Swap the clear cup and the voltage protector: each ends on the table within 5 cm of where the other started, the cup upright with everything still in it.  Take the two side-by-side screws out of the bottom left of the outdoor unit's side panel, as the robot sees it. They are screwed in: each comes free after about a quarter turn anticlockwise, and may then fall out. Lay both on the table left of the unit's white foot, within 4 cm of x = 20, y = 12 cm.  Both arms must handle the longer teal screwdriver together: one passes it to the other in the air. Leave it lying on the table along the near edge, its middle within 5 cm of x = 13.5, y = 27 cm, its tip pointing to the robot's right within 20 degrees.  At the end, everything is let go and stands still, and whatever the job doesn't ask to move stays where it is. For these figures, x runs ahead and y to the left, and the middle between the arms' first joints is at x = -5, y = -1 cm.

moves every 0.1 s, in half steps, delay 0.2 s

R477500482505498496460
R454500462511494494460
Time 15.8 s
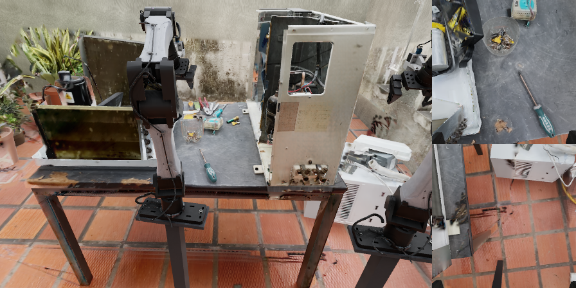C532 R646581436506589545598502483094 L471579467509587548598500482094

R435496447518492490460
R452482461520496491470
R456482466522496491480
R456492468523496493494
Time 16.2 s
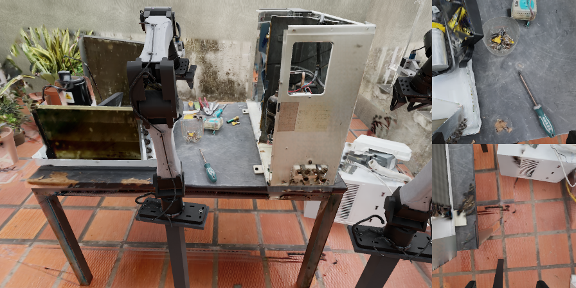C532 R638583429505588548599501488038 L471579467509587548598500482094

R442500458525492492500
R462490468523496495500
R467486469528496495500
R465492469533492498500
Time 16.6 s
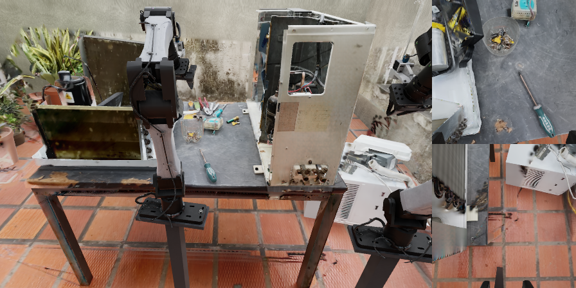C532 R627582420504581558600498497025 L471579467509587548598500482094

R460502473527490498500
R458504474532486502500
R457502478537482505500
R448520487535478506500
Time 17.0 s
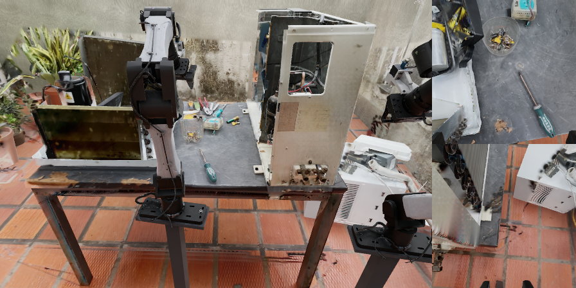C532 R619584413498573568600497507025 L471579467509587548598500482094

R442520497534476508500
R464504512528490508500
R462500520526496509500
R453498523528496508500
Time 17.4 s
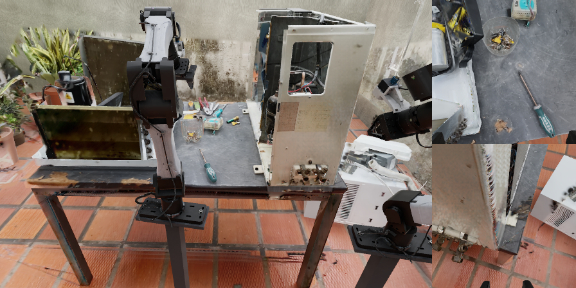C532 R609591409482566573596495528025 L471579467509587548598500482094

R435508521528486508500
R435506521528492508500
R434498523528496510500
R423496521528494510500
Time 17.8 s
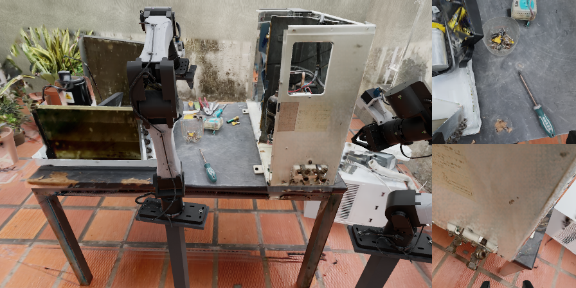C532 R599597410473560575591491540025 L471579467509587548598500482094

R442492521522500510500
R441494519524504509500
R432492517526504509500
R418500514527502506500
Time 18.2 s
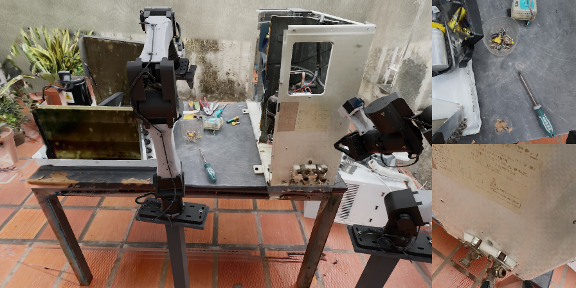C532 R589601410468555577588487546025 L471579467509587548598500482094

R440496515523506507500
R442494516526508510500
R437494514529508512500
R424504512530508509500
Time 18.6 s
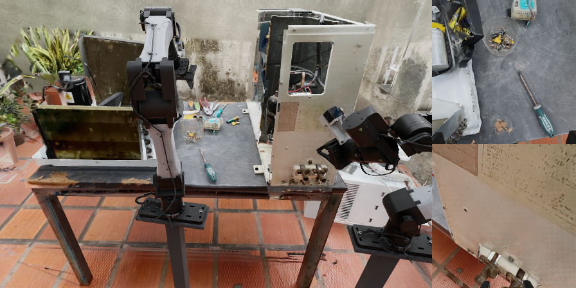C532 R578605411467549581585479548025 L471579467509587548598500482094

R440500511525508507500
R444502514526510510500
R443506512531512511500
R434518511534512508500
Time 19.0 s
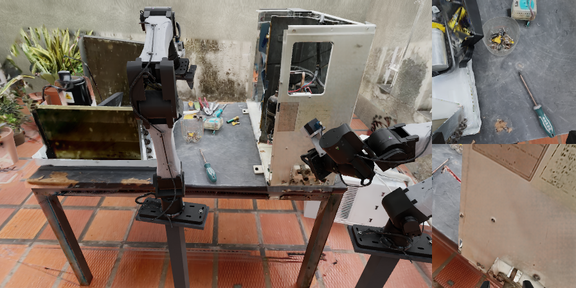C532 R568611412469542585584471545025 L471578467509587548598500482094

R450508508528510508500
R459512509526512510500
R461510510528514516500
R456536508532516509500
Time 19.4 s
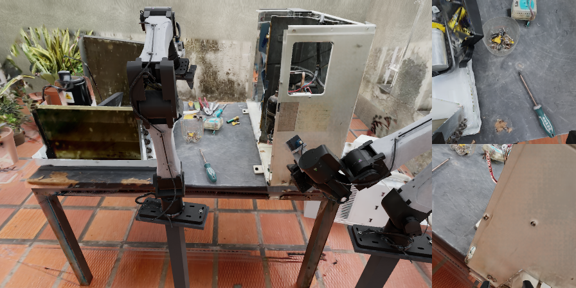C532 R559619413472532591584463539025 L471578467509587548598500482094

R470526505525514507500
R477520505525514513500
R483520505524516515500
R489544504524516509500
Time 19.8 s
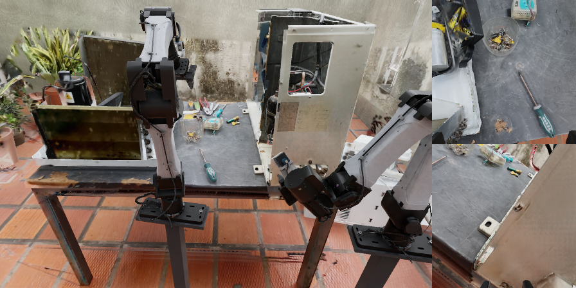C532 R554629413477524594583454532025 L471578467509587548598500482094

R494532502520512508500
R499518503517512513500
R503508501516512516500
R504512501512510513500
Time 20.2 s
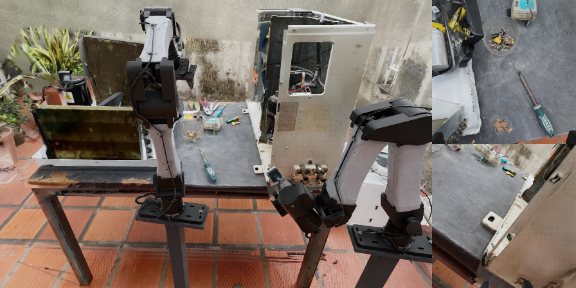C532 R552639414482515597583450524025 L471578467509587548598500482094

R506512500511510509500
R506506498509508510500
R506506498509508508500
R504504499506508506500
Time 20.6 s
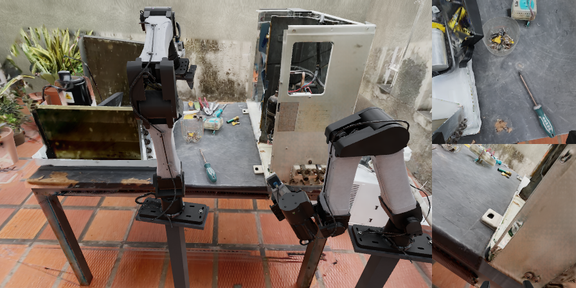C532 R553643414484511598584449519025 L471578467509587548598500482094

R504504499506506506500
R502506499506506506500
R501510497506506504500
R499502498504506505500
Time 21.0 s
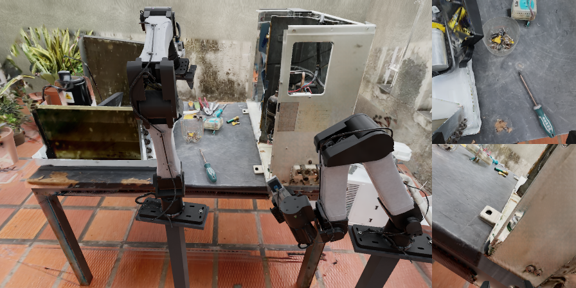C532 R554646414486508599584449517025 L471578467509587548598500482094

R497494499502506508500
R499494498502504508500
R499494498502504506500
R499494498504504505500
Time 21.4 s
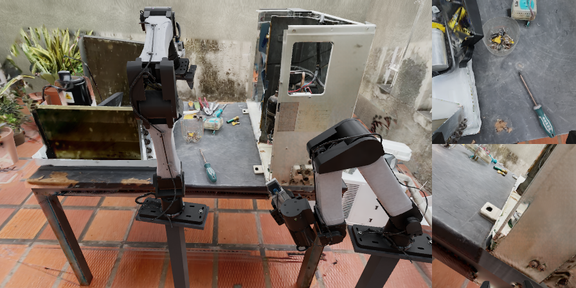C532 R554647414487508599584449515025 L471578467509587548598500482094

R499494498503504503500
R499496498
hold
hold
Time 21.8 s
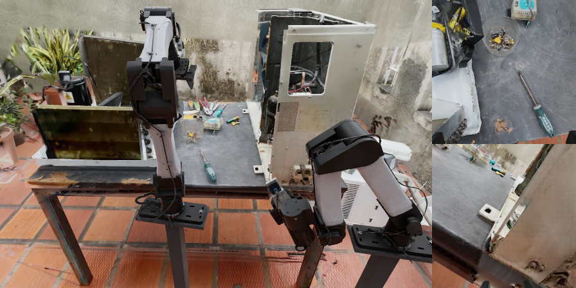C532 R554647414488507599585450514025 L471578467509587548598500482094

hold
hold
hold
R504502505501500485500
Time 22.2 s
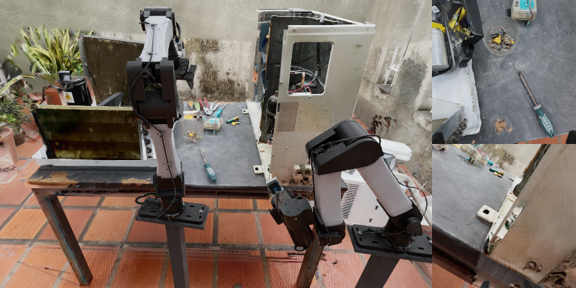C532 R554646414488506599586451513025 L471578467509587548598500482094

R506502511503502470500
R509502516504504459500
R512502517504504453500
R515502520504504448500
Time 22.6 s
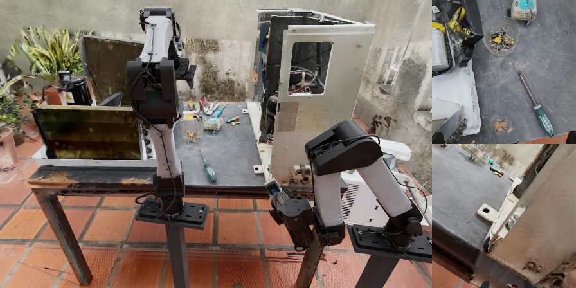C532 R554646414489506599582444513025 L471578467509587548598500482094

R516504522503504444500
R515504520503504444500
R515504520503504444500
R515504520501504445500
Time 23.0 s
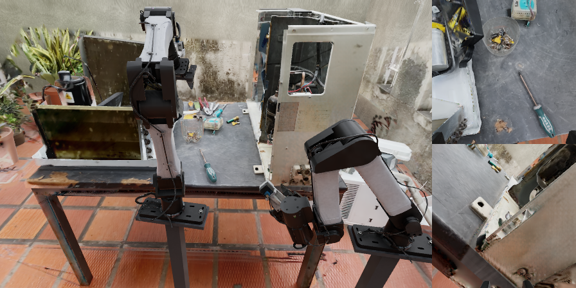C532 R555646417492506600567426509025 L471578467509587548598500482094

R515504520501504445500
R511502515501504458500
R511502515499502458500
R512502517501502456500
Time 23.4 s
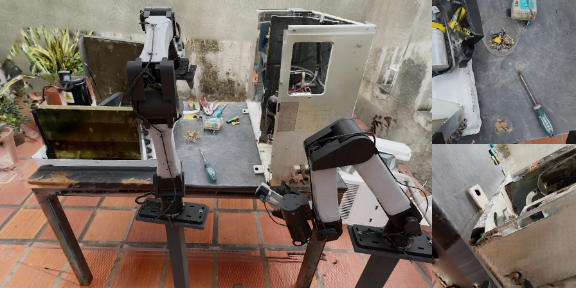C532 R557646419496506600544411507025 L471578467509587548598500482094

R511502515499502465500
R507500510499502477500
R504502505498500488500
R504500505500500494500
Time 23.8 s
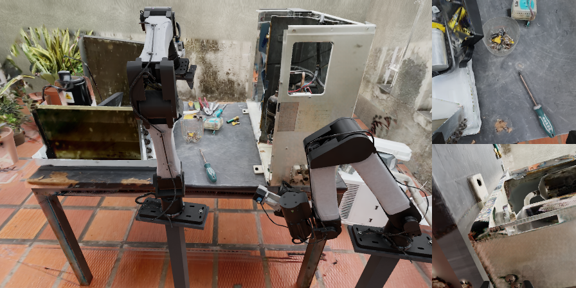C532 R558647421498505600530405506025 L471578467509587548598500482094

R502498506
R502498506
R503500503
hold
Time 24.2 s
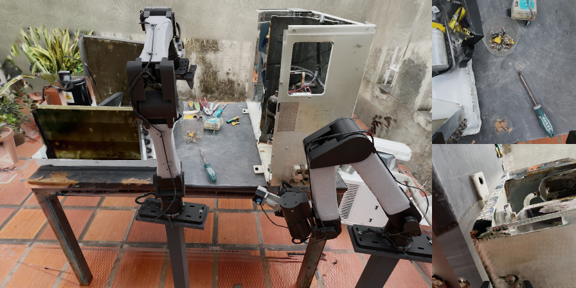C532 R559647421499505600526404505025 L471578467509587548598500482094

hold
hold
R497498503
R496496506499502498500
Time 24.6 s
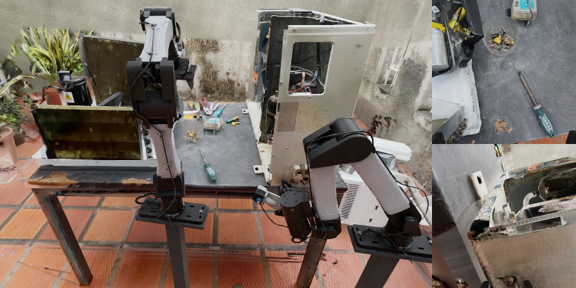C532 R559646421499505600527404505025 L471578467509587548598500482094

R496496508
R496496508
R496494508499502503500
R496494508
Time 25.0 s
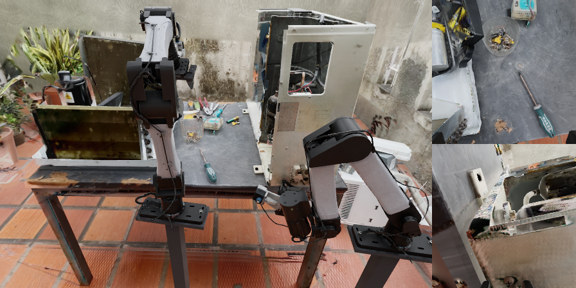C532 R560647422501505600525403505025 L471578467509587548598500482094

R493492504
R492490502
R490488501500500506500
R490488501500500506500
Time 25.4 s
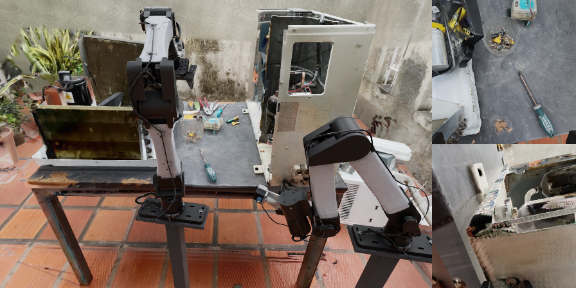C532 R560647423502506600524403505025 L471578467509587548598500482094

R490488501500500506500
R490488501501500508500
R492490501502500506500
R494494500
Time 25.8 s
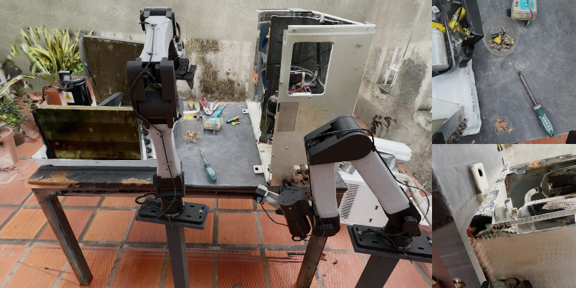C532 R560647423502506600524403505025 L471578467509587548598500482094

R496494499
R492496496501498502500
R491498490501496502500
R494498494
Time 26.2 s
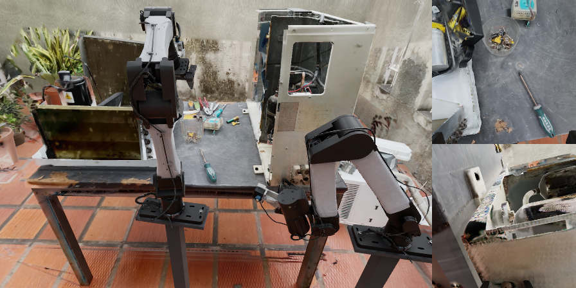C532 R559646423502506600525403505025 L471578467509587548598500482094

R497498499501500502500
R503500501
R503500503
R503500503
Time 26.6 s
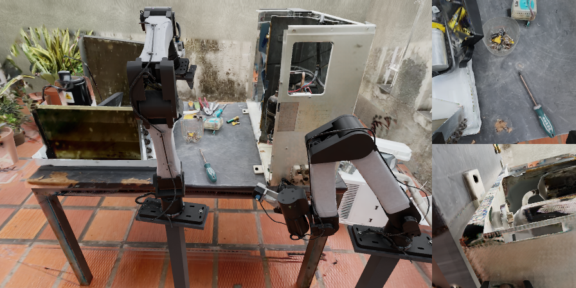C532 R559646423501506600527404505025 L471578467509587548598500482094

R503502501
R504504501
R504504501
R504504501
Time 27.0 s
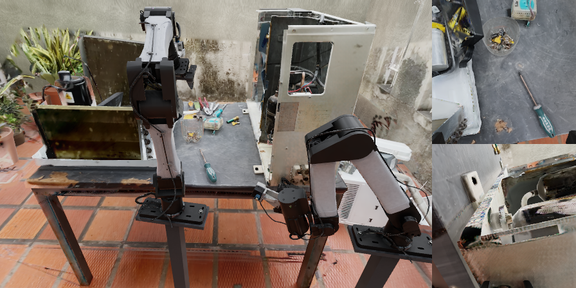C532 R559645423501505600528404505025 L471578468509587548598500482094

R504506501
R504506501
R504506501
R501506496
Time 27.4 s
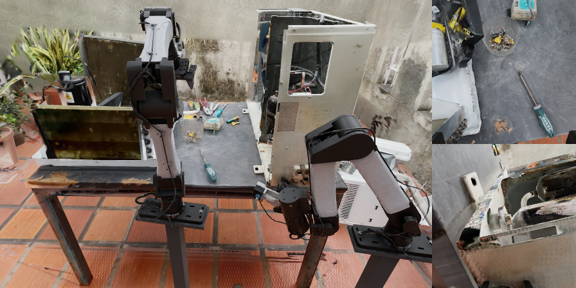C532 R558645423501505600528404505025 L471578468509587548598500482094

R497506490499498496500
R500506494
R501504497499500496500
R504502501
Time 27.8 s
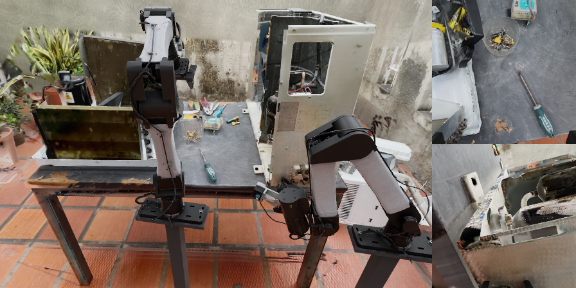C532 R559645423501505600527404505025 L471578468509587548598500482094

R504502501499502498500
R504502501
R504502501
R504502501
R504502501
R504502501
R504502501
R504502501
R504502501
R504502501499502498475
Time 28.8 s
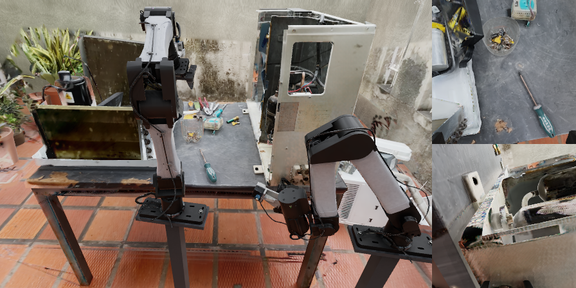C532 R559646423501506600527404505025 L471578468509587548598500482094

R502500499499502498475
R502498499500502500492
R500498500500500500494
R500498500502500499494
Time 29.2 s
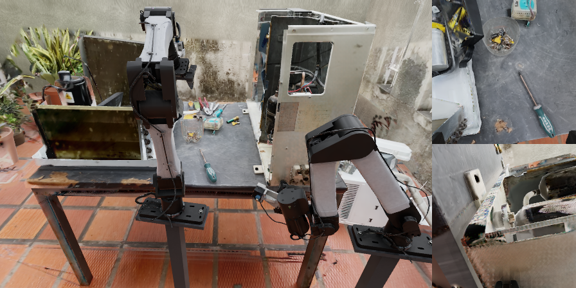C532 R559646423501506600526404506007 L471578468509587548598500482094

R500498500502500499494
hold
hold
hold
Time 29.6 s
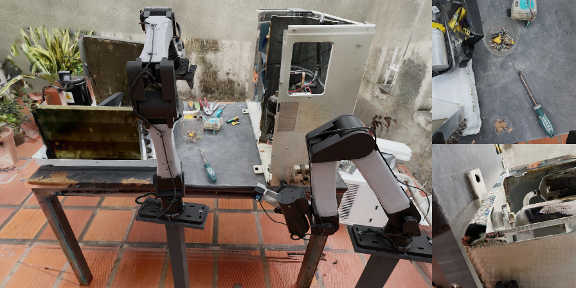C532 R559646423501506600525403506007 L471578468509587548598500482094

hold
hold
hold
hold
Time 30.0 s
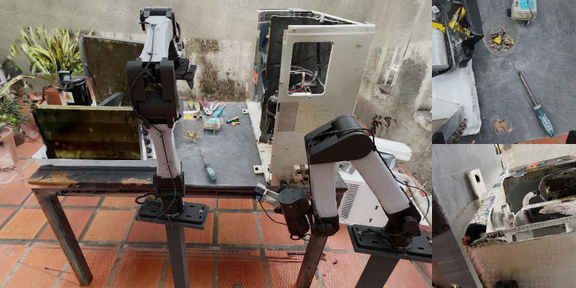C532 R559646423501506600525403505007 L471578468509587548598500482094

hold
R503500501500502487494
R503500503499502471494
R503500503498500442494
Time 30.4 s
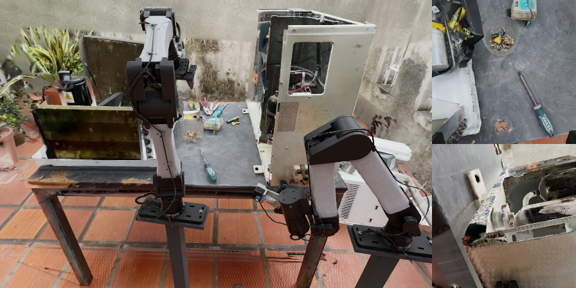C532 R559646423501506600525403505007 L471578468509587548598500482094

R503500503498498415494
R503500503498498396494
R503500503497496385494
R500500500499496398494
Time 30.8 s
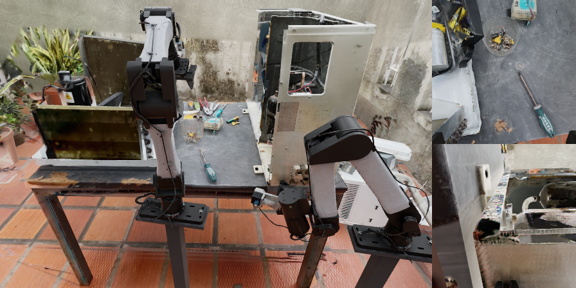C532 R559646423501506600500400506007 L471578468509587548598500482094

R497500499499496412494
R497500499500496441494
R497500499499498465494
R497498499500498481494
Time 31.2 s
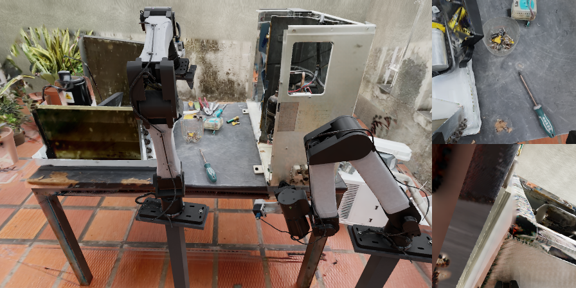C532 R559646423501505600453412505007 L471578468509587548598500482094

R497498499498498488494
R497498499499500492494
R497498499500500494494
R497498499500500494494
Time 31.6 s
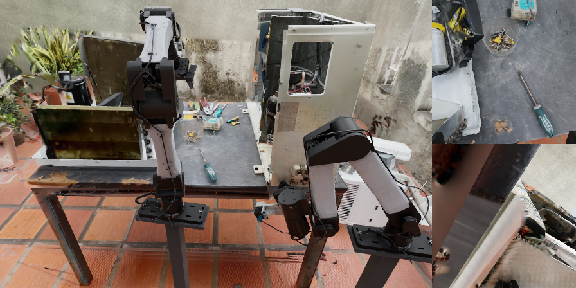C532 R559646423501505600449414505007 L471578468509587548598500482094

R497498499500500494494
R497498499500500494516
R497498499499500496516
R497498499499500498513
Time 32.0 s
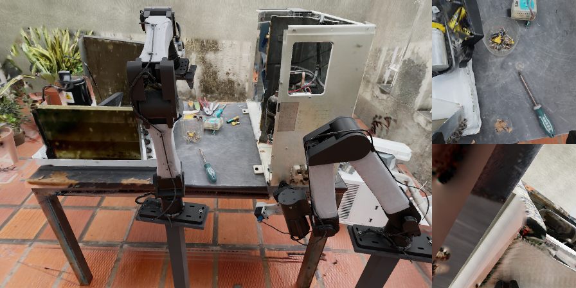C532 R559646423501505600447415505008 L471578468509587548598500482094

hold
hold
R500504500
R496502495499498511500
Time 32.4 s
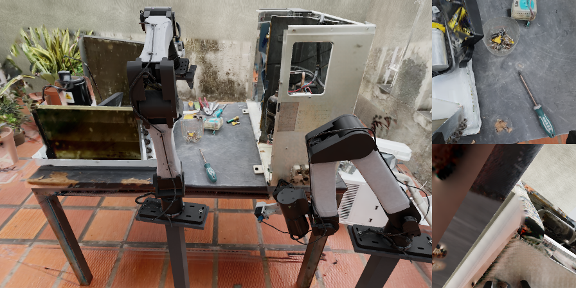C532 R559646423502505600445417505022 L471578468509587548598500482094

R493500490500496519500
R493498492501498554500
R494498494501500588500
R496498495500502613500
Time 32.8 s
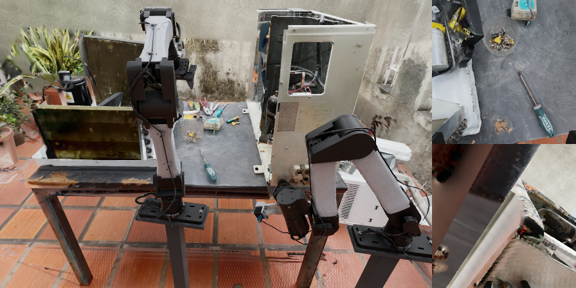C532 R559646423501505600452413505022 L471578468509587548598500482094

R497498497501504628500
R500500500501504609500
R503502503500504586500
R506504504499504555500
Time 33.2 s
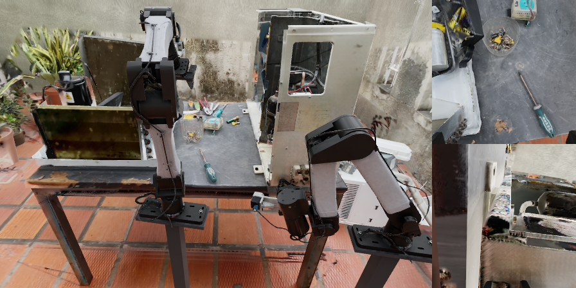C532 R559645423501505600496400505022 L471578468509587548598500482094

R508504506500504532500
R506504504499502517500
R504500505499502511500
R503500503500500506500
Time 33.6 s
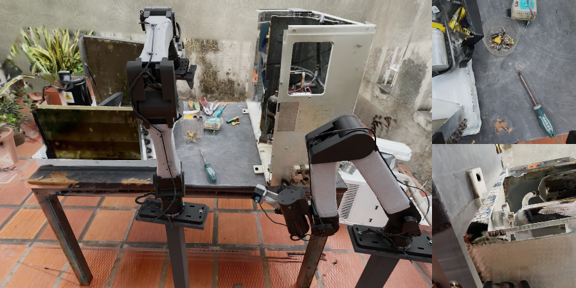C532 R559646423502506600524403505022 L471578468509587548598500482094

hold
hold
R501498502499500504478
R501500502501500502478
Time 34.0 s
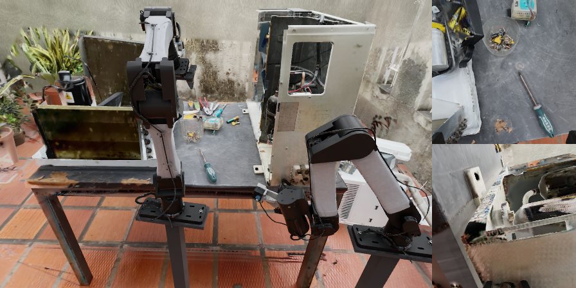C532 R559646423502506600525403505022 L471578468509587548598500482094

R503500501501500502493
R503500501500500500494
R501500502500500500495
R501500502500500500495
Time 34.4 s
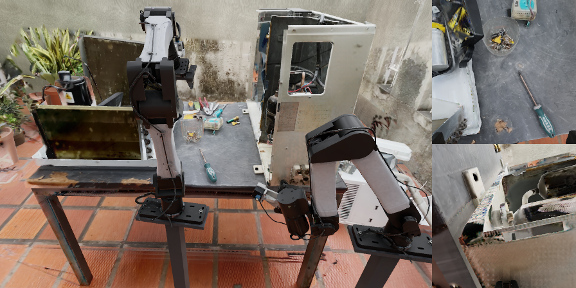C532 R559646423502506600526404505007 L471578468509587548598500482094

hold
hold
hold
hold
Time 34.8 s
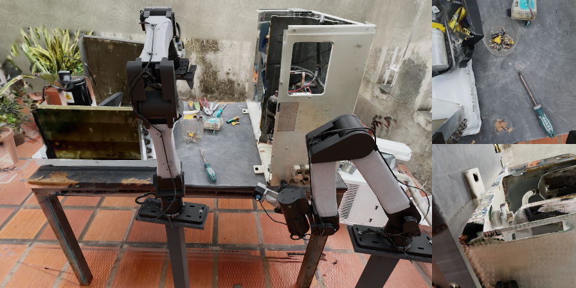C532 R559646423501506600526404505007 L471578468509587548598500482094

R503502501500500485495
R503502503498500469495
R503502503498498442495
R503502503499496418495
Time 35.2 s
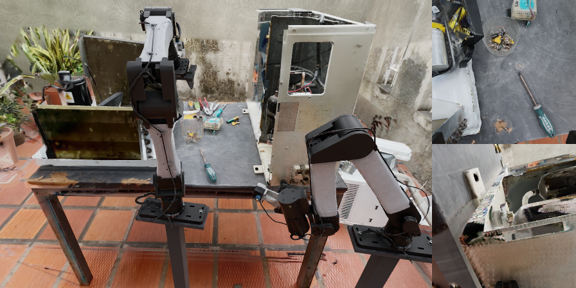C532 R559646423501506600524403505007 L471578468509587548598500482094

R503502503498496402495
R501500504498496396495
R501500504498496394495
R501500504497496392495
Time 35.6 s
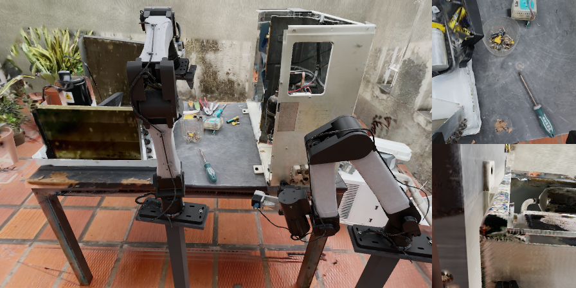C532 R559646423501505600489401505007 L471578468509587548598500482094

R502500506499498404495
R502500508498498415495
R500500506498498442495
R501500508499500465495
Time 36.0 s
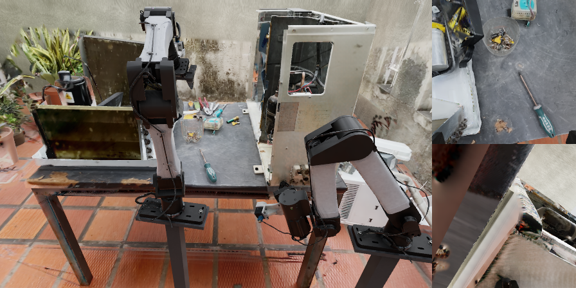C532 R559646422501505600445416504007 L471578468509587548598500482094

R499500504498498482495
R497500499499498492495
R498500492499496496495
R498500488499492496495
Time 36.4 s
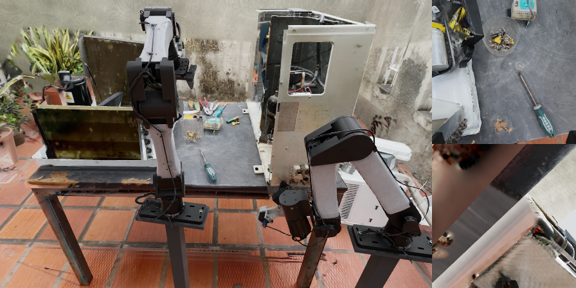C532 R559646422500505600431428504007 L471578468509587548598500482094

R498500488499494496495
R496500489499494496495
R499500492
R499500492
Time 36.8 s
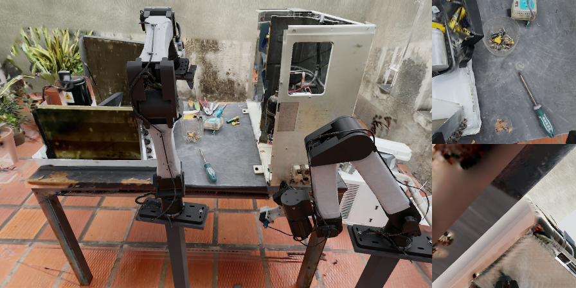C532 R559646422499505600431428503007 L471578468509587548598500482094

R499500492
R499500492
R499500492
R498500494
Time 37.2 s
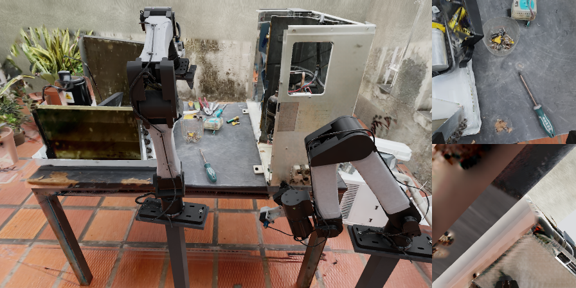C532 R559646422498505600431428503007 L471578468509587548598500482094

hold
hold
hold
hold
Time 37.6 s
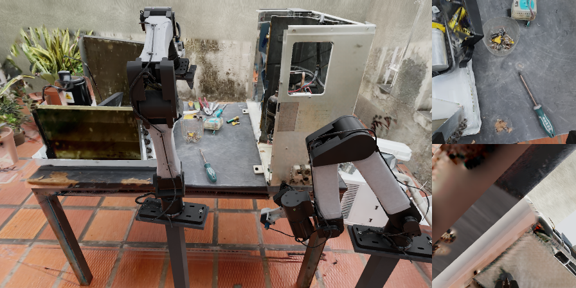C532 R559646421497506600429429502007 L471578468509587548598500482094

R499498492501498502495
R497498484501494502495
R474498472502492512495
R452498467501492523495
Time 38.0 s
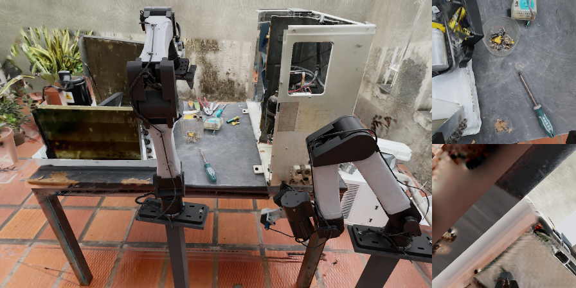C532 R559646420497506600429430502007 L471578468509587548598500482094

R428496477497496537495
R415498489492498540495
R437498499491502532495
R446502521487506531495
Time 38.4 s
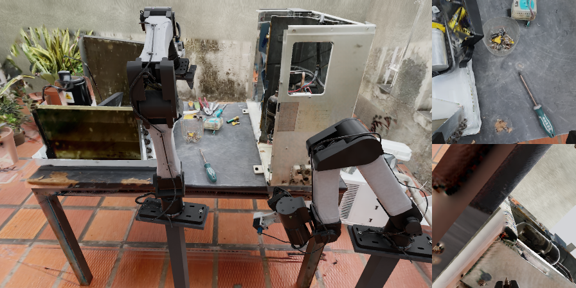C532 R550645416491505599438421499007 L471578468509587548598500482094

R450510539483508531495
R459512536485506524495
R465510553479508526495
R469512562473510527495
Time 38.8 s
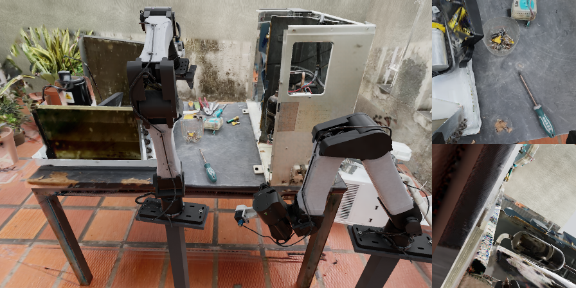C532 R539643419494509599457410506007 L471578468509587548598500482094

R473510553478508524495
R474506557473512527495
R478510555469512527495
R471508562462514531495
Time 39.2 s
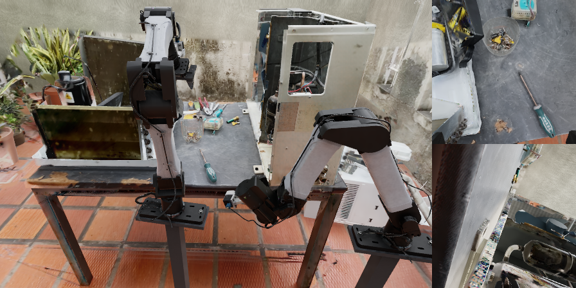C532 R536643427499517599468406515007 L471578468509587548598500482094

R475504567459518536495
R481510559456520533495
R484518549455520531495
R485526545454522527495
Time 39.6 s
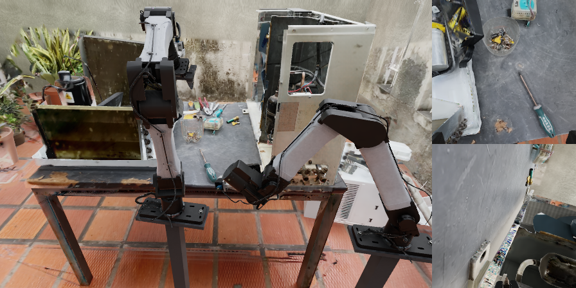C532 R531642437503531595486406531007 L471578468509587548598500482094

R488540542451524524495
R493556536452526520495
R500568527454524513495
R505570517459520509495
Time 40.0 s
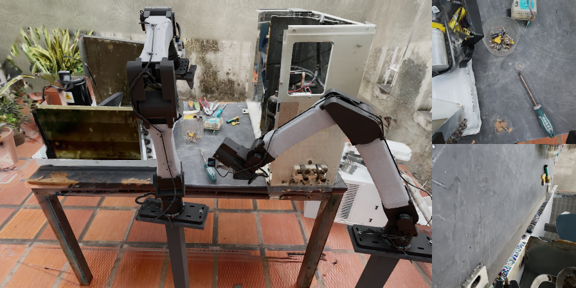C532 R526639446506548587509413548007 L471578468509587548598500482094

R506564511464516505495
R504554507470514505495
R501550508475512506495
R501548508477510505495
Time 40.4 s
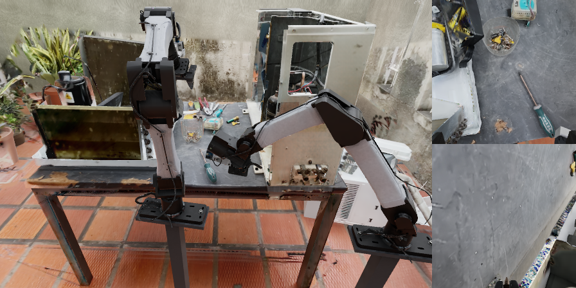C532 R525644450511562578520422559007 L471578468509587548598500482094

R499546511477510505495
R500546513478510505495
R501540508482508504495
R503536503485506500495
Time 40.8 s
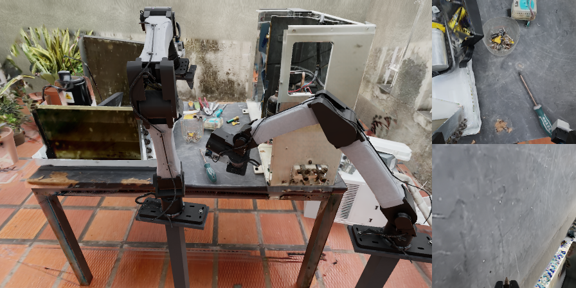C532 R525646452512569572526428564007 L471578468509587548598500482094

R503532501489502497495
R501530502491502499495
R501530504493502498495
R501530504493502498495
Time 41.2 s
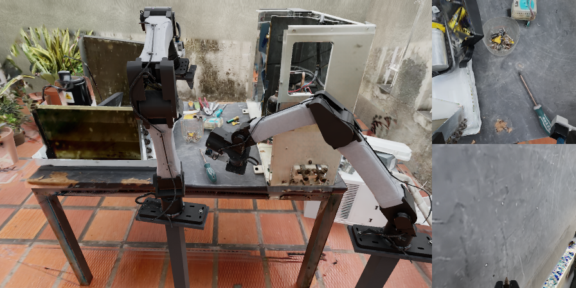C532 R525647452513571569529431566007 L471578468509587548598500482094

R501526504493500498495
R503514501
hold
R496496501
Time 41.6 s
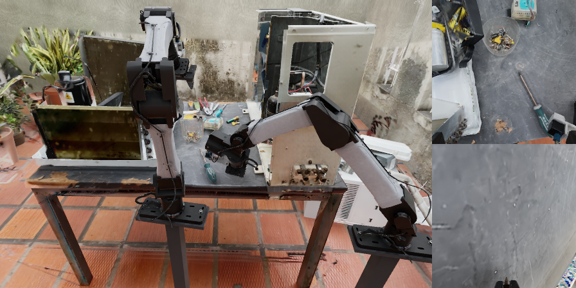C532 R525651453514573567529433568007 L471578468509587548598500482094

R496496501
R498496501
hold
hold
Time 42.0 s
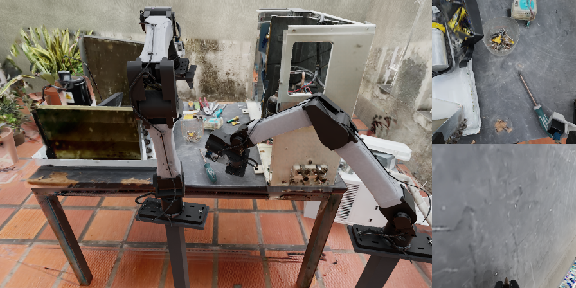C532 R525651453513574566529433569007 L471578468509587548598500482094

R500500500502500499518
R500500500502500499518
R500500500502500499513
hold
hold
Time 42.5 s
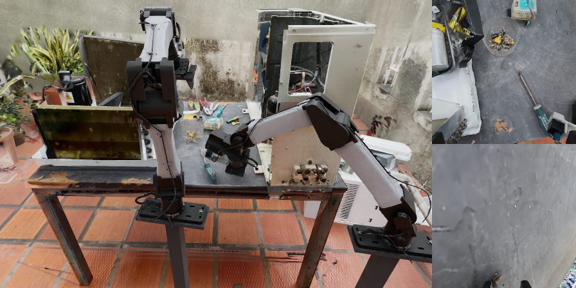C532 R525651453513574566529433569023 L471578468509587548598500482094

hold
R501482483513500508500
R502466466526498515500
R507454449537498524500
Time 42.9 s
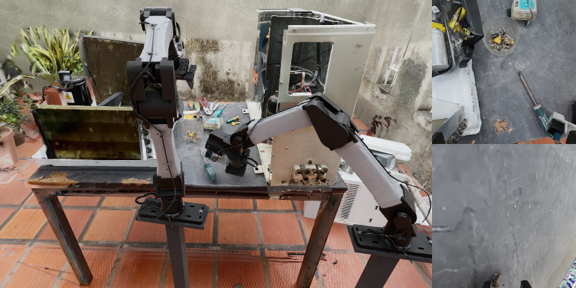C532 R525652453513573567529433568023 L471578468509587548598500482094

R496442442544496532500
R490442449549498541500
R490442455551502547500
R496448453552504551500
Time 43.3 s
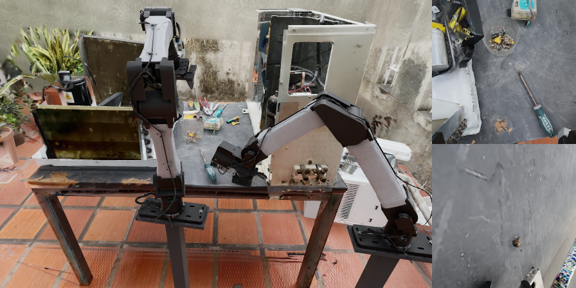C532 R529651443508565576528426561023 L471578468509587548598500482094

R503452449552504553500
R509454443551504553500
R512452438549504556500
R506452458536504547500
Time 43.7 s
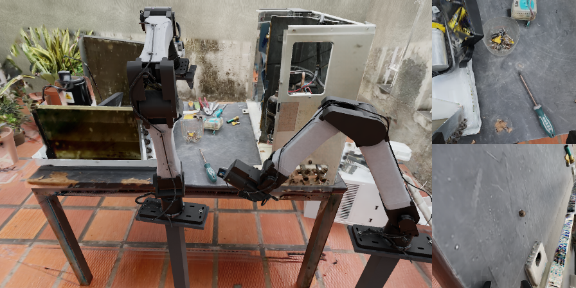C532 R533651431496545589539418543023 L471578468509587548598500482094

R514454460534506548500
R524454457534506552500
R531462461529506543500
R545468463528508541500
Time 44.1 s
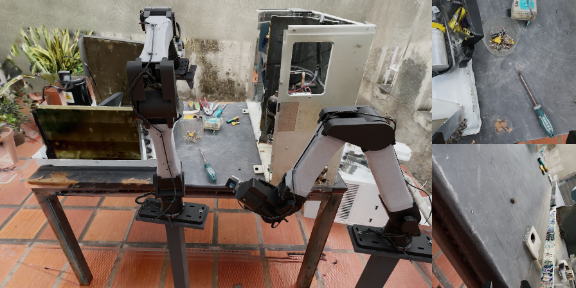C532 R535650424489531594549419532023 L471578468509587548598500482094

R557470474527512544500
R570480477524514541500
R573482491518516536500
R562476503514516537500
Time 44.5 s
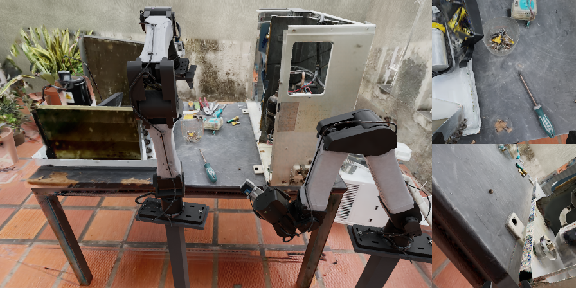C532 R544649418486517598561424522023 L471578468509587548598500482094

R556476511511516534500
R550480511509514529500
R544482513505512523500
R535484512504510520500
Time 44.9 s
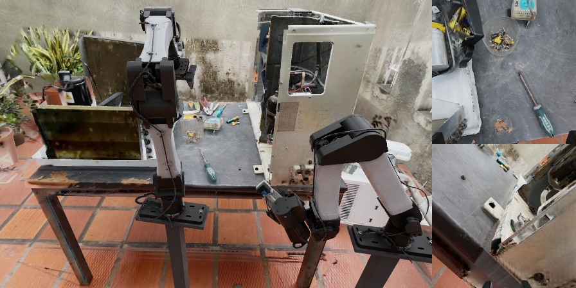C532 R554648417491509599571431513023 L471578468509587548598500482094

R527488512503508516500
R521492514504508511500
R519494515502508508500
R522494516501510504500
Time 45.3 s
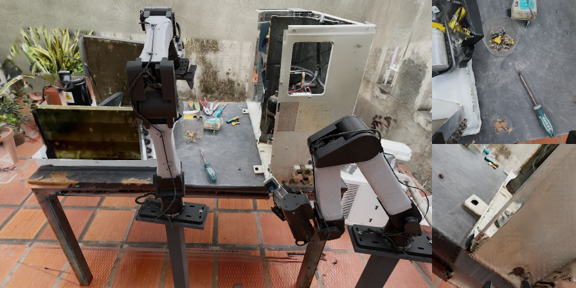C532 R558647419494507600576436510023 L471578468509587548598500482094

R519494515501510504500
R519494513501508504500
R513494508501506504500
R509494503
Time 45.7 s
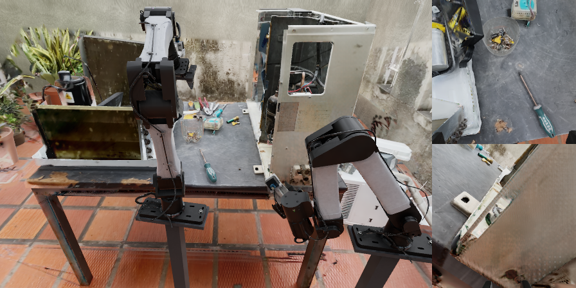C532 R560647421498507600577436506023 L471578468509587548598500482094

R509494501
R507494502
R507494502
R506494500
R504494501
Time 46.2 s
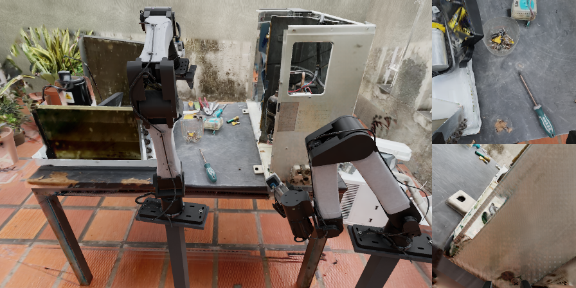C532 R560647422499507600577436505023 L471578468509587548598500482094

R502494499
R500494500
R498496501
R498496501
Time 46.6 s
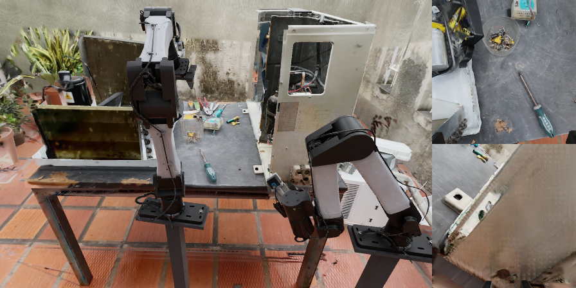C532 R561646422500506600577436504023 L471578468509587548598500482094

hold
hold
hold
hold
hold
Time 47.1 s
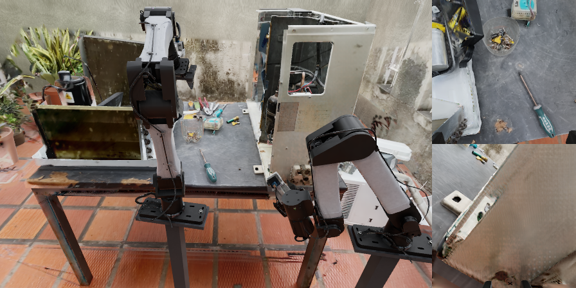C532 R561646422500506600578437504023 L471578468509587548598500482094

R504500505
R507498508500504500500
R509498510
R504500507
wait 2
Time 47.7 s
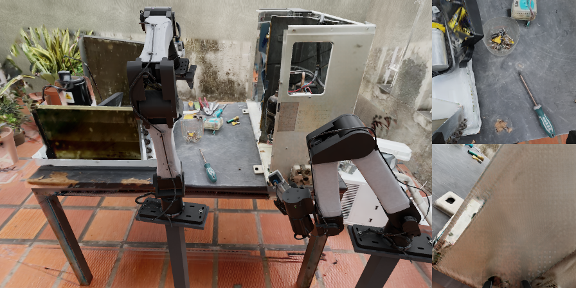C532 R562645423502506600579439502023 L471578468509587548598500482094

hold
R501502502499500496477
R500502500499500496477
R503502501499500496493
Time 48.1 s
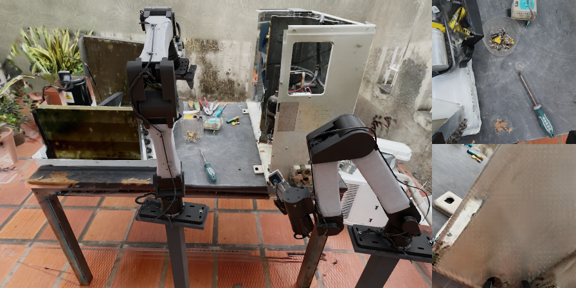C532 R562645423501506600579438503015 L471578468509587548598500482094

R504500501499502498494
R504500501499502498494
R504500501499502498494
hold
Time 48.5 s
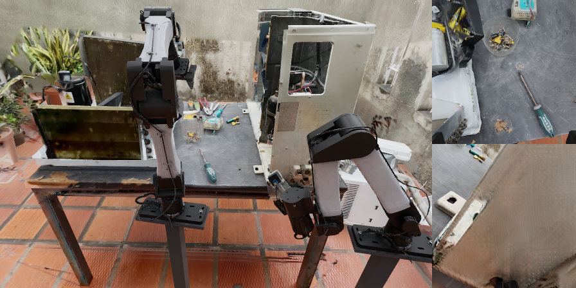C532 R562646423501507600578438503007 L471578468509587548598500482094

hold
hold
hold
hold
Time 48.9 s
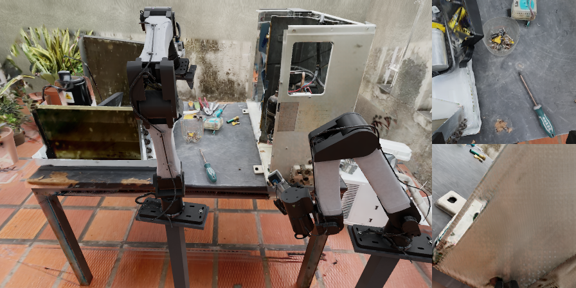C532 R562646423501507600578438504007 L471578468509587548598500482094

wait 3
R503500503501502483494
R505500503500500466494
R503500503500500441494
R505500503499498418494
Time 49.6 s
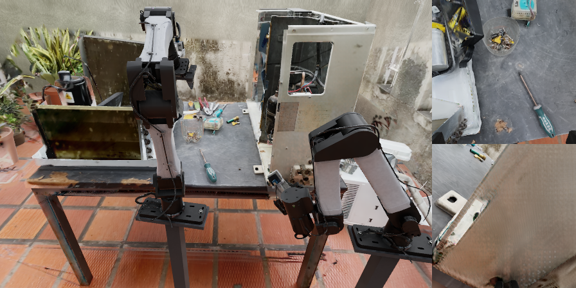C532 R562646423501507600577436504007 L471578468509587548598500482094

R505500503500496401494
R505500503499496393494
R505500503499496391494
R505500503499496391494
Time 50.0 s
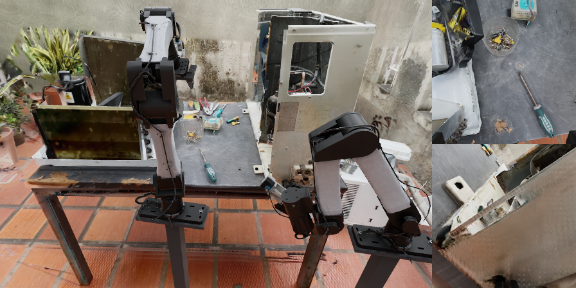C532 R562645423501507600552415506007 L471578468509587548598500482094

R505500503501496391494
R506498504500496389494
R504498505501496391494
R503498503500498395494
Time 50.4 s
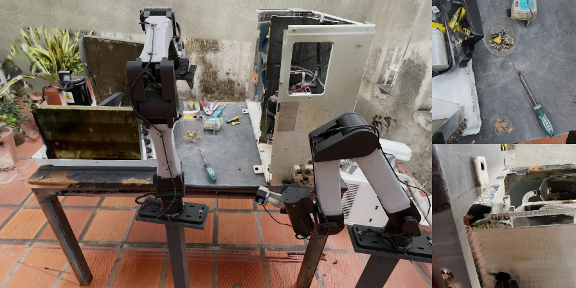C532 R562645423500507600504400507007 L471578468509587548598500482094

R503498503501498399494
R504498505500498401494
R502498506499498412494
R501498508500498427494
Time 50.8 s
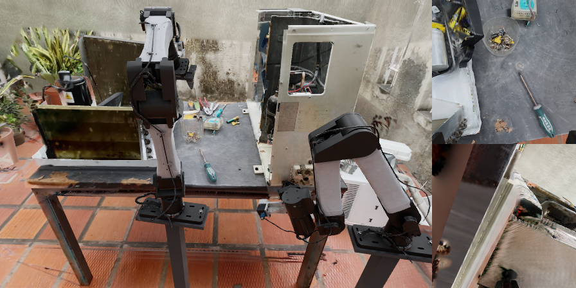C532 R562645423500506600447415505007 L471578468509587548598500482094

R501498508501500449494
R501498508500500468494
R499498504501500485494
R497498499500498494494
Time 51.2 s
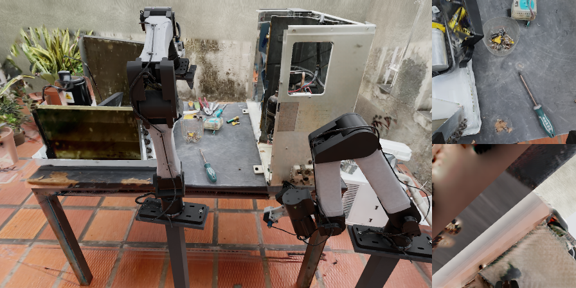C532 R562645422500506600426433504007 L471578468509587548598500482094

R496498495501496497494
R496498489500494500494
R496498489501494502494
R497498490
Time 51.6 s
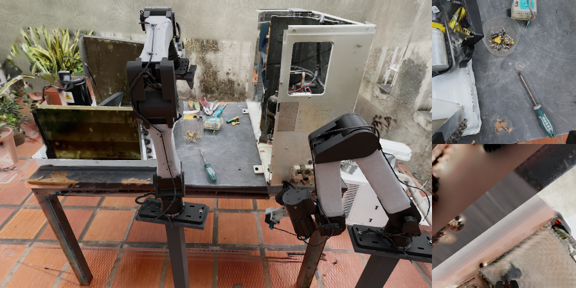C532 R562645422499506600422437503007 L471578468509587548598500482094

R498498492
R496500493
R496500495
R496500495
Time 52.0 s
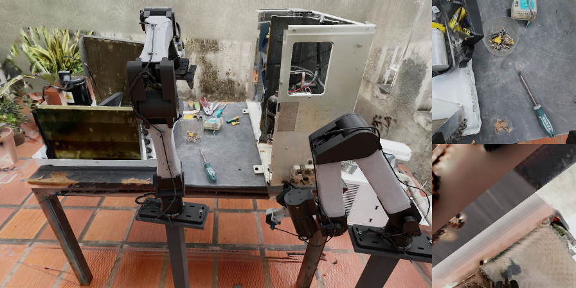C532 R562645421498506600422437502007 L471578468509587548598500482094

R496500495
R494500496
R495502497
R496502499
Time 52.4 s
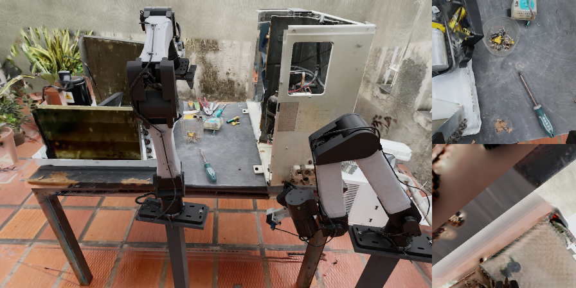C532 R562645421498506600423437502007 L471578468509587548598500482094

R496504499
R494502500
R494502500
R496502493499494498494
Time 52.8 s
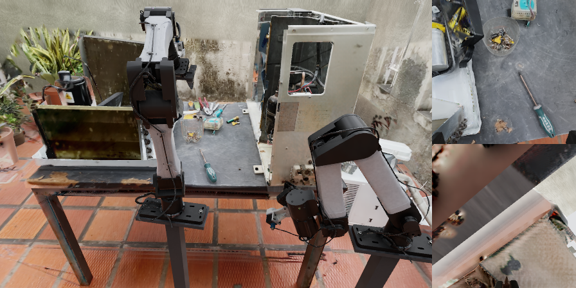C532 R562645421498505600423436502007 L471578468509587548598500482094

R495502485499490498494
R473504473498488507494
R451506465497488516494
R428504471494490527494
R416500479490494535494
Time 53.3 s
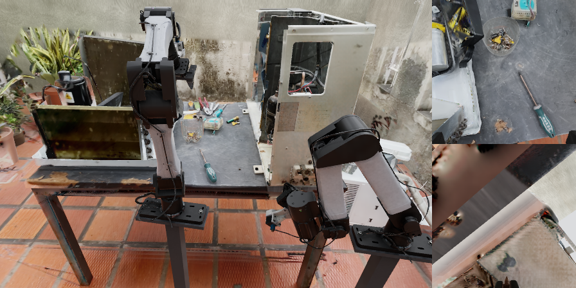C532 R559645418494505600425434499007 L471578468509587548598500482094

R435498487491496530494
R440502502486500530494
R440506517483502531494
R439502538476506537494
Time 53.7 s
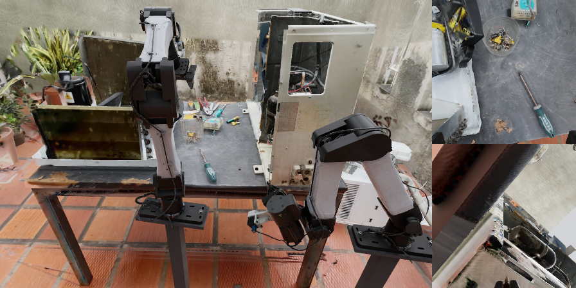C532 R547644416492507599437422500007 L471578468509587548598500482094

R444496556471510541494
R460500565466514538494
R468504563463514535494
R471506555460514534494
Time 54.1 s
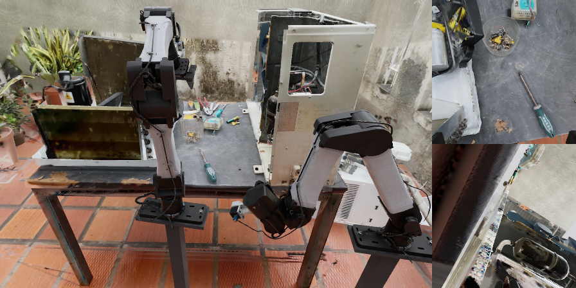C532 R538644422496513599454412510007 L471578468509587548598500482094

R478506551458514532494
R480504544458518532494
R483504539458520532494
R483508533458522532494
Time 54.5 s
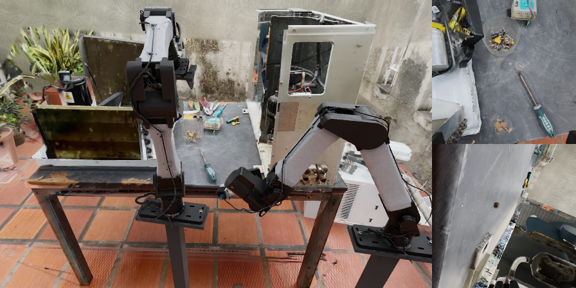C532 R532643434502528596473408527007 L471578468509587548598500482094

R490520526455522529494
R496536520454524525494
R499548517453526523494
R501554510454526521494
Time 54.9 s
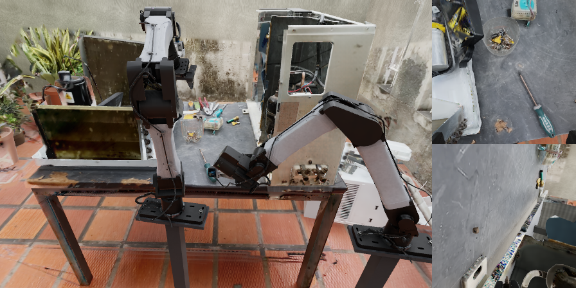C532 R526639442505543590496410543007 L471578468509587548598500482094

R502552506456524520494
R506544498463522516494
R506540494468518512494
R505536490471516509494
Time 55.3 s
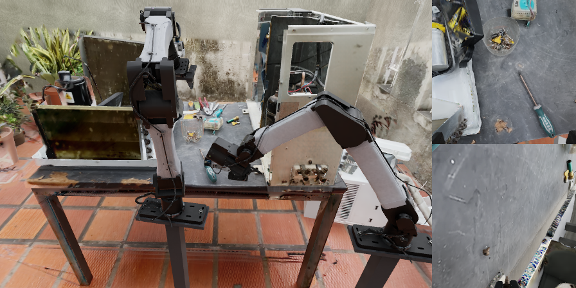C532 R524645447510559580515420558007 L471578468509587548598500482094

R505534490473514509494
R504532494475514508494
R504530494475514508494
R504528494479512507494
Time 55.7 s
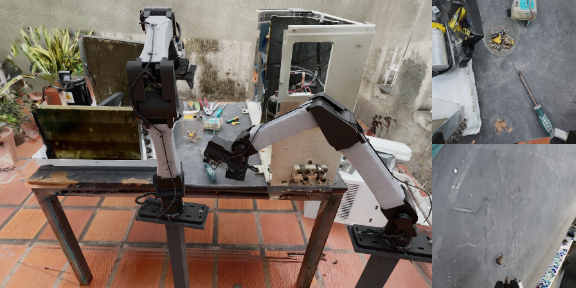C532 R523648447512567574524426563007 L471578468509587548598500482094

R508522491482508504494
R508518487485504500494
R506512487487502500494
R505510490489502499494
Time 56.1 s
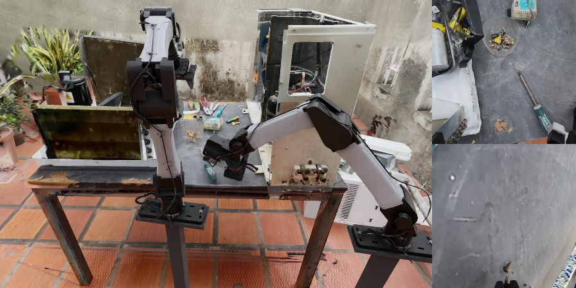C532 R523650448513570570528430565007 L471578468509587548598500482094

R505510490489502499494
R506510492491502499494
R506508494491502499494
R504508494
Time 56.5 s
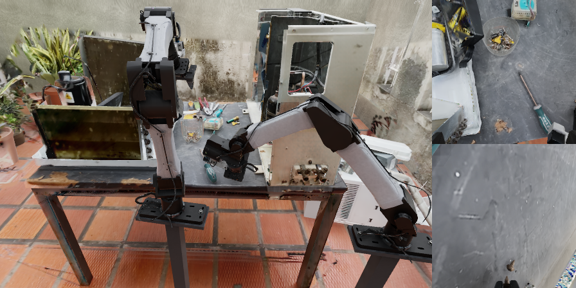C532 R523650447513572569528431567007 L471578468509587548598500482094

R503504497
hold
hold
hold
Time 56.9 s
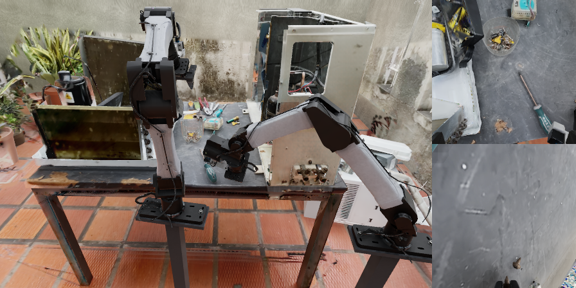C532 R524651447514574566529433569007 L471578468509587548598500482094

hold
R498498501503500501514 L500500500500500500461
R499498503503500501512 L500500500500500500461
R498498501503500501509 L500500500500500500480
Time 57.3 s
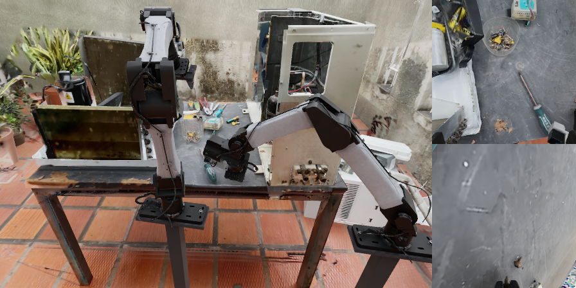C532 R524651447514574566529433569007 L471578468509587548598500482085

hold
hold
hold
R496478489506486504500
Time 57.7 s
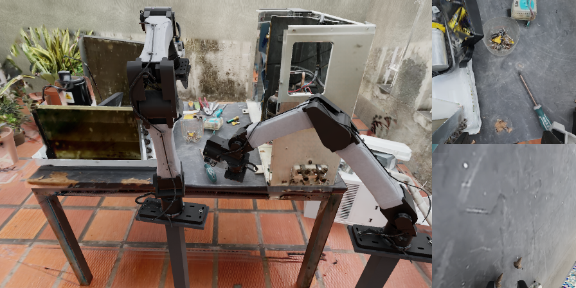C532 R524651447514574566529433569018 L471578468509587548598500482056

R494458475511474509500
R494446468514466510500 L518522490498494501500
R480438469515464514500 L534544481496488501500
R465438476515464520500 L546562473494480502500
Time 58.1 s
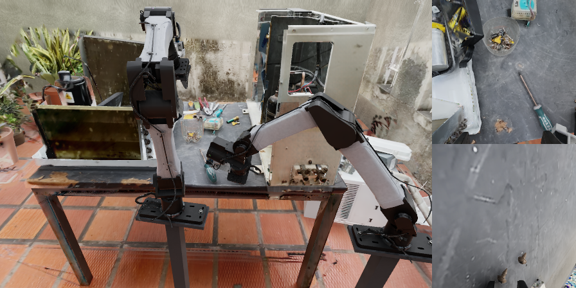C532 R527652444509573568523432569018 L472579467509587548598500482056

R467450483512474517500 L528540483501480502500
R473460481511474515500 L521538487505474503500
R474464477511470515500 L522544489505472503500
R479466467511466515500 L533560479503472503500
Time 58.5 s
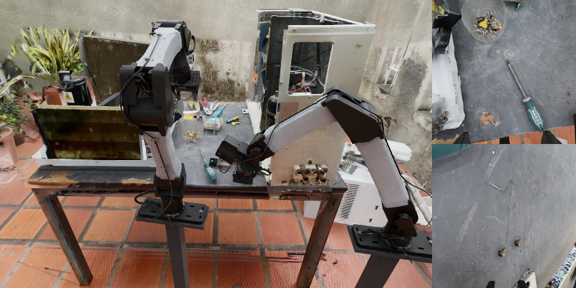C532 R526647441498569572519429568018 L480588462508590544599499484056

R475462474509472516500 L520542489505474503500
R469458476511472520500 L516542491507472502500
R471458474512470519500 L517546488509472503500
R478462465512468519500 L524560478508472504500
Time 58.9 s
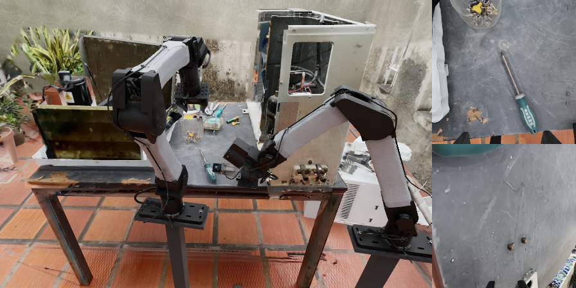C532 R526647437487566574512427568018 L486597458503590543600501492056

R474462472512472517500 L514544485507476502500
R473458473512472519500 L511542488509472501500
R474458472513470521500 L512548486511472501500
R481460466512466519500 L521564474509474503500
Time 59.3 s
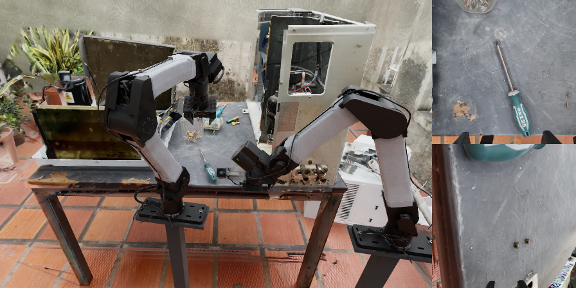C532 R526647433477563574507425566018 L491607454498591542600502499056

R478460471510472518500 L512546484509476501500
R476456472512472519500 L508544487513474500500
R480454469513470521500 L508548485513474500500
R488456464516466522500 L512566471511474503500
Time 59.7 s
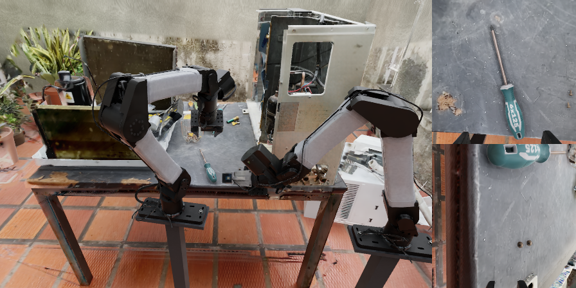C532 R527646429465558573502422563018 L495617449494590544600503508056

R483458472512472519500 L505546482511478501500
R481454473513470521500 L503546482513476500500
R480450471516468522500 L502552480515476501500
R492454467516466522500 L505564469514478504500
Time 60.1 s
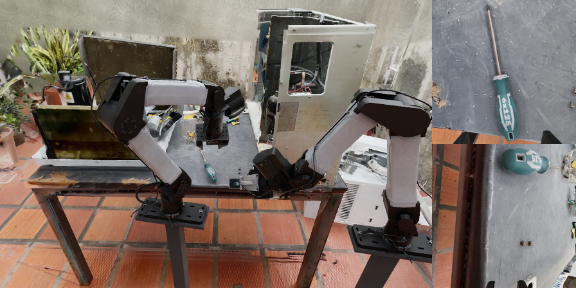C532 R528645425455554571498420560018 L499626444491589545599502515056

R487454473513472521500 L499552477511480503500
R479454481511480520500 L496540487513478500500
R476452491508486518500 L493532490513480500500
R479458492507490515500 L492532488511484503500
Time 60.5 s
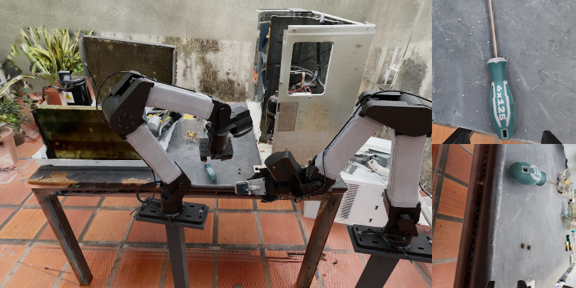C532 R530645422446550568494418556018 L501635438489588546598503519056

R485466492504490513500 L489528487509486503500
R487468494504492511500 L489522491509488503500
R489470493503492510500 L487518494510490505500
R490474495502494508500 L484516497510492505500
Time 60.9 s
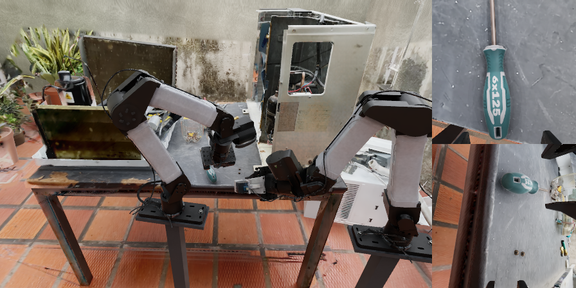C532 R529643422442547567495417555018 L503641435488587548597500525056

R494484496502496506500 L484516497508492506500
R497496497 L484514495509492508500
R501504497 L484514495507494508500
L482512497507496508500
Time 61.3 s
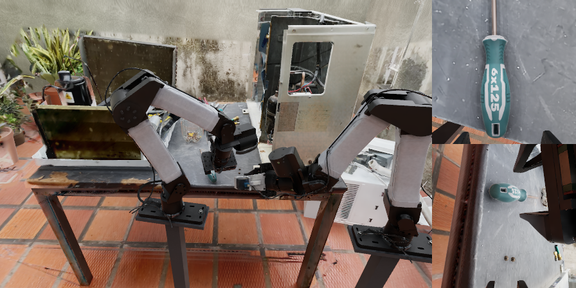C532 R527639421439544566498416553018 L503643434488586549596498527056

L480506502507496508500
L480502504507496508500
L480500504507498508500
L480500502506498511500
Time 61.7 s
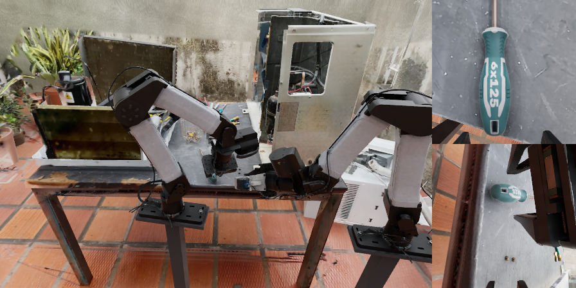C532 R528639421439544566498416553018 L504645433488586549596497529056

L480500502506498511500
L480500502503500510500
L484500501502500508500
L487500500500500506500
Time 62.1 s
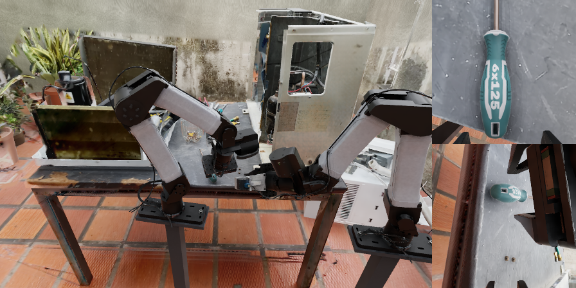C532 R528639421439544566498416553018 L503645433486585551596498529056

L494498500
hold
hold
hold
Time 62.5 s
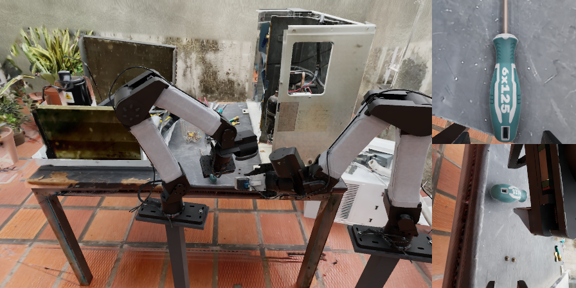C532 R527639421439544566498416553018 L501645433483584551596501529056

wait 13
L501512508
L497524516
L494532521
L491538518
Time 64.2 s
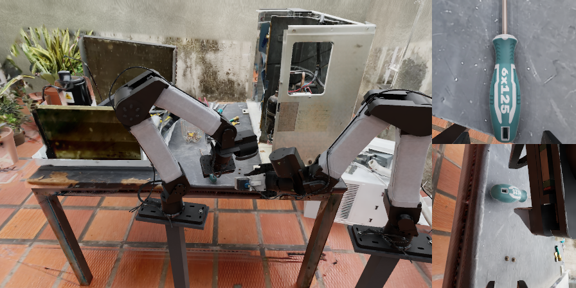C532 R527639421439544566498416553018 L501645434484584552596500529056

L494536513
L495530512
L495528510
L494528508
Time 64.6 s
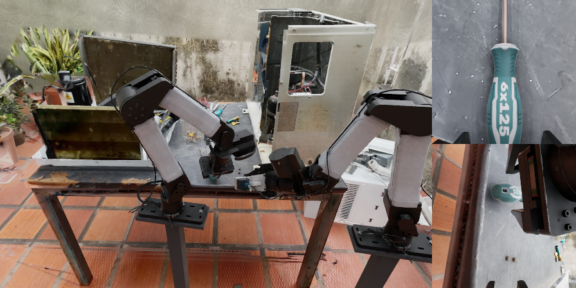C532 R528639421439544566497416554018 L500648437483584552596500530056

L494530506
L493528504
L494522502
L495516497
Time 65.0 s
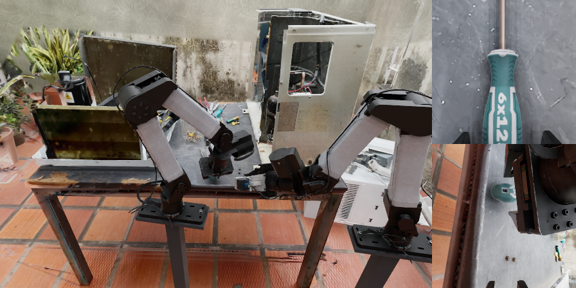C532 R528639421439544566498416554018 L500651439484584552596500529056

L494514496
L492516494
L492516494
L492512496
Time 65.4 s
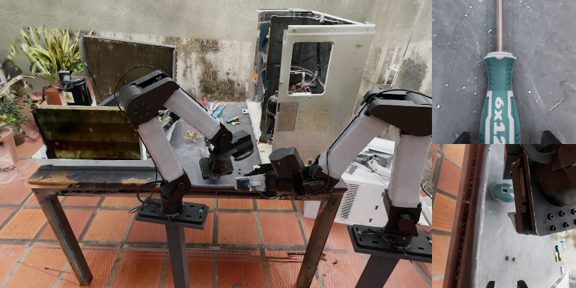C532 R528639421439544566498416554018 L500651440485584553596500529056

L497506497
hold
L499502498500500500460
L499502498500500500460
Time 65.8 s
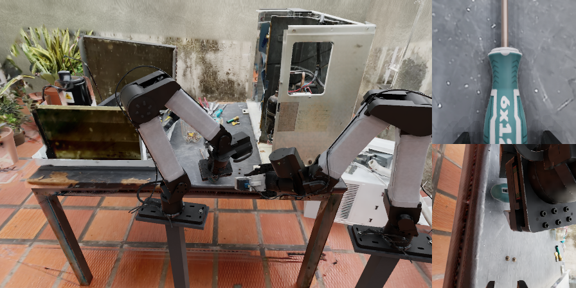C532 R528639421439544566498416554018 L500653439484584551596501529056

L500502500500500500464
L500500500500500500468
L500500500500500500468
L499500498500500500468
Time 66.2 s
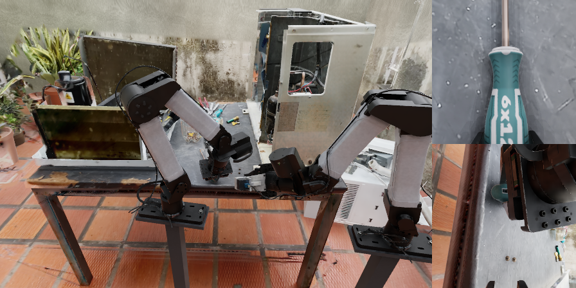C532 R528639421439544566498416554018 L500653439484584551596501529033

L476462503500516500490
L452424509500532500490
L455428510503530501490
L473456502501524508490
L489498491493518517490
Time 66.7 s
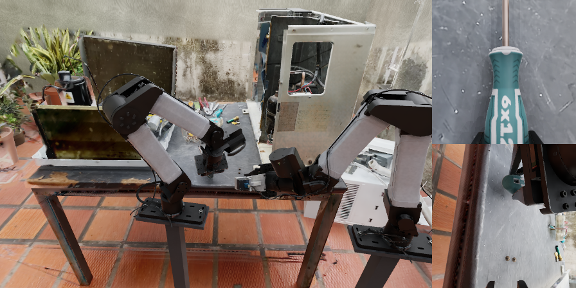C532 R528639421439544566498416554018 L495643442493583555597492524033

L496502495493512511490
L503492501501506502490
L506488504
L506488506
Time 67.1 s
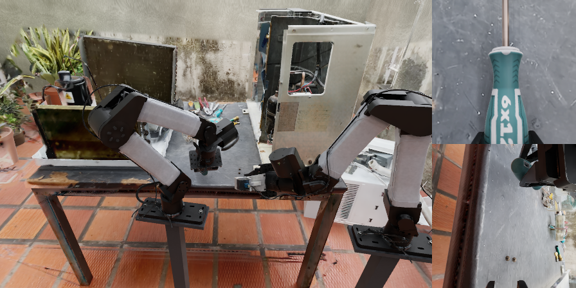C532 R528639421439544566498416554018 L492645439489585551599502517033

L504490507
L504492507
L504492505
L504492505
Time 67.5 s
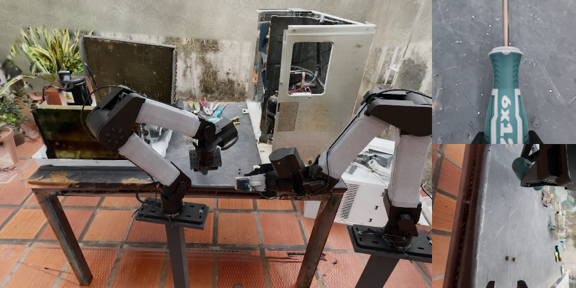C532 R528639421439544566498416554018 L492645439490585552599502515034

L504492505
L501494504
L501498502
hold
hold
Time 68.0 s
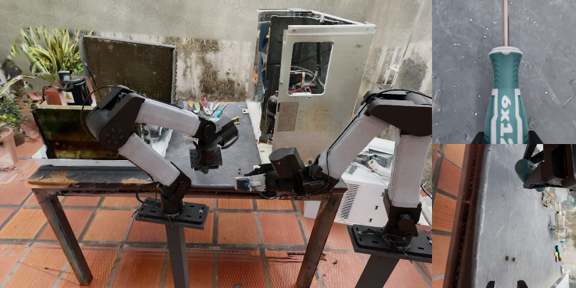C532 R528639421439544566498416554018 L493644440491585552599501515034

R500500500500500500537 L500492506497516503490
R500500500500500500537 L504486511492532502490
R500500500500500500519 L507480515489546504490
L514480510486556502490
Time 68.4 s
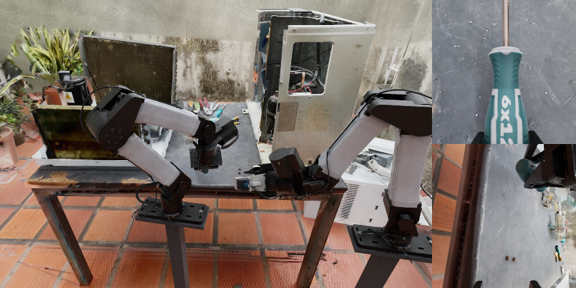C532 R528639421439544566498416554054 L492643441492585553599502512034

R489494506 L518484505484564503490
R481488512 L521486502484568503490
R472482517 L521486500486572502490
R466474524 L523486499487572500490
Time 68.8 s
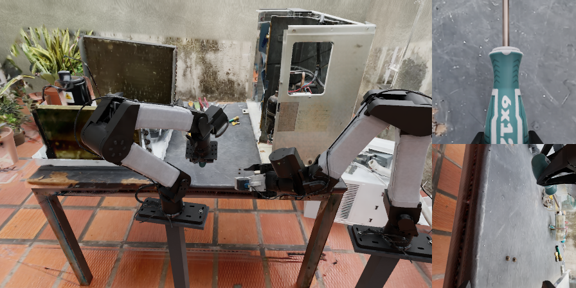C532 R527640421439544566497416554054 L491639444499587550600504494034

R466472524 L522484497489574497490
R468476525 L522484497490574495490
R471480526 L522484495492574494490
R471480528 L523486493493574492490
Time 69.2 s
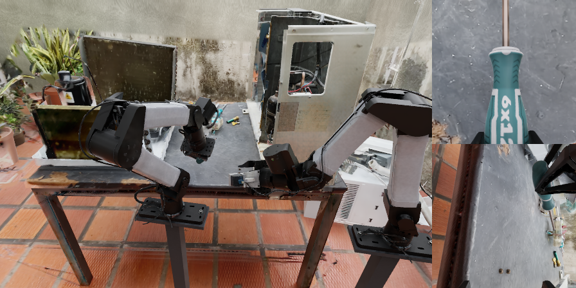C532 R522636423438543565498416554054 L490636445511590542593506464034

R471480528 L522488491495576491490
R471478528 L522488489496576489490
R471478528 L522488489498576486490
R471478528 L522486489499574484490
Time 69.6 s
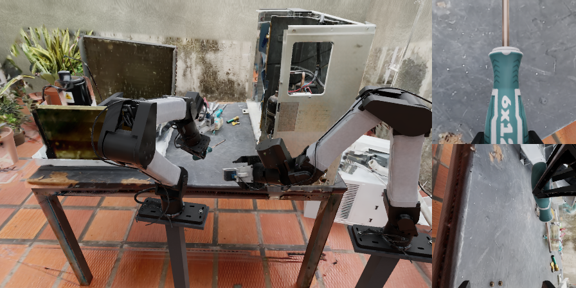C532 R518634425438543565498416554054 L488635446519592535582505442034

R471478528 L521486487500574481490
R471478528 L519486486502574479490
R471476528 L518486484505574475490
R471476528 L519486481504574473490
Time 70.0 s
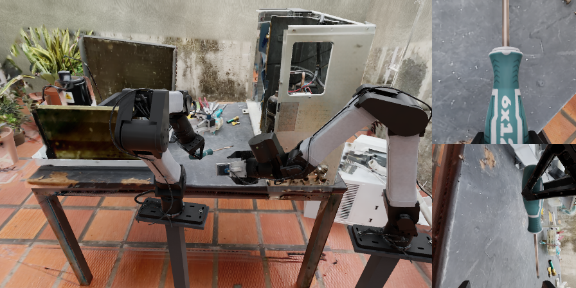C532 R513632428438544565498416554054 L486635445528593524562502421034

R473478527 L519486479506570473490
R477480526 L521486481506562473490
R483484524 L523486480506552473490
R490488520 L526486483504538473490
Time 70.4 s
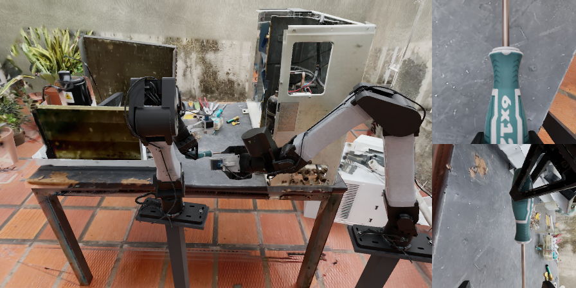C532 R508629431438544565498416554054 L484634445537592514536500407034

R489488518 L524486484502532474490
R487484519 L522486484502530474490
R483480520 L520486485502530472490
R482478523 L520486483502532472490
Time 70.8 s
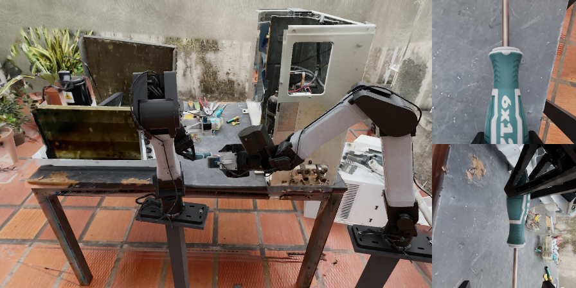C532 R507629432439544565497416555054 L483634444542590508518500402034

R488482521 L524486484500524473490
R493488517 L527486485500516475490
R497490516 L529486486498508475490
R496488514 L528486489497504476490
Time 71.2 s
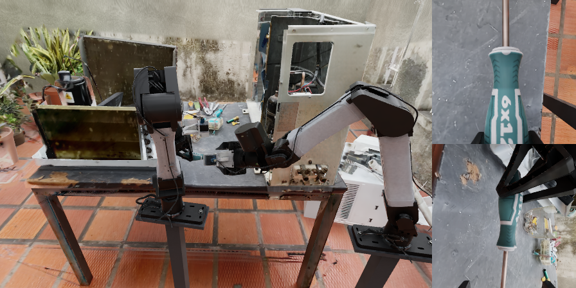C532 R505627433438544565498416554054 L482635443545589503506501400034

R496488514 L528486489497500478490
R496486514 L529486491495500478490
R497488511 L527486491496498480490
R498492507 L522488495496498482490
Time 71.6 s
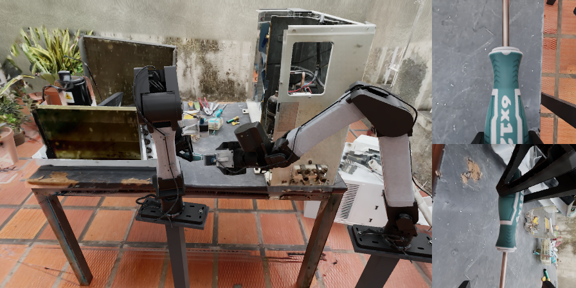C532 R504627434439545565497416554054 L482634442547588502503501400034

L516492497498498488490
L511494501499500492490
L506496500
hold
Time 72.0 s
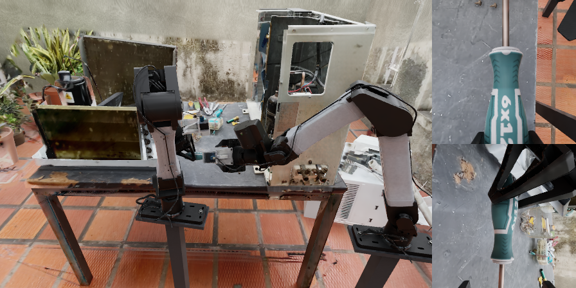C532 R504626435439544566497416554054 L485633442553585501503499400034

hold
hold
hold
R488510516
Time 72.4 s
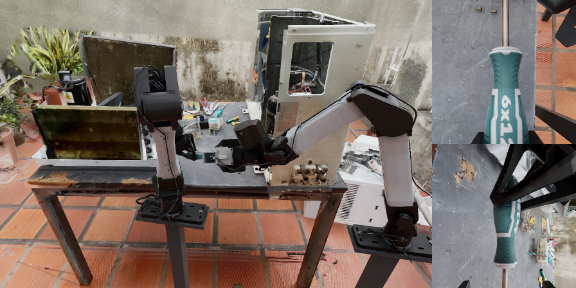C532 R504626435439544566497416554054 L485633442554584501503499400034

R481518531
R474522538
R483514526
R482504516
R481498512
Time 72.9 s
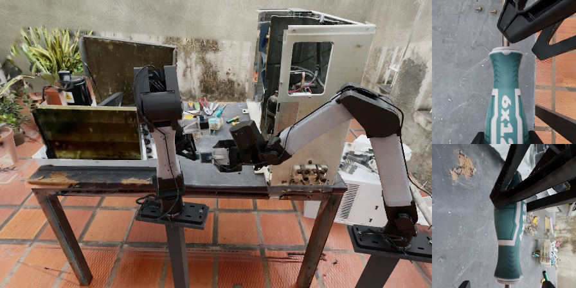C532 R502630440440546566496416554054 L485633442554584501503499400034

R478498516
R482502516
R483502514
R485500513
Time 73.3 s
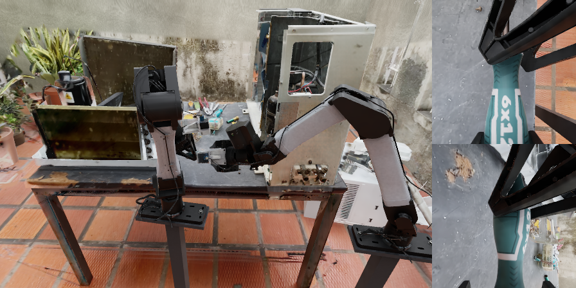C532 R499632442440546566496416554054 L485633442554584501503499400034

R485498513
R485498513
R490496509
R493496504
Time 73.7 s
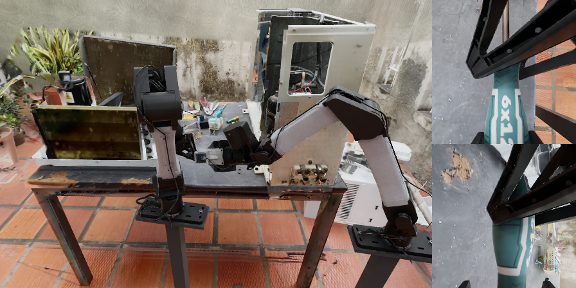C532 R497633444440546566496416555054 L485633442554584501503499400034

R496492501
R496492499
R496492499
R496492499
R496494501
R497496499
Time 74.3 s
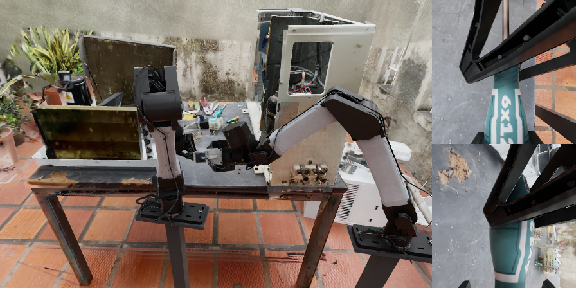C532 R497633445440545566496416554054 L485633442554584501503499400034

hold
hold
hold
hold
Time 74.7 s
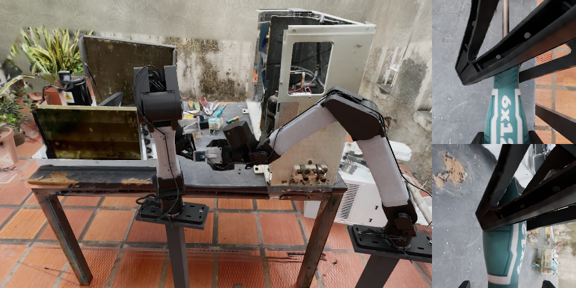C532 R496632445439544566498416554054 L485633442554584501503499400034

hold
hold
R502504499
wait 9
R502502499499500498460
R502504499499500498460
R502502499500500500465
R500498500500500500479
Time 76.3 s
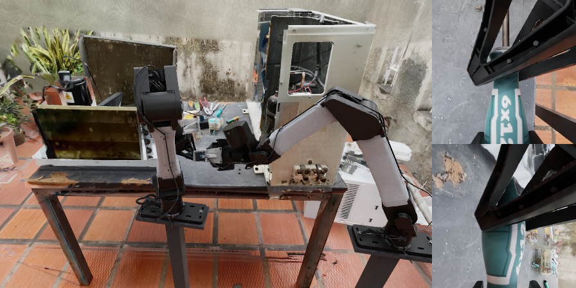C532 R496632445439544566497416554028 L485633442554584501503499400034

R500498500500500500479
R500498500500500500479
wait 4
L500502500500500500528
L500502500500500500528
L500502500500500500524
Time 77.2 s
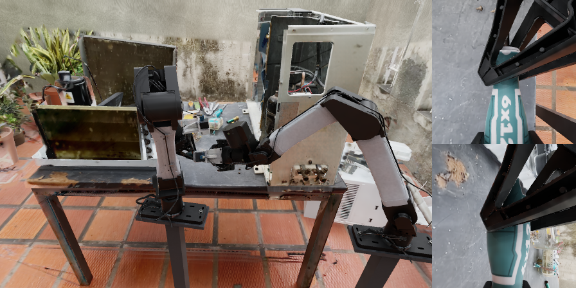C532 R496633445439544565497416554022 L485633442554584501503499400035

R498496501
R496492501
R497492503
R497492503 L485476500500498500500
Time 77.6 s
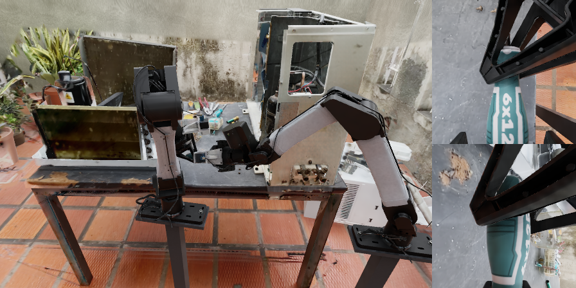C532 R497633445439546565496416554022 L485633442554584501503499400060

R496492501 L471450501
R496492501 L461428502498496501500
R490498501493504504490 L475428514492484502500
R484504501485506505490 L495436523482472504500
R477508501478506505490 L505456542479458507500
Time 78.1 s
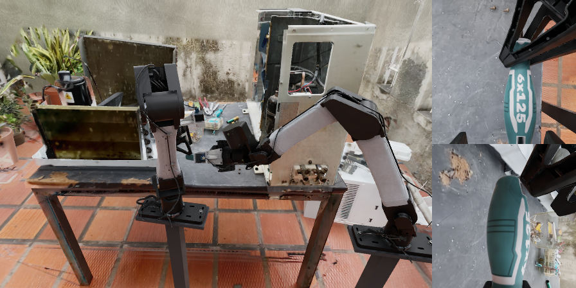C532 R497634445439546565496416555022 L480623446553585507507504400060

R473512502473508502490 L506472559477450507500
R474516498471508501490 L504488572480444509500
R476520497468508500490 L500498584482440510500
R481524493466508500490 L498500593487438511500
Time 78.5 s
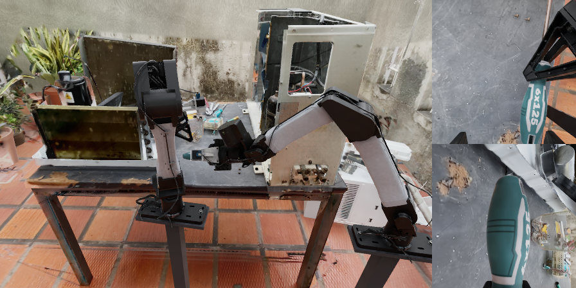C532 R494634446440549563499421561022 L481617452549587509521498402060

R483528493466508498490 L498502597489436512500
R480528492466508498490 L499504601491436511500
R481526493466508498490 L499504601493436511500
R480526492466508500490 L501506601495436512500
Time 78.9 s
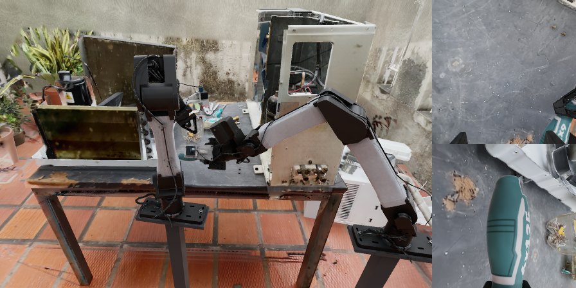C532 R490636445442557558502430571022 L482617464542590513545492411060

R482526491466506498490 L501508601497436511500
R482526491466508498490 L503508600499436511500
R483524493464508499490 L503510600499436511500
R486524494464508499490 L504512599501436510500
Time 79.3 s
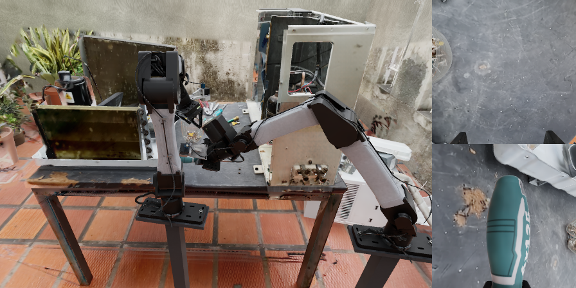C532 R485639445443564551505441580022 L484619477532593518567491427060

R488524495466508498490 L506512597504436511500
R496522495473506496490 L500508571505452509500
R498526492475506495490 L498506566506454506500
R498528492476506497490 L499506561506456506500
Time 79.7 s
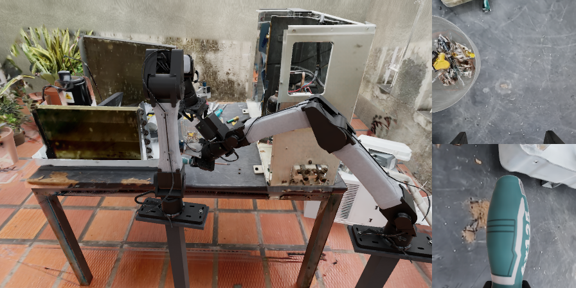C532 R481642445443570543509454588022 L486623490521595522586493449060

R494528496476506497490 L502506565506458506500
R497520497482504497490 L504506551508470506500
R501522497487504498490 L499504544508472506500
R503522497491502499490 L499502542508474506500
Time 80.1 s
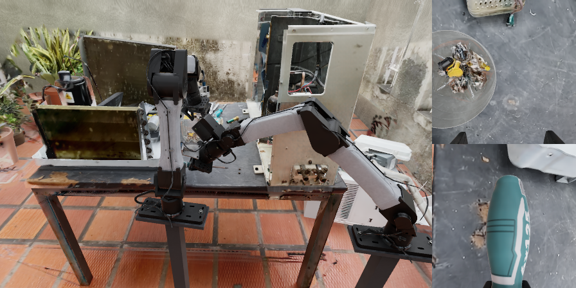C532 R480646444445574538511461592022 L487625496514596525593496464060

R501524497491502499490 L501502544508476504500
R502528499493502498490 L501504542508478504500
R502530499493502498490 L500504538508480504500
R501526502 L501502537509480503500
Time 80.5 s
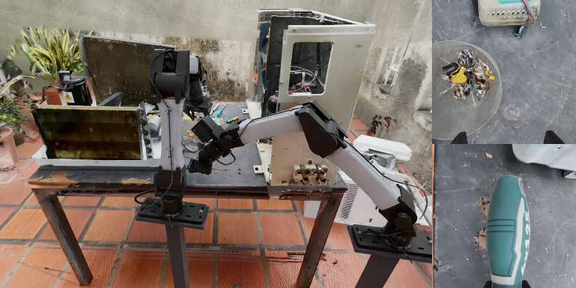C532 R480648443445576536511464592022 L488626499511596526596497471060

R499522503 L502502539509480503500
R499518503 L503500535509484503500
R499514503 L500498532508488504500
R501510502 L498496526508492504500
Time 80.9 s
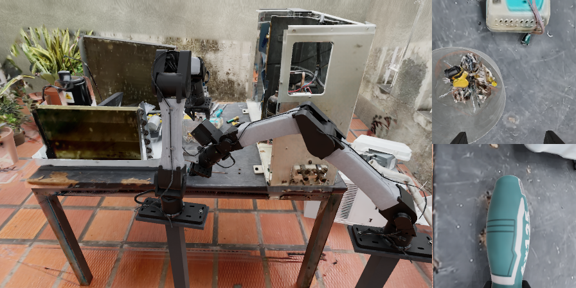C532 R480651443446576535511465593022 L488627501508596527598498478060

R503510501 L499496523508492504500
R503508501 L498498520507494502500
R503510501 L500498519507494502500
R503510501 L499498517507496502500
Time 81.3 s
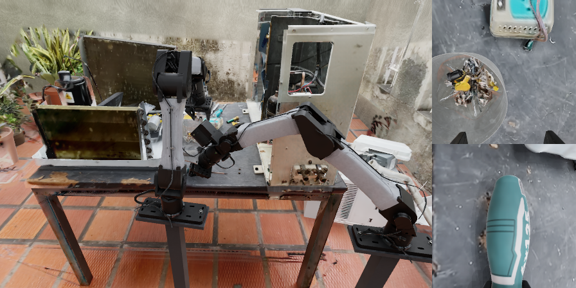C532 R480651443446576535511465593022 L488627502507596527598499481060

R502508499 L500498513
L501498508
L499498504
hold
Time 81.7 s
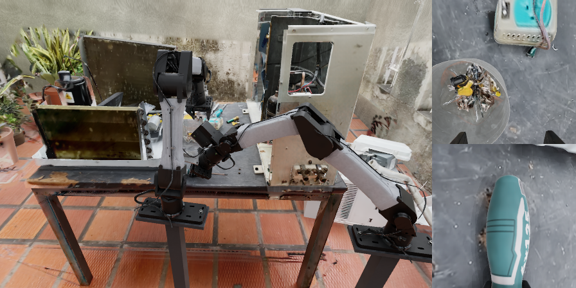C532 R480653444446577535512466593022 L488627504505595530598500483060

hold
hold
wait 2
R500498500500500500516 L501508502498500501464
R500496500500500500516 L501516504498500501464
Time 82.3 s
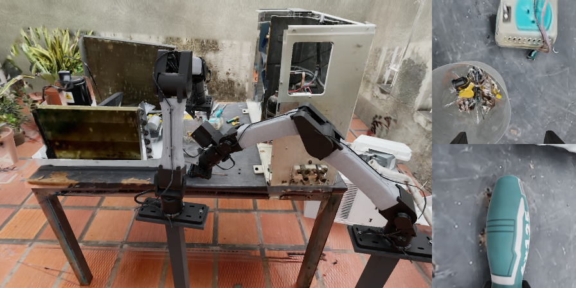C532 R480653444446577535512466593022 L488627505505595531598500483060

R500496500500500500514 L502524506498500501482
R503502497 L504528505
R519478488 L504526505
R535454478 L503526501
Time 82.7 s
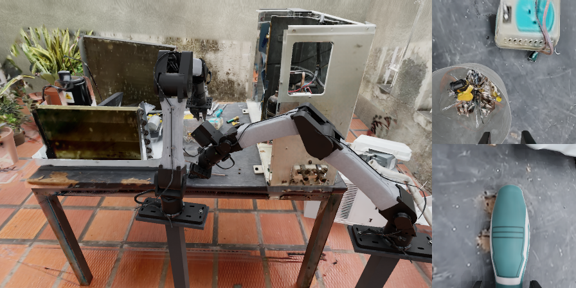C532 R480652444446576535512466593036 L488628506505595530598500483025

R549432470 L501530497
R538428475 L498526494
R541428470 L498528494
R554446458 L498528494
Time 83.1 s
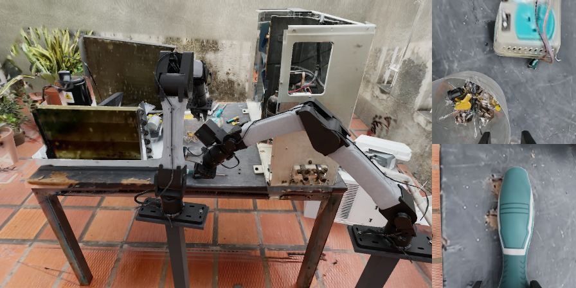C532 R485647441447578534512467594036 L489631508505595532598500483025

R571462446 L500530494
R547462456 L499528492
R538454456504498507500 L499528492
R544452454505500509500 L500528494
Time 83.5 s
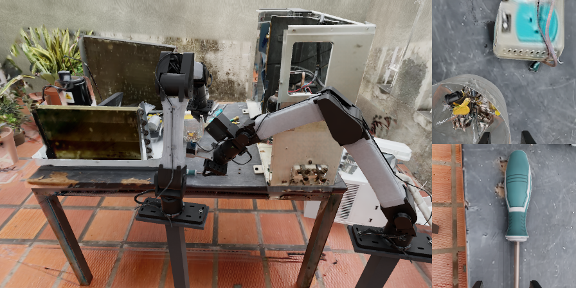C532 R494643436449579533511468594036 L489632508505595532598500483025

R559458448504500505500 L500530494
R545460458506500504500 L499528492
R535460464506500506500 L499526492
R533470471506502504500 L498524492
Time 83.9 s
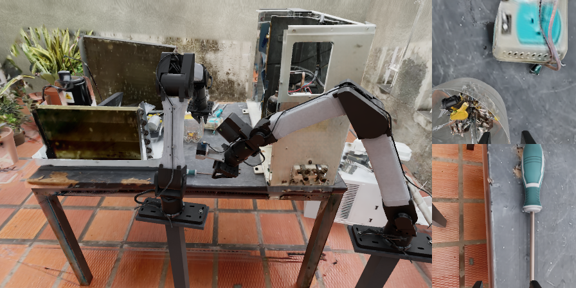C532 R503639427447579532510469594036 L489635509505595532598500483025

R537476471505502503500 L499524492
R532476475505502503500 L499524490
R527478481505502503500 L499522490
R522480484505502503500 L499522490
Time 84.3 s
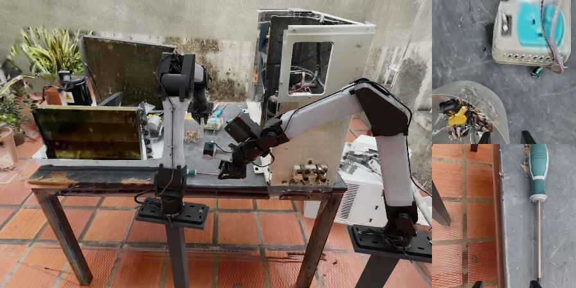C532 R507636423446578532510469594036 L489636510505595532598500483025

R521482487505502503500 L499520490
R520484485505502503500 L498520488
R520484485505502503500 L498520488
R520482485505502503500 L498520488
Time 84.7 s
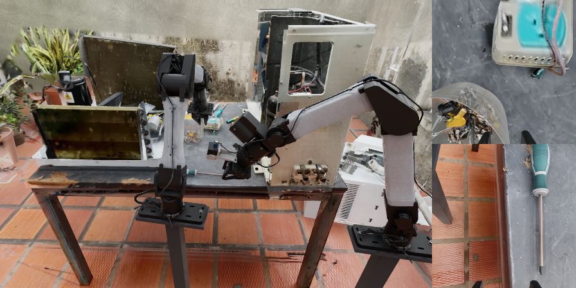C532 R510635421446578532510469594036 L489636510505595532598500483025

R516484491505502503500 L498520488
R513486494505502503500 L498520486
R510488497504502501500 L498516488
R510490497 L498508494
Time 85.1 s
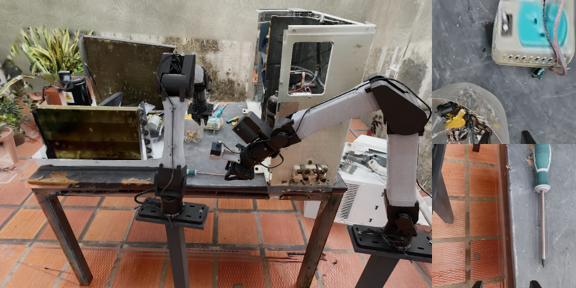C532 R511634419446578532510469594036 L489637510505595532598500483025

R510490497504502501500 L499502498
R509490495
R507492496
R504494499
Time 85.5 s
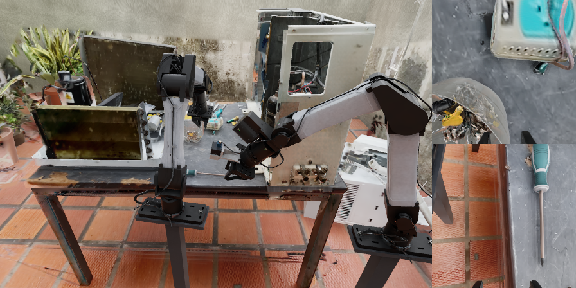C532 R512634419446577532511468594036 L489639508505595530598500483025

hold
hold
L500500500502500499495
L500498500502500499495
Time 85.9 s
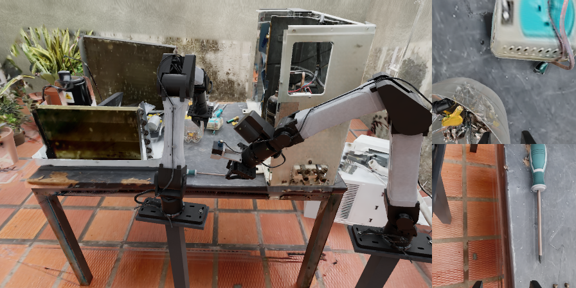C532 R513633419446577534511467594036 L489639508505595530598500483025

L500498500502500499494
L501494504502500499494
L501492504502500499494
L501494502502500499494
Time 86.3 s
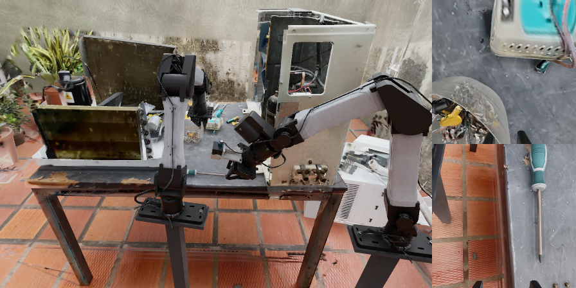C532 R513633419446577534511467594036 L489640508505595530598500483016

L501494502502500499495
L501494502501500497495
L501494502499500498495
L500494500499500498495
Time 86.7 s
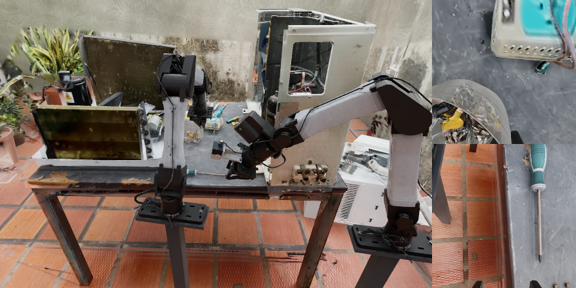C532 R513633419446577534511467594036 L489640508505595530599501483007

L501494502500500500495
L501494502500500500495
L507476502500500500507
L513458502
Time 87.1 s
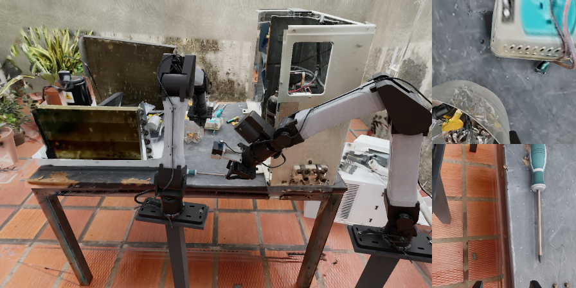C532 R513633419446577534511467594036 L489640508505595530599500483006

L512462505
L509476501
L503490495
L501494496
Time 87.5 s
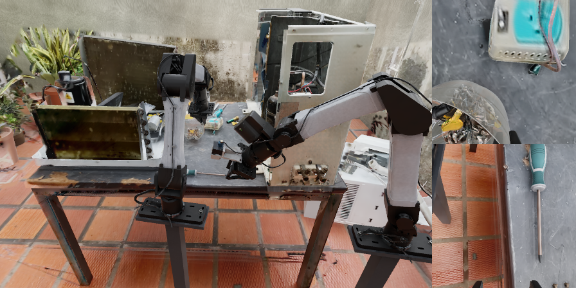C532 R513633419446577534511467594036 L490635509505595530599500483006

L502492499
L503492501
L503492501
L503492501
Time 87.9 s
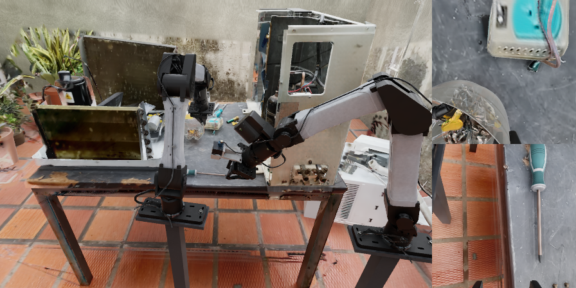C532 R513633419446577534511467594036 L490636508505596529599500483006

L503492501
L503492501
L501492502
L501494502
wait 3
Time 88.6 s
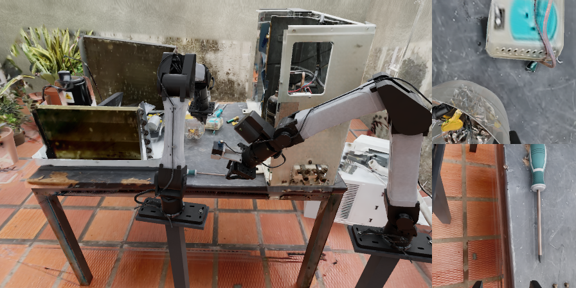C532 R513633419446577534511467594036 L491635508505595529599500483006

L516496478
L533490454
L545490437
L547496430
L543508430
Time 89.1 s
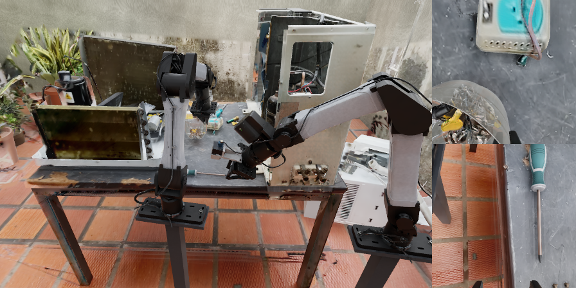C532 R513633419446577534511467594036 L494633504506595530598500482006

L535518432497494503500
L537518432499494503500
L538516435501494502500
L537514438501494502500
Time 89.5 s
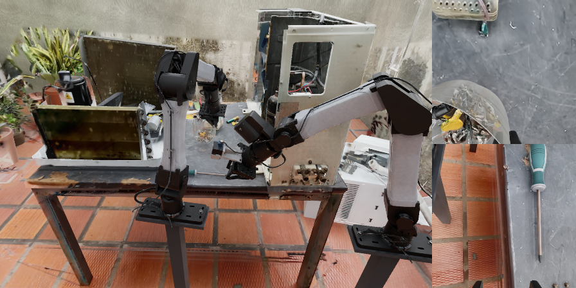C532 R513633419446577534511467594036 L504631493507595530598499480006

L537514438501492502500
L534516441499492504500
L529518445499492504500
L518518458499492504500
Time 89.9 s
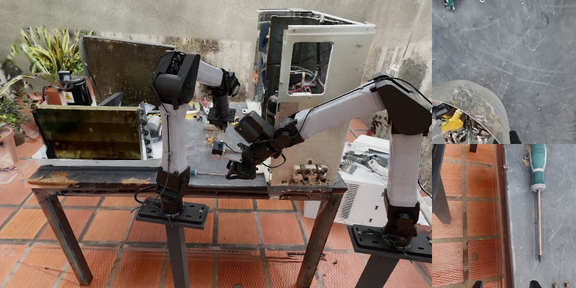C532 R513633419446577534511467594036 L512631482508595531598499479006

L507528468497492505500
L499536477498492507500
L498540482498494507500
L497538484500494506500
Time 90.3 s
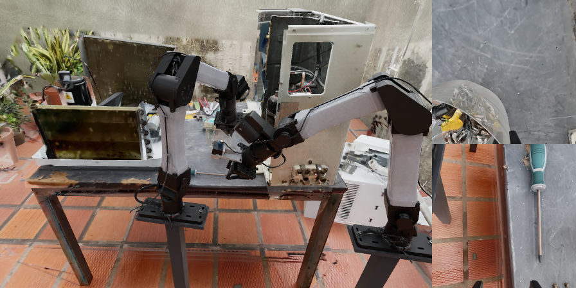C532 R513633419446577534511467594036 L517632475508595531598498480006

L498532488499496504500
L497530490499496504500
L497528490
L496530489500496506500
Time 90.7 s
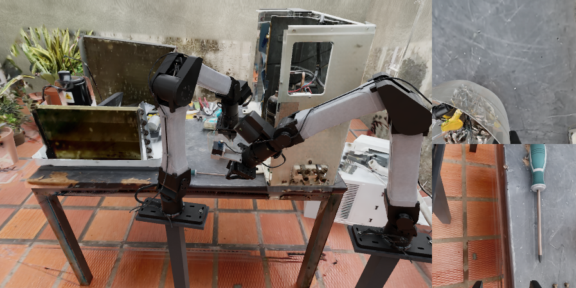C532 R513633419446577534511467594036 L519635472507595530598498481006

L496530489500498506500
L491526492500498506500
L489522497500498506500
L487520498500496506500
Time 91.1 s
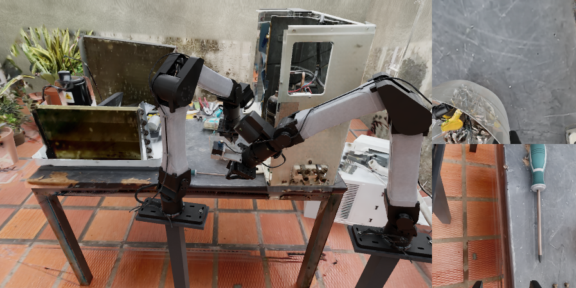C532 R513633419446577534511467594036 L520637470507595531598498481006

L487518498500498506500
L486518496498498507500
L486518496498498507500
L489516497497498505500
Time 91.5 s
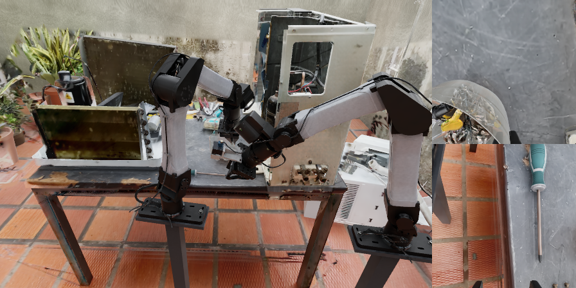C532 R513633419446577534511467594036 L520637471507595531598498482006

L491512499
L496510499
L498508501
L497508499
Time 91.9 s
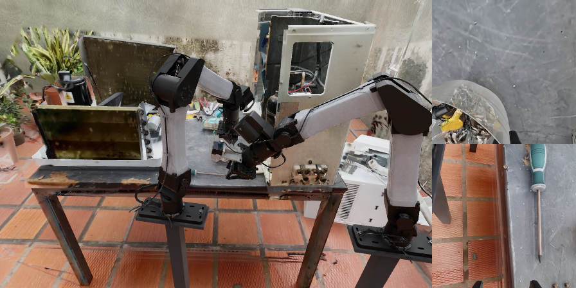C532 R513633419446577534511467594036 L519638470506595531598500482006

L497506499
L499506498
L499504498
hold
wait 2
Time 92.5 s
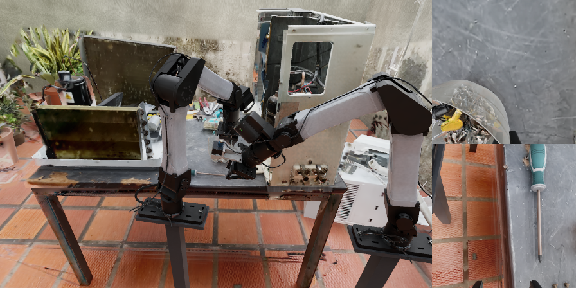C532 R513633419446577534511467594036 L519639470505595531598500482006

L500500500500500500540
L500500500500500500540
L500500500500500500540
L502500499500500500540
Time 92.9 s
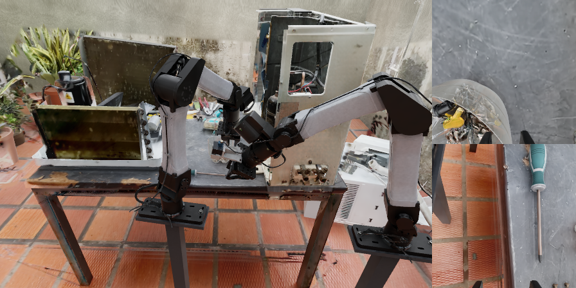C532 R513633419446577534511467594036 L519639470505595531598501482034

L498456486500500500540
L494412475500500500521
L485408507506500498506
L482418542513502496500
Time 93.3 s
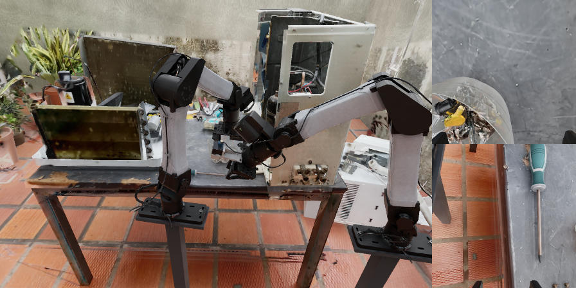C532 R513633419446577534511467594036 L518637469503596529599502483094

L471452566515504500500
L472478551507504502500
L479490559509506501500
L485496570510508499500
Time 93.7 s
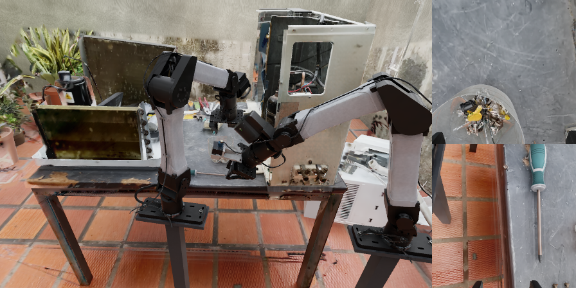C532 R513633419446577534511467594036 L515627475505593535599500485094

L482498588513508496500
L490494573513508496500
L495492575515512493500
L494492580517512493500
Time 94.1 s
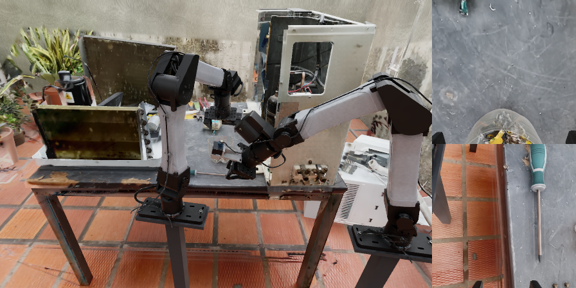C532 R513633419446577534511467594036 L510629484503593537599502486094

L489496596518512492500
L491494576515510493500
L493494578517512493500
L493492582518514492500
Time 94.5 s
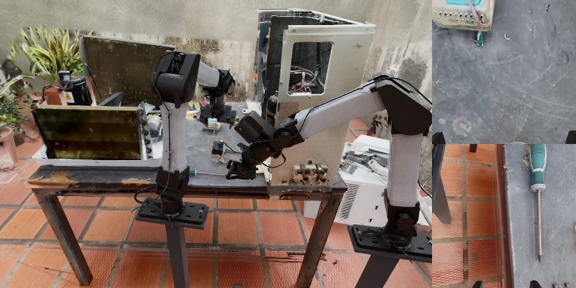C532 R513633419446577534511467594036 L505632496504591542599502485094

L485494591520512491500
L489494577517510493500
L495490569517512493500
L499486563517512493500
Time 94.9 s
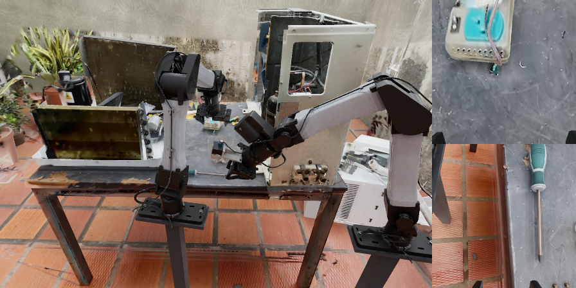C532 R513633419446577534511467594036 L501634505506588546599502483094

L498486559517512493500
L498488553515510493500
L500488546513510494500
L505486542513510494500
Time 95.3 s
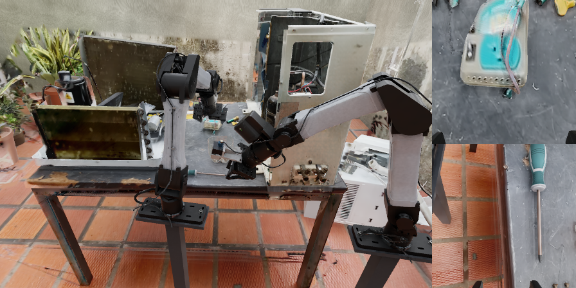C532 R513633419446577534511467594036 L498635513508586550598502482094

L504484539511508494500
L503486537511508494500
L503486537511508494500
L501488535511508494500
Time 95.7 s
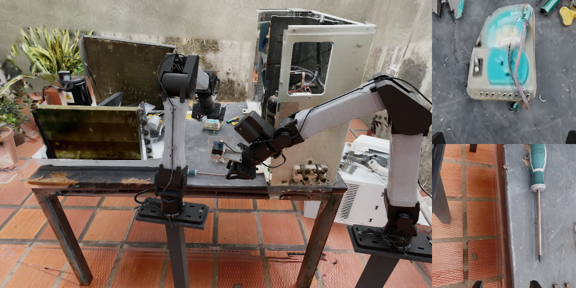C532 R513633419446577534511467594036 L497635516509585552598502481094

L503486530509508495500
L506484525509506495500
L509482522509506495500
L511484520507506496500
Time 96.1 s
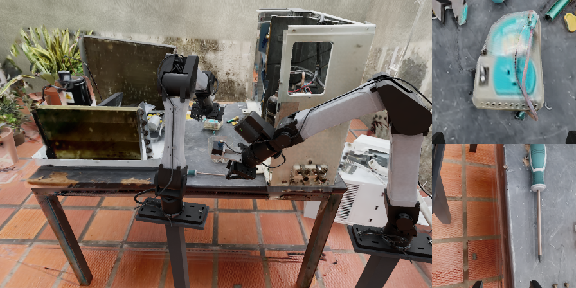C532 R513633419446577534511467594036 L496636518509584553598501480094

L510484518507506496500
L510484518507506496500
L509488514505506496500
L505492509
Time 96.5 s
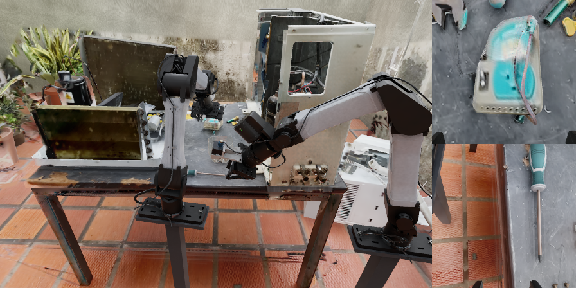C532 R513633419446577534511467594036 L497635519510583554598501479094

L501498504
hold
hold
hold
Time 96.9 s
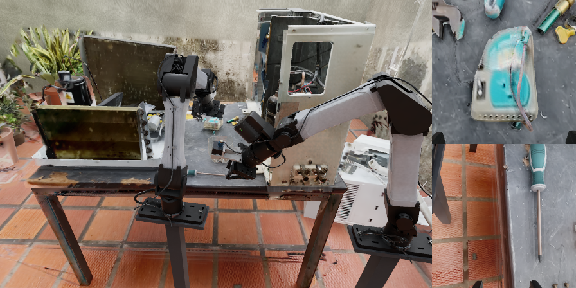C532 R513633419446577534511467594036 L497634521513582555597500477094

hold
L503524516500502500500
L507542529500504500500
L510552537500506500500
L507534527
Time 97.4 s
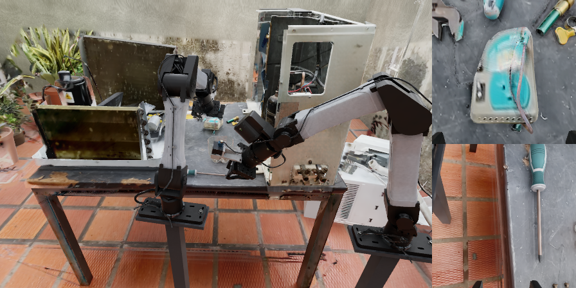C532 R513633419446577534511467594036 L498637523513582555597500476094

L508518525
L506506525506502500500
L507510527
L507518521
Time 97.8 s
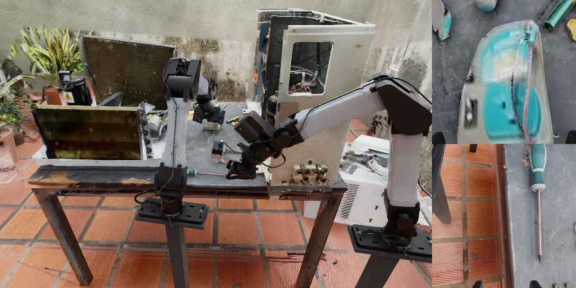C532 R513633419446577534511467594036 L499643526514583554597500474094

L505518515
L504512513
L506508513
L505508515
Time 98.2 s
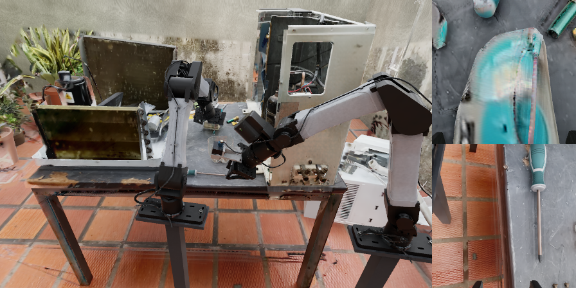C532 R513633419446577534511467594036 L499647529514583554597500474094

L507510515
L505506509
L504502505
L503498503
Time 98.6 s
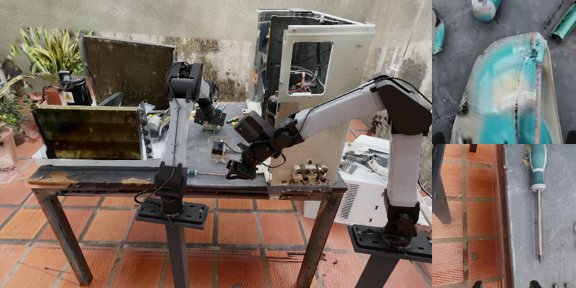C532 R513633419446577534511467594036 L500648530514582555597500474094

L503496503
L503496503
L503498501
hold
hold
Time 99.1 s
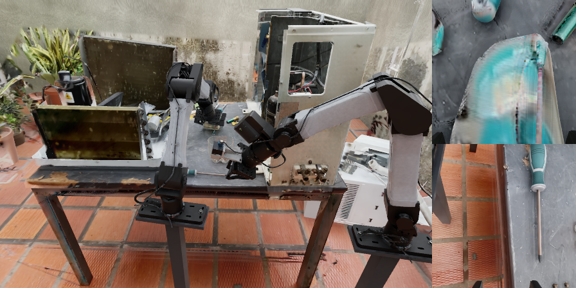C532 R513633419446577534511467594036 L500648531514582555597500474094

hold
L500500500500500500460
L500502500500500500460
L500500500500500500460
L500500500500500500460
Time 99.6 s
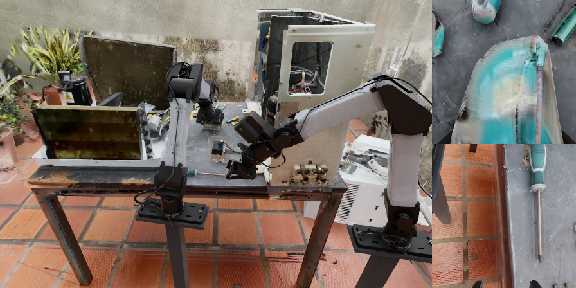C532 R513633419446577534511467594036 L500648531515582555597500474072

L500500500500500500460
L500500500500500500460
L500470500
L500440500
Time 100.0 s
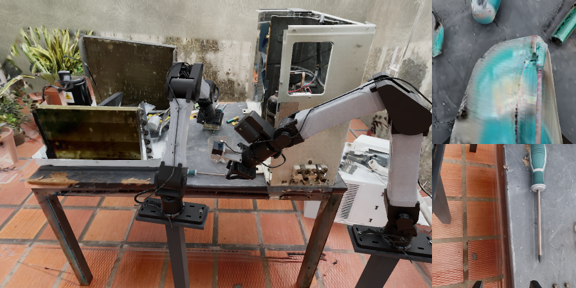C532 R513633419446577534511467594036 L500648531515582555597500474069

L500442500
L501446502
L501454502
L501456504506500498490
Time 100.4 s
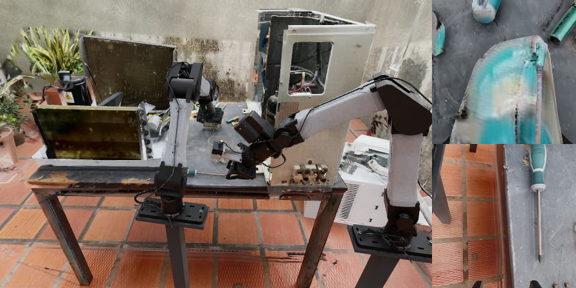C532 R513633419446577534511467594036 L500647531514584553597500474069

L502454508510500497490
L503450510510500497490
L504452511511500496490
L502456512510500499490
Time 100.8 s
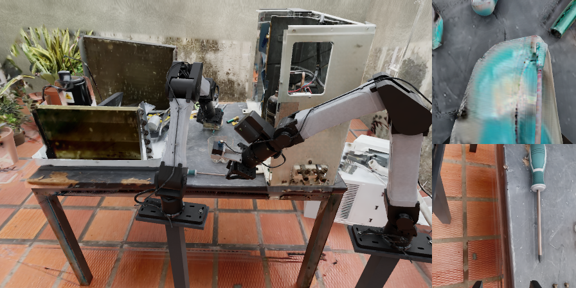C532 R513633419446577534511467594036 L499647529514585551597500474069

L501468510508500498490
L502486506
hold
L501510497
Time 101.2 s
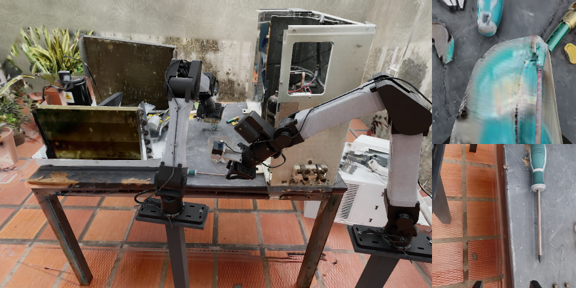C532 R513633419446577534511467594036 L500640531515582555597500474069

L499510498
L499510498
L501510497
L501510497
L501510497
L499510498
L501510497
L501508497
L499508498
L499508498
L499508498
L499508498
L499508498
L499506498
L500506500
hold
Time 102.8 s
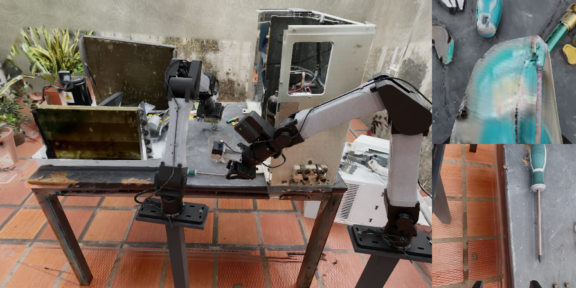C532 R513633419446577534511467594036 L500640531515582555597500474069

hold
L483504478500486500490
L463506457500472500490
L446502437501460502490
L439470442507452502490
L435452449511448503490
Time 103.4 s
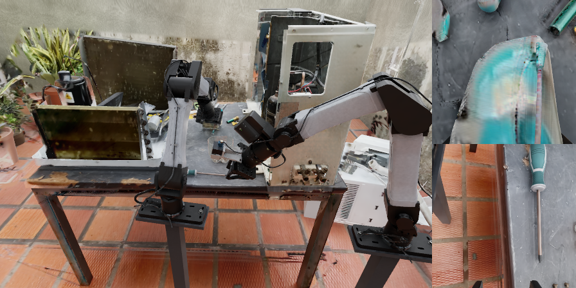C532 R513633419446577534511467594036 L497648523511585551598499481069

L434456452513446502490
L437462453511446503490
L440468456511450503490
L447468466511458503490
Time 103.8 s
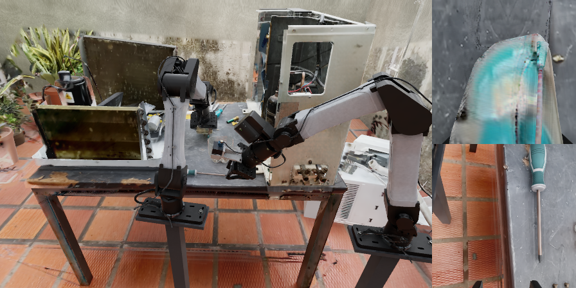C532 R513633419446577534511467594036 L490646514500585553600500500069

L457480478509466503490
L467488488509474503490
L471494495509480503490
L475494493508482504490
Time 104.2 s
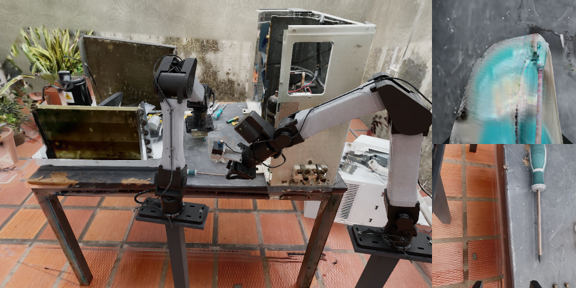C532 R513633419446577534511467594036 L484646508491584553598500517069

L476492497508484504490
L476492497508486504490
L475496493506486504490
L476500491504488505490
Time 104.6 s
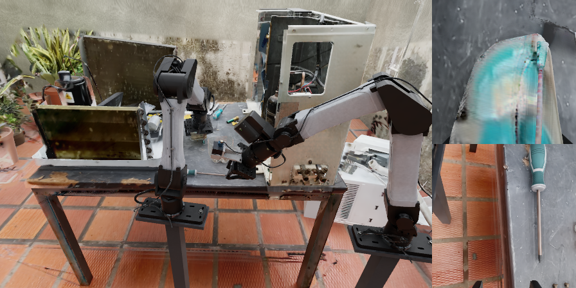C532 R513633419446577534511467594036 L483648507488584554597499523069

L475502487502488506490
L477502486500490506490
L479502486498490507490
L478502484496492506490
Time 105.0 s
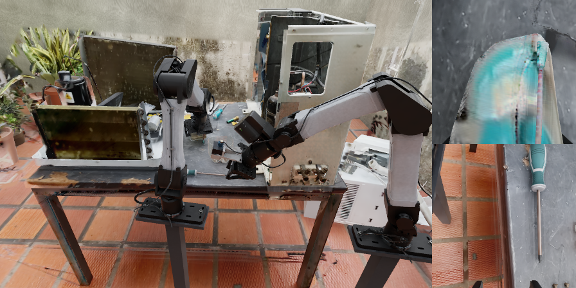C532 R513633419446577534511467594036 L483648507488582556597498525069

L478502484496492506490
L478502484494492508490
L480502483494492506490
L483502487496494506490
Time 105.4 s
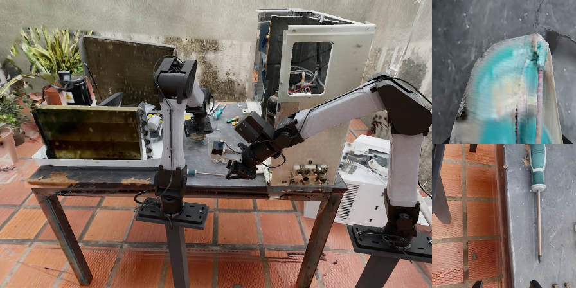C532 R513633419446577534511467594036 L482648507487581557597497526069

L488502489495496504490
L493502492
L499502496
hold
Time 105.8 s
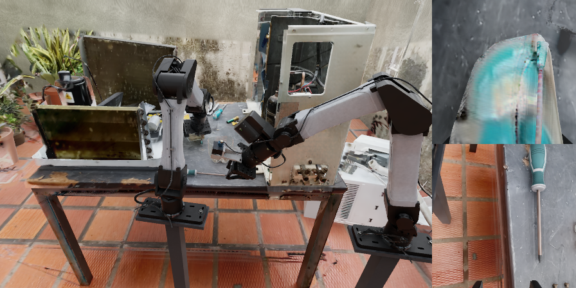C532 R513633419446577534511467594036 L480648506483582555596500529069

hold
hold
L502500499500502500518
L502500499500502500518
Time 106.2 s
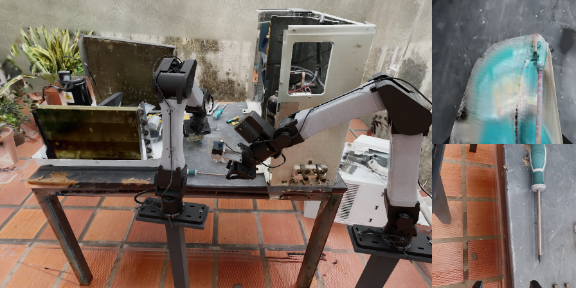C532 R513633419446577534511467594036 L480648506483582555596501529069

L502500499500502500516
L504496505
L511460482
L518424458
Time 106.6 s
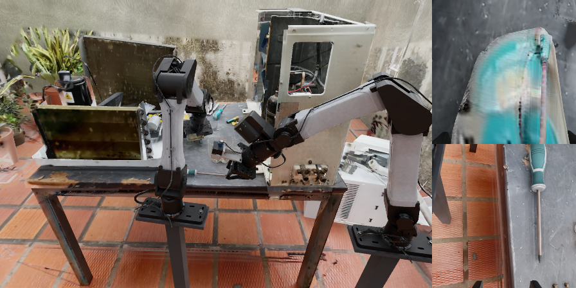C532 R513633419446577534511467594036 L479649505482583553596502529086

L543402438502510499500
L567402428497518499500
L577442425487524500500
L573472426484524501500
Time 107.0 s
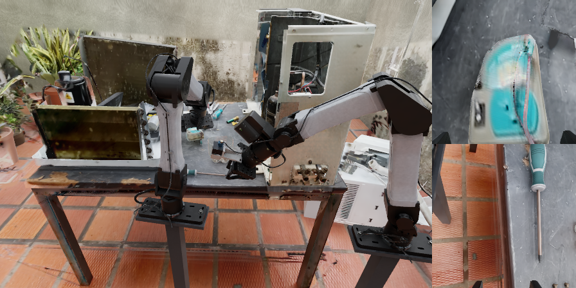C532 R513633419446577534511467594036 L482636500484581557596500527086

L567480434483522499500
L570478436485522499500
L571474440488522495500
L573474439489524493500
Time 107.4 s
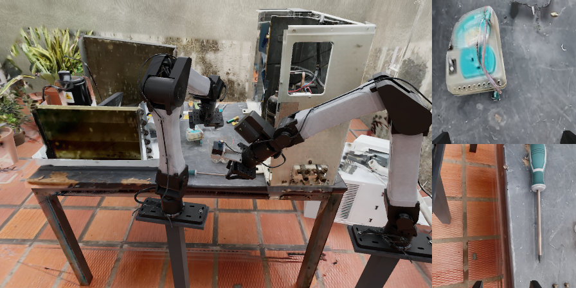C532 R513633419446577534511467594036 L494630487490585552599504512086

L574478436487524494500
L574482435487524494500
L570486438487522494500
L552490452490516495500
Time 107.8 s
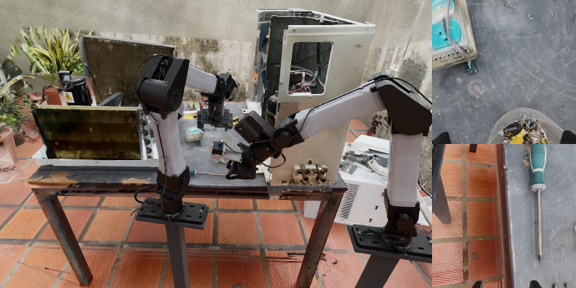C532 R513633419446577534511467594036 L505627477496587548600505499086

L544496461490514495500
L540502466492512494500
L542504468491512492500
L539504471493510492500
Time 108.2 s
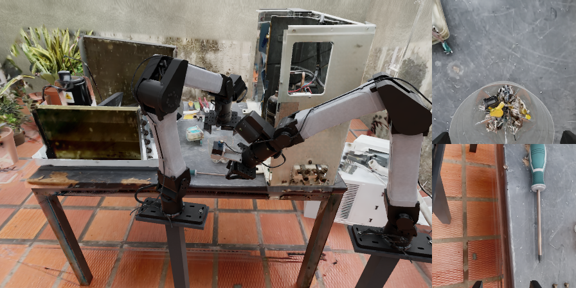C532 R513633419446577534511467594036 L510627471499590544599505491086

L534504474494508494500
L529504478494506494500
L527506479494506494500
L525506479494506494500
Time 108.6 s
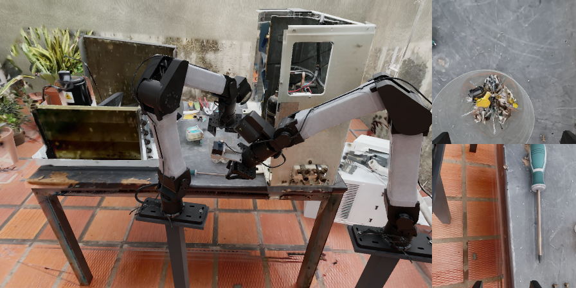C532 R513633419446577534511467594036 L514627467502591542599504487086

L525508479494506494500
L525508479494506496500
L520508483494504496500
L515508487494504496500
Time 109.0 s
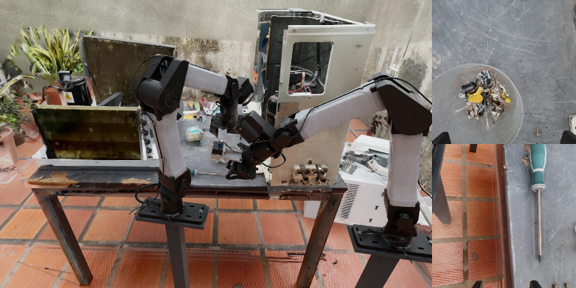C532 R513633419446577534511467594036 L516627466504591541599503484086

L512508490494502496500
L512508490494502496500
L512508490495502497500
L512506490
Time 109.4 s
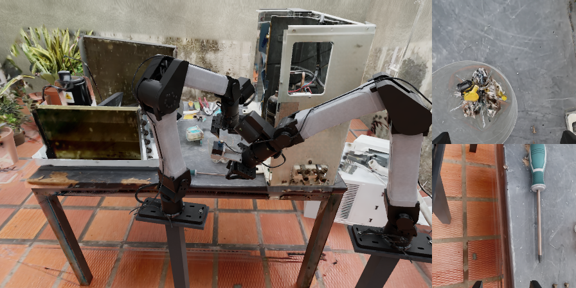C532 R513633419446577534511467594036 L517628465504591540599503484086

L510506491
L506506494
L503506497
L502504499
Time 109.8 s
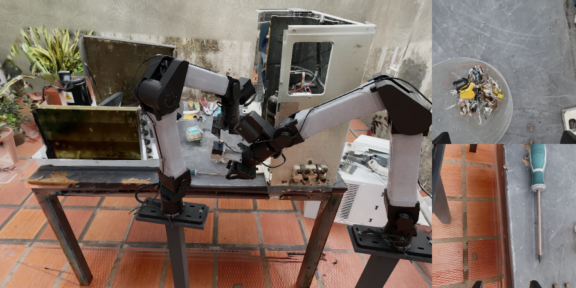C532 R513633419446577534511467594036 L518628464506592539599501483086

L500504500
hold
hold
hold
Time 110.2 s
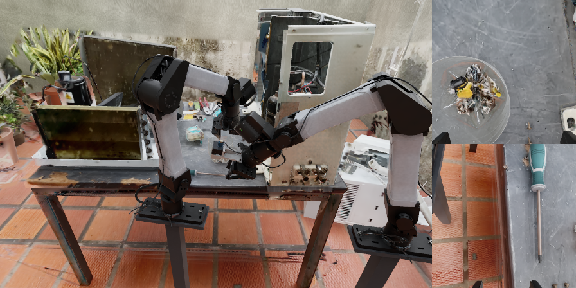C532 R513633419446577534511467594036 L518628464506592539599501483086

hold
L503518510500502500460
L504530518500504500460
L505540523502504499460
L507526521504504499478
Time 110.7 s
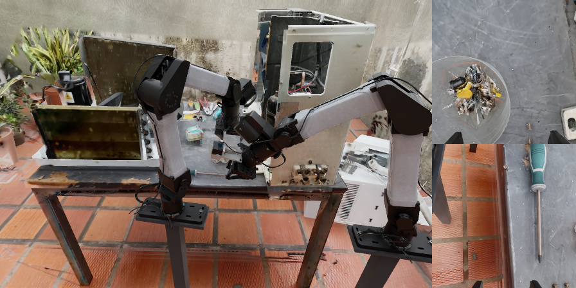C532 R513633419446577534511467594036 L518630464506592538598501483056

L505516523505504496488
L506512525505502496500
L503516522
L502518518
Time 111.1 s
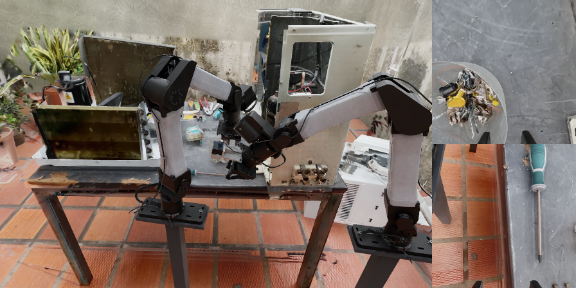C532 R513633419446577534511467594036 L519635465506593537598501481025

L501516516
L501514516
L501518516
L499514515
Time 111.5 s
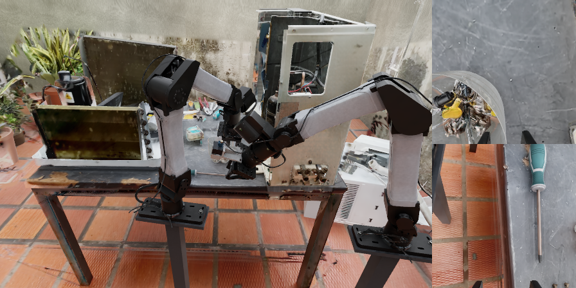C532 R513633419446577534511467594036 L520638467506592538598501481025

L497510511
L496506508
L497502505
L497502505
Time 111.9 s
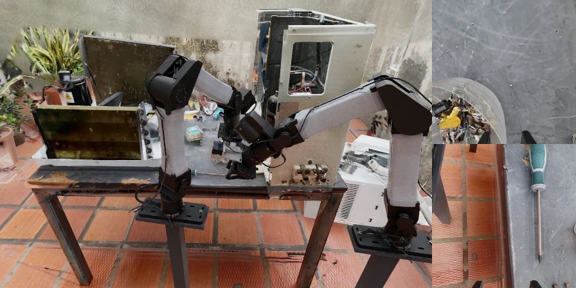C532 R513633419446577534511467594036 L520639468506592538598501481025

L497502505
L497502505
L497500505
hold
hold
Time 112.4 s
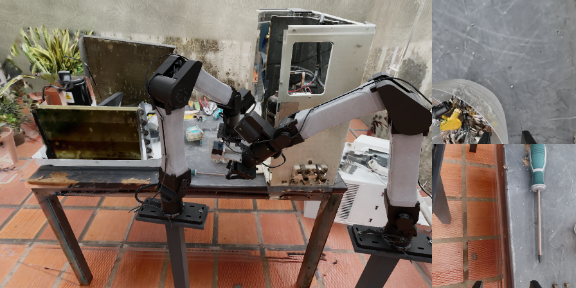C532 R513633419446577534511467594036 L520639469507592538598501481025

hold
hold
L500500500500502500495
L500500500500502500495
L500500500500500500494
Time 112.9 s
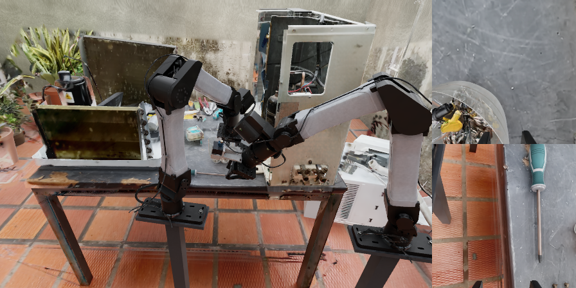C532 R513633419446577534511467594036 L520639469507592538598501481024

L500500500500500500494
L500500500500500500494
L500500500500500500494
L500500500500500500495
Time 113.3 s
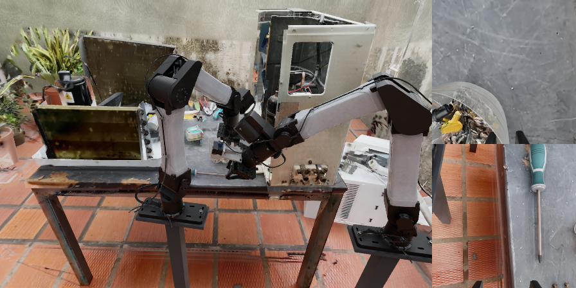C532 R513633419446577534511467594036 L520639469507592538598501480015

L501500497500500500495
L499500498500500500495
L499500498500500500495
L500500500500500500495
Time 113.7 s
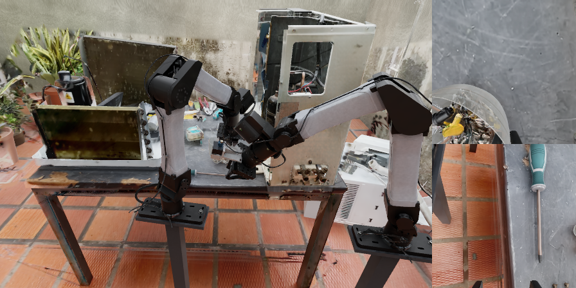C532 R513633419446577534511467594036 L520639469507592538598501480007

L499500498500500500495
L500500500500500500507
L506482498
L512464498
L510464499
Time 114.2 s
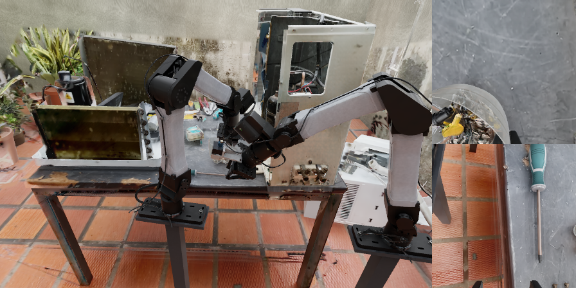C532 R513633419446577534511467594036 L520639469507592538598501480007

L512466505
L510474505
L508478504
L511478507505498496500
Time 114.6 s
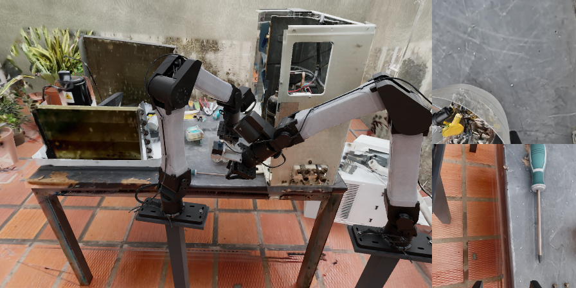C532 R513633419446577534511467594036 L520638468506593536598502480007

L511478509505498496500
L511478509505498496500
L506484506
L501492504
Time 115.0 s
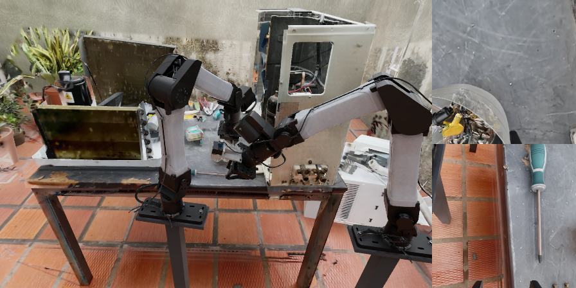C532 R513633419446577534511467594036 L520637469506593537598501480007

L498496501
L498496501
L498496501
L499496503
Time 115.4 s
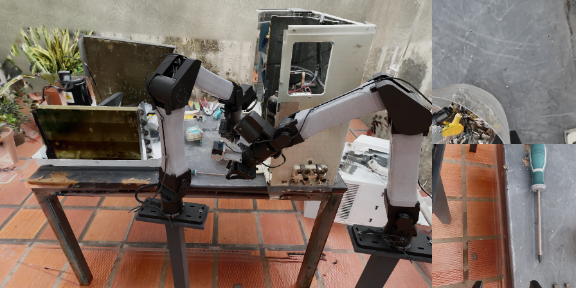C532 R513633419446577534511467594036 L521635469507592538598501481007

L499496503
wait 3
L497494530
L494490559
L493488584
L492504566
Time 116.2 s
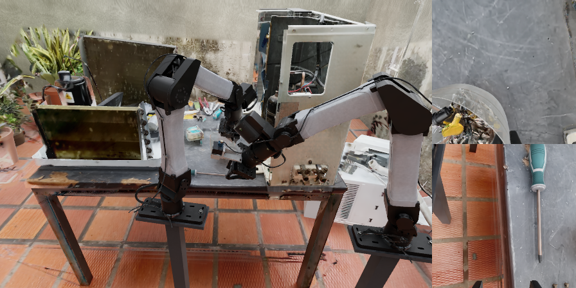C532 R513633419446577534511467594036 L521634471507592539598500481007

L494518559492506502500
L496520560490508503500
L498518578492508501500
L497516562494508500500
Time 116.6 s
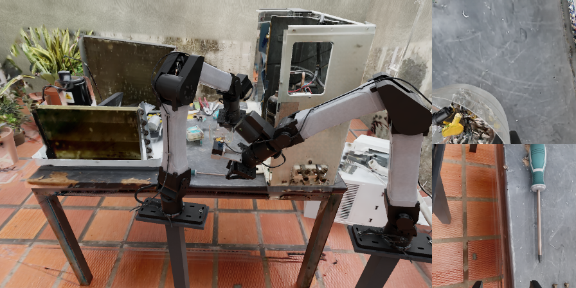C532 R513633419446577534511467594036 L520630485506591541599501483007

L497520558492508501500
L499520561492508501500
L498522580492508501500
L495524563492506501500
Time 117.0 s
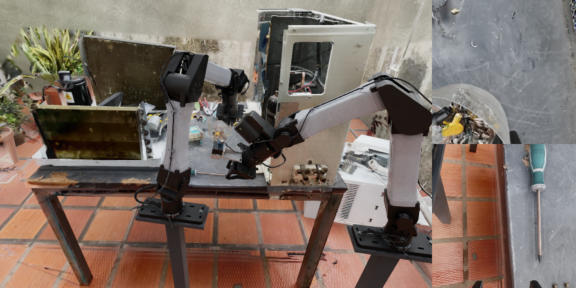C532 R513633419446577534511467594036 L519630495506591542599501483007

L494526559490506501500
L492526559490508501500
L493524576491508499500
L489528558491506499500
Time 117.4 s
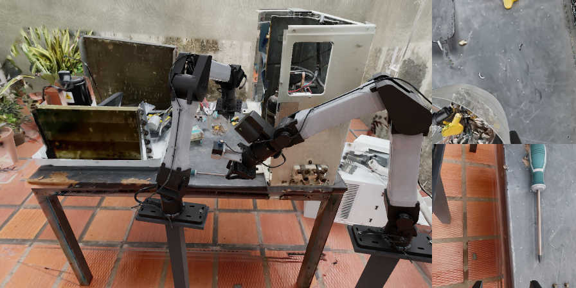C532 R513633419446577534511467594036 L518629508506591542599501483007

L487530557490506501500
L487530557490506501500
L488528567489506499500
L484534554489506499500
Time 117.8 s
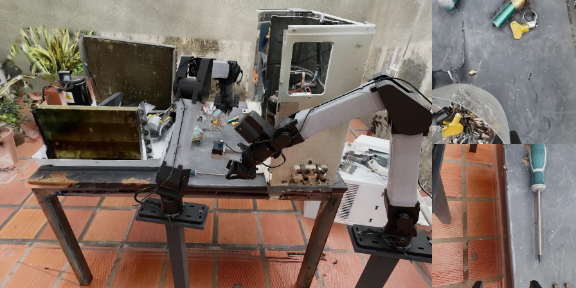C532 R513633419446577534511467594036 L517628520506590542599501483007

L482546537487506500500
L486556521487506500500
L493560519487508500500
L495556516489506499500
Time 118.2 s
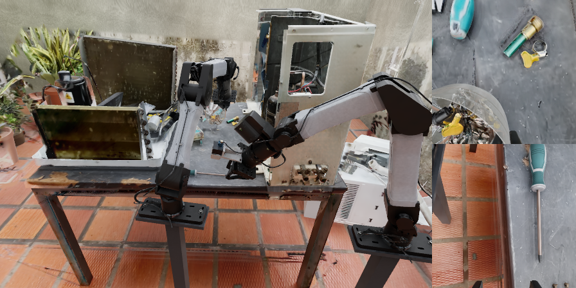C532 R513633419446577534511467594036 L514628530506590543599501483007

L495550518491506499500
L494544514493504498500
L495542516493504498500
L495544516493504498500
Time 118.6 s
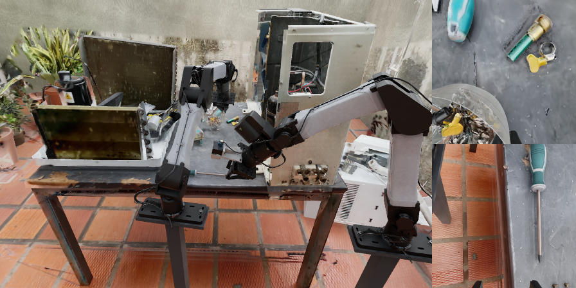C532 R513633419446577534511467594036 L513632533506591541598502482007

L495546516493504498500
L495546510492504496500
L497542505492504496500
L499536503492504496500
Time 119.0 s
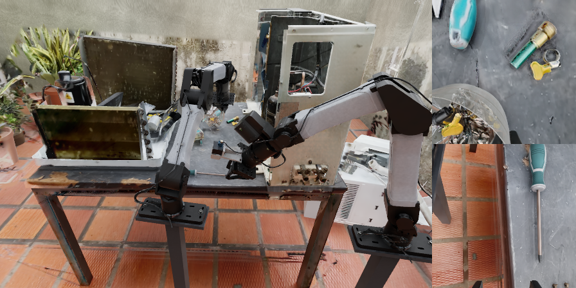C532 R513633419446577534511467594036 L513634535505591541598502482007

L501534502493506498500
L501534504493504498500
L501534502493504498500
L498532501493504498500
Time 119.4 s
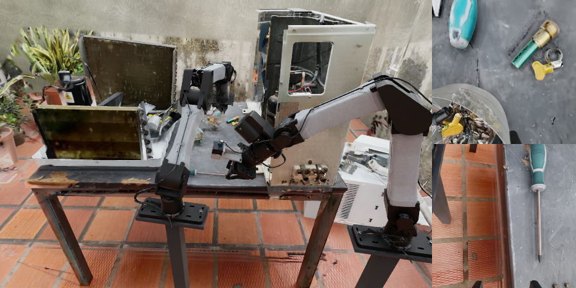C532 R513633419446577534511467594036 L513634535506591541598502482007

L497522499
L497508499
L502502499
hold
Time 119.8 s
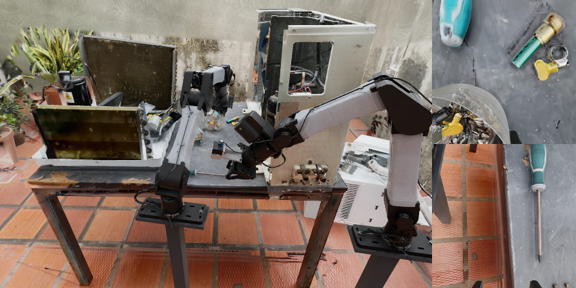C532 R513633419446577534511467594036 L512638536507592538598500480007

L502500499500500500540
L502500499500500500540
L502500499500500500536
L502500499500500500515
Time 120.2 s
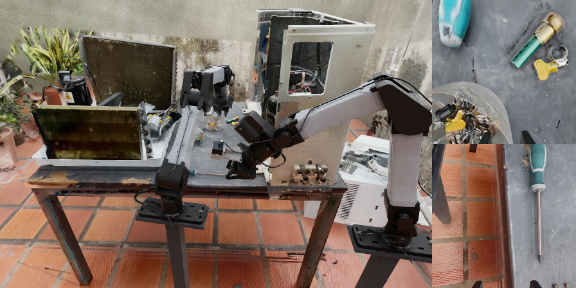C532 R513633419446577534511467594036 L512638536508592538598500480046

L498468486500500500507
L495438472
L494416447
L492392429
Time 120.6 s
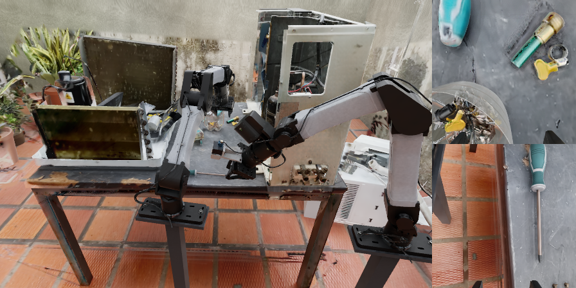C532 R513633419446577534511467594036 L512639535507593536598500480060

L490398430
L497420444506498498500
L501454458
L502478466
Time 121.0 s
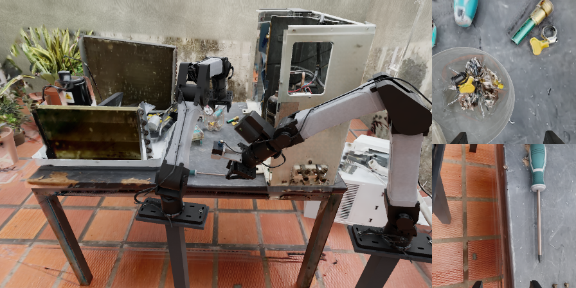C532 R513633419446577534511467594036 L510627527508593537598500480060

L499482471
L499472477
L500460479508496498500
L502456480510496497500
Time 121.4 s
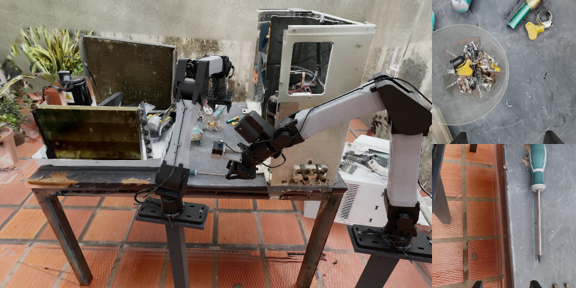C532 R513633419446577534511467594036 L510626522507594534598500479060

L502458480508496498500
L502464487508496499500
L501472491506496500500
L499476492
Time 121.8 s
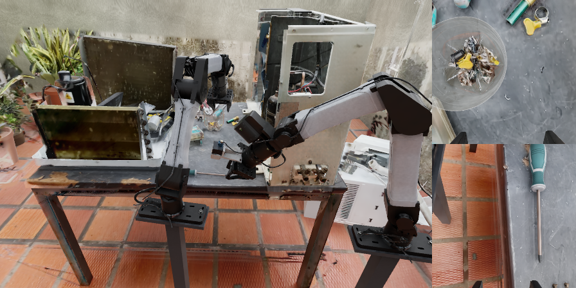C532 R513633419446577534511467594036 L510624519508593536598500479060

L500476494
L498476494
L500476494
L500478494
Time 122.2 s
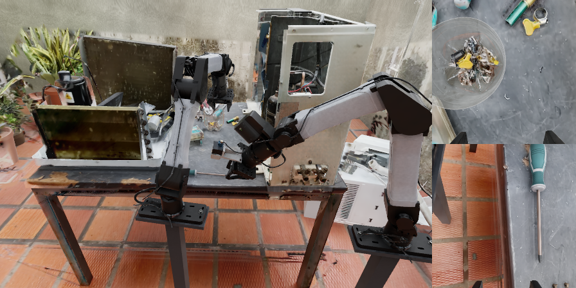C532 R513633419446577534511467594036 L510623519507593536598500479060

L499484496
L499494496
L497504499
L497506499
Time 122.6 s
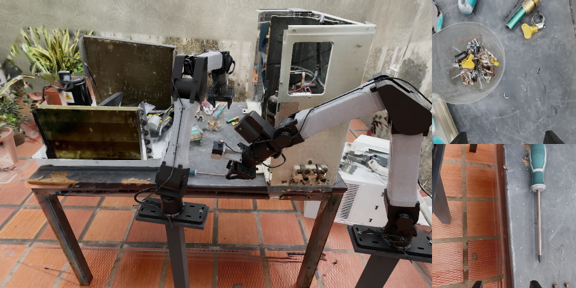C532 R513633419446577534511467594036 L510620519507592539598500481060

L500504500
L500504500
hold
L500504500
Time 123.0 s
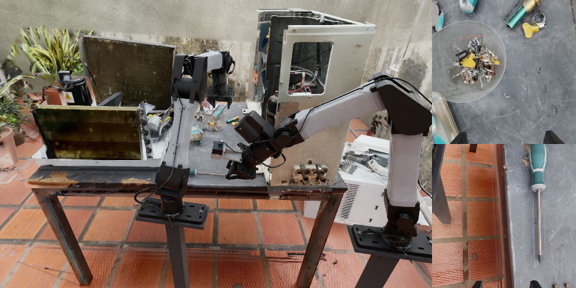C532 R513633419446577534511467594036 L510620518507592538598501481060

hold
L500504500
hold
hold
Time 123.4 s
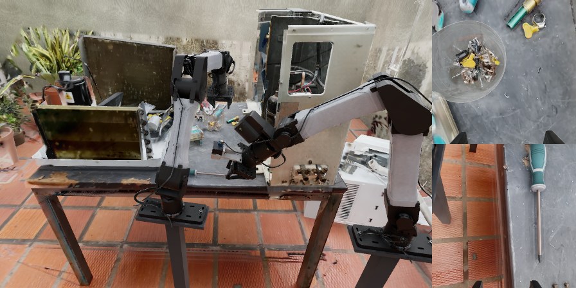C532 R513633419446577534511467594036 L510620518507592538598501481060

hold
hold
hold
hold
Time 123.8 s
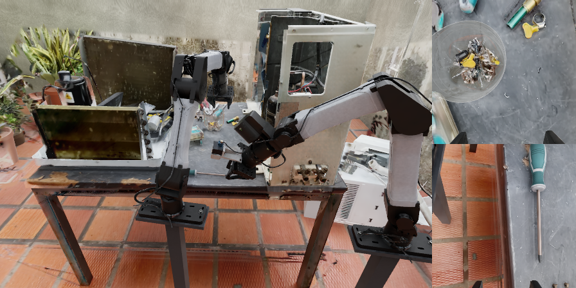C532 R513633419446577534511467594036 L510620518507592538598501481060

hold
hold
hold
hold
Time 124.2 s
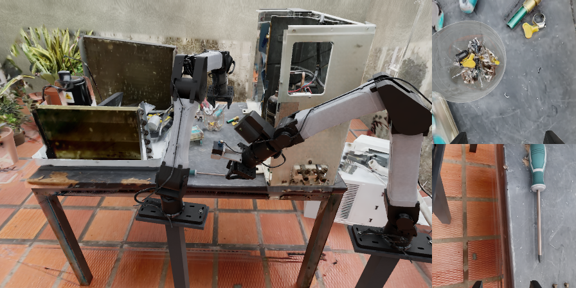C532 R513633419446577534511467594036 L510620518507592538598501481060

done
